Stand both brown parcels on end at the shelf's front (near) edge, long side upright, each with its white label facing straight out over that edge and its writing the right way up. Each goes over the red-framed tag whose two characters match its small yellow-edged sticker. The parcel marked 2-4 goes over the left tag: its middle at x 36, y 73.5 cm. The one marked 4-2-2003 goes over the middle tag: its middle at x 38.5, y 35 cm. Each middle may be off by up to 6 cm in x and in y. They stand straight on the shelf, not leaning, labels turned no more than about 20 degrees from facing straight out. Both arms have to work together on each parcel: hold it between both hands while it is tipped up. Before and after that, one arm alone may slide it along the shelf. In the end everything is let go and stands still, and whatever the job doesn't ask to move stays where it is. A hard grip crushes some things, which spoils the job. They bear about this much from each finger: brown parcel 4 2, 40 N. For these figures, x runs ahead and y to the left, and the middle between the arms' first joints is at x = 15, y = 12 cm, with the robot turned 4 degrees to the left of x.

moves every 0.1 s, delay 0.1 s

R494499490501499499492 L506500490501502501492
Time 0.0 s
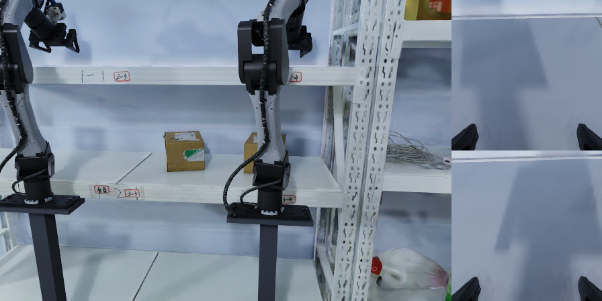C515 R546492518506558581600502492094 L370489532509555583599500489093

R488497481501499498492 L511499481502503501492
R481496469502498498479 L517499469504505502479
R477495461502497497483 L521498462505507503484
R477498458502497497491 L522500459505507503492
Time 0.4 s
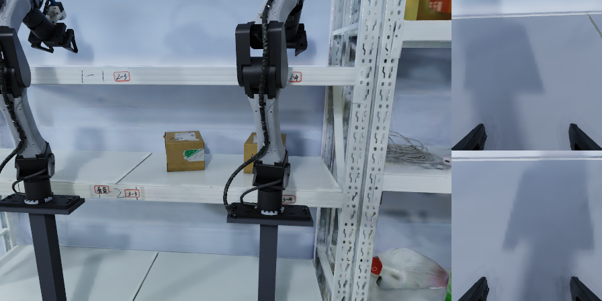C515 R542490512506556583600500493074 L373489527511553584599501487074

R484502471500498498500 L514501473503505503500
R485506472499497498482 L513503473503506503482
R484507470499497498482 L512507473502506502482
R482509465499496497491 L517509465503509503490
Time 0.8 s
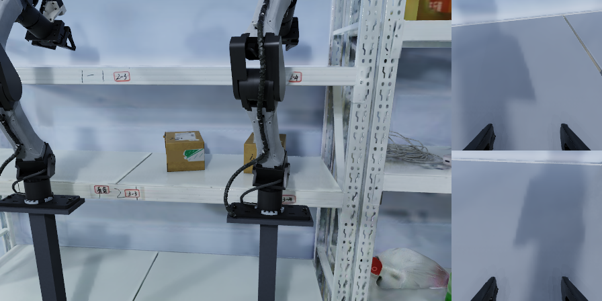C515 R535488500504551586600498496057 L378488515515548586598505481058

R486507473500497498500 L514503471503507502500
R488510472500497498480 L513505471504508502479
R488516471500496498480 L512511471504509502479
R484520465500494497489 L515515464505512502489
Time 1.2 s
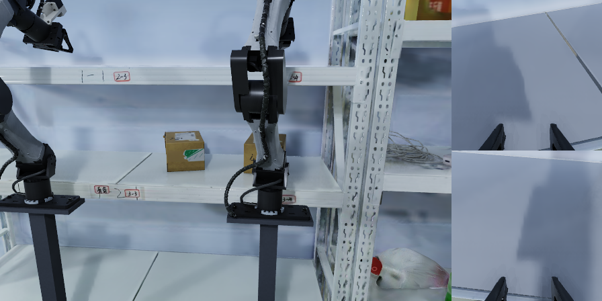C515 R530490491502550587600495500038 L383490505521545587596508473038

R487513473500495497500 L514508471504511501500
R486518477500492498478 L513511475504512501478
R487527481499491499478 L508518480503510500478
R487536477499490499488 L506525477504510500488
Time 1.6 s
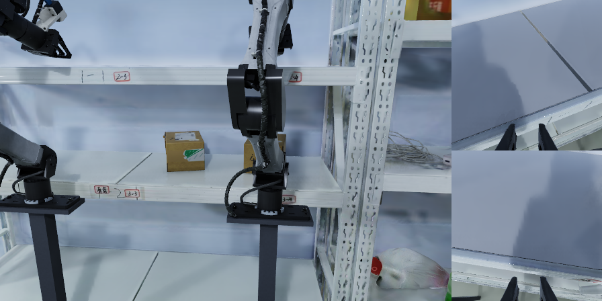C515 R525495481497550587599493507017 L388495495533542584590511459017

R495521482501497499500 L502512483506506499500
R498522488501497499489 L504511490506506499489
R497529494500495499489 L507516496505508499489
R495540493500493499500 L511526495505512499500
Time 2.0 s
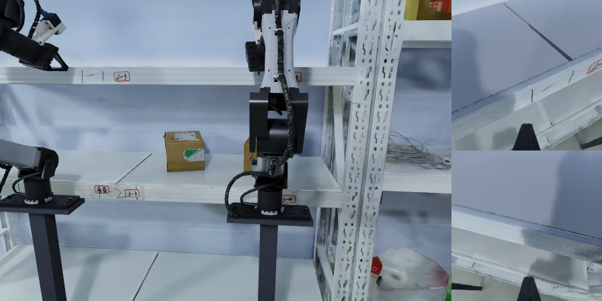C515 R522505475490551585598492516001 L390503489541541581586512450001

R497524495503496499500 L508515495506509498500
R498521499504497500500 L508512498507508498500
R496524503504495500500 L510514503507508497500
R494535504502493500500 L514524503506511498500
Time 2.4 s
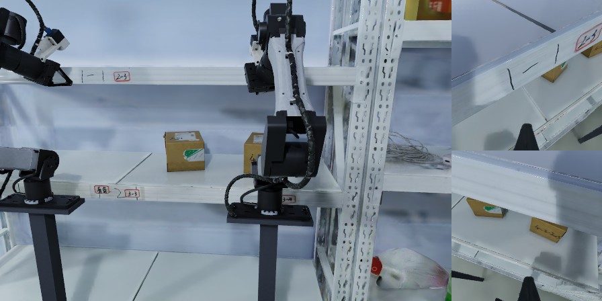C515 R520518473484554583597492523000 L393513488551541576579513440000

R496522503503495500500 L510514502506508498500
R496520507504496500500 L510511505506506497500
R495523510504495501500 L513513507507506497500
R494533511503494501500 L518524508506509497500
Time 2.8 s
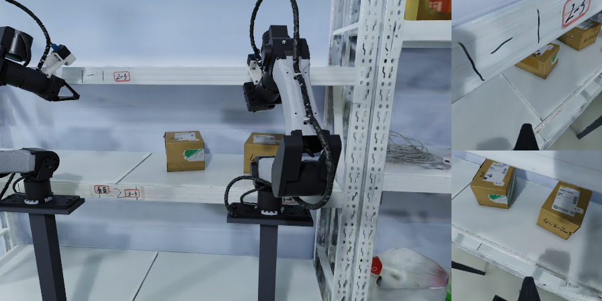C515 R519529473479555580595492531000 L397522488559541570571515432000

R495521509504495501500 L513514506505507497500
R496518513505498501500 L517511505506508496500
R494520518505498501500 L519512508507507496500
R491529520504496501500 L521522512506505496500
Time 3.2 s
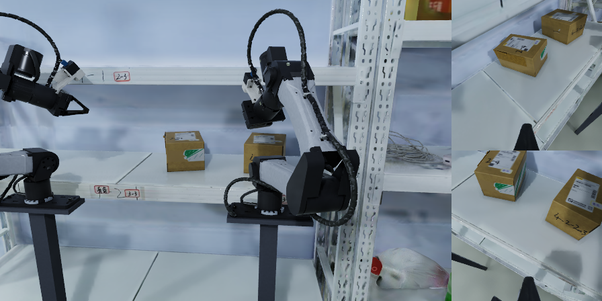C515 R516540475473557578592493538000 L402532489566541563563516424000

R493518516504497501500 L516512509505504496500
R490512520506497502500 L519508509506504495500
R487511525507497502500 L521508512506503494500
R483519530506496503500 L527518513505504494500
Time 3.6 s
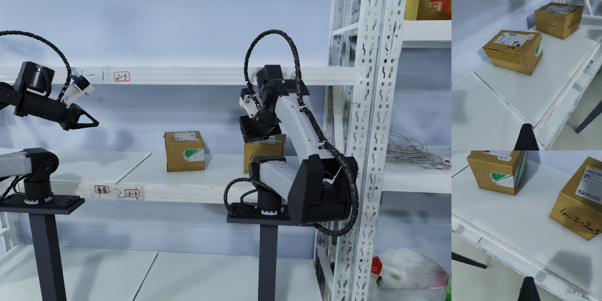C515 R515551479471558576591493540000 L408542491569541559558517420000

R487510523506498503500 L519509511504502494500
R490504530507503504500 L521503513504501493500
R489502537508505504500 L526502515504501492500
R487506536507503504500 L527507515503502493500
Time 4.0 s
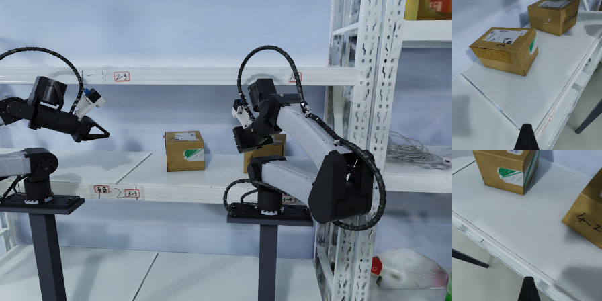C515 R510558485466558574589494545000 L414550494572541557555518418000

R483506538507503504500 L529509517502501493500
R481500541510503506500 L530501520503500491500
R478498544510503506500 L533498522502499490500
R479496545511504507500 L533496523502498489500
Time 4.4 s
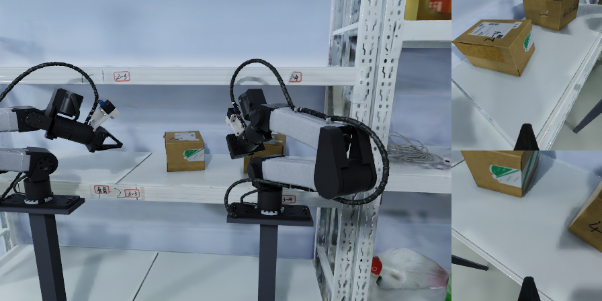C515 R505566494467559573589495545000 L422560498572544554553516417000

R478489544513505508500 L533490524503498487500
R478485544515505509500 L532487526504497486500
R478483544516505509500 L532484527505497485500
R479483544516505509500 L531485528505497484500
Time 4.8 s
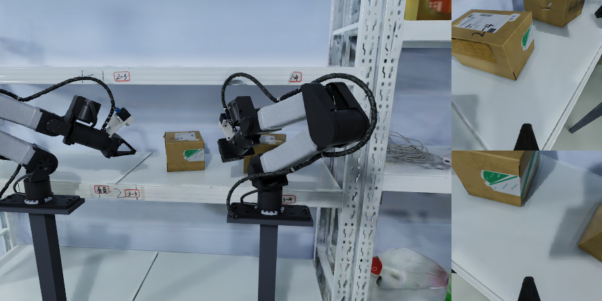C515 R499570505468558575590495543000 L430566504571546553555512417000

R478482545516505510500 L531485528505497484500
R478480544516505510500 L530484528505496483500
R483477534515504509500 L523479523506497484500
R484472532516504510500 L522474523507497484500
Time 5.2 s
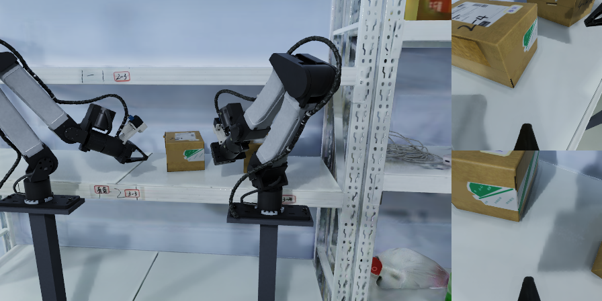C515 R494576514470556577592496539000 L437573510571546553557507418000

R484468532516504510500 L521471522507497484500
R484475530513504508500 L521478521505498486500
R486477527511503507500 L518480519505498488500
R489477523511503507500 L516480516505498489500
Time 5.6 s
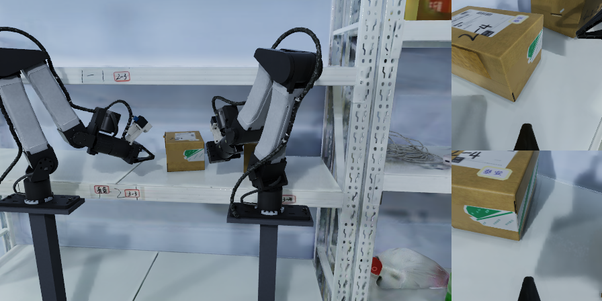C515 R491574521469549581593497537000 L441573515572540556560505420000

R491479520510503506500 L514480513504499489500
R492482517509502505500 L513482512504499490500
R492483516508502505500 L512485512503499491500
R492484516507502505500 L512486512503499492500
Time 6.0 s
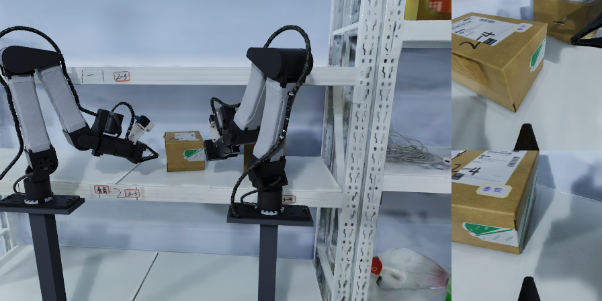C515 R489573525469545584593498536000 L444572518573537557561503421000

R492485516507502505500 L511486512503499492500
R493485513506502504500 L509486510503499493500
R495486510506502504500 L507486508503500494500
R496486508506501503500 L506486506503500494500
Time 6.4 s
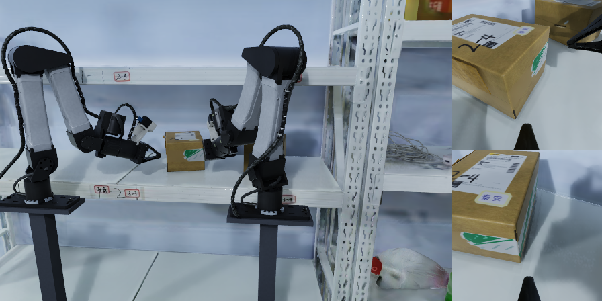C515 R488573527469543585594498535000 L445573519574535558561502421000

R496487507505501503500 L506487506502500495500
R497489507504501503500 L506488505502500495500
R497489506504501502500 L506489504502500496500
R497491505504501502500 L505491503501500496500
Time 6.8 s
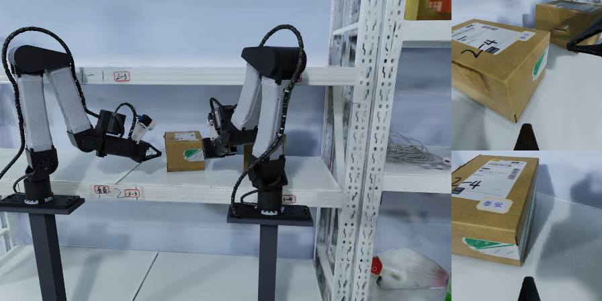C515 R487571528469541586594499535000 L446571520574532559562502421000

R498493504503501501500 L503495502
R499497502 L501497501
hold
hold
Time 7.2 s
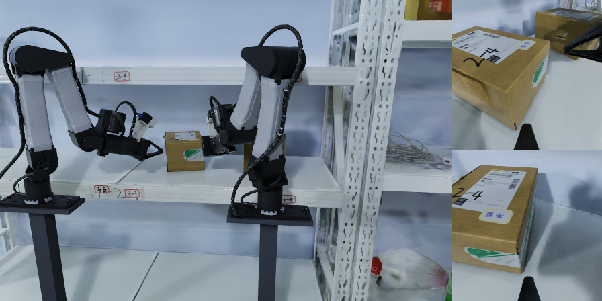C515 R487569529469538587594499534000 L447569521575530559562500421000

hold
hold
R499501503 L499500505499501502500
R499501507499501500500 L497501509498501505500
R496500516 L495501518495501508500
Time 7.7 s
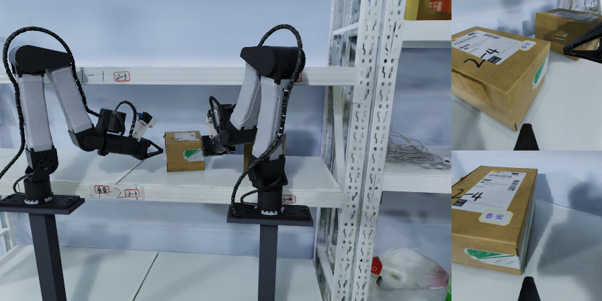C515 R486569530469538587594499534000 L447569522575530559562500421000

R493500522499502500500 L494503522493502510500
R489501523 L497507523493502510500
R488501520 L501513518494503509500
R485499511499497501500 L508515505495505506500
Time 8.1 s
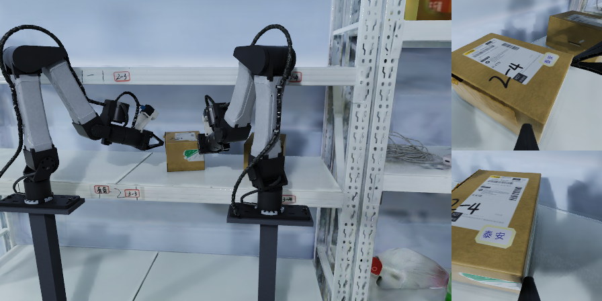C515 R482569536470538587594499533000 L446565532573533560564499423000

R482497504500494502500 L512513498497507504500
R475494496500489504500 L515507489499509501500
R467492492501485506500 L518502485500511500500
R461489488501482507500 L521499482500513499500
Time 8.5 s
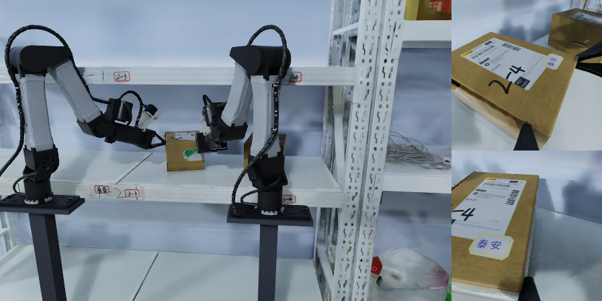C515 R482569539473538588595499530000 L447565535573535559563499423000

R455487486501479508500 L524496479500515498500
R454487481501478508500 L522496476500515497500
R454487476502478508500 L521495473501516497500
R453487471502477508500 L519495469501516497500
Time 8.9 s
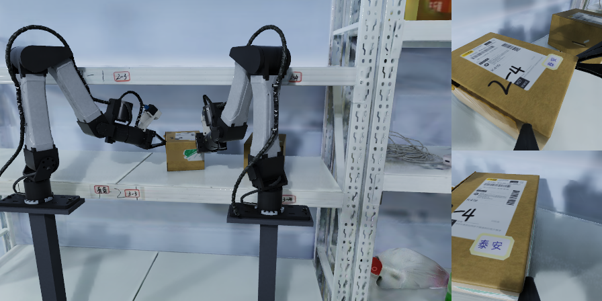C515 R482569539472538588595499530000 L447565535573535559563499423000

R452486465502477508500 L517495466501516497500
R450486460502475508500 L515495462501516497500
R451485458502475508500 L514494461501517497500
R451485457502475508500 L515494459501517497500
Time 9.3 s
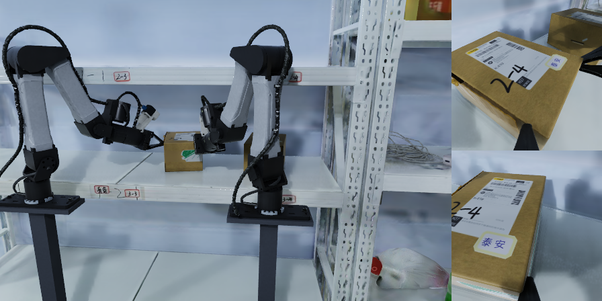C515 R480569535471538588595500531000 L446566533573534559563499423000

R453484456502475508500 L516493458501518497500
R453482455503475509500 L516493455501519496500
R454481455503475509500 L516493454501520496500
R454480454504475510500 L516493451501520496500
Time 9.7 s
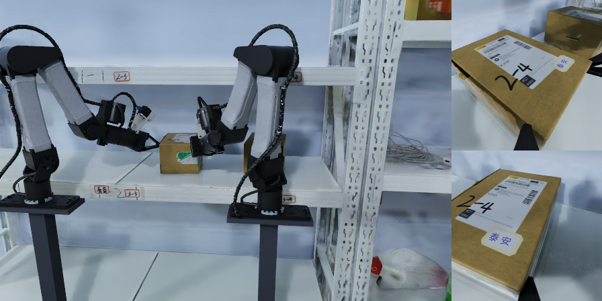C515 R477569527467538587593499536000 L443566528574535558562499422000

R456479454504475511500 L517492448501521495500
R460479456504477511500 L517493447502521495500
R463479458504478510500 L517493448502520496500
R474485471503484507500 L513498462500515498500
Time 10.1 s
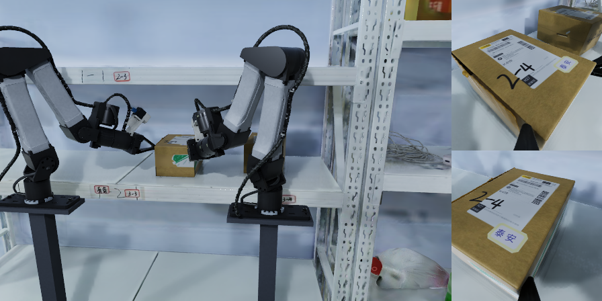C515 R475569518462537585591498541000 L441566521576534556560499420000

R483489483502489505500 L510502474499511500500
R485490491501492505500 L509504481499509500500
R491492493501494504500 L505506484499507501500
R495494494501495503500 L501508486498505502500
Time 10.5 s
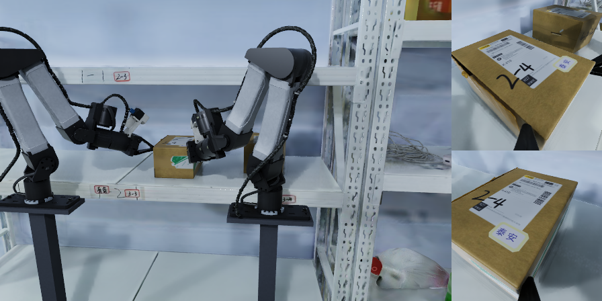C515 R475570515462537585591497542000 L441566518576534555558500419000

R499496495500496502500 L499509487498504503500
R501497496500497501500 L497511489498503503500
R503498496500498500500 L495512490498503504500
R505500496 L493511490498503504500
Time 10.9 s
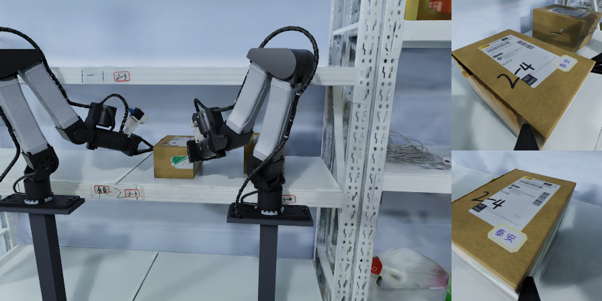C515 R475569514462537585591497542000 L440566518576534555558500419000

R507500496 L491511491498503504500
R509502495 L489511490498503503500
R510504495499497499500 L489512492498503504500
R509507494499497498500 L491513492498502504500
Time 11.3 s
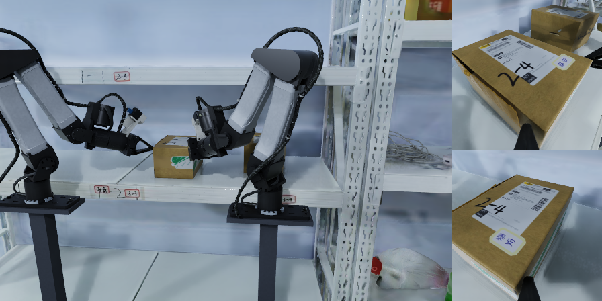C515 R475567514460535585590499543000 L439566517577534554557499418000

R506508495498497497500 L494512492498502504500
R504509495498497497500 L496512492499502504500
R504508495498498497500 L495512493499502504500
R504508495499498497500 L495511493499502504500
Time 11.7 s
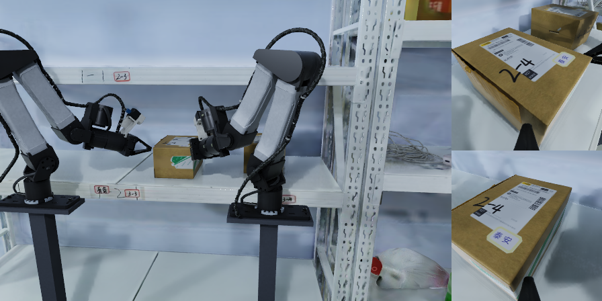C515 R476567514459535585590500544000 L438566517578534553557499418000

R504508495499498497500 L496511493499501504500
R504507496499499498500 L496509495499501503500
R503503498 L498506497
R501501499 L499503499
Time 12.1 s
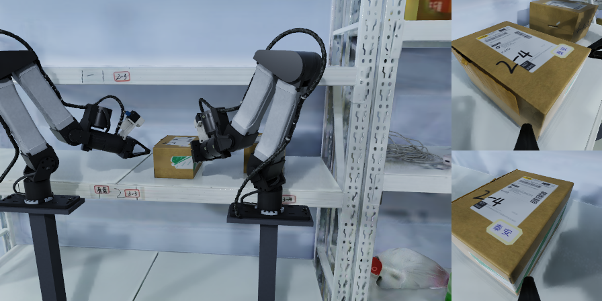C515 R477569513459536584589498545000 L437568516577536552556500417000

hold
R501502500
R501502500
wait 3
R501503502499497499500 L498502502499501501500
R502504503498494499500 L497503503499502501500
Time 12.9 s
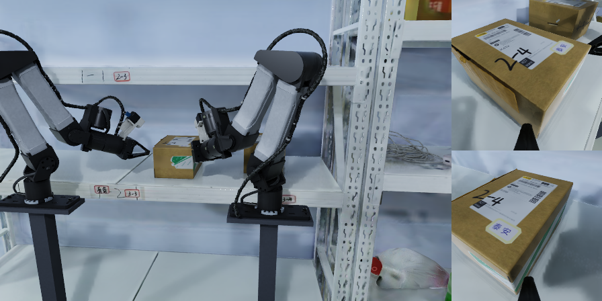C515 R477569513459536584589498545000 L437569515577537552556500417000

R503507506498488498500 L494506507499504502500
R502509505497482497500 L494508509499506503500
R499511504497477497500 L496510510499509503500
R494510502497473497500 L500506510500511502500
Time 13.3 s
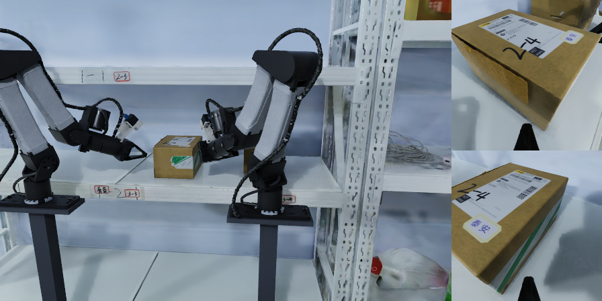C515 R482571517455539580587498550000 L434572518577541549554499416000

R486509501498470498500 L507503510501513501500
R480503502499467500500 L511501509501514501500
R472499504500467502500 L519501508501515501500
R468497504501469503500 L523501507500514500500
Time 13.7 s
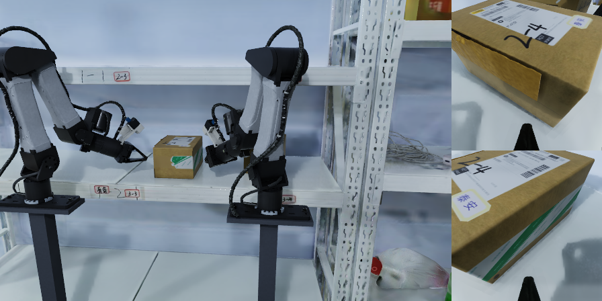C515 R483576519440546566574499567000 L434576521580544541546499411000

R466495498502472504500 L525497502501514499500
R467492494502477505500 L525493497501513497500
R471486490504480506500 L524486491503513495500
R472482489504483507500 L524484487503513493500
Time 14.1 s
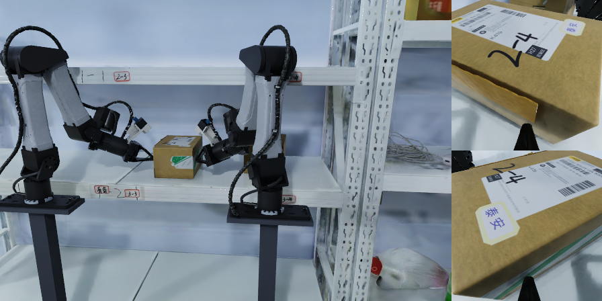C515 R475576520426544551557501582000 L440576522584544532536499407000

R475482485504485507500 L520484483503512493500
R475481481504484507500 L520482479503513493500
R475481472505483507500 L517482470504514493500
R476481462505482508500 L515482461504515492500
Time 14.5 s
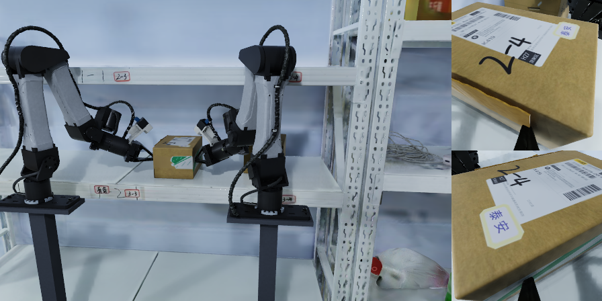C515 R475576519424543549555500584000 L441576521585543530534499406000

R476481450505480509500 L513481450505516492500
R477481445505479509500 L512480446505516491500
R477481442505478510500 L509480445505516491500
R478481442505477510500 L507480449505515490500
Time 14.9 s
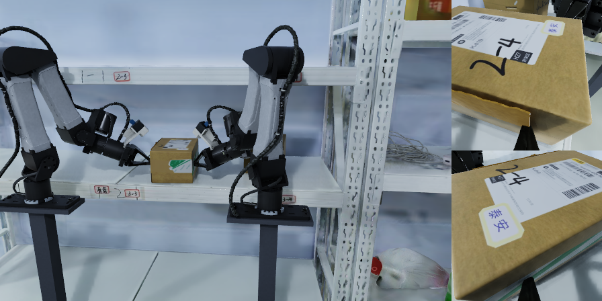C515 R474577508421542545550500587000 L440576507588542523525500403000

R485489462503485507500 L503489470502508495500
R494496481500493503500 L499499489499501499500
R504498499499500502500 L491502508498495500500
R514500506498504502500 L482504517497492500500
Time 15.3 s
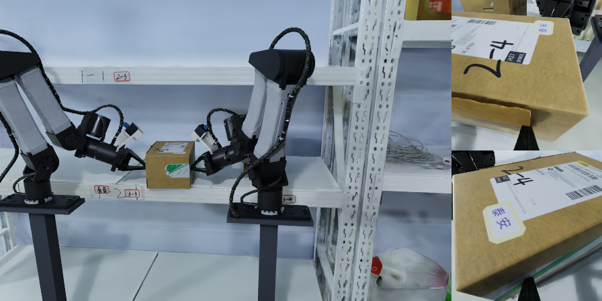C515 R473577499418541540544500590000 L439576498589541517519500402000

R519501515495510503500 L477505527495487500500
R522503523494514503500 L477505531493485499500
R513503529492517504500 L487505533491485498500
R507503534491519505500 L495504534490484498500
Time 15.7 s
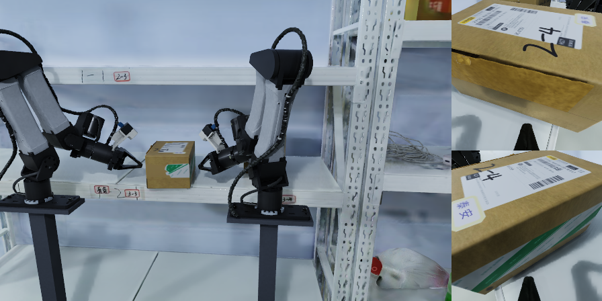C515 R480578504422541547554504584000 L432578506586543528533496406000

R502496531495516505500 L503497528494488497500
R499490533498515505500 L507490532497487495500
R496489531499514505500 L507490532498487495500
R494493529498513505500 L507493531497487496500
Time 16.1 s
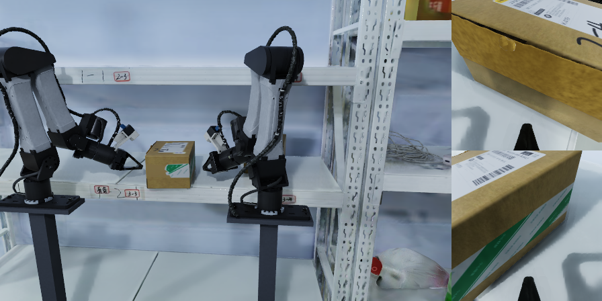C515 R482580511429544555566512574000 L431581513582546533543487411000

R495494526498512504500 L507492528499488496500
R496493522499510504500 L506491524500490497500
R495492519500508504500 L507492519500492497500
R493493517501507503500 L508492518500493497500
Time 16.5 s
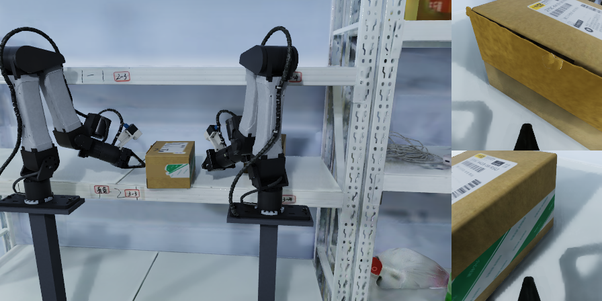C515 R481581517434545560572516567000 L432581518580546539551483416000

R492494516500506503500 L509494517500494497500
R491493516501506503500 L509494516500494497500
R492492516501506503500 L509493516500494497500
R493493513501504503500 L508492514501495498500
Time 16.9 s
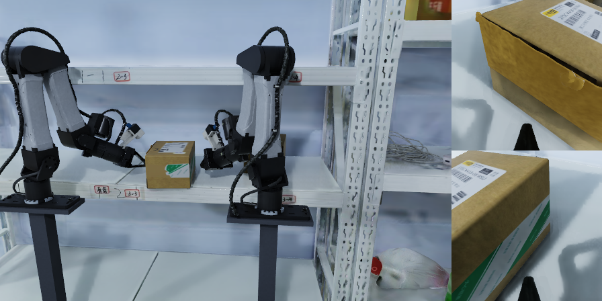C515 R479581519436545562575518564000 L434581521579546541554481418000

R495493510502503503500 L506493512502496498500
R496493509502502502500 L504494509502497498500
R496494507502502502500 L503495508501498498500
R496493507502502502500 L503495507501498498500
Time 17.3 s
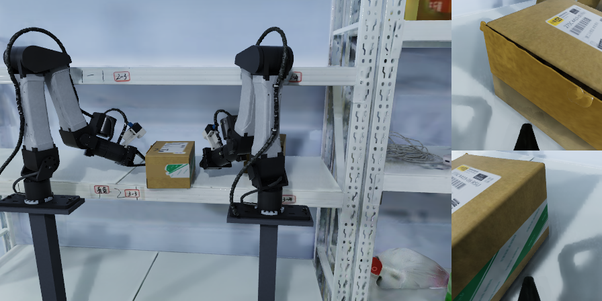C515 R479581520437545563576519562000 L435580522578546542555481419000

R496493507502501502500 L503495507
R496494506 L503495507
R498496504 L502495505
R499499501 L501497503
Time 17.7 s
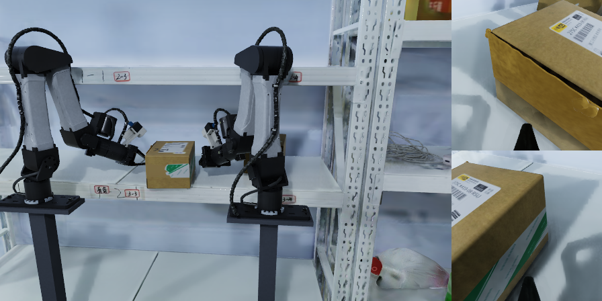C515 R478579522437543565577519562000 L436580524578545544556480420000

hold
hold
hold
R496501501 L502500499
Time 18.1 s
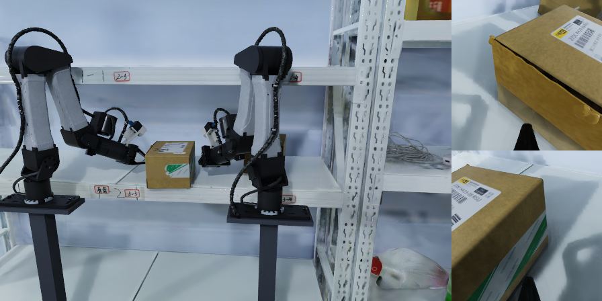C515 R478579522437543565577519561000 L436579524578544544557480420000

R493500502499499499500 L505500499501501500500
R487500504498497499500 L509500498501502500500
R484499505498497498500 L512499497501503500500
R483500500497495499500 L513495496501504498500
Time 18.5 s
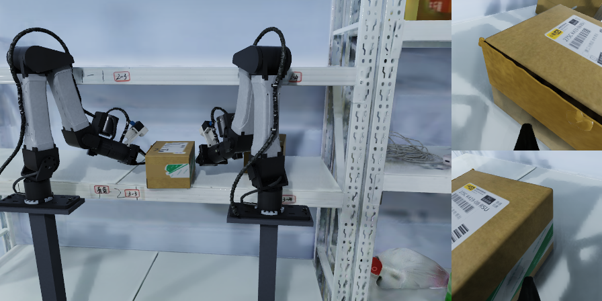C515 R475578524436542564575518563000 L438579523579544543555481419000

R484501493497493500500 L513491495502505497500
R481498488498489503500 L515488492502508495500
R476494485499487504500 L519484490503510493500
R476490484501486506500 L519479489504512492500
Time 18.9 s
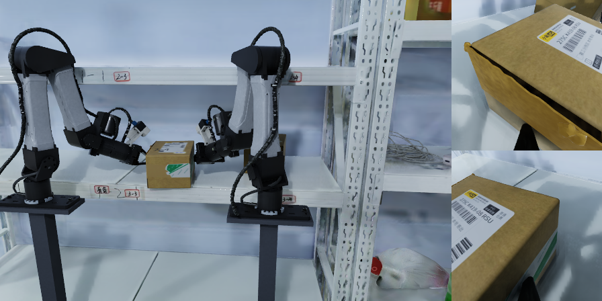C515 R473577525436542564576518563000 L439579523579544544555481419000

R475485483502485507500 L520474488505513491500
R475478482505485508500 L519468488507514490500
R476472482507485509500 L519462488509515488500
R476464481510484510500 L518455487511516486500
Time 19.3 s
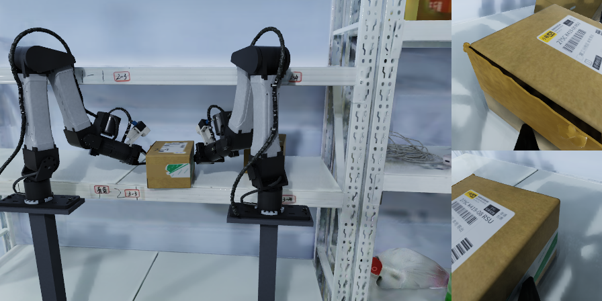C515 R473577525436542564575518563000 L439579523579544543555481419000

R477457480513484511500 L518449486513518485500
R476451478515483512500 L516445484515519484500
R475449477516483513500 L514443482516519484500
R470448474518481513500 L508444479516520484500
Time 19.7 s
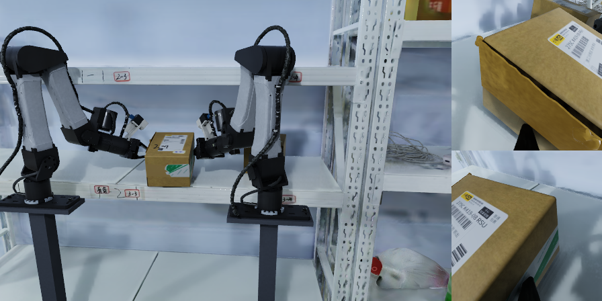C515 R473570525435534567575516565000 L439572524583536543552482416000

R466447471518480513500 L502444476517520485500
R459446468519479512500 L493447472517520485500
R456445467520479512500 L488450469517521486500
R450449468520480511500 L482458466516521488500
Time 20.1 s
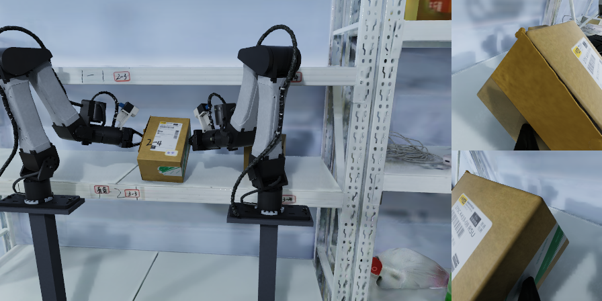C515 R468559522428520567570512571000 L434559525587522545548487413000

R448451471520482510500 L479466463515521491500
R460458479517486508500 L489477463512521494500
R459462487517489506500 L487486462511520497500
R457464491519491505500 L482494461510519499500
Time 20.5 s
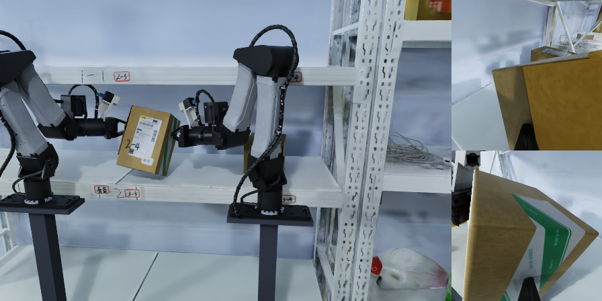C515 R456553515419510558559507580000 L424549524588508547547496412000

R459466493518492505500 L484499462508518500500
R458467494518493505500 L483502463508517502500
R457467497519495505500 L482506464507516504500
R459467498518495505500 L484510465504515504500
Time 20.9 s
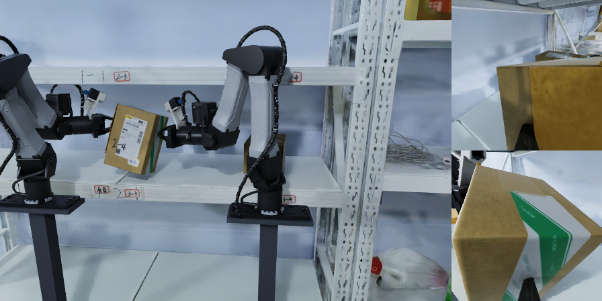C515 R444552513416507554554499584000 L413545523587503549549507413000

R458468499518496504500 L484511467503512504500
R459468500517496504500 L484514469501510503500
R461466501516497505500 L487514471500510502500
R464468501515497505500 L492514472499509500500
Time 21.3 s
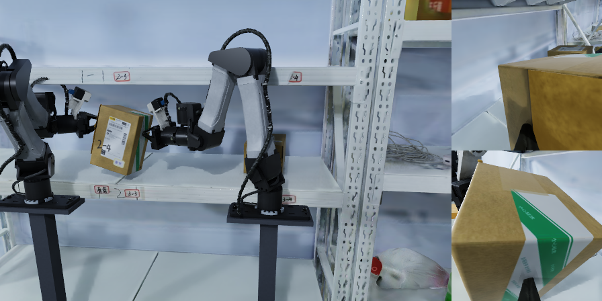C515 R432552513414505551551489586000 L401544522582504557556519419000

R469470500513497505500 L497513472498510499500
R470471499512497504500 L500511473499511498500
R473471498511497505500 L504511473498512498500
R477471498510497505500 L508511474498513497500
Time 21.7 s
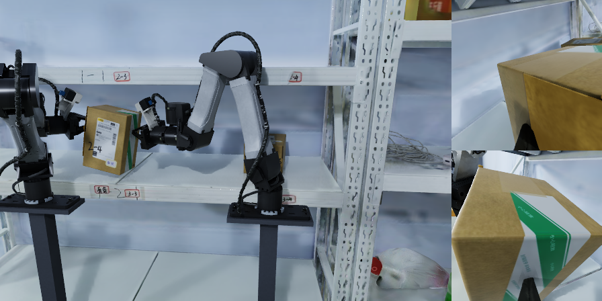C515 R424551514414503551550483585000 L393545522576504565563524426000

R481473497509497505500 L513510473497515496500
R483472497509497506500 L515509474497515496500
R482472496508497506500 L515509474497515496500
R481472496508496506500 L514508474497515496500
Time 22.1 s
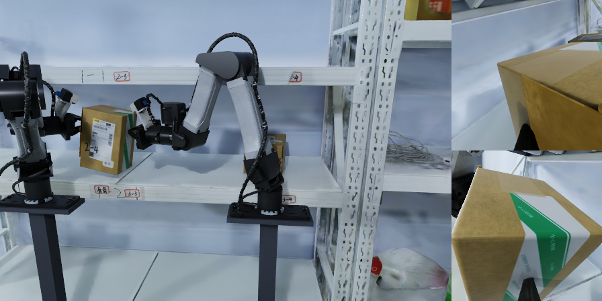C515 R421551515414503552550480584000 L390545522572505569565526429000

R480471496508496506500 L514507475498514495500
R480470495508496506500 L515505475499515495500
R483471495508496507500 L518504475499516495500
R485473493507495506500 L521505475498518495500
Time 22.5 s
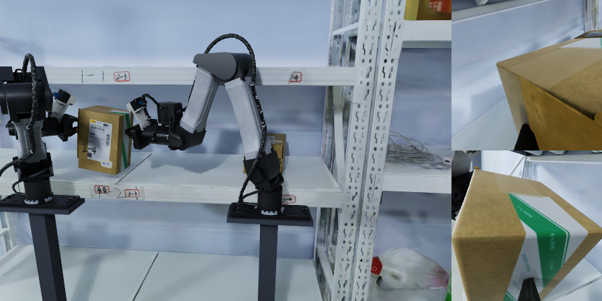C515 R419551516415503552550478584000 L387546522569505572568528433000

R487473493507495506500 L523505475497519495500
R488473493507495507500 L523506475497519495500
R488472493507495507500 L523505475497519495500
R488471492507495507500 L524503475498519494500
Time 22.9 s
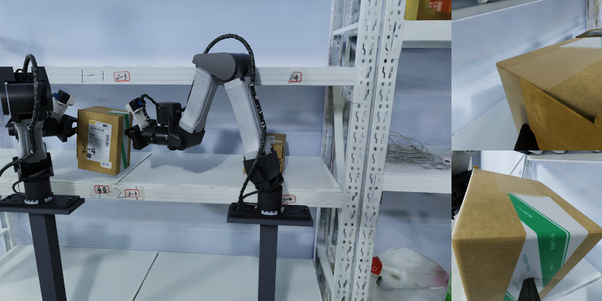C515 R419551516415504552550477583000 L387547522568506573569528433000

R488470492507495508500 L524501475499519494500
R488469492507495508500 L524501475499519494500
R488470492507495508500 L524503475498519494500
R488469492507495508500 L523504475497519495500
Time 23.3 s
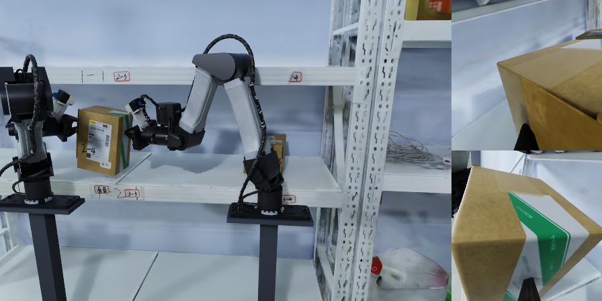C515 R419552516415504553550477583000 L387546522569505572569529433000

R488469492507495508500 L523505475497519495500
R488469492507495508500 L523505476497519494500
R487469492507494508500 L523503476498519494500
R487469492507494508500 L523503476498518494500
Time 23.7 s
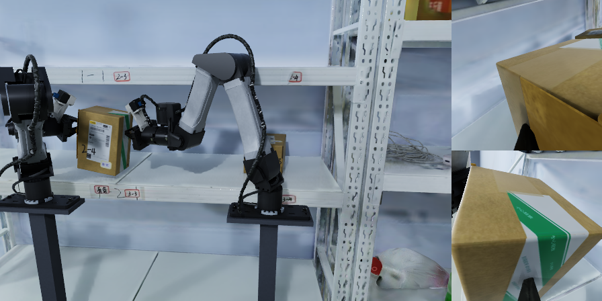C515 R419552516415504553551477583000 L387546522569506572568528433000

R487469492507494508500 L523504475498518494500
R487469491507494508500 L523504475497518494500
R488470492507494508500 L523505475497518494500
R488469492507494508500 L523505476497518494500
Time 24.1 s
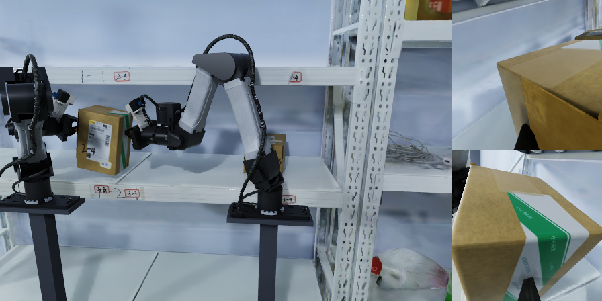C515 R419552516415504553551477583000 L387546522569505572568529433000

R488470492507494508500 L523505476497518494500
R488470492507494508500 L523506476497518494500
R488470492507494508500 L523506476497518494500
R488470491507494508500 L523506476496518494500
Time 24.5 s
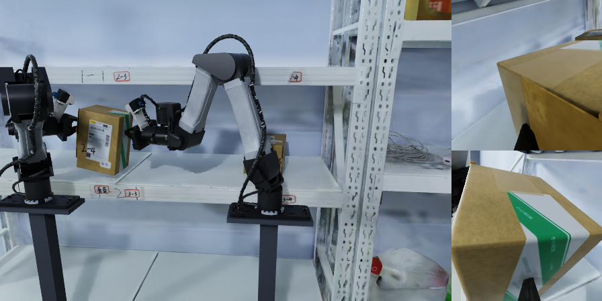C515 R419552516415504553551477583000 L387545522569505572568529433000

R488472492507494507500 L523510475496518494500
R488475493507494506500 L523513475496518495500
R488478494507494505500 L523517474496518496500
R489480496507494503500 L522521473496518496500
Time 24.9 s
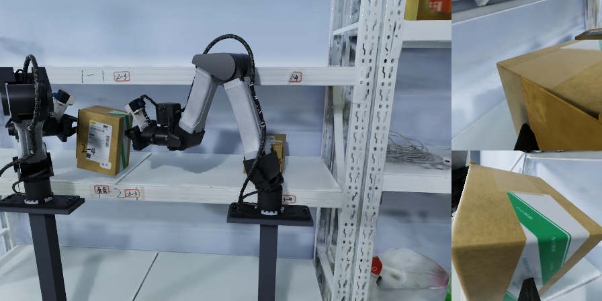C515 R419552516415505553550477583000 L387547522569506572568530433000

R489482496507494501500 L523521473496517496500
R489483496507494501500 L523520474496517496500
R488485494507494502500 L523517475497517495500
R487486493506493504500 L523515476497516493500
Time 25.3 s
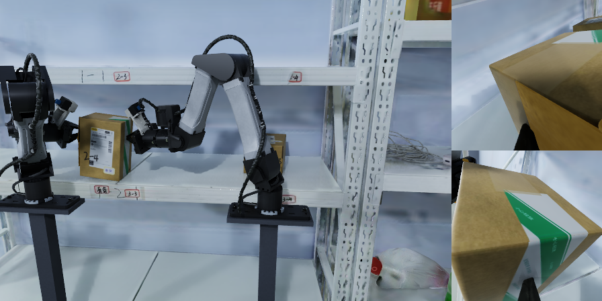C515 R419556517416510553550474583000 L387552521569511572566532432000

R487491492505493504500 L523515476496515491500
R488495491504493503500 L523515475495514489500
R490498493503494502500 L521515478494512489500
R493501494502496500500 L520514480493511489500
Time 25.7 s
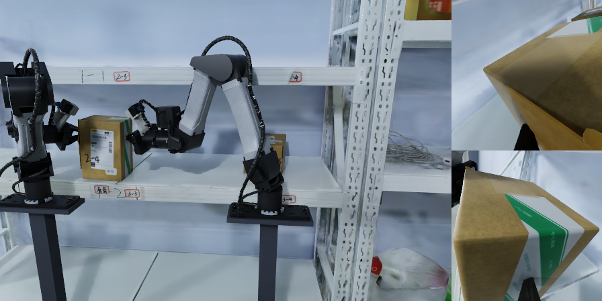C515 R419556517416508554550473582000 L386554522569513571564536432000

R497502498502499499500 L516508486494507491500
R501504501501501498500 L511504492494504493500
R506504501501501498500 L505503494495503494500
R510504500500501498500 L499504496495503496500
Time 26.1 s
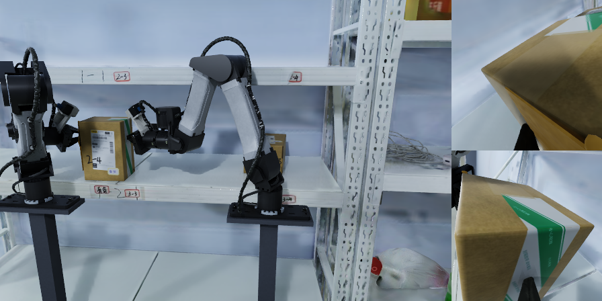C515 R420556518417507555552473581000 L386556522568514572565534432000

R516505498 L494502496496503496500
R521504498 L489500495497503495500
R529500498499501498500 L487501493496498500500
R535492502499502499500 L487501491495494505500
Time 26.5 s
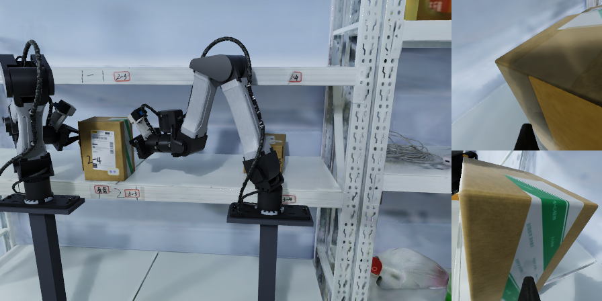C515 R423560517418511555551473582000 L382556523568516572566531431000

R539488503499502500500 L489503487492491510500
R540493503497502499500 L488505486489489514500
R541501501495502498500 L488508483486488515500
R541506500493501497500 L490510480483487515500
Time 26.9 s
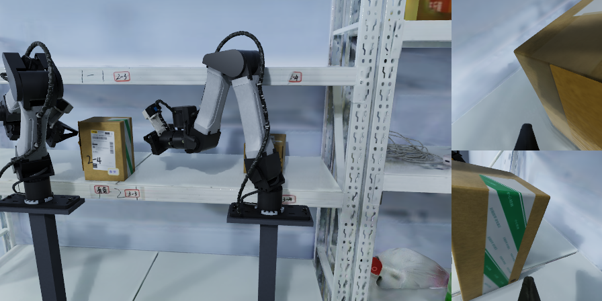C515 R435557519420511559555473579000 L376554522557527578567539437000

R542508499493501497500 L493511476481488515500
R542508499493501497500 L496511474480488515500
R542510498492502498500 L499511470480489515500
R543511497492502498500 L503513467478490515500
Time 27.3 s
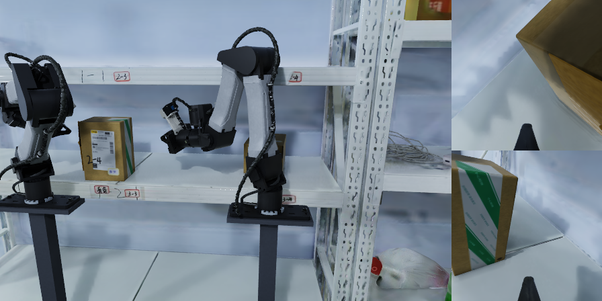C515 R449558521423515563559476577000 L372552518538545581566548442000

R544512496491502498500 L509513464478493515500
R545513496491502498500 L511512462478494515500
R533511495493500498500 L508513467481494509500
R532513493492500498500 L508514467481494508500
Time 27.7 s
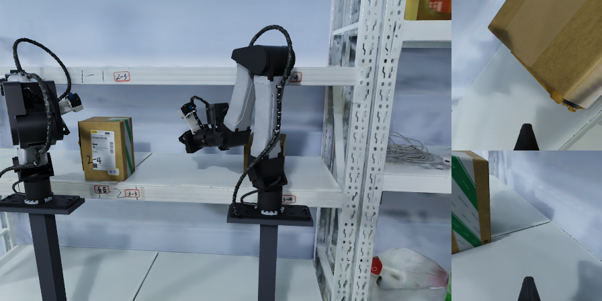C515 R463559522428518567564480574000 L375552511524561575558553438000

R533515492492501498500 L509514466481495508500
R538515492492502499500 L512512466483498508500
R536515493492502499500 L508510468484497508500
R532515492492501499500 L503513472485496508500
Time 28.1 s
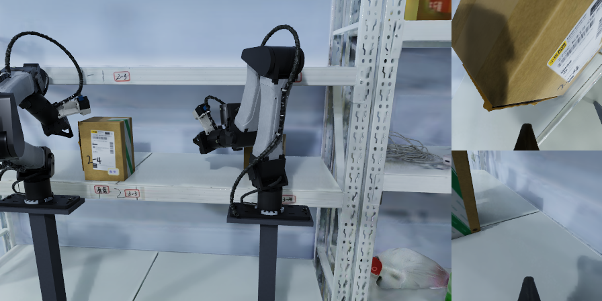C515 R475560523432522570568483572000 L381553503521572566549551429000

R530515490493500499500 L502512475486496508500
R529515489493500499500 L500511479488496507500
R528515489493501499500 L500510482489495507500
R527514488493501499500 L502510486490496508514
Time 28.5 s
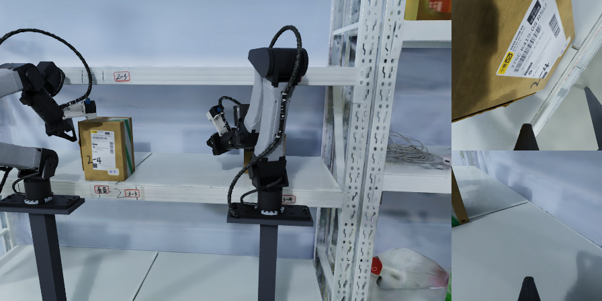C515 R486562524436524573572487568000 L386555497520579557540547421000

R527515488493501499500 L506510488490498509508
R529516488493501499500 L508510491492497510512
R529518487493501500500 L510509493494496511505
R532518485493502500500 L517509493497496512516
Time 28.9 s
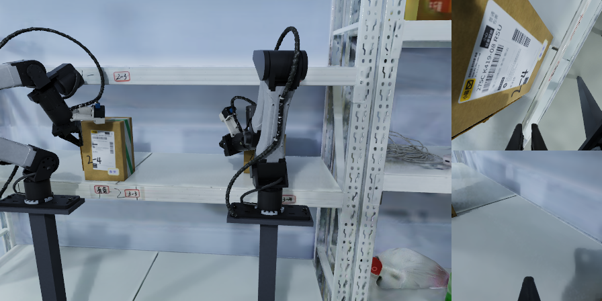C515 R497564524441526576577489563000 L392557494518586548529542414012

R533518484493503501500 L522508495500496513512
R533516484493503501500 L526508496503495514524
R531516483493503501500 L527507499506494514519
R523516483493501502500 L523504502507493510510
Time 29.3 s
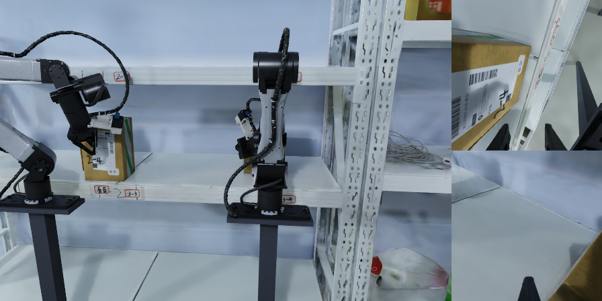C515 R511566523449529581583492555000 L403561490508590544516542411039

R522516482494501502500 L525504505510494509516
R523517481494502503500 L527505506511495510516
R518516482494502503500 L523503506511496509509
R519516481495503503500 L522505514512496512512
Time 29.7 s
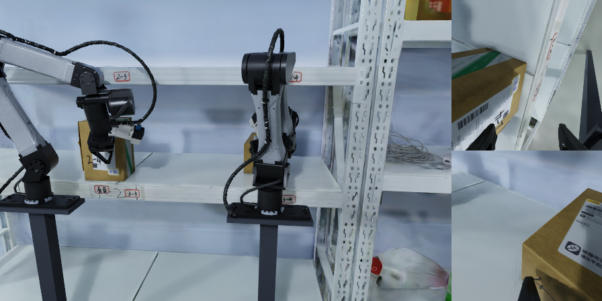C515 R522569521456531584588494548000 L415565490495587549511549414059

R523516480495504504500 L520506522515495514512
R520514482496504504500 L514504521513496513507
R518513483496503504500 L508505529514497514506
R517514483496503504500 L502503536515497515506
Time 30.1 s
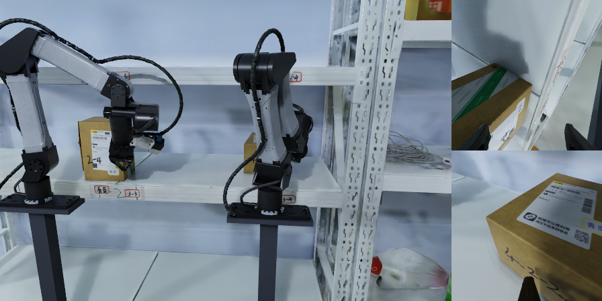C515 R533571518465532588592495539000 L425569494484580557507559419072

R515513484496503504500 L500502535514497515500
R514510487497503504500 L496502537513497517500
R510507489498502504500 L493499534511498516500
R511505491498502504500 L491498533510498515500
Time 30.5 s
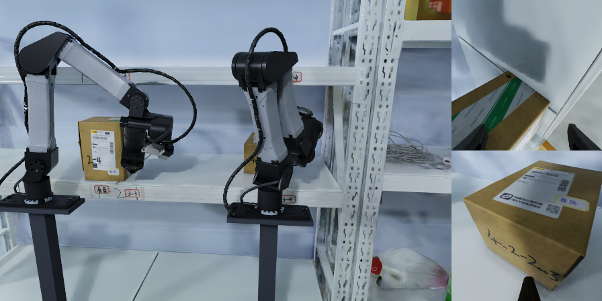C515 R540574515472534590595497531000 L428573504474572565504568427076

R509503493499501504500 L490498528509499515500
R506502494499500503500 L489497523508500514500
R503502494499500504500 L490497519506500513500
R501502495500499504500 L489496516505500512500
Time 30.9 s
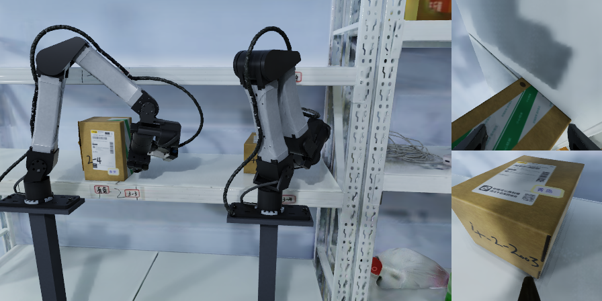C515 R546575513476535591597498526000 L428575511467564569501573432076

R501502495500499504500 L489496514504500511500
R501501496500499503500 L488496513504500511500
R502499497 L488496513504500511500
R501498497501499502500 L488497513504500511500
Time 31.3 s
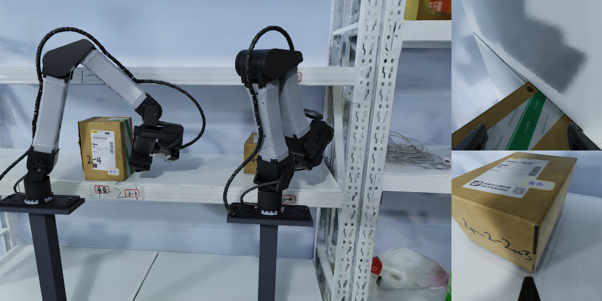C515 R548576513478535591597499524000 L428575515465561571499576435076

R499500497500498503500 L488496510503500510500
R497500497500498503500 L489495507502500510500
R496500497500497503500 L489495504501500509500
R494500496500497503500 L489495503501500509500
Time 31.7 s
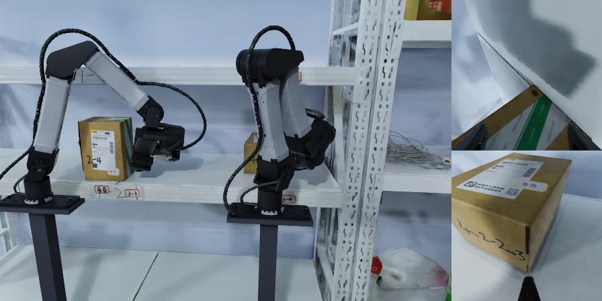C515 R549575513479535591597498523000 L429575517464559572498577436076

R494500496500497504500 L487495502500500509500
R494500496500497504500 L487495502500500509500
R495500497500498503500 L488496502500500508500
R496500498 L490497501500500507500
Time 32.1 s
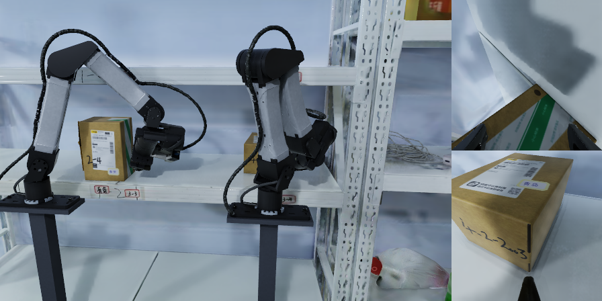C515 R549576512478535591597500524000 L428575518462557573496577437076

R497500499 L493498500500500505500
L496499499
hold
hold
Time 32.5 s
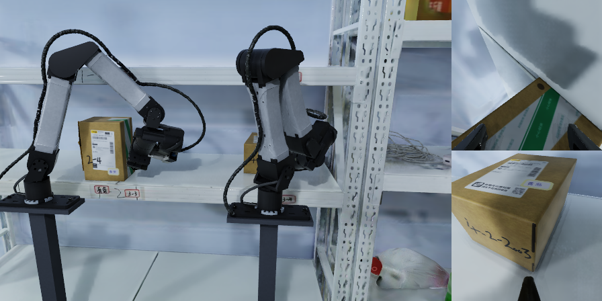C515 R548576512476535591597501525000 L426574518459555573491577437076

hold
hold
hold
hold
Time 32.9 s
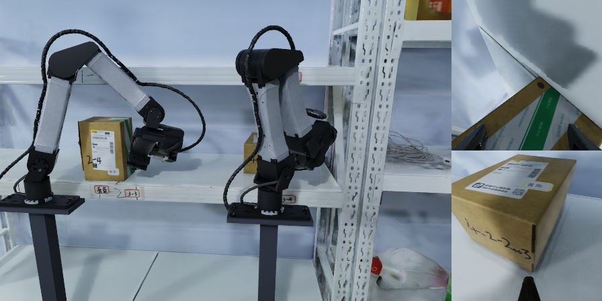C515 R548575512476534591597501525000 L425574518459555573491577437076

L497501500
L493501501
L485501501
L478500502
L471497503500499499500
L468496505
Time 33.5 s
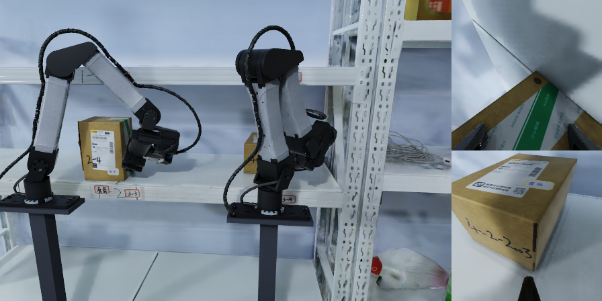C515 R548576512476535591597501525000 L420575518457555572491576436076

L461497506501499500500
L457498506501499501500
L470498505
L471498505501501501500
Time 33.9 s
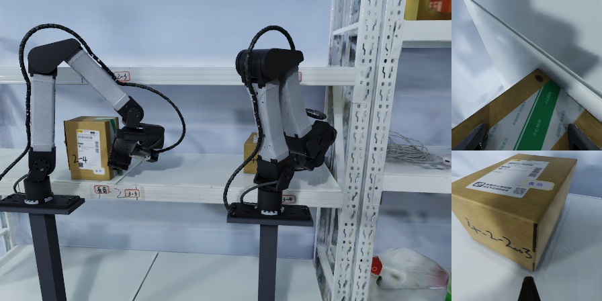C515 R548576512476534591597501525000 L408575520455555570493576436076

L468499506501501501500
L472499505
L469498505
L469499506501501501500
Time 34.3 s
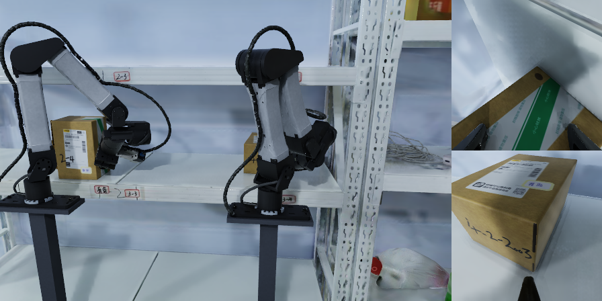C515 R548575512476534591597501525000 L398574521453554569493576436076

L473499505
L474499506
L475500506501502501500
L469500506
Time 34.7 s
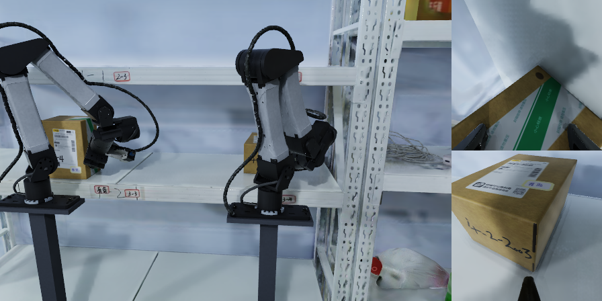C515 R548575512476534591597501525000 L388574522451554569493576436076

L469500506501501501500
L473500507
L475501508501503500500
L476501509501504500500
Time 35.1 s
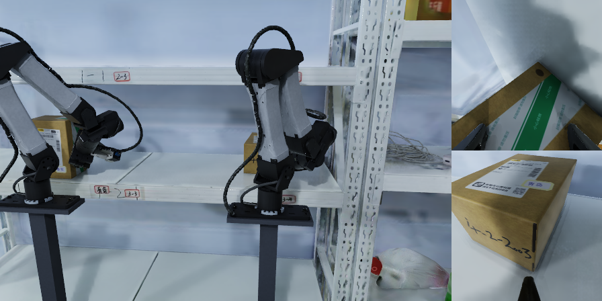C515 R548576512476534591597501525000 L375574523447552567493576436076

L477501509501504499500
L478501510501505499500
L479500511501506499500
L479500512502506499500
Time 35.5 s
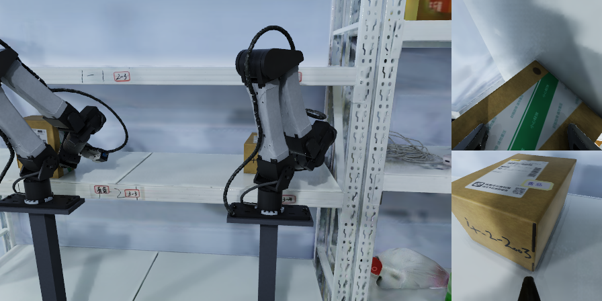C515 R548576512476535591597501525000 L364574523443552564494575434076

L480499513503507499500
L480498514504507499500
L480496516504507499500
L478495517505507499500
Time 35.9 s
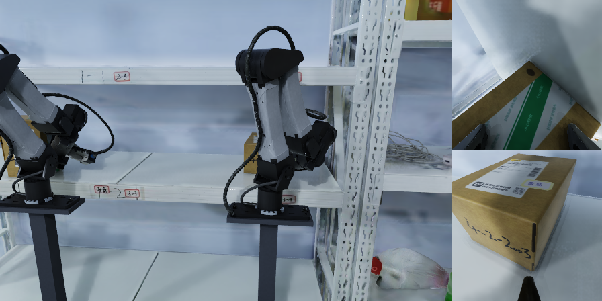C515 R548576512476535591597501525000 L353576524441553561495574432076

L476494518506507500500
L473494518506508500500
L474492519507508501500
L484489519508509501500
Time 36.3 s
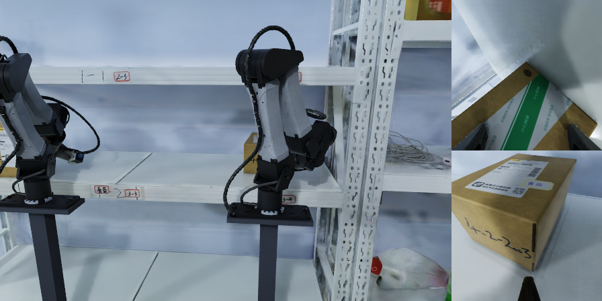C515 R548576512476535591597501525000 L341577525440554558498572431076

L488487520509510502500
L488484520510509502500
L486484519510507502500
L488483519510507503500
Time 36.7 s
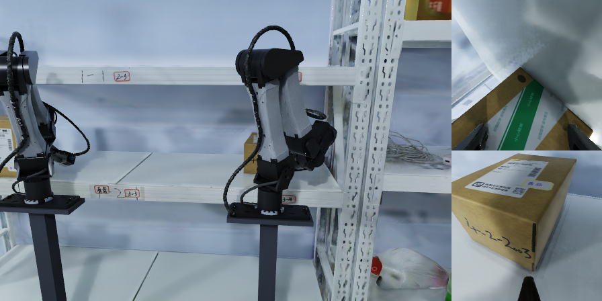C515 R548576512476535591597501525000 L334579525441556558498571430076

L491481519510507503500
L492479519510506503500
L493478519511506503500
L492478519511505504500
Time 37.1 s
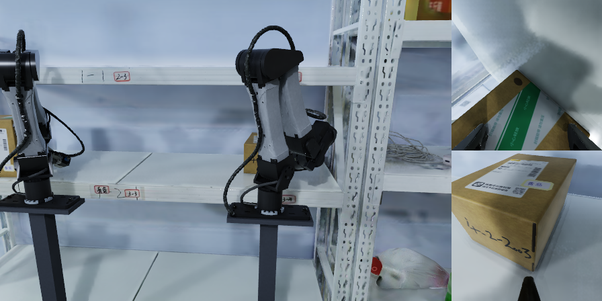C515 R548576512476535591597501525000 L331580526441556558498571429076

L492479518510505504500
L491478518510505504500
L494478517510505504500
L497478517510505504500
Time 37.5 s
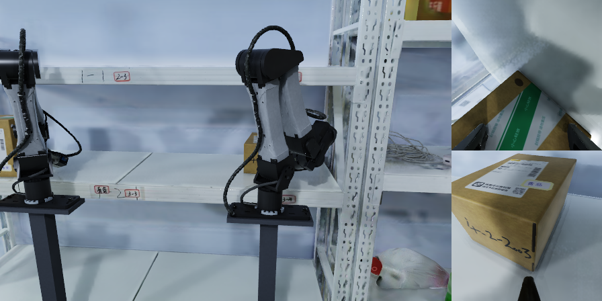C515 R548576512476535591597501525000 L328580526441556558498571429076

L500479516510505504500
L500479516510505503500
L500479516510505503500
L500479516510505503500
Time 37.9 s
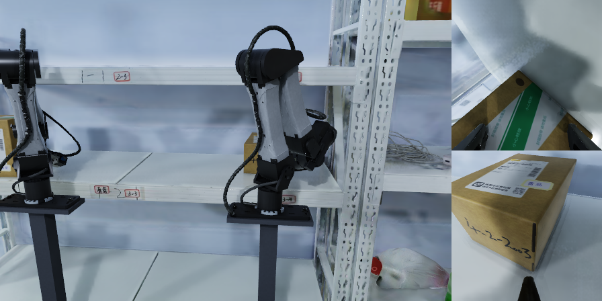C515 R548576512476535591597501525000 L328579527441556559497571430076

L499481514509504503500
L499484510507503503500
L499488506505501502500
L499492503504500502500
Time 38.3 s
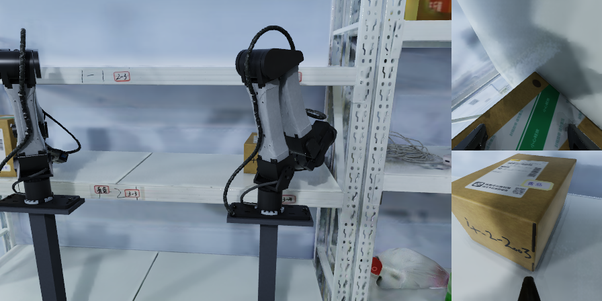C515 R548576512476535591597501525000 L328576530443551564493575434076

L498496501
hold
L500502498
L500504498
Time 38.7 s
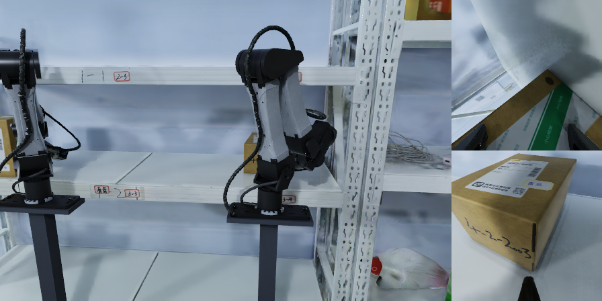C515 R548576512476535591597501525000 L328573531442547567492578438076

L500505497
L500505497
L500505497
L501505497
L501505497
L501505498
L501504498
L501504498
L501502498
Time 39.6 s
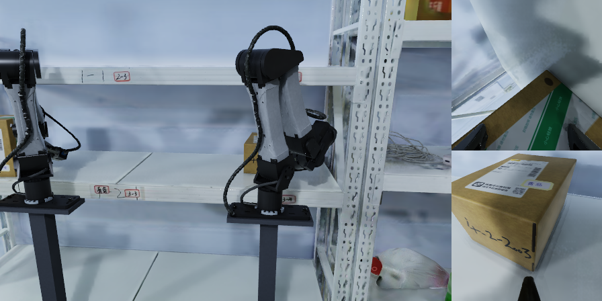C515 R548576512476535591597501525000 L328574531442548566492577437076

L501502498
L501502498
hold
hold
hold
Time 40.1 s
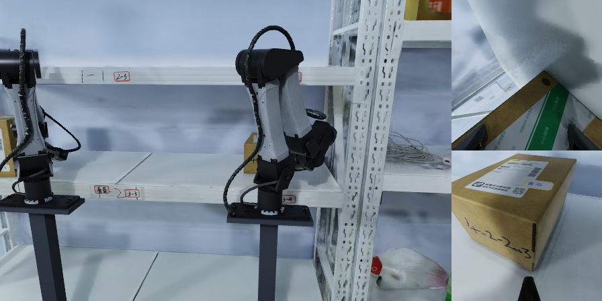C515 R548576512476535591597501525000 L328574531442548566492577437076

hold
L508501502501501497500
L516503504502502495500
L529506507504503492500
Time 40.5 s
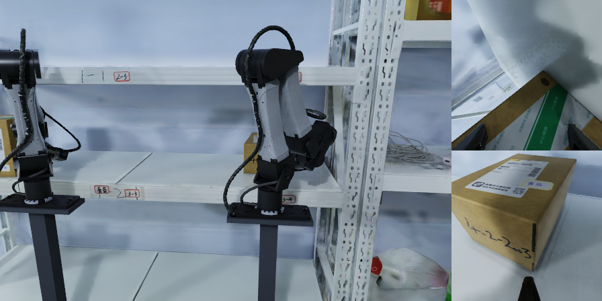C515 R548576512476535591597501525000 L328575531443549566493577437076

L540509509504504489500
L536508507504503489500
L535506506505501487500
L536507505505501486500
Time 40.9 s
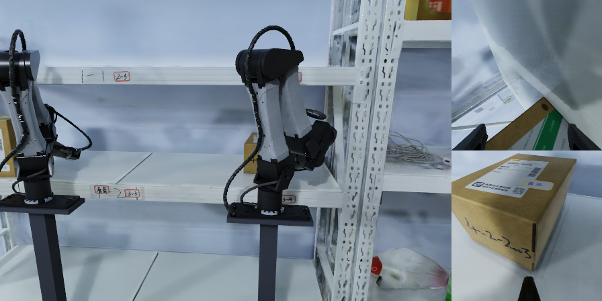C515 R548576512476535591597501525000 L340576533452551571496580440076

R500500499501500501500 L542508506505502485500
L543508505505502485485
L542506504505501484485
L542505503506501484492
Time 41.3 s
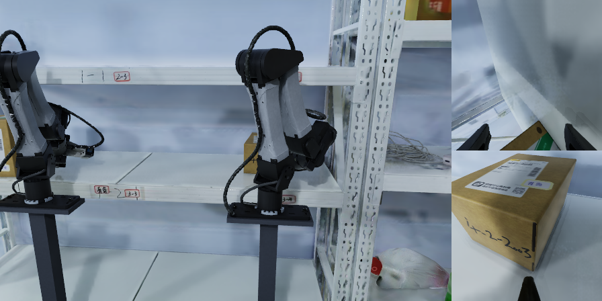C515 R548576512477534591597501525000 L354579536463554576504583444066

L530503502505499487500
L531503501504499487481
L534502502504500487481
R499500499501500501500 L543502502504502485490
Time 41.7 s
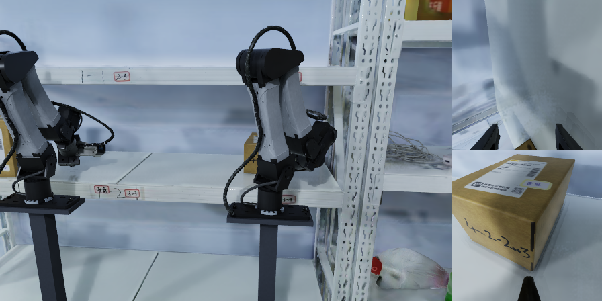C515 R548576512477534591597501524000 L366580536472554579513584447049

L531502502503500488500
L531501501503499487482
L534500502504500486482
L544498502505502485490
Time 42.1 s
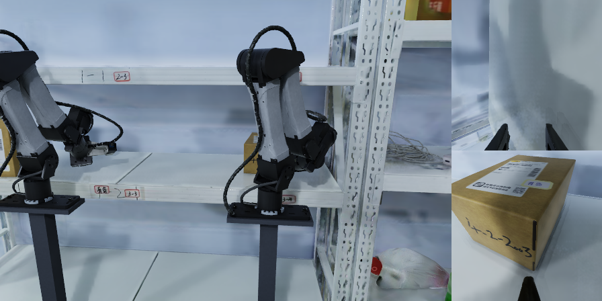C515 R548576511476533591597502524000 L377581536482555581522583448031

L533496504505500487500
R501500500501500500500 L534493505506499486483
L537489507507499485483
L546488506507501483492
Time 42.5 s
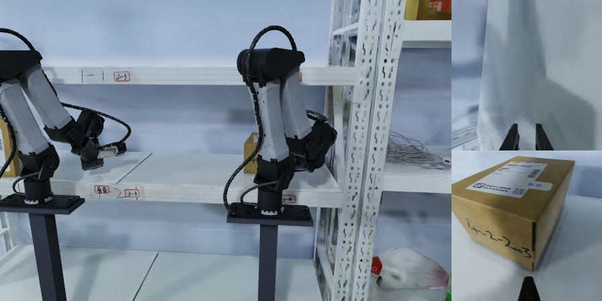C515 R548576511476533592597502524000 L389583534491557582529580447013

L537487508507500485500
L537487507507499485492
L540488505506500484492
L549488504506501483500
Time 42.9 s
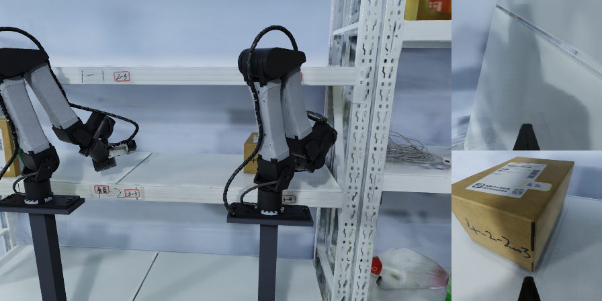C515 R548576512476532592597501524000 L400583533501556583536577448001

L538487505506500485500
L538487505506499484500
R500500499501500500500 L540487503506499483500
L549487501505501482500
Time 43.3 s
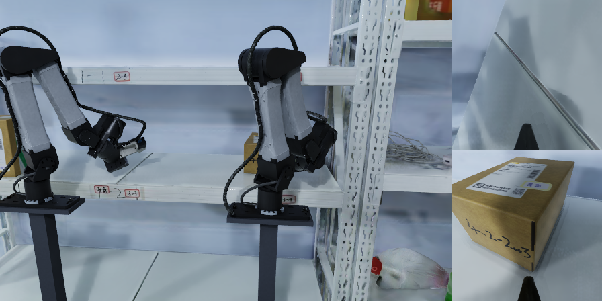C515 R548576511476532592597501524000 L412583532510553584544573448000

L540487503505500484500
L539486502505500484500
L542487500505500483500
L549488498504501482500
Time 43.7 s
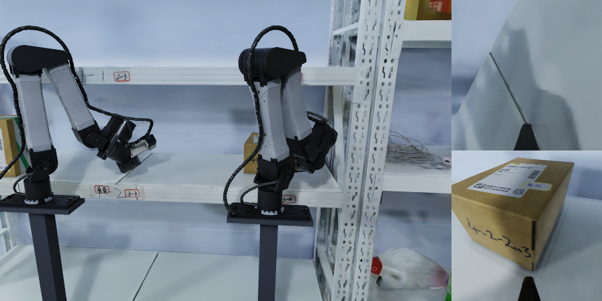C515 R548575511476531592597501524000 L424582530519550584551568448000

L540488500504500485500
L540487500504499484500
L542488498504499484500
R500500500501501500500 L549489496504501482500
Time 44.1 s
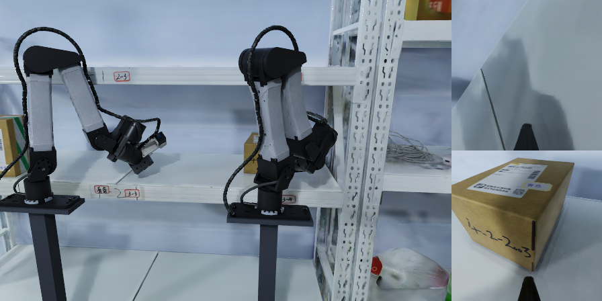C515 R548575511476531592597501525000 L436581528527547584558562447000

L539490498503500485500
L538489498503500484500
L542488497503500483500
R501499500 L549489494503501482500
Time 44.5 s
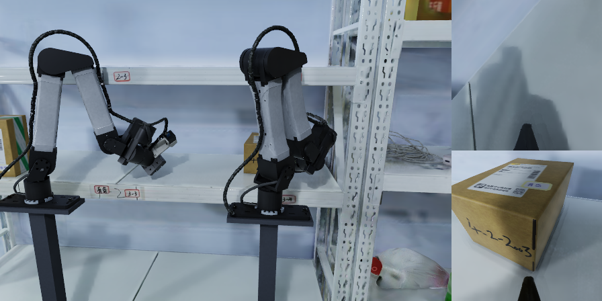C515 R548576511477531592597501524000 L447581526534542584564555447000

L540490495503501485500
L539489495503500484500
L541490495503500483500
L549490493502501482500
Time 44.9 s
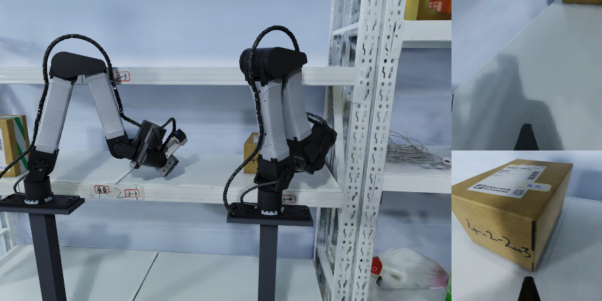C515 R548575511477530592597501524000 L459580524541536584570547446000

R500500499501500500500 L539491494502501485500
L538490495502501484500
L540491495502501483500
L548493493502502482500
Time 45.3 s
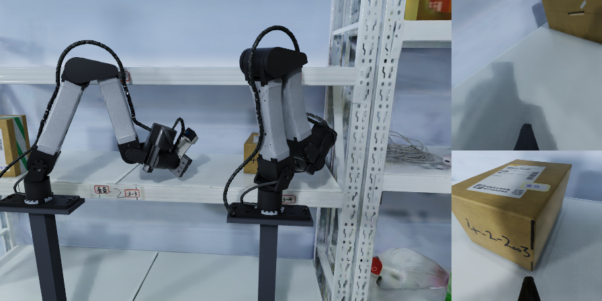C515 R548575511478530593597500523000 L471579522547530583574538445000

L539493493502502485500
L538492494501502484500
L540492496501502483500
L548493495501503481500
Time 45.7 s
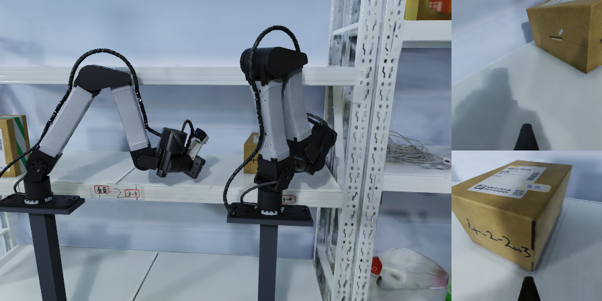C515 R548575511477530593597500524000 L484579520553522582577528443000

L537495494501503486500
R501500500501500501500 L534495495501503486500
L532495497501504486500
L535496498501504486500
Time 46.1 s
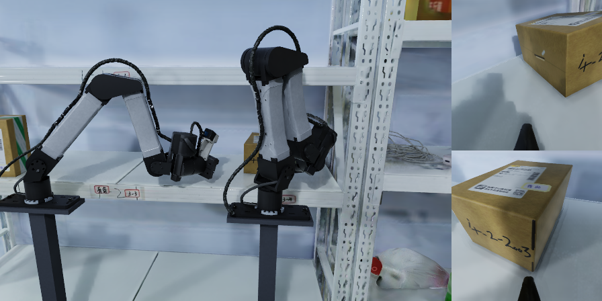C515 R548576511477529593597501524000 L495578520556515581579517442000

R500498500 L531498497501505488500
L527498495501505490500
L521497494501504492500
L518499494501504493500
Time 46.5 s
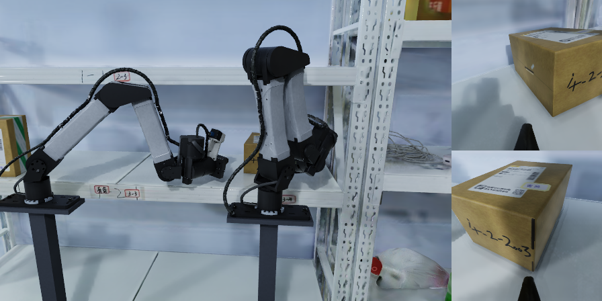C515 R548576511477529593597502524000 L502577521558508581580509441000

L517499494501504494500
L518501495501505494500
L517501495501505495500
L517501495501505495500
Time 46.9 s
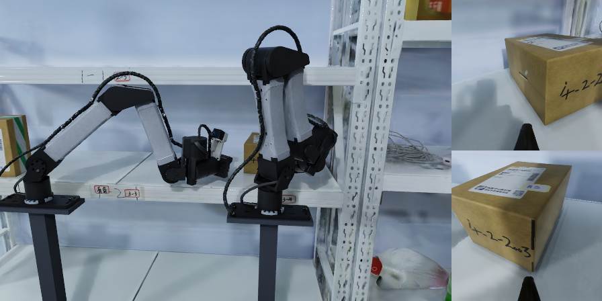C515 R548575511477529593597501524000 L505576521560505580580505440000

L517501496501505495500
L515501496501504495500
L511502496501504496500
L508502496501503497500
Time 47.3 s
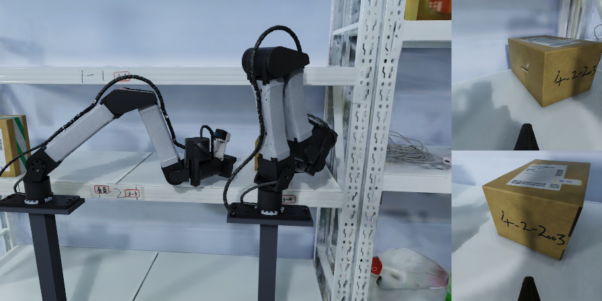C515 R548575511477529593597501524000 L508576521561503579579503439000

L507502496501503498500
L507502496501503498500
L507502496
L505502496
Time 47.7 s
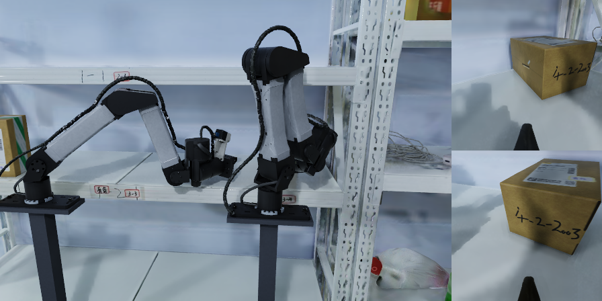C515 R548575511477529593597501524000 L509576521562502578578502438000

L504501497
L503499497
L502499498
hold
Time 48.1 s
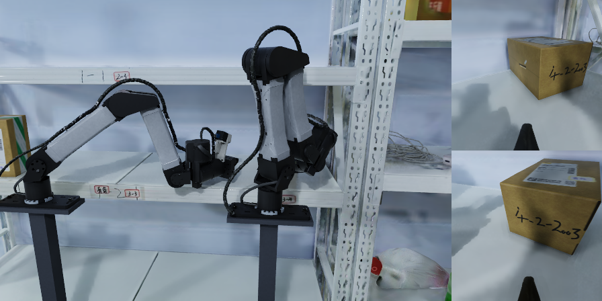C515 R548575511477529593597501524000 L510577521563501577577501437000

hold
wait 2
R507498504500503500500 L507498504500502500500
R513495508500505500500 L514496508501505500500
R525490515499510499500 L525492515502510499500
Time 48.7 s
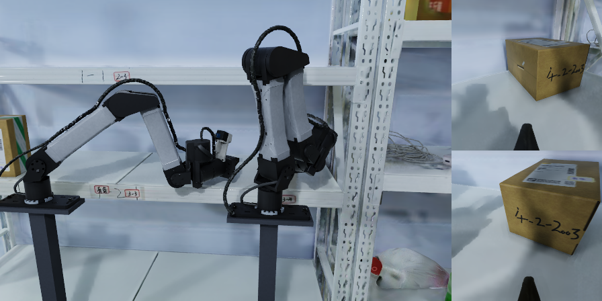C515 R549575511477528593597502523000 L512576520565500576576500435000

R536487522499515499500 L532491520503515499500
R536488522499514498500 L525496521502513501500
R538487524499516498500 L525496522502515502500
R540487525499518499500 L527496519503518503500
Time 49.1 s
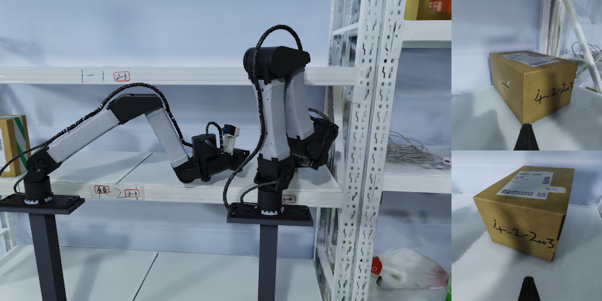C515 R556572515486529595599502514000 L520571526573494568568498427000

R533489520500515498500 L523498512502515503500
R529492524499511498500 L515503519501509504500
R524496529498506499500 L510507524500505504500
R518496536497502498500 L513509527500503504500
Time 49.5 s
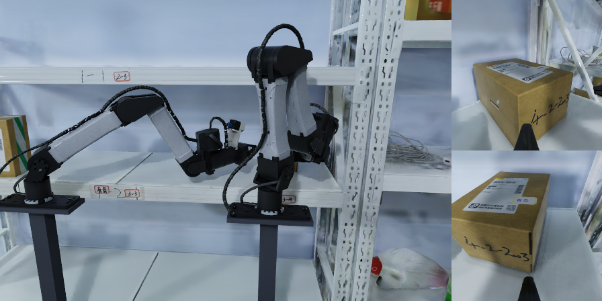C515 R563570521496530595600502503000 L527568531581491558559499419000

R512498536497500498500 L512509531499501504500
R501501527496498499500 L513509522499501504500
R495505520496496501500 L515509511499502504500
R489505512496495503500 L516509496499505505500
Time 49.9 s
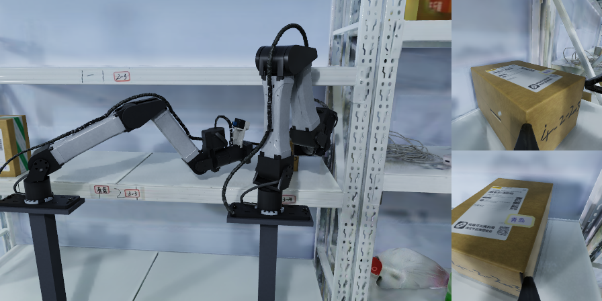C515 R565568531494531595600500506000 L531568539581490557558499418000

R481506508497491504500 L517508485499509505500
R476506505498490505500 L517507477499511505500
R477504504499490505500 L516506475500510504500
R480503501499491504500 L511504478500508503500
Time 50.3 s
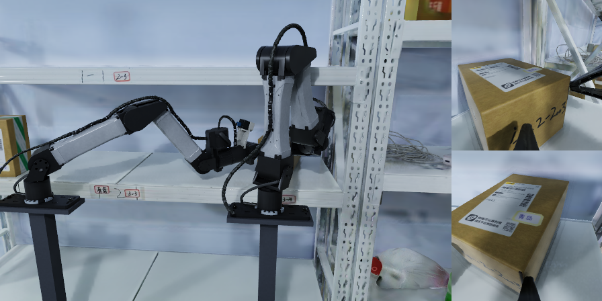C515 R561568533487532594599503513000 L535569535585492552552500415000

R481503497499492504500 L505503483500505502500
R483504492499493504500 L498504486
R482503488499494503500 L492504488500500502500
R483501485499494502500 L488501486500498501500
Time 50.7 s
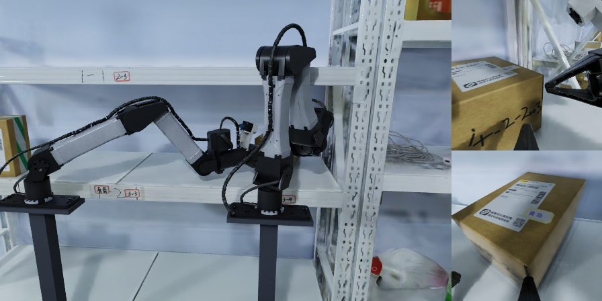C515 R556569532479532593598508519000 L537572529588495547547501412000

R484499484500495501500 L487489485501497498500
R485499483501495500500 L486477485502496496500
R485501481501496501500 L485466485503495494500
R484501479501496501500 L484461486504494492500
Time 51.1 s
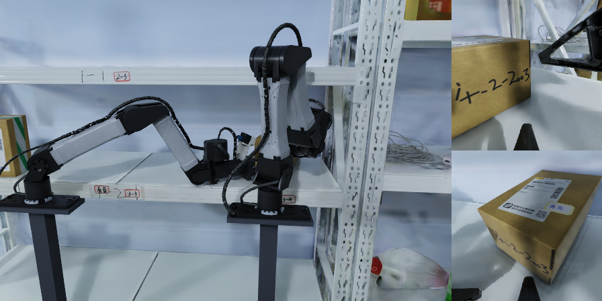C515 R551569526475530592597510524000 L534580522589501546546502411000

R483500478502496501500 L483462486504493491500
R482500477503496500500 L481467485503493492500
R481501477503496501500 L480471484503493493500
R484501479503497500500 L479471488503493493500
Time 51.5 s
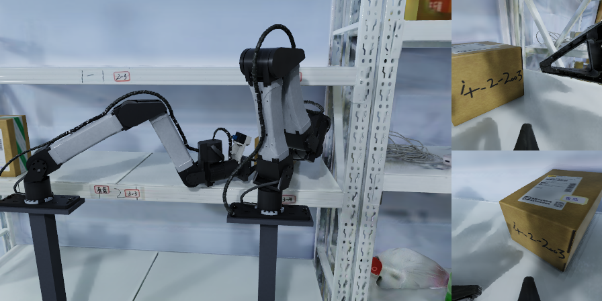C515 R546568519472528592596511526000 L529578515588498548548503412000

R488500481503498500500 L479469493503492492500
R502500490501503497500 L478469510502488492500
R511502497500506495500 L479469522502486493500
R513503501499507495500 L482471525501487493500
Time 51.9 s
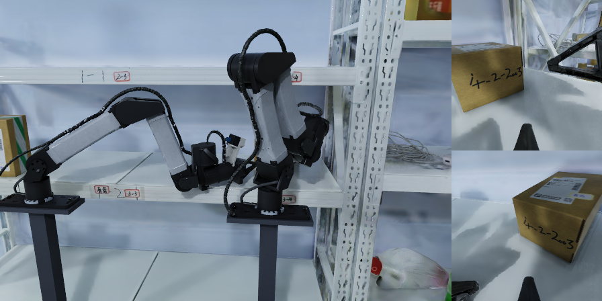C515 R544568514473524593596509526000 L525577512585495552553503415000

R517504502498508495500 L482473523501488494500
R519503502498508495500 L481476524501489495500
R520502502498508494500 L481477524501489496500
R519502503499507494500 L483476522501490496500
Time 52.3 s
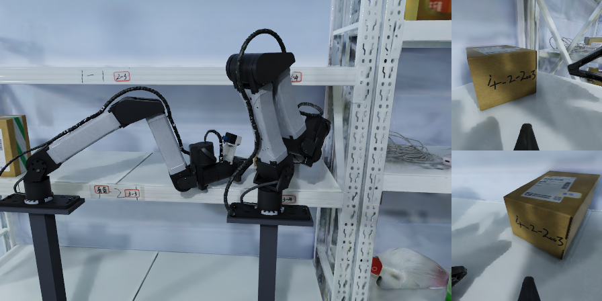C515 R547568513478526594598507521000 L521576516581494559559502419000

R517501503499506495500 L485476518501492496500
R517500503499504495500 L485476515501494496500
R518498503500503495500 L485477513501495496500
R518497502500502496500 L484478512501496496500
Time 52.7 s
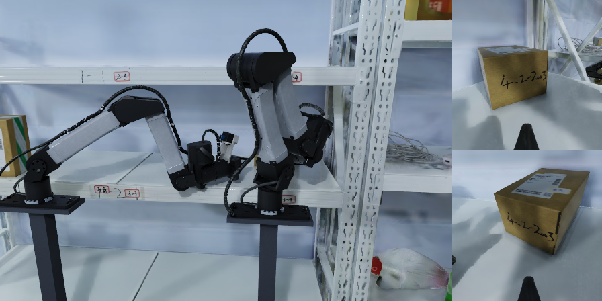C515 R550569513482527595598506517000 L519576518578493562563502422000

R514499502500501497500 L486477511501496496500
R508499502 L488477510501496496500
R504499502 L491476509501496496500
R504498503 L493477509501497496500
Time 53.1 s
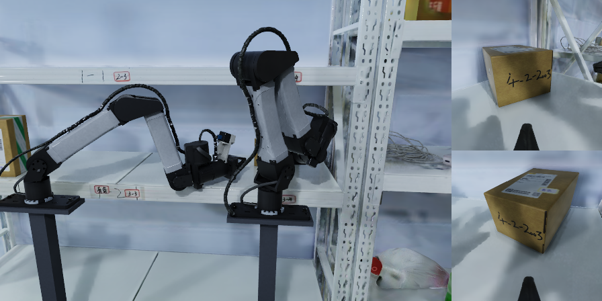C515 R553569513485527595599504515000 L516576519577493563563502423000

R504497503 L493478509501497496500
R503498503 L493479509501497497500
R502500501 L493479509501496497500
L494481508501497497500
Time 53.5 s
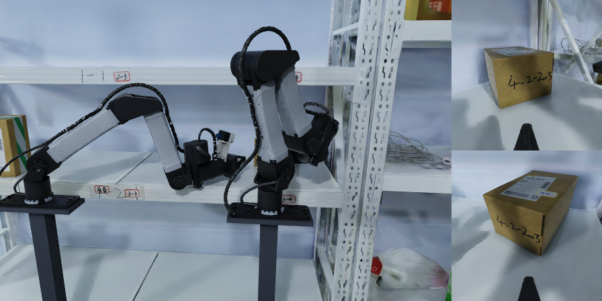C515 R554568514485527595599502515000 L516574520577492564564501423000

L497489505
L498498502
L499505500
L500505499
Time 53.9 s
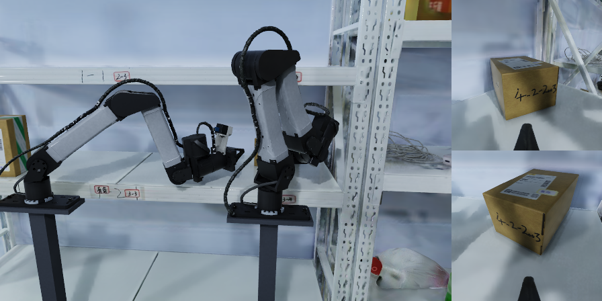C515 R554569514484528595599502515000 L515569522575489565565500424000

L500504499
L501503499
L501503499
L501503499
L501503499
L501503500
L501503499
L501503499
L500503500
L500503500
L500503500
L500503500
L500502500
L500502500
R501501504498502500500 L504502507500504501500
R502503508497504499500 L508502515500508501500
R505504514496509499500 L512501528500515501500
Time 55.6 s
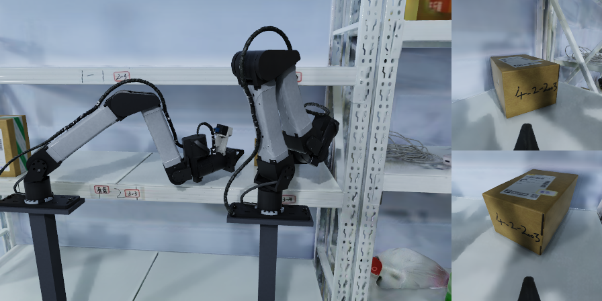C515 R554569514485528595599503515000 L515570522576490565565501424000

R508505519495513498500 L516500537500521501500
R510503516496513498500 L515504527499519501500
R515501518498516498500 L513509523498522502500
R518498521499519498500 L511513521497526503500
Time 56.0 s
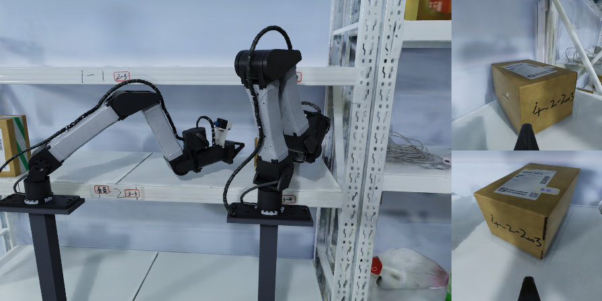C515 R553570518490533594599503510000 L516567537582489556557502418000

R516497519500516498500 L511511511497524503500
R522492525501515498500 L509509519496519503500
R527490532501514497500 L511508523496515503500
R525491534501511497500 L521507522497510502500
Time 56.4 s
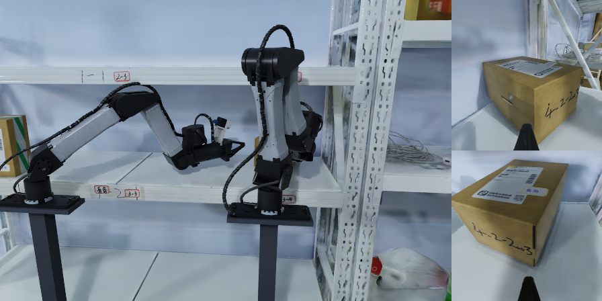C515 R556571525499536593600504499000 L517569546591492542542502409000

R520493530501508497500 L526509519497505502500
R516495521501507497500 L525513516496502502500
R512496517501505498500 L522514515496501502500
R508496512501504498500 L515513511496501502500
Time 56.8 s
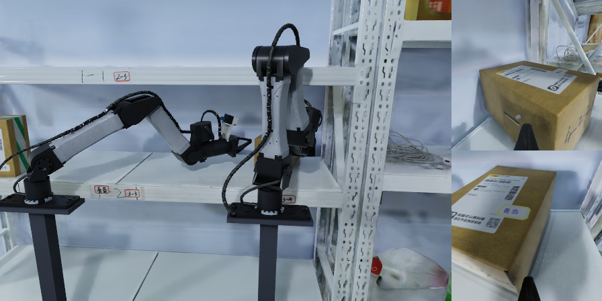C515 R561571534504537593600502495000 L524568553592492538539502408000

R506496511501504498500 L513511509497501502500
R504496510501503498500 L511509509497501502500
R503497510501503498500 L511507509
R504498507501503498500 L507507507
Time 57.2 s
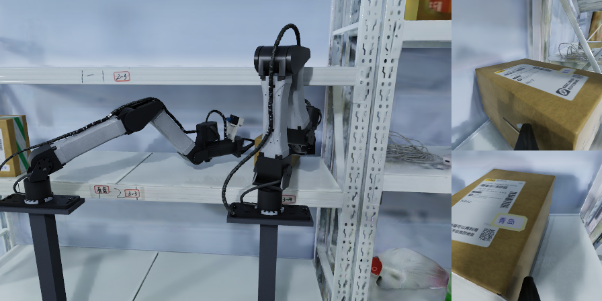C515 R561570537505537593600502494000 L529569556592493538539501408000

R503499507501503499500 L506508506
R502498508501503499500 L507508506
R500496510501502498500 L508507506
R501495508502502498500 L507506503
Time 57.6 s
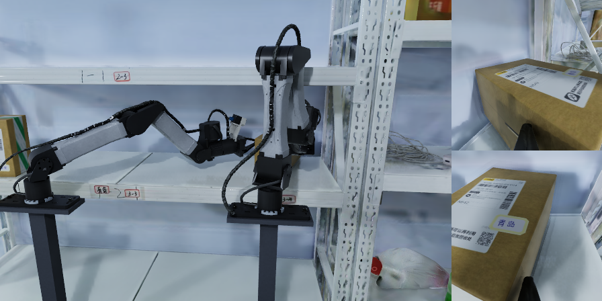C515 R561571538505538593600502494000 L531569558592494539539501408000

R501497504501502498500 L504506498
R500498502 L502506494
R500498502 L501505495
R500498501 L500506496
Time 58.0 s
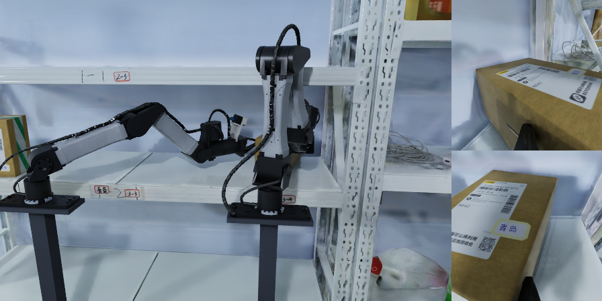C515 R561570539505537593600501494000 L531570559592495539539501408000

R500498501 L500504497
R500498501 L500503497
R500498502 L501502497
R500498501 L501502497
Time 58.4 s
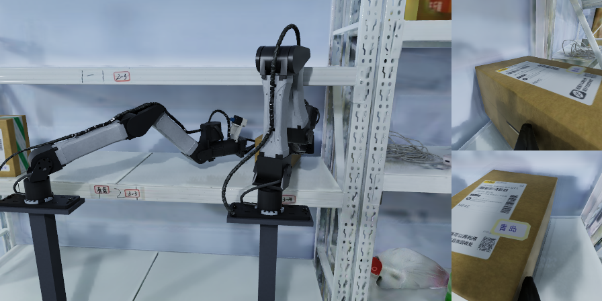C515 R561570539506537593600501493000 L531571559592495539539501408000

R500498501 L501501497
R500498501 L501501497
R500498500 L501501497
L501501498
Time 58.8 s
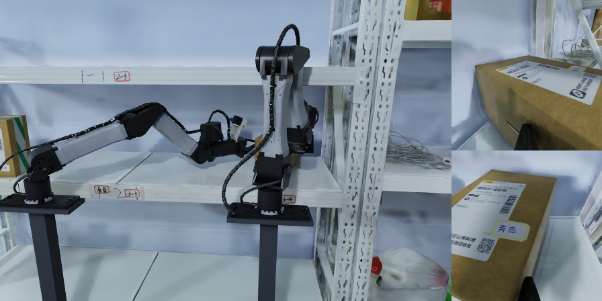C515 R561570540507537592600500492000 L531571559592495539539500408000

L501501498
L501502498
L501502498
L501502498
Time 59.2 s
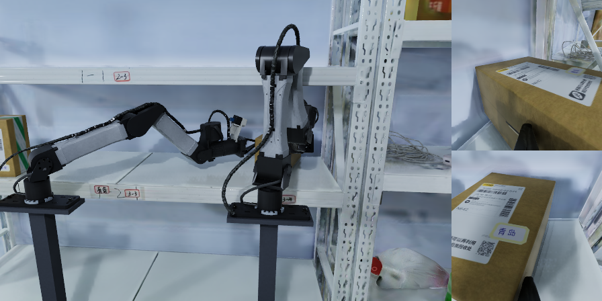C515 R562569540508536593600500492000 L531570559592495539539500408000

R499502499 L501503498
R499501499 L501502499
L501502499
hold
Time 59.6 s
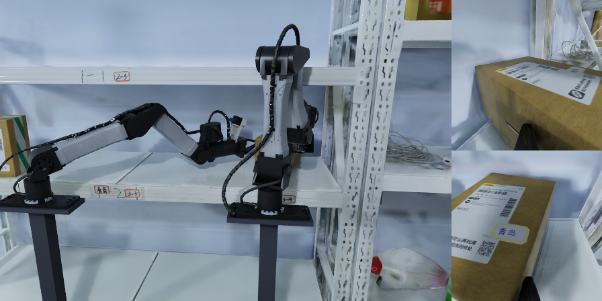C515 R562570540508536593600500492000 L531571559592495539539500408000

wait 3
R497501500 L503500498
R495501502 L505500497
R491500502500498501500 L508500490500503499500
R488499503501495501500 L512499484500505500500
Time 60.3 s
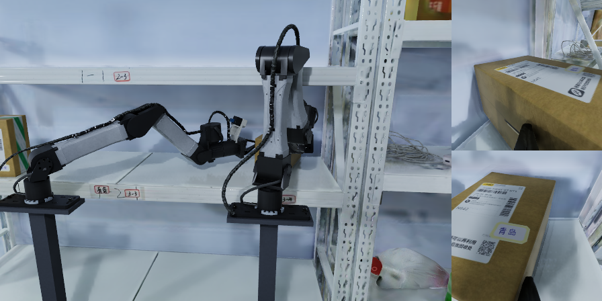C515 R561570540508536593600500491000 L531571559592495539539500408000

R483498503501492502500 L515499476500508500500
R479498504502490503500 L518500468500510500500
R476497504502488503500 L520499462500512501500
R473497504502487503500 L522499457500514501500
R472497501502486503500 L521500453500515501500
R470497498502485504500 L519499449501516501500
R468497494503485504500 L516500444501517500500
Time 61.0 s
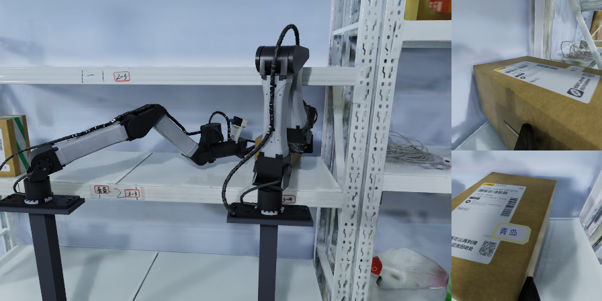C515 R561570540508537593600500491000 L531571558592494538538500408000

R467497491503484504500 L514499440500518501500
R466497488503483504500 L514497436500519502500
R466497486502482504500 L513492434500520502500
R465497484502481504500 L512487432500521501500
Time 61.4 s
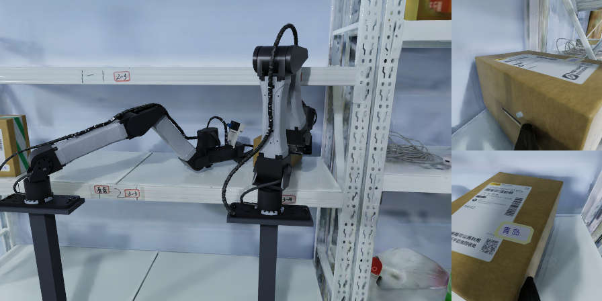C515 R559570536506536593600501493000 L529575554593494537537500407000

R464497483502481504500 L511484430501522500500
R463499480502481505500 L509482428501522499500
R462502478502480505500 L508481426502523498500
R461503477502480506500 L507478426502523497500
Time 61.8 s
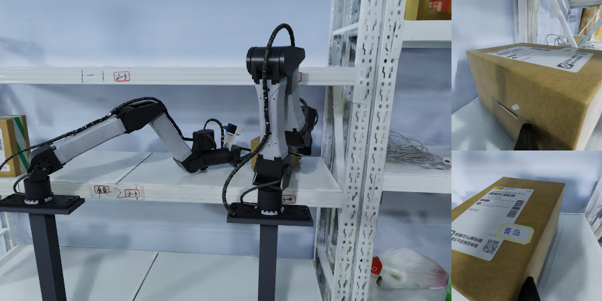C515 R556568530502534594600502497000 L526577546595496532532499405000

R460503476502479506500 L507476426503523497500
R459503476502479506500 L506474427503522496500
R458503476502479507500 L506473428503522496500
R461505478501481507500 L506471436503520495500
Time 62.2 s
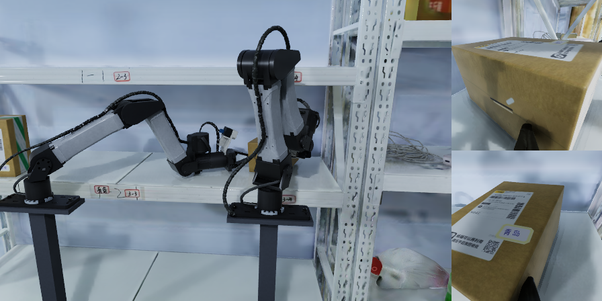C515 R553567523498530595600502501000 L522579537597498526526498403000

R464507480500482507500 L505469443504518494500
R475510486498487506500 L504467463504512494500
R484511492497491505500 L504467478504508494500
R487510495496493504500 L505466485504506493500
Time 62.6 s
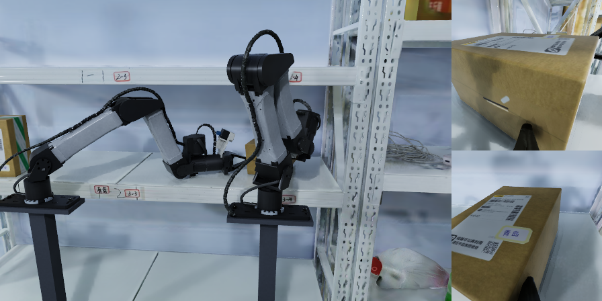C515 R551567518496528596600501504000 L520579531598499521521498402000

R491509496496495503500 L502466491504504493500
R495509496497497502500 L499466496504502493500
R498508497497498502500 L497466499504501493500
R500507497498498501500 L496467502504500493500
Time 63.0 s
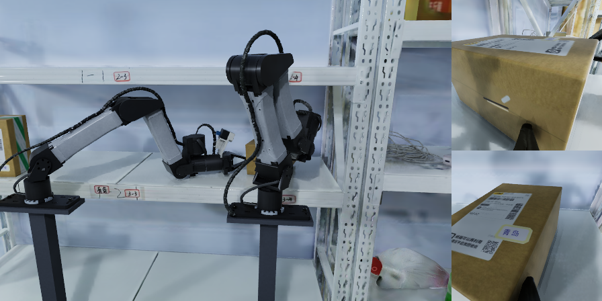C515 R551568518496529596600502504000 L520579530598498521521498402000

R501506498498499501500 L496467505504499493500
R503504498 L493468506504499494500
R504502498 L491468506503500494500
R506502497 L489469507503500494500
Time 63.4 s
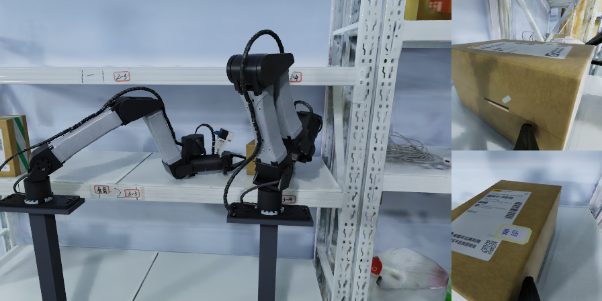C515 R552569517497531595600503503000 L519579530598497520520498402000

R505500499500497500500 L490469507503499494500
R505499500 L491469510503498494500
R504498502 L493469512503497495500
R503498502 L494470512503497495500
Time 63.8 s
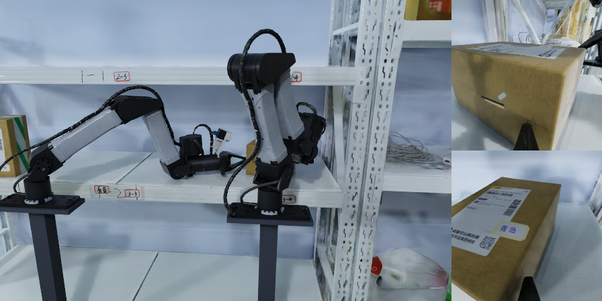C515 R553570516495531595600504504000 L518578528598497518518498402000

R503498502 L495470512503497495500
R504497502 L495470511503497495500
R504497503 L495470511503497495500
R504498502 L495473511503497495500
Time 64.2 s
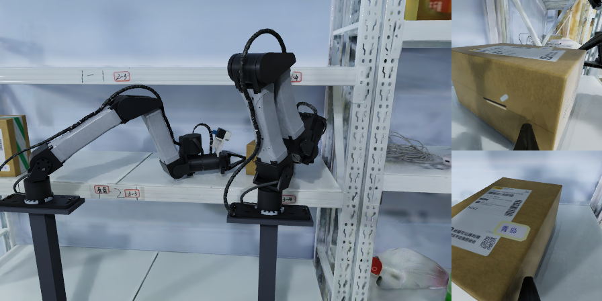C515 R553569516495531595600503505000 L517577529598496519519498402000

L497482507502498497500
L499495503
L500504500
L500506500
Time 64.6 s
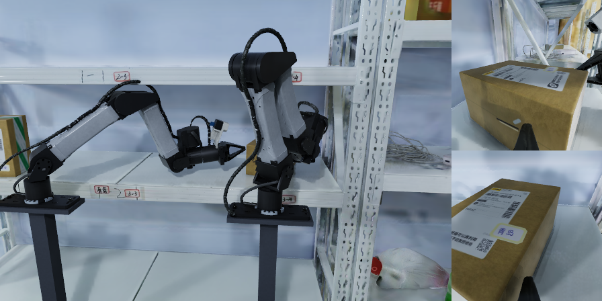C515 R554569516494531595600503505000 L517569531598491520520500402000

L500505500
L501505499
L501505499
L501504499
L500504500
L500504500
L500504500
L500503499
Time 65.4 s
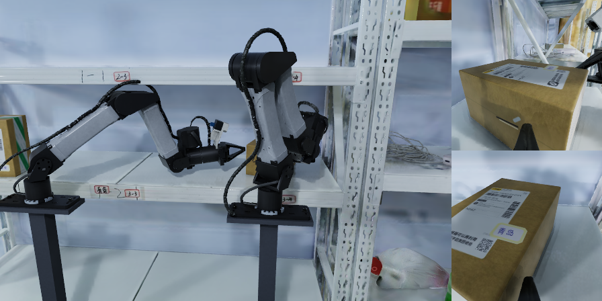C515 R554569516494531595600503505000 L517570531598491520520500402000

L500503500
L500503500
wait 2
R503501501500499500500 L499503503499496500500
R507502501501498500500 L498504506499492501500
R510503502503495499500 L496507512498484502500
R511502504505492498500 L495508515498479503500
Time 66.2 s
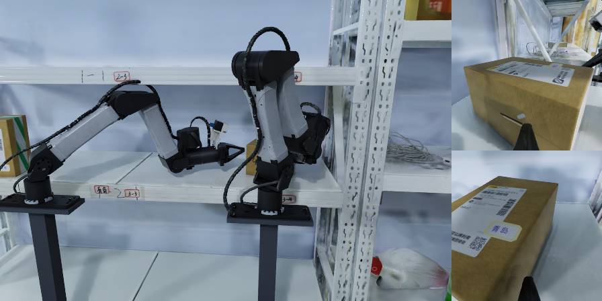C515 R555571516494532595600505505000 L516571533597493525525499403000

R505501507508488496500 L499508514499475504500
R500499510510486495500 L502505513499473504500
R489498512510484494500 L510503508500474503500
R481496513509484494500 L516501505500475502500
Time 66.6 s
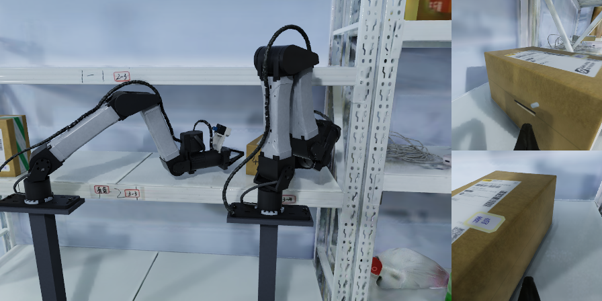C515 R558575518485529594599508513000 L516575535590498545545498410000

R477493511508486494500 L519498499501483501500
R475493509506487496500 L517506494501490502500
R477494504505489499500 L514514489500497504500
R477496501504489501500 L516513483500504504500
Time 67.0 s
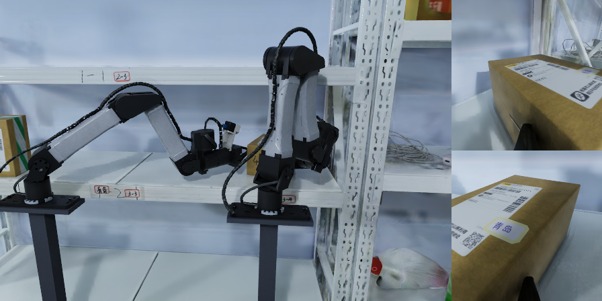C515 R554574521476525594597504524000 L522571534581496558558499419000

R475496499504488502500 L519512473500509504500
R471495498503487504500 L522511466500512503500
R469495493504487504500 L520510461501513503500
R467495488504487505500 L517510455501515503500
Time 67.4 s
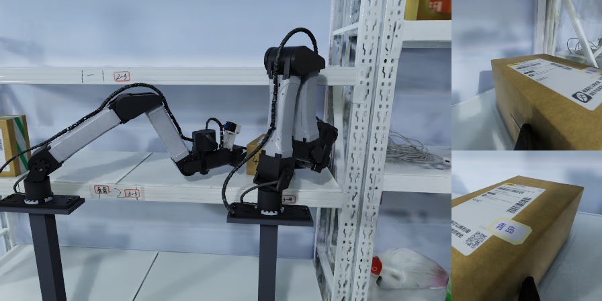C515 R553574522475524594597503525000 L522572534580497560560499420000

R463495483504486505500 L512510448502514503500
R460495478504485506500 L508510442502514503500
R454494475504482508500 L504508437503512503500
R451494473504480508500 L501504436503511503500
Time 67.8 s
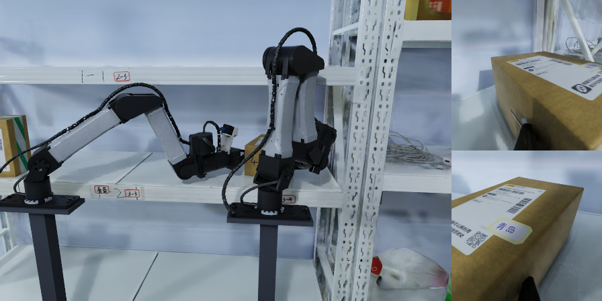C515 R551574519474523594597502526000 L519574531580496560561500420000

R445495471504477510500 L496500436503509502500
R440496469503475512500 L492497437503508501500
R434497468502473514500 L487492440502507500500
R429498466502472516500 L484489443500507499500
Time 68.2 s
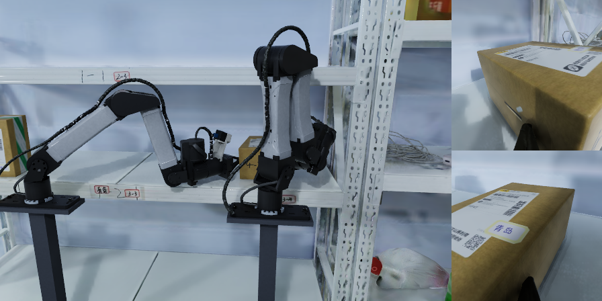C515 R545572514467521592594501534000 L511577520578498563563503422000

R437500471501475517500 L493485455500508498500
R436501471499475518500 L490481462499507497500
R433500470498473518500 L486478464497507495500
R436499471498475517500 L488477466497507495500
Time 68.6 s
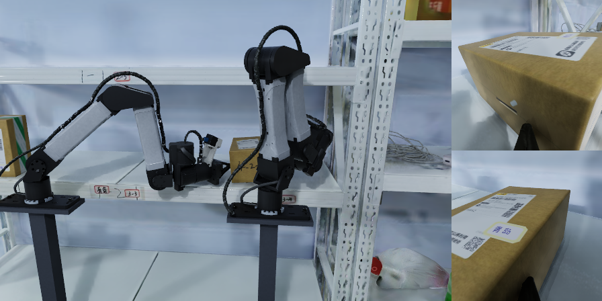C515 R536571511455519587589501546000 L502579511577504564564505423000

R436500470497474516500 L486474468495506493500
R435501469495474515500 L483472471494505492500
R438501470495475515500 L485471474495505491500
R438500470494474513500 L484469475494505490500
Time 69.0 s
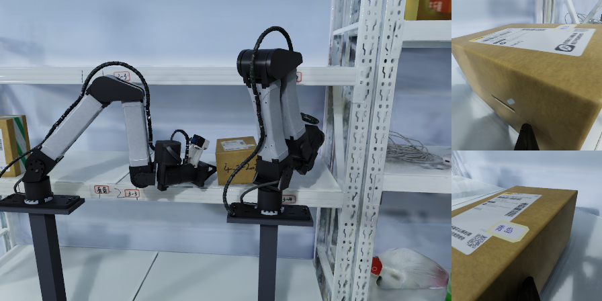C515 R524571508440519578580502560000 L491580505574511566566504425000

R438502470493472511500 L482468477494504489500
R444502471493475511500 L487467479494504488500
R445503471492475508500 L488466480494504486500
R445504471492474505500 L486465482493504485500
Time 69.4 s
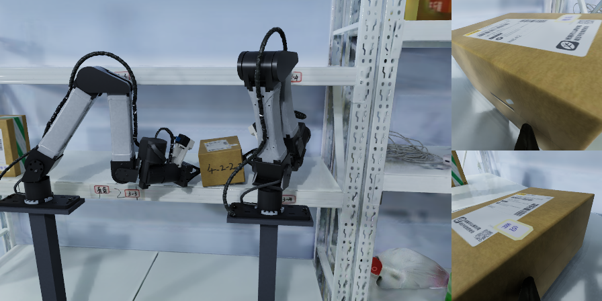C515 R512570506426519564566501575000 L479580502571518568569503428000

R453505473492478505500 L493464483495505485500
R454507474491479502500 L493463483494505484500
R453508476491479500500 L492462484494504482500
R458507477492481500500 L497462484495505482500
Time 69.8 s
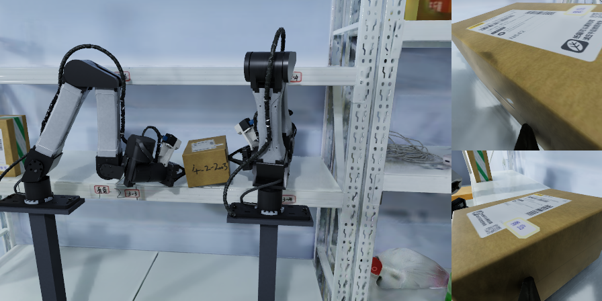C515 R500569503415521549550499587000 L467580501566524571573502431000

R458507480493482499500 L497461485494505480500
R457507483493483497500 L497461485494505479500
R452506485495482496500 L491460485493505479500
R454505488496484495500 L494460485493505478500
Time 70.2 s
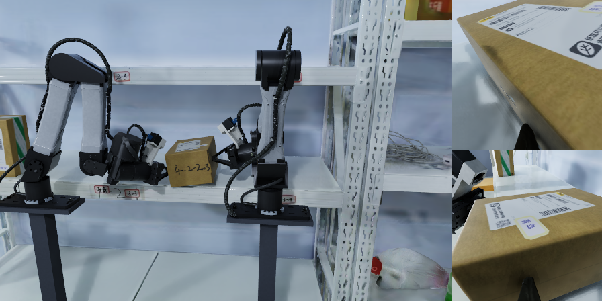C515 R487569501409526533533497594000 L454581500561528574577501436000

R458504491497487496500 L499460486494506477500
R461502494499489496500 L502461487495506476500
R469502497499493496500 L505463491496504477500
R475503499499496497500 L507465494497503479500
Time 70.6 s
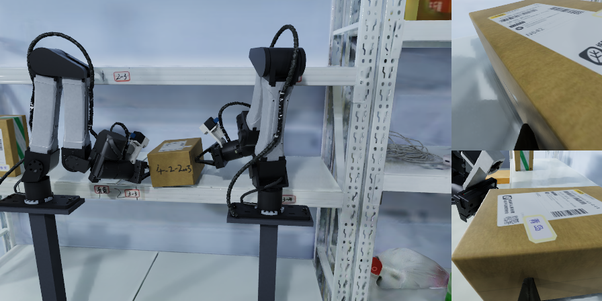C515 R475571500407531520520497598000 L442580500557531576581499441000

R488506502498500496500 L506469500499499482500
R496509503498503496500 L503476505501495486500
R505507505498506497500 L499478506501494490500
R511508506497509498500 L492479506501492494500
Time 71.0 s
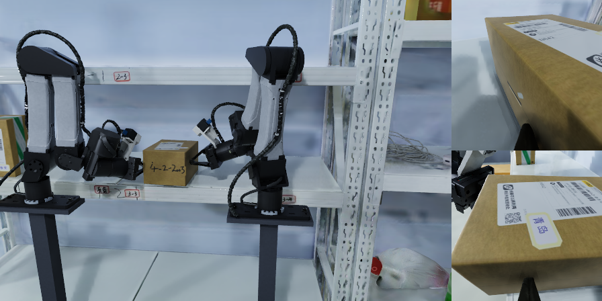C515 R472572501408535520520498598000 L438577501554528579584495445000

R518509509496512498500 L487478509500492496500
R522510510496515499500 L481486512498492502500
R521510514494519499500 L482501519495496509500
R517508517494521500500 L485511525492501512500
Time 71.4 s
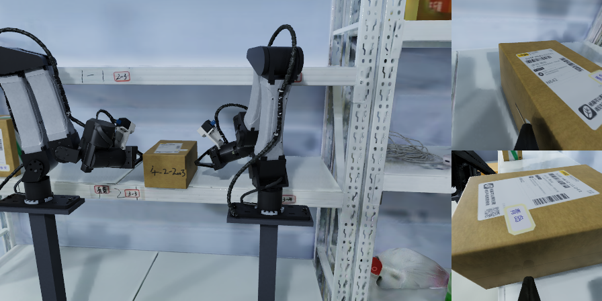C515 R477575504411537528531502595000 L435568504551523583586488450000

R512505521494522500500 L494518524491509512500
R509504523494522501500 L505518518491517510500
R506506522493522501500 L513515513491522507500
R505507520493521501500 L518511511492525504500
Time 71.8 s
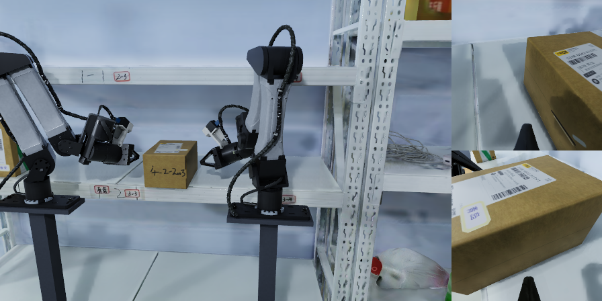C515 R480576510418539542548507587000 L428572514548535581587491452000

R503507519494521501500 L520509510493527501500
R503506519495521501500 L522506509494527499500
R503504515496516501500 L522499503497523497500
R503502515498515502500 L524492503499522495500
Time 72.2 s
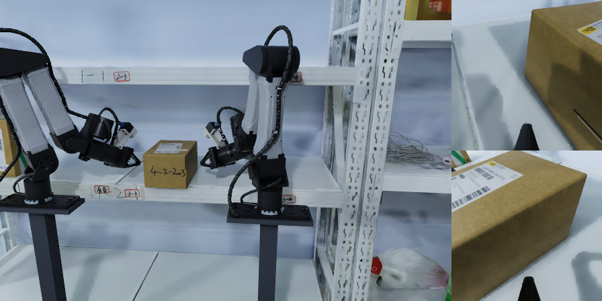C515 R480578515426542552562514577000 L428579520557546568579489440000

R501500515499514502500 L522490505501520494500
R499500514499513502500 L517492509500517495500
R498498513500512502500 L516492507501516495500
R500495512501509502500 L515489504502513495500
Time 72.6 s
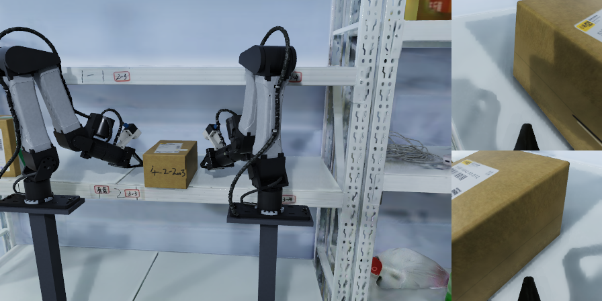C515 R480580518431544558570517570000 L431581521567548556570484430000

R499495512501508502500 L515491504502512496500
R497495511501508502500 L515492505502512496500
R495496511501508501500 L514493508502511496500
R495497509501507501500 L512493507502510496500
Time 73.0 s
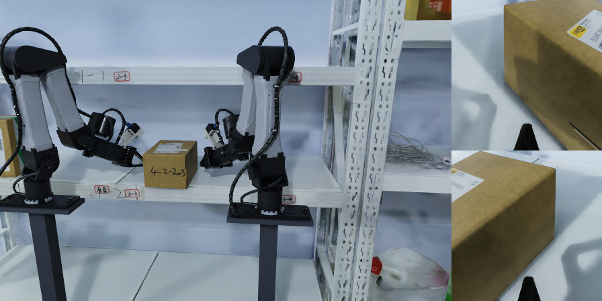C515 R479580520435545561574519565000 L433581522573548549563481425000

R499496508502506501500 L511492504503508496500
R501496506502505501500 L509490503504506496500
R501496504503504501500 L508490503504504497500
R500496504503503501500 L507490504504503497500
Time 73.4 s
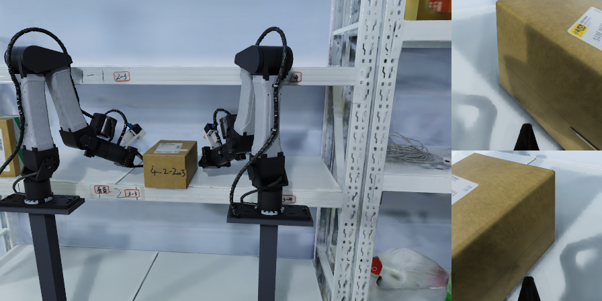C515 R478580521436545563575520563000 L435582523576547545559480422000

R500496503503502501500 L506490505503503497500
R500497502 L505491504503502498500
L503495503
L501498501
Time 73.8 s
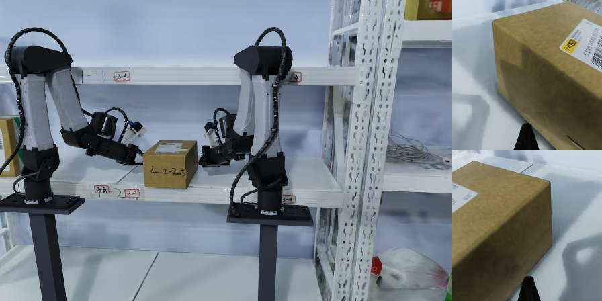C515 R478579522437543565576519562000 L436579524578545544557480420000

R501502498
R501503498
R501503497
R501503498
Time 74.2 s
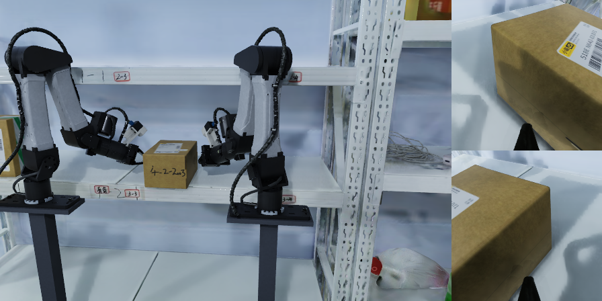C515 R478579523437542566577519562000 L436579524578544544556481420000

R500502498
R500502499
hold
hold
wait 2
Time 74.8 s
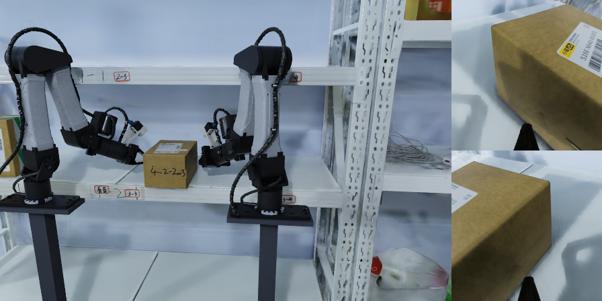C515 R478579522437543565577519561000 L436579524578544544556481420000

hold
R497500501500501499500 L503501502499498500500
R493500502499502499500 L507501504499496501500
R487498502500503500500 L512500505499495500500
R483497505500503501500 L516500504499494500500
R482491505501500503500 L515498500499498498500
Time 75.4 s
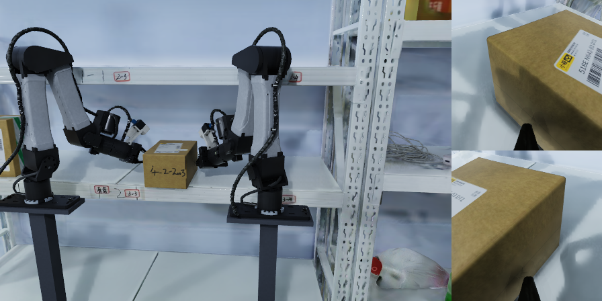C515 R475580521438544565577518561000 L439578525577544546557482420000

R482484505503497505500 L515493497500501496500
R476478500505492508500 L519488491501506494500
R471474498506489509500 L523484487501510492500
R471468498508488510500 L522478487503511491500
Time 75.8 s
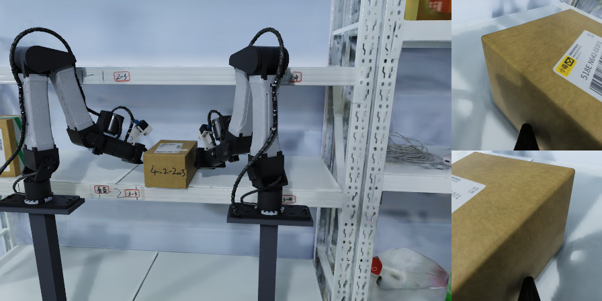C515 R474581521440545566579519559000 L440578525576544548560482422000

R473462498511488511500 L520472488505513490500
R473455497513488512500 L520465487508514488500
R473447496516487513500 L519458486510516486500
R474439495519487514500 L518451485512518485500
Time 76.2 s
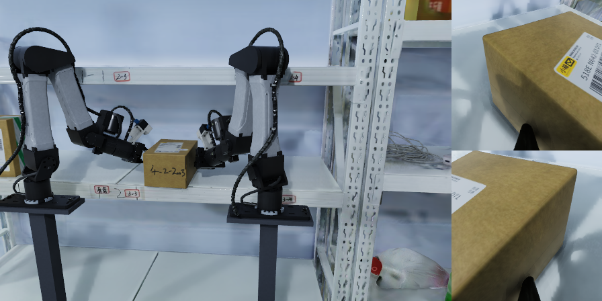C515 R474580521440544566579519559000 L440577526576543548560482422000

R474433493522486515500 L517448482514519484500
R471429490524485515500 L512446479515520485500
R468426488525484515500 L507448476516521485500
R461424486527482515500 L497452472515521486500
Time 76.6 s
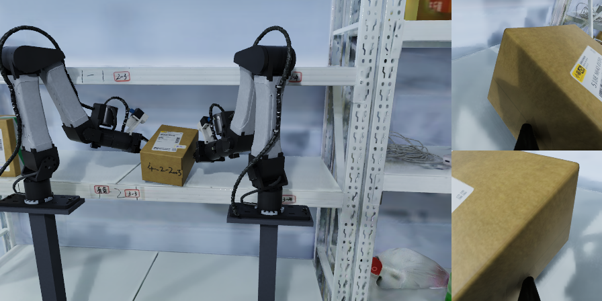C515 R473572521437535569577517562000 L440565527582530548554485417000

R465435487523484513500 L500468471511519490500
R463435486523484513500 L496472468510520491500
R458434487524485513500 L489475467510519492500
R462437489522486512500 L492481468507518493500
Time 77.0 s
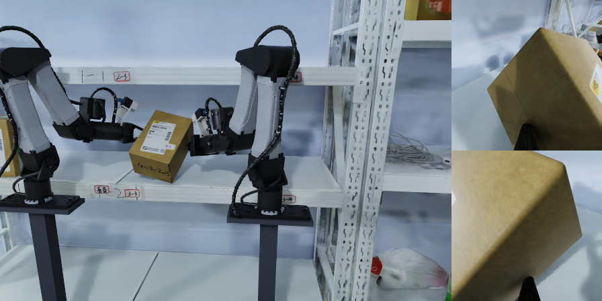C515 R467564518430524567571513569000 L435555526587516546548491413000

R459434492523487513500 L487481468508517494500
R468440497520491512500 L494489470505517496500
R459441497522491511500 L484495469506515498500
R453442497523491510500 L478498469507515499500
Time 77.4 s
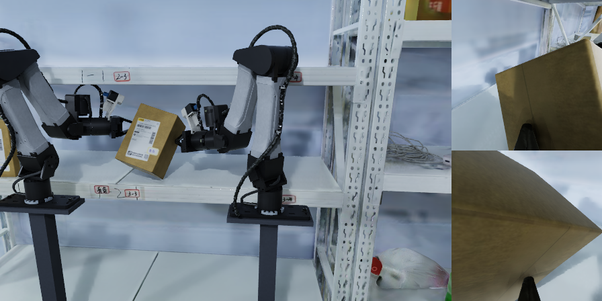C515 R459558515424517563564509576000 L428548525589507545545497411000

R455445498523492510500 L480501470506514500500
R454446500523493510500 L479503470506513501500
R453448501523494509500 L478506470507513503500
R454449502522495509500 L478509471505512503500
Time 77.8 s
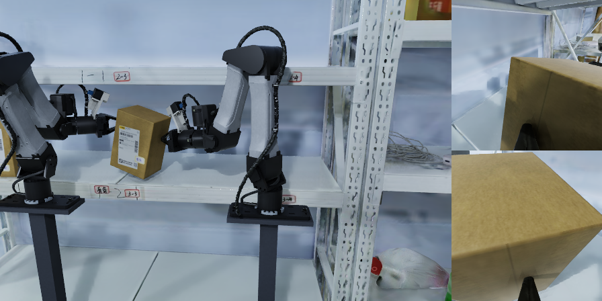C515 R447556514420513558559500581000 L416545524588503548547506412000

R453451502522496508500 L478511474504510504500
R453453503521496508500 L479513474503508504500
R455453504520497508500 L482513476502508503500
R459454503518497508500 L486513476500507502500
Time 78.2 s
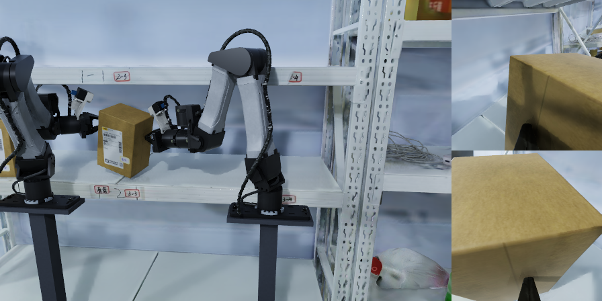C515 R434555514418510556555490583000 L403545523584502554553518417000

R464455502516497509500 L492513477499508501500
R466456502515497509500 L496512477498508500500
R470458502513497509500 L500511478498509499500
R473459500512497509500 L504511478497510498500
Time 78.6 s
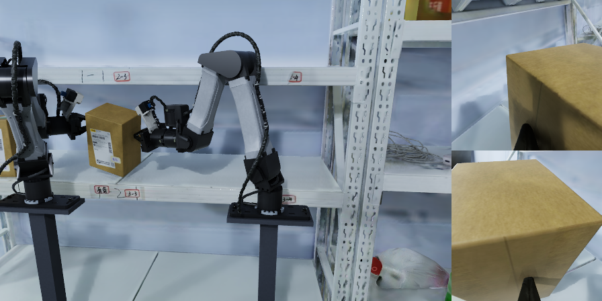C515 R426554515417507556554482582000 L394545524579503562559524423000

R478458499511497509500 L509510478496512497500
R479458498511497509500 L511510478496512497500
R479458498510496510500 L511509479496512497500
R477458498510496510500 L510509479497512497500
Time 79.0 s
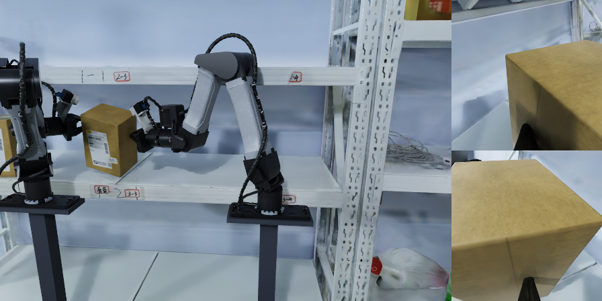C515 R423555516417508556554479582000 L391546523576504565562526426000

R476458498510496510500 L510508480497512496500
R476457497510496510500 L510507480497512496500
R479457497510496511500 L513506480498513496500
R482458496509495511500 L516506479497514496500
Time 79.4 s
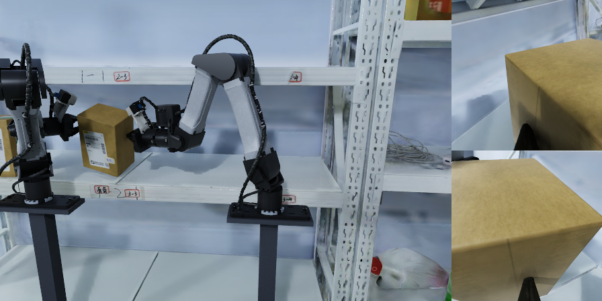C515 R420555517418508556554477581000 L388546524574504568564528429000

R484458496509495511500 L519507479497515496500
R484458495509495511500 L519507479496515496500
R484458495509495511500 L519508479496514495500
R484458495509495511500 L519508479496514495500
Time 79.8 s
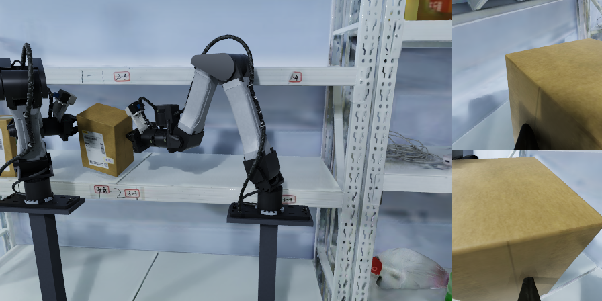C515 R419555517418508556554477581000 L388546524573503568564529429000

R484457495509495512500 L519508480496515495500
R485457495508495512500 L519507480495515496500
R484457495508495512500 L518508480495515495500
R484456495509495512500 L518507480495514495500
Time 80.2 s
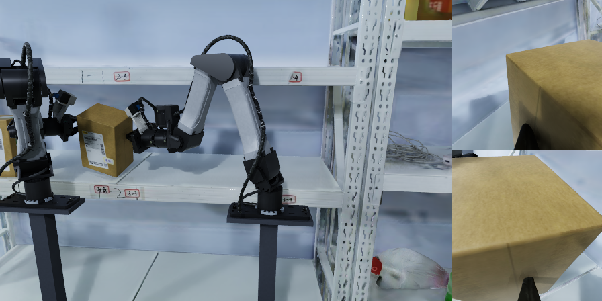C515 R419555517418508556553476581000 L388546524574503568564529429000

R484455495509495512500 L518506480495514495500
R485455495509495512500 L519505480496514496500
R485455495509495512500 L518507480495514495500
R485455495509495513500 L518507480495514495500
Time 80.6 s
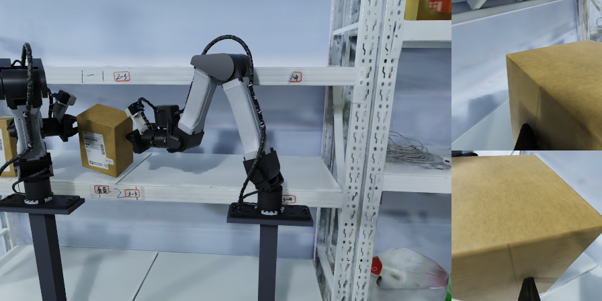C515 R419555517418509556553476581000 L388546523574503568564528429000

R484455495509495513500 L518507481495514495500
R484454495509495513500 L518507481496514495500
R485456495507495513500 L518510480494514494500
R485458496506495514500 L518513479493514494500
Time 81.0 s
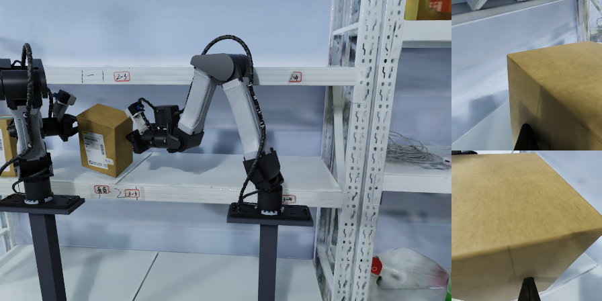C515 R419556517418509556553476581000 L388546523574503568564529429000

R485459497500495515500 L518520478487514490500
R486460499493495517500 L518526477481513487500
R486463499488496519500 L518529476476513484500
R486468499485496519500 L519530476472512481500
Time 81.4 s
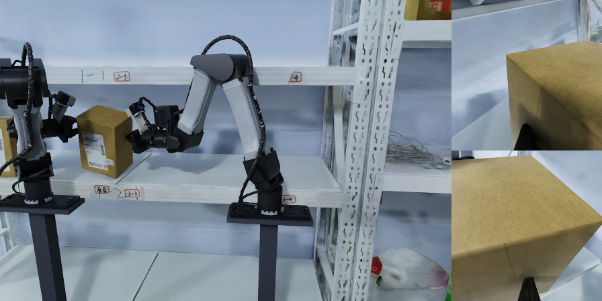C515 R419556517418510557555483582000 L387548523573504568566524428000

R487473497488496516500 L521529476475513482500
R487478496492495513500 L522527476479512483500
R486481494496494510500 L522523477485513486500
R485484493499493509500 L521519478490512488500
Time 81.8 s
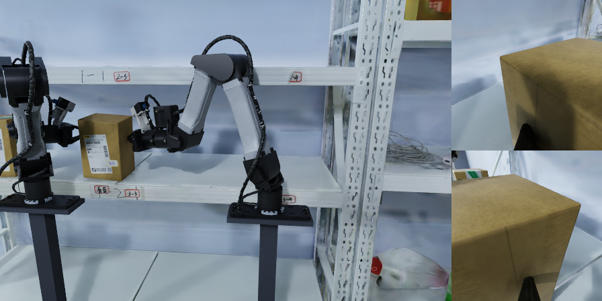C515 R420557519419512558558499581000 L387554523573510568568505426000

R485486492501493508500 L521517478492512490500
R485488492502493507500 L520515479494512491500
R489489494502495505500 L517511483493509492500
R491491496502497504500 L515508487493507492500
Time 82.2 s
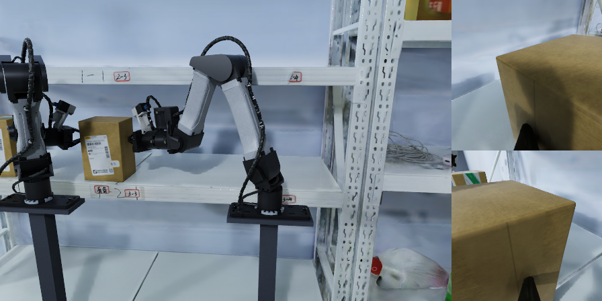C515 R420558519420511558559502581000 L387556523573511567567505426000

R493493497502498503500 L513505489492505492500
R493493497502498503500 L513506489492505492500
R494494497501499503500 L511505491493504493500
R496495498 L509504493494503494500
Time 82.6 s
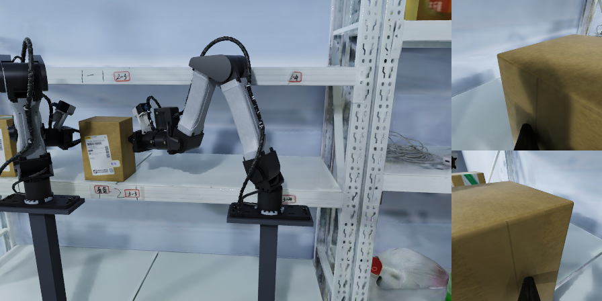C515 R420558520420510559560502580000 L387556523573511568568502427000

R497496499501500502500 L508502495495502495500
R498497500501501502500 L506501496496501497500
R500498501 L505500498497501498500
R499498500 L505501497497501498500
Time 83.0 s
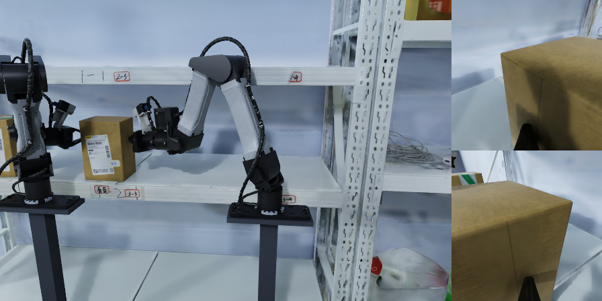C515 R421558520421510560561502579000 L387556523572512569569500428000

R499497500 L506502497496502497500
R498497499 L506502497496502497500
R498497499 L505502496497502497500
R498497500 L505501496497502497500
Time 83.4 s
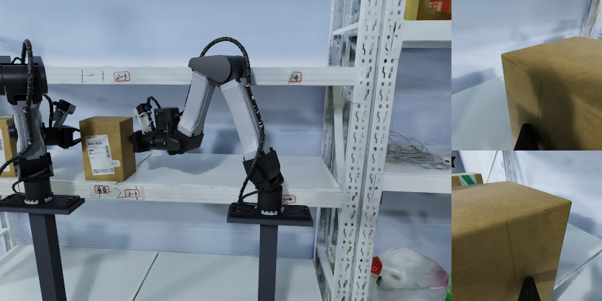C515 R421558520421510561561502579000 L387556524571512569570500428000

R498497499 L506501496497503497500
R498497500 L505501496497503497500
R499498500 L505501497498503497500
R498498499 L504501497498502498500
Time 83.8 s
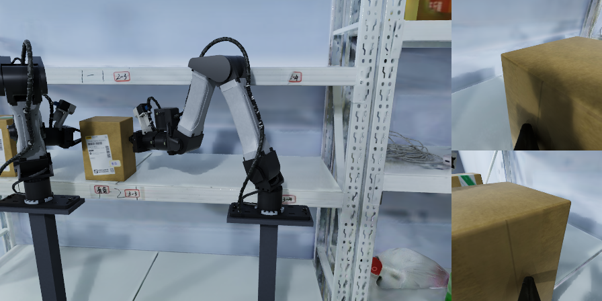C515 R421558520421509561561502579000 L387556523571512569570498428000

R499497499 L504501497499502498500
R499498499 L504500497
R499498499 L503501497
R499498499 L503501498
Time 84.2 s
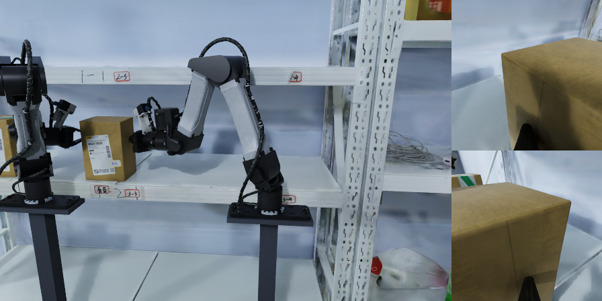C515 R421558521421509561562502579000 L387556523572512569569496428000

R498498499 L503501498
R499498499 L502501498
R498498499 L502500497
R498498499 L502501497
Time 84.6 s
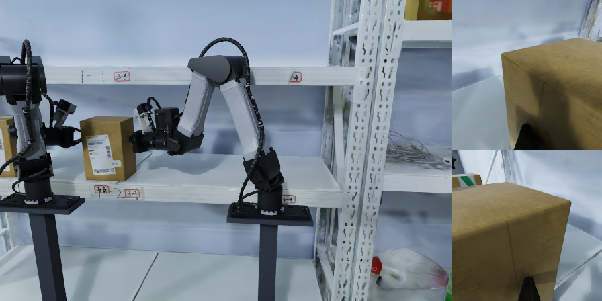C515 R421558521421509561562502579000 L387556523572512568569495428000

R498498499 L502501497
R503498499 L498502498
R507498498 L494502499500502500500
R512498498 L488501499
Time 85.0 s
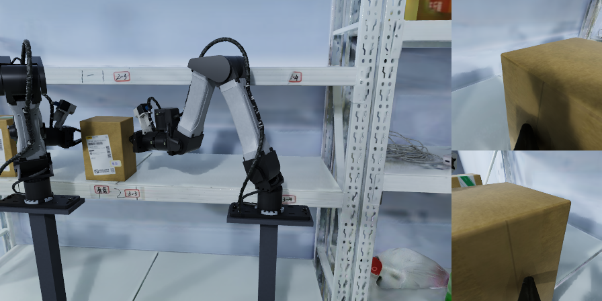C515 R421558521421509561562502579000 L388556523572512568569496427000

R517498497 L482499501
R520498495500500499514 L472500504499493503514
R521494493500501499506 L465502506498485506506
R523490493501502500505 L461505504496480508505
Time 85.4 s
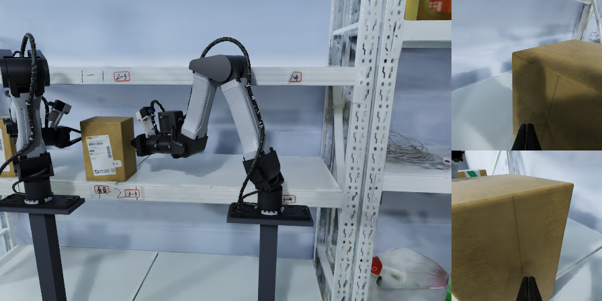C515 R424561517419511558559503581005 L384556523574511566567493426006

R523490491502503500500 L458505502495477510500
R525493489502503500506 L455507499493474510505
R525494487502503499505 L455509494492473510505
R526494487502503499532 L458510489491473509532
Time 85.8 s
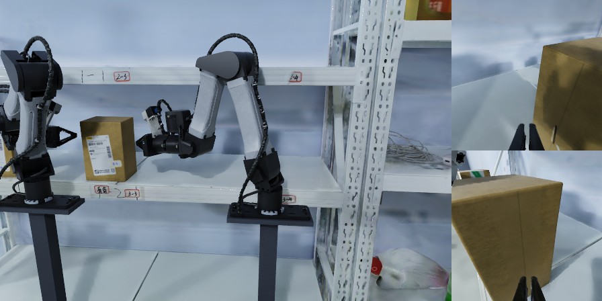C515 R430560513419511558558503581008 L374556522560514579580495440007

R524493487503503499530 L462511486491474508530
R519494490503503500516 L471511488491479506516
R517496492503503499537 L476511488492482505538
R516496494502503499537 L479512488492484504537
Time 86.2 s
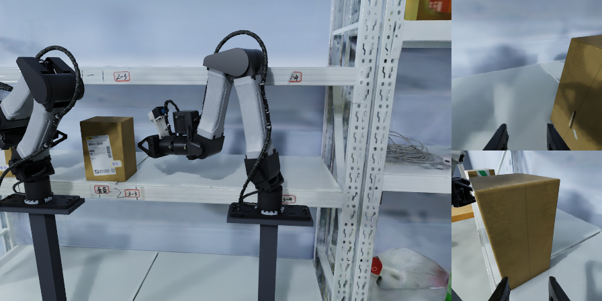C515 R435559507418511556557503582047 L366555518542518589591499458047

R516495495502504499519 L479513488492484503519
R515494496503504499500 L482513489492486503500
R514496498503504499500 L484512490492487503500
R514498498502504498518 L485512491492488503519
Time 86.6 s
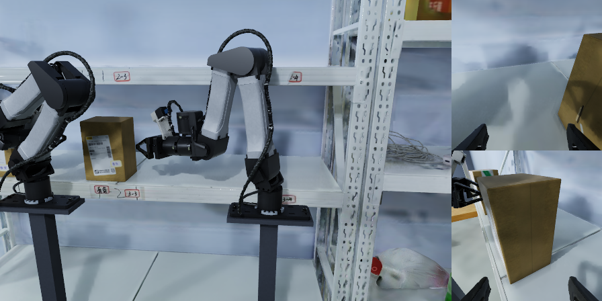C515 R438559504418510556556502583075 L362556515532519593595499468075

R514498499502504499518 L485511491492488503519
R513497498502504499510 L486512490492488503510
R512498500502504499500 L487512492493489503500
R510498502502504499500 L489511494493491503500
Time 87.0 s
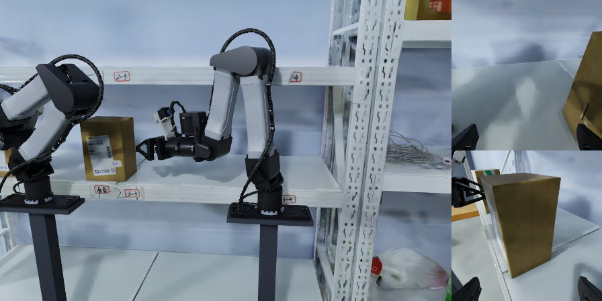C515 R440559502417511555556502583092 L361556513525520595597499475093

R509497504502505499500 L491511495493493502500
R508497504502505499500 L490511496493494501500
R508498504502505498500 L490511496493494502500
R508498504502505498500 L490510497493494502500
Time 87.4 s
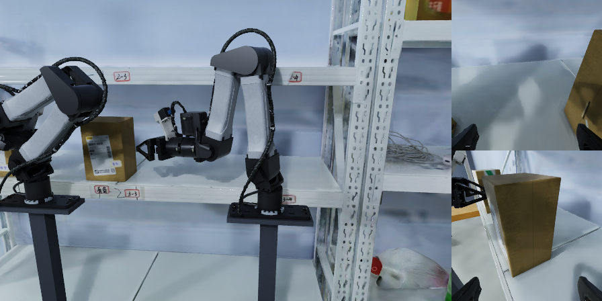C515 R440559502417510556556502583092 L360557513523521595597499476093

R507499504501504498500 L491508497494495502500
R504503503500502498500 L493505498495496502500
R502506502 L495503499497498502500
R501507501 L497500500
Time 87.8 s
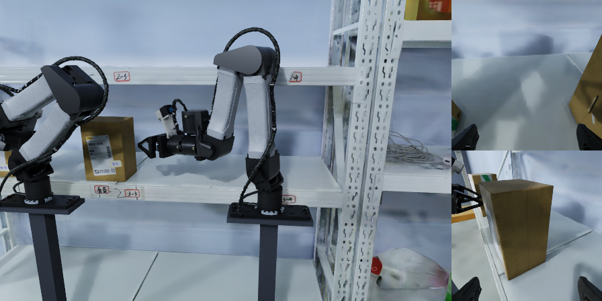C515 R442557503419508558558500581092 L359559512519526595598499481093

R501506501 L498498501
R501504500 L499497501
R500503500 L499497501
L499497501
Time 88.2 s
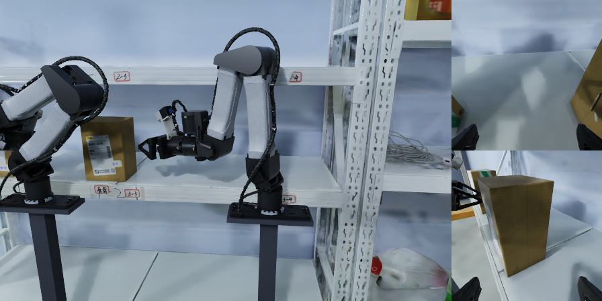C515 R442558502419510558558500581092 L358560512518527594598500481093

L500498501
hold
hold
hold
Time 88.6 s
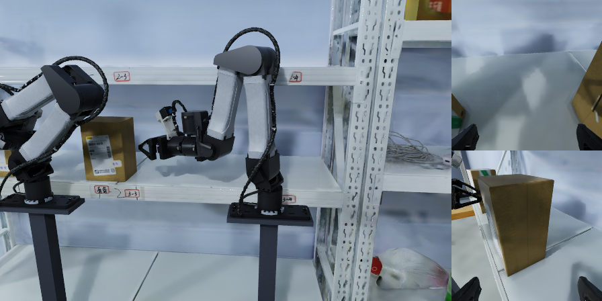C515 R442558502419510558558500581092 L358559512518527595598500481093

hold
hold
hold
hold
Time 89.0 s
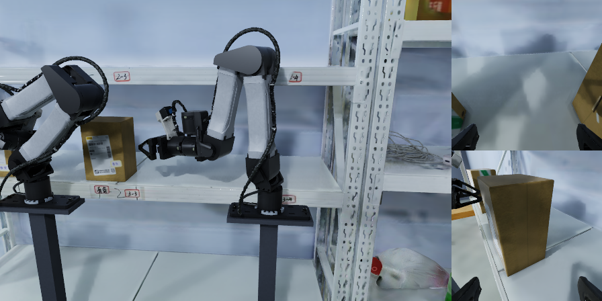C515 R442558502419510558558500581092 L358559512517527595598501482093

hold
hold
hold
hold
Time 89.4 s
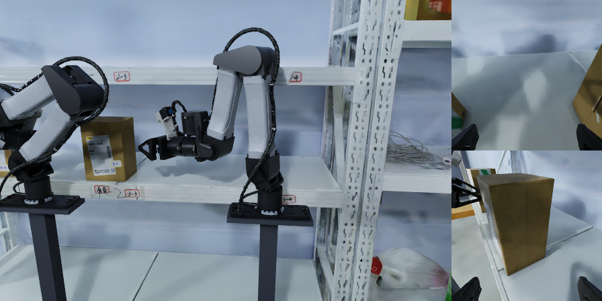C515 R442559502419511558558500581092 L358559512517527595598501482093

hold
hold
hold
hold
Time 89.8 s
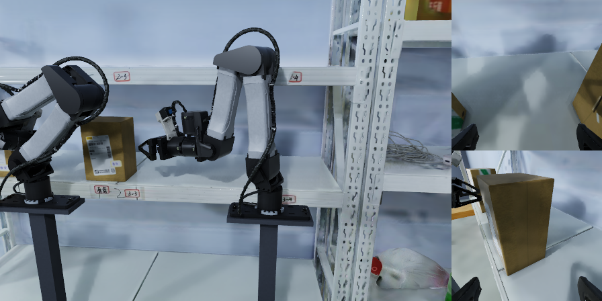C515 R442559502419511558558500581092 L358559512517527595598501482093

done
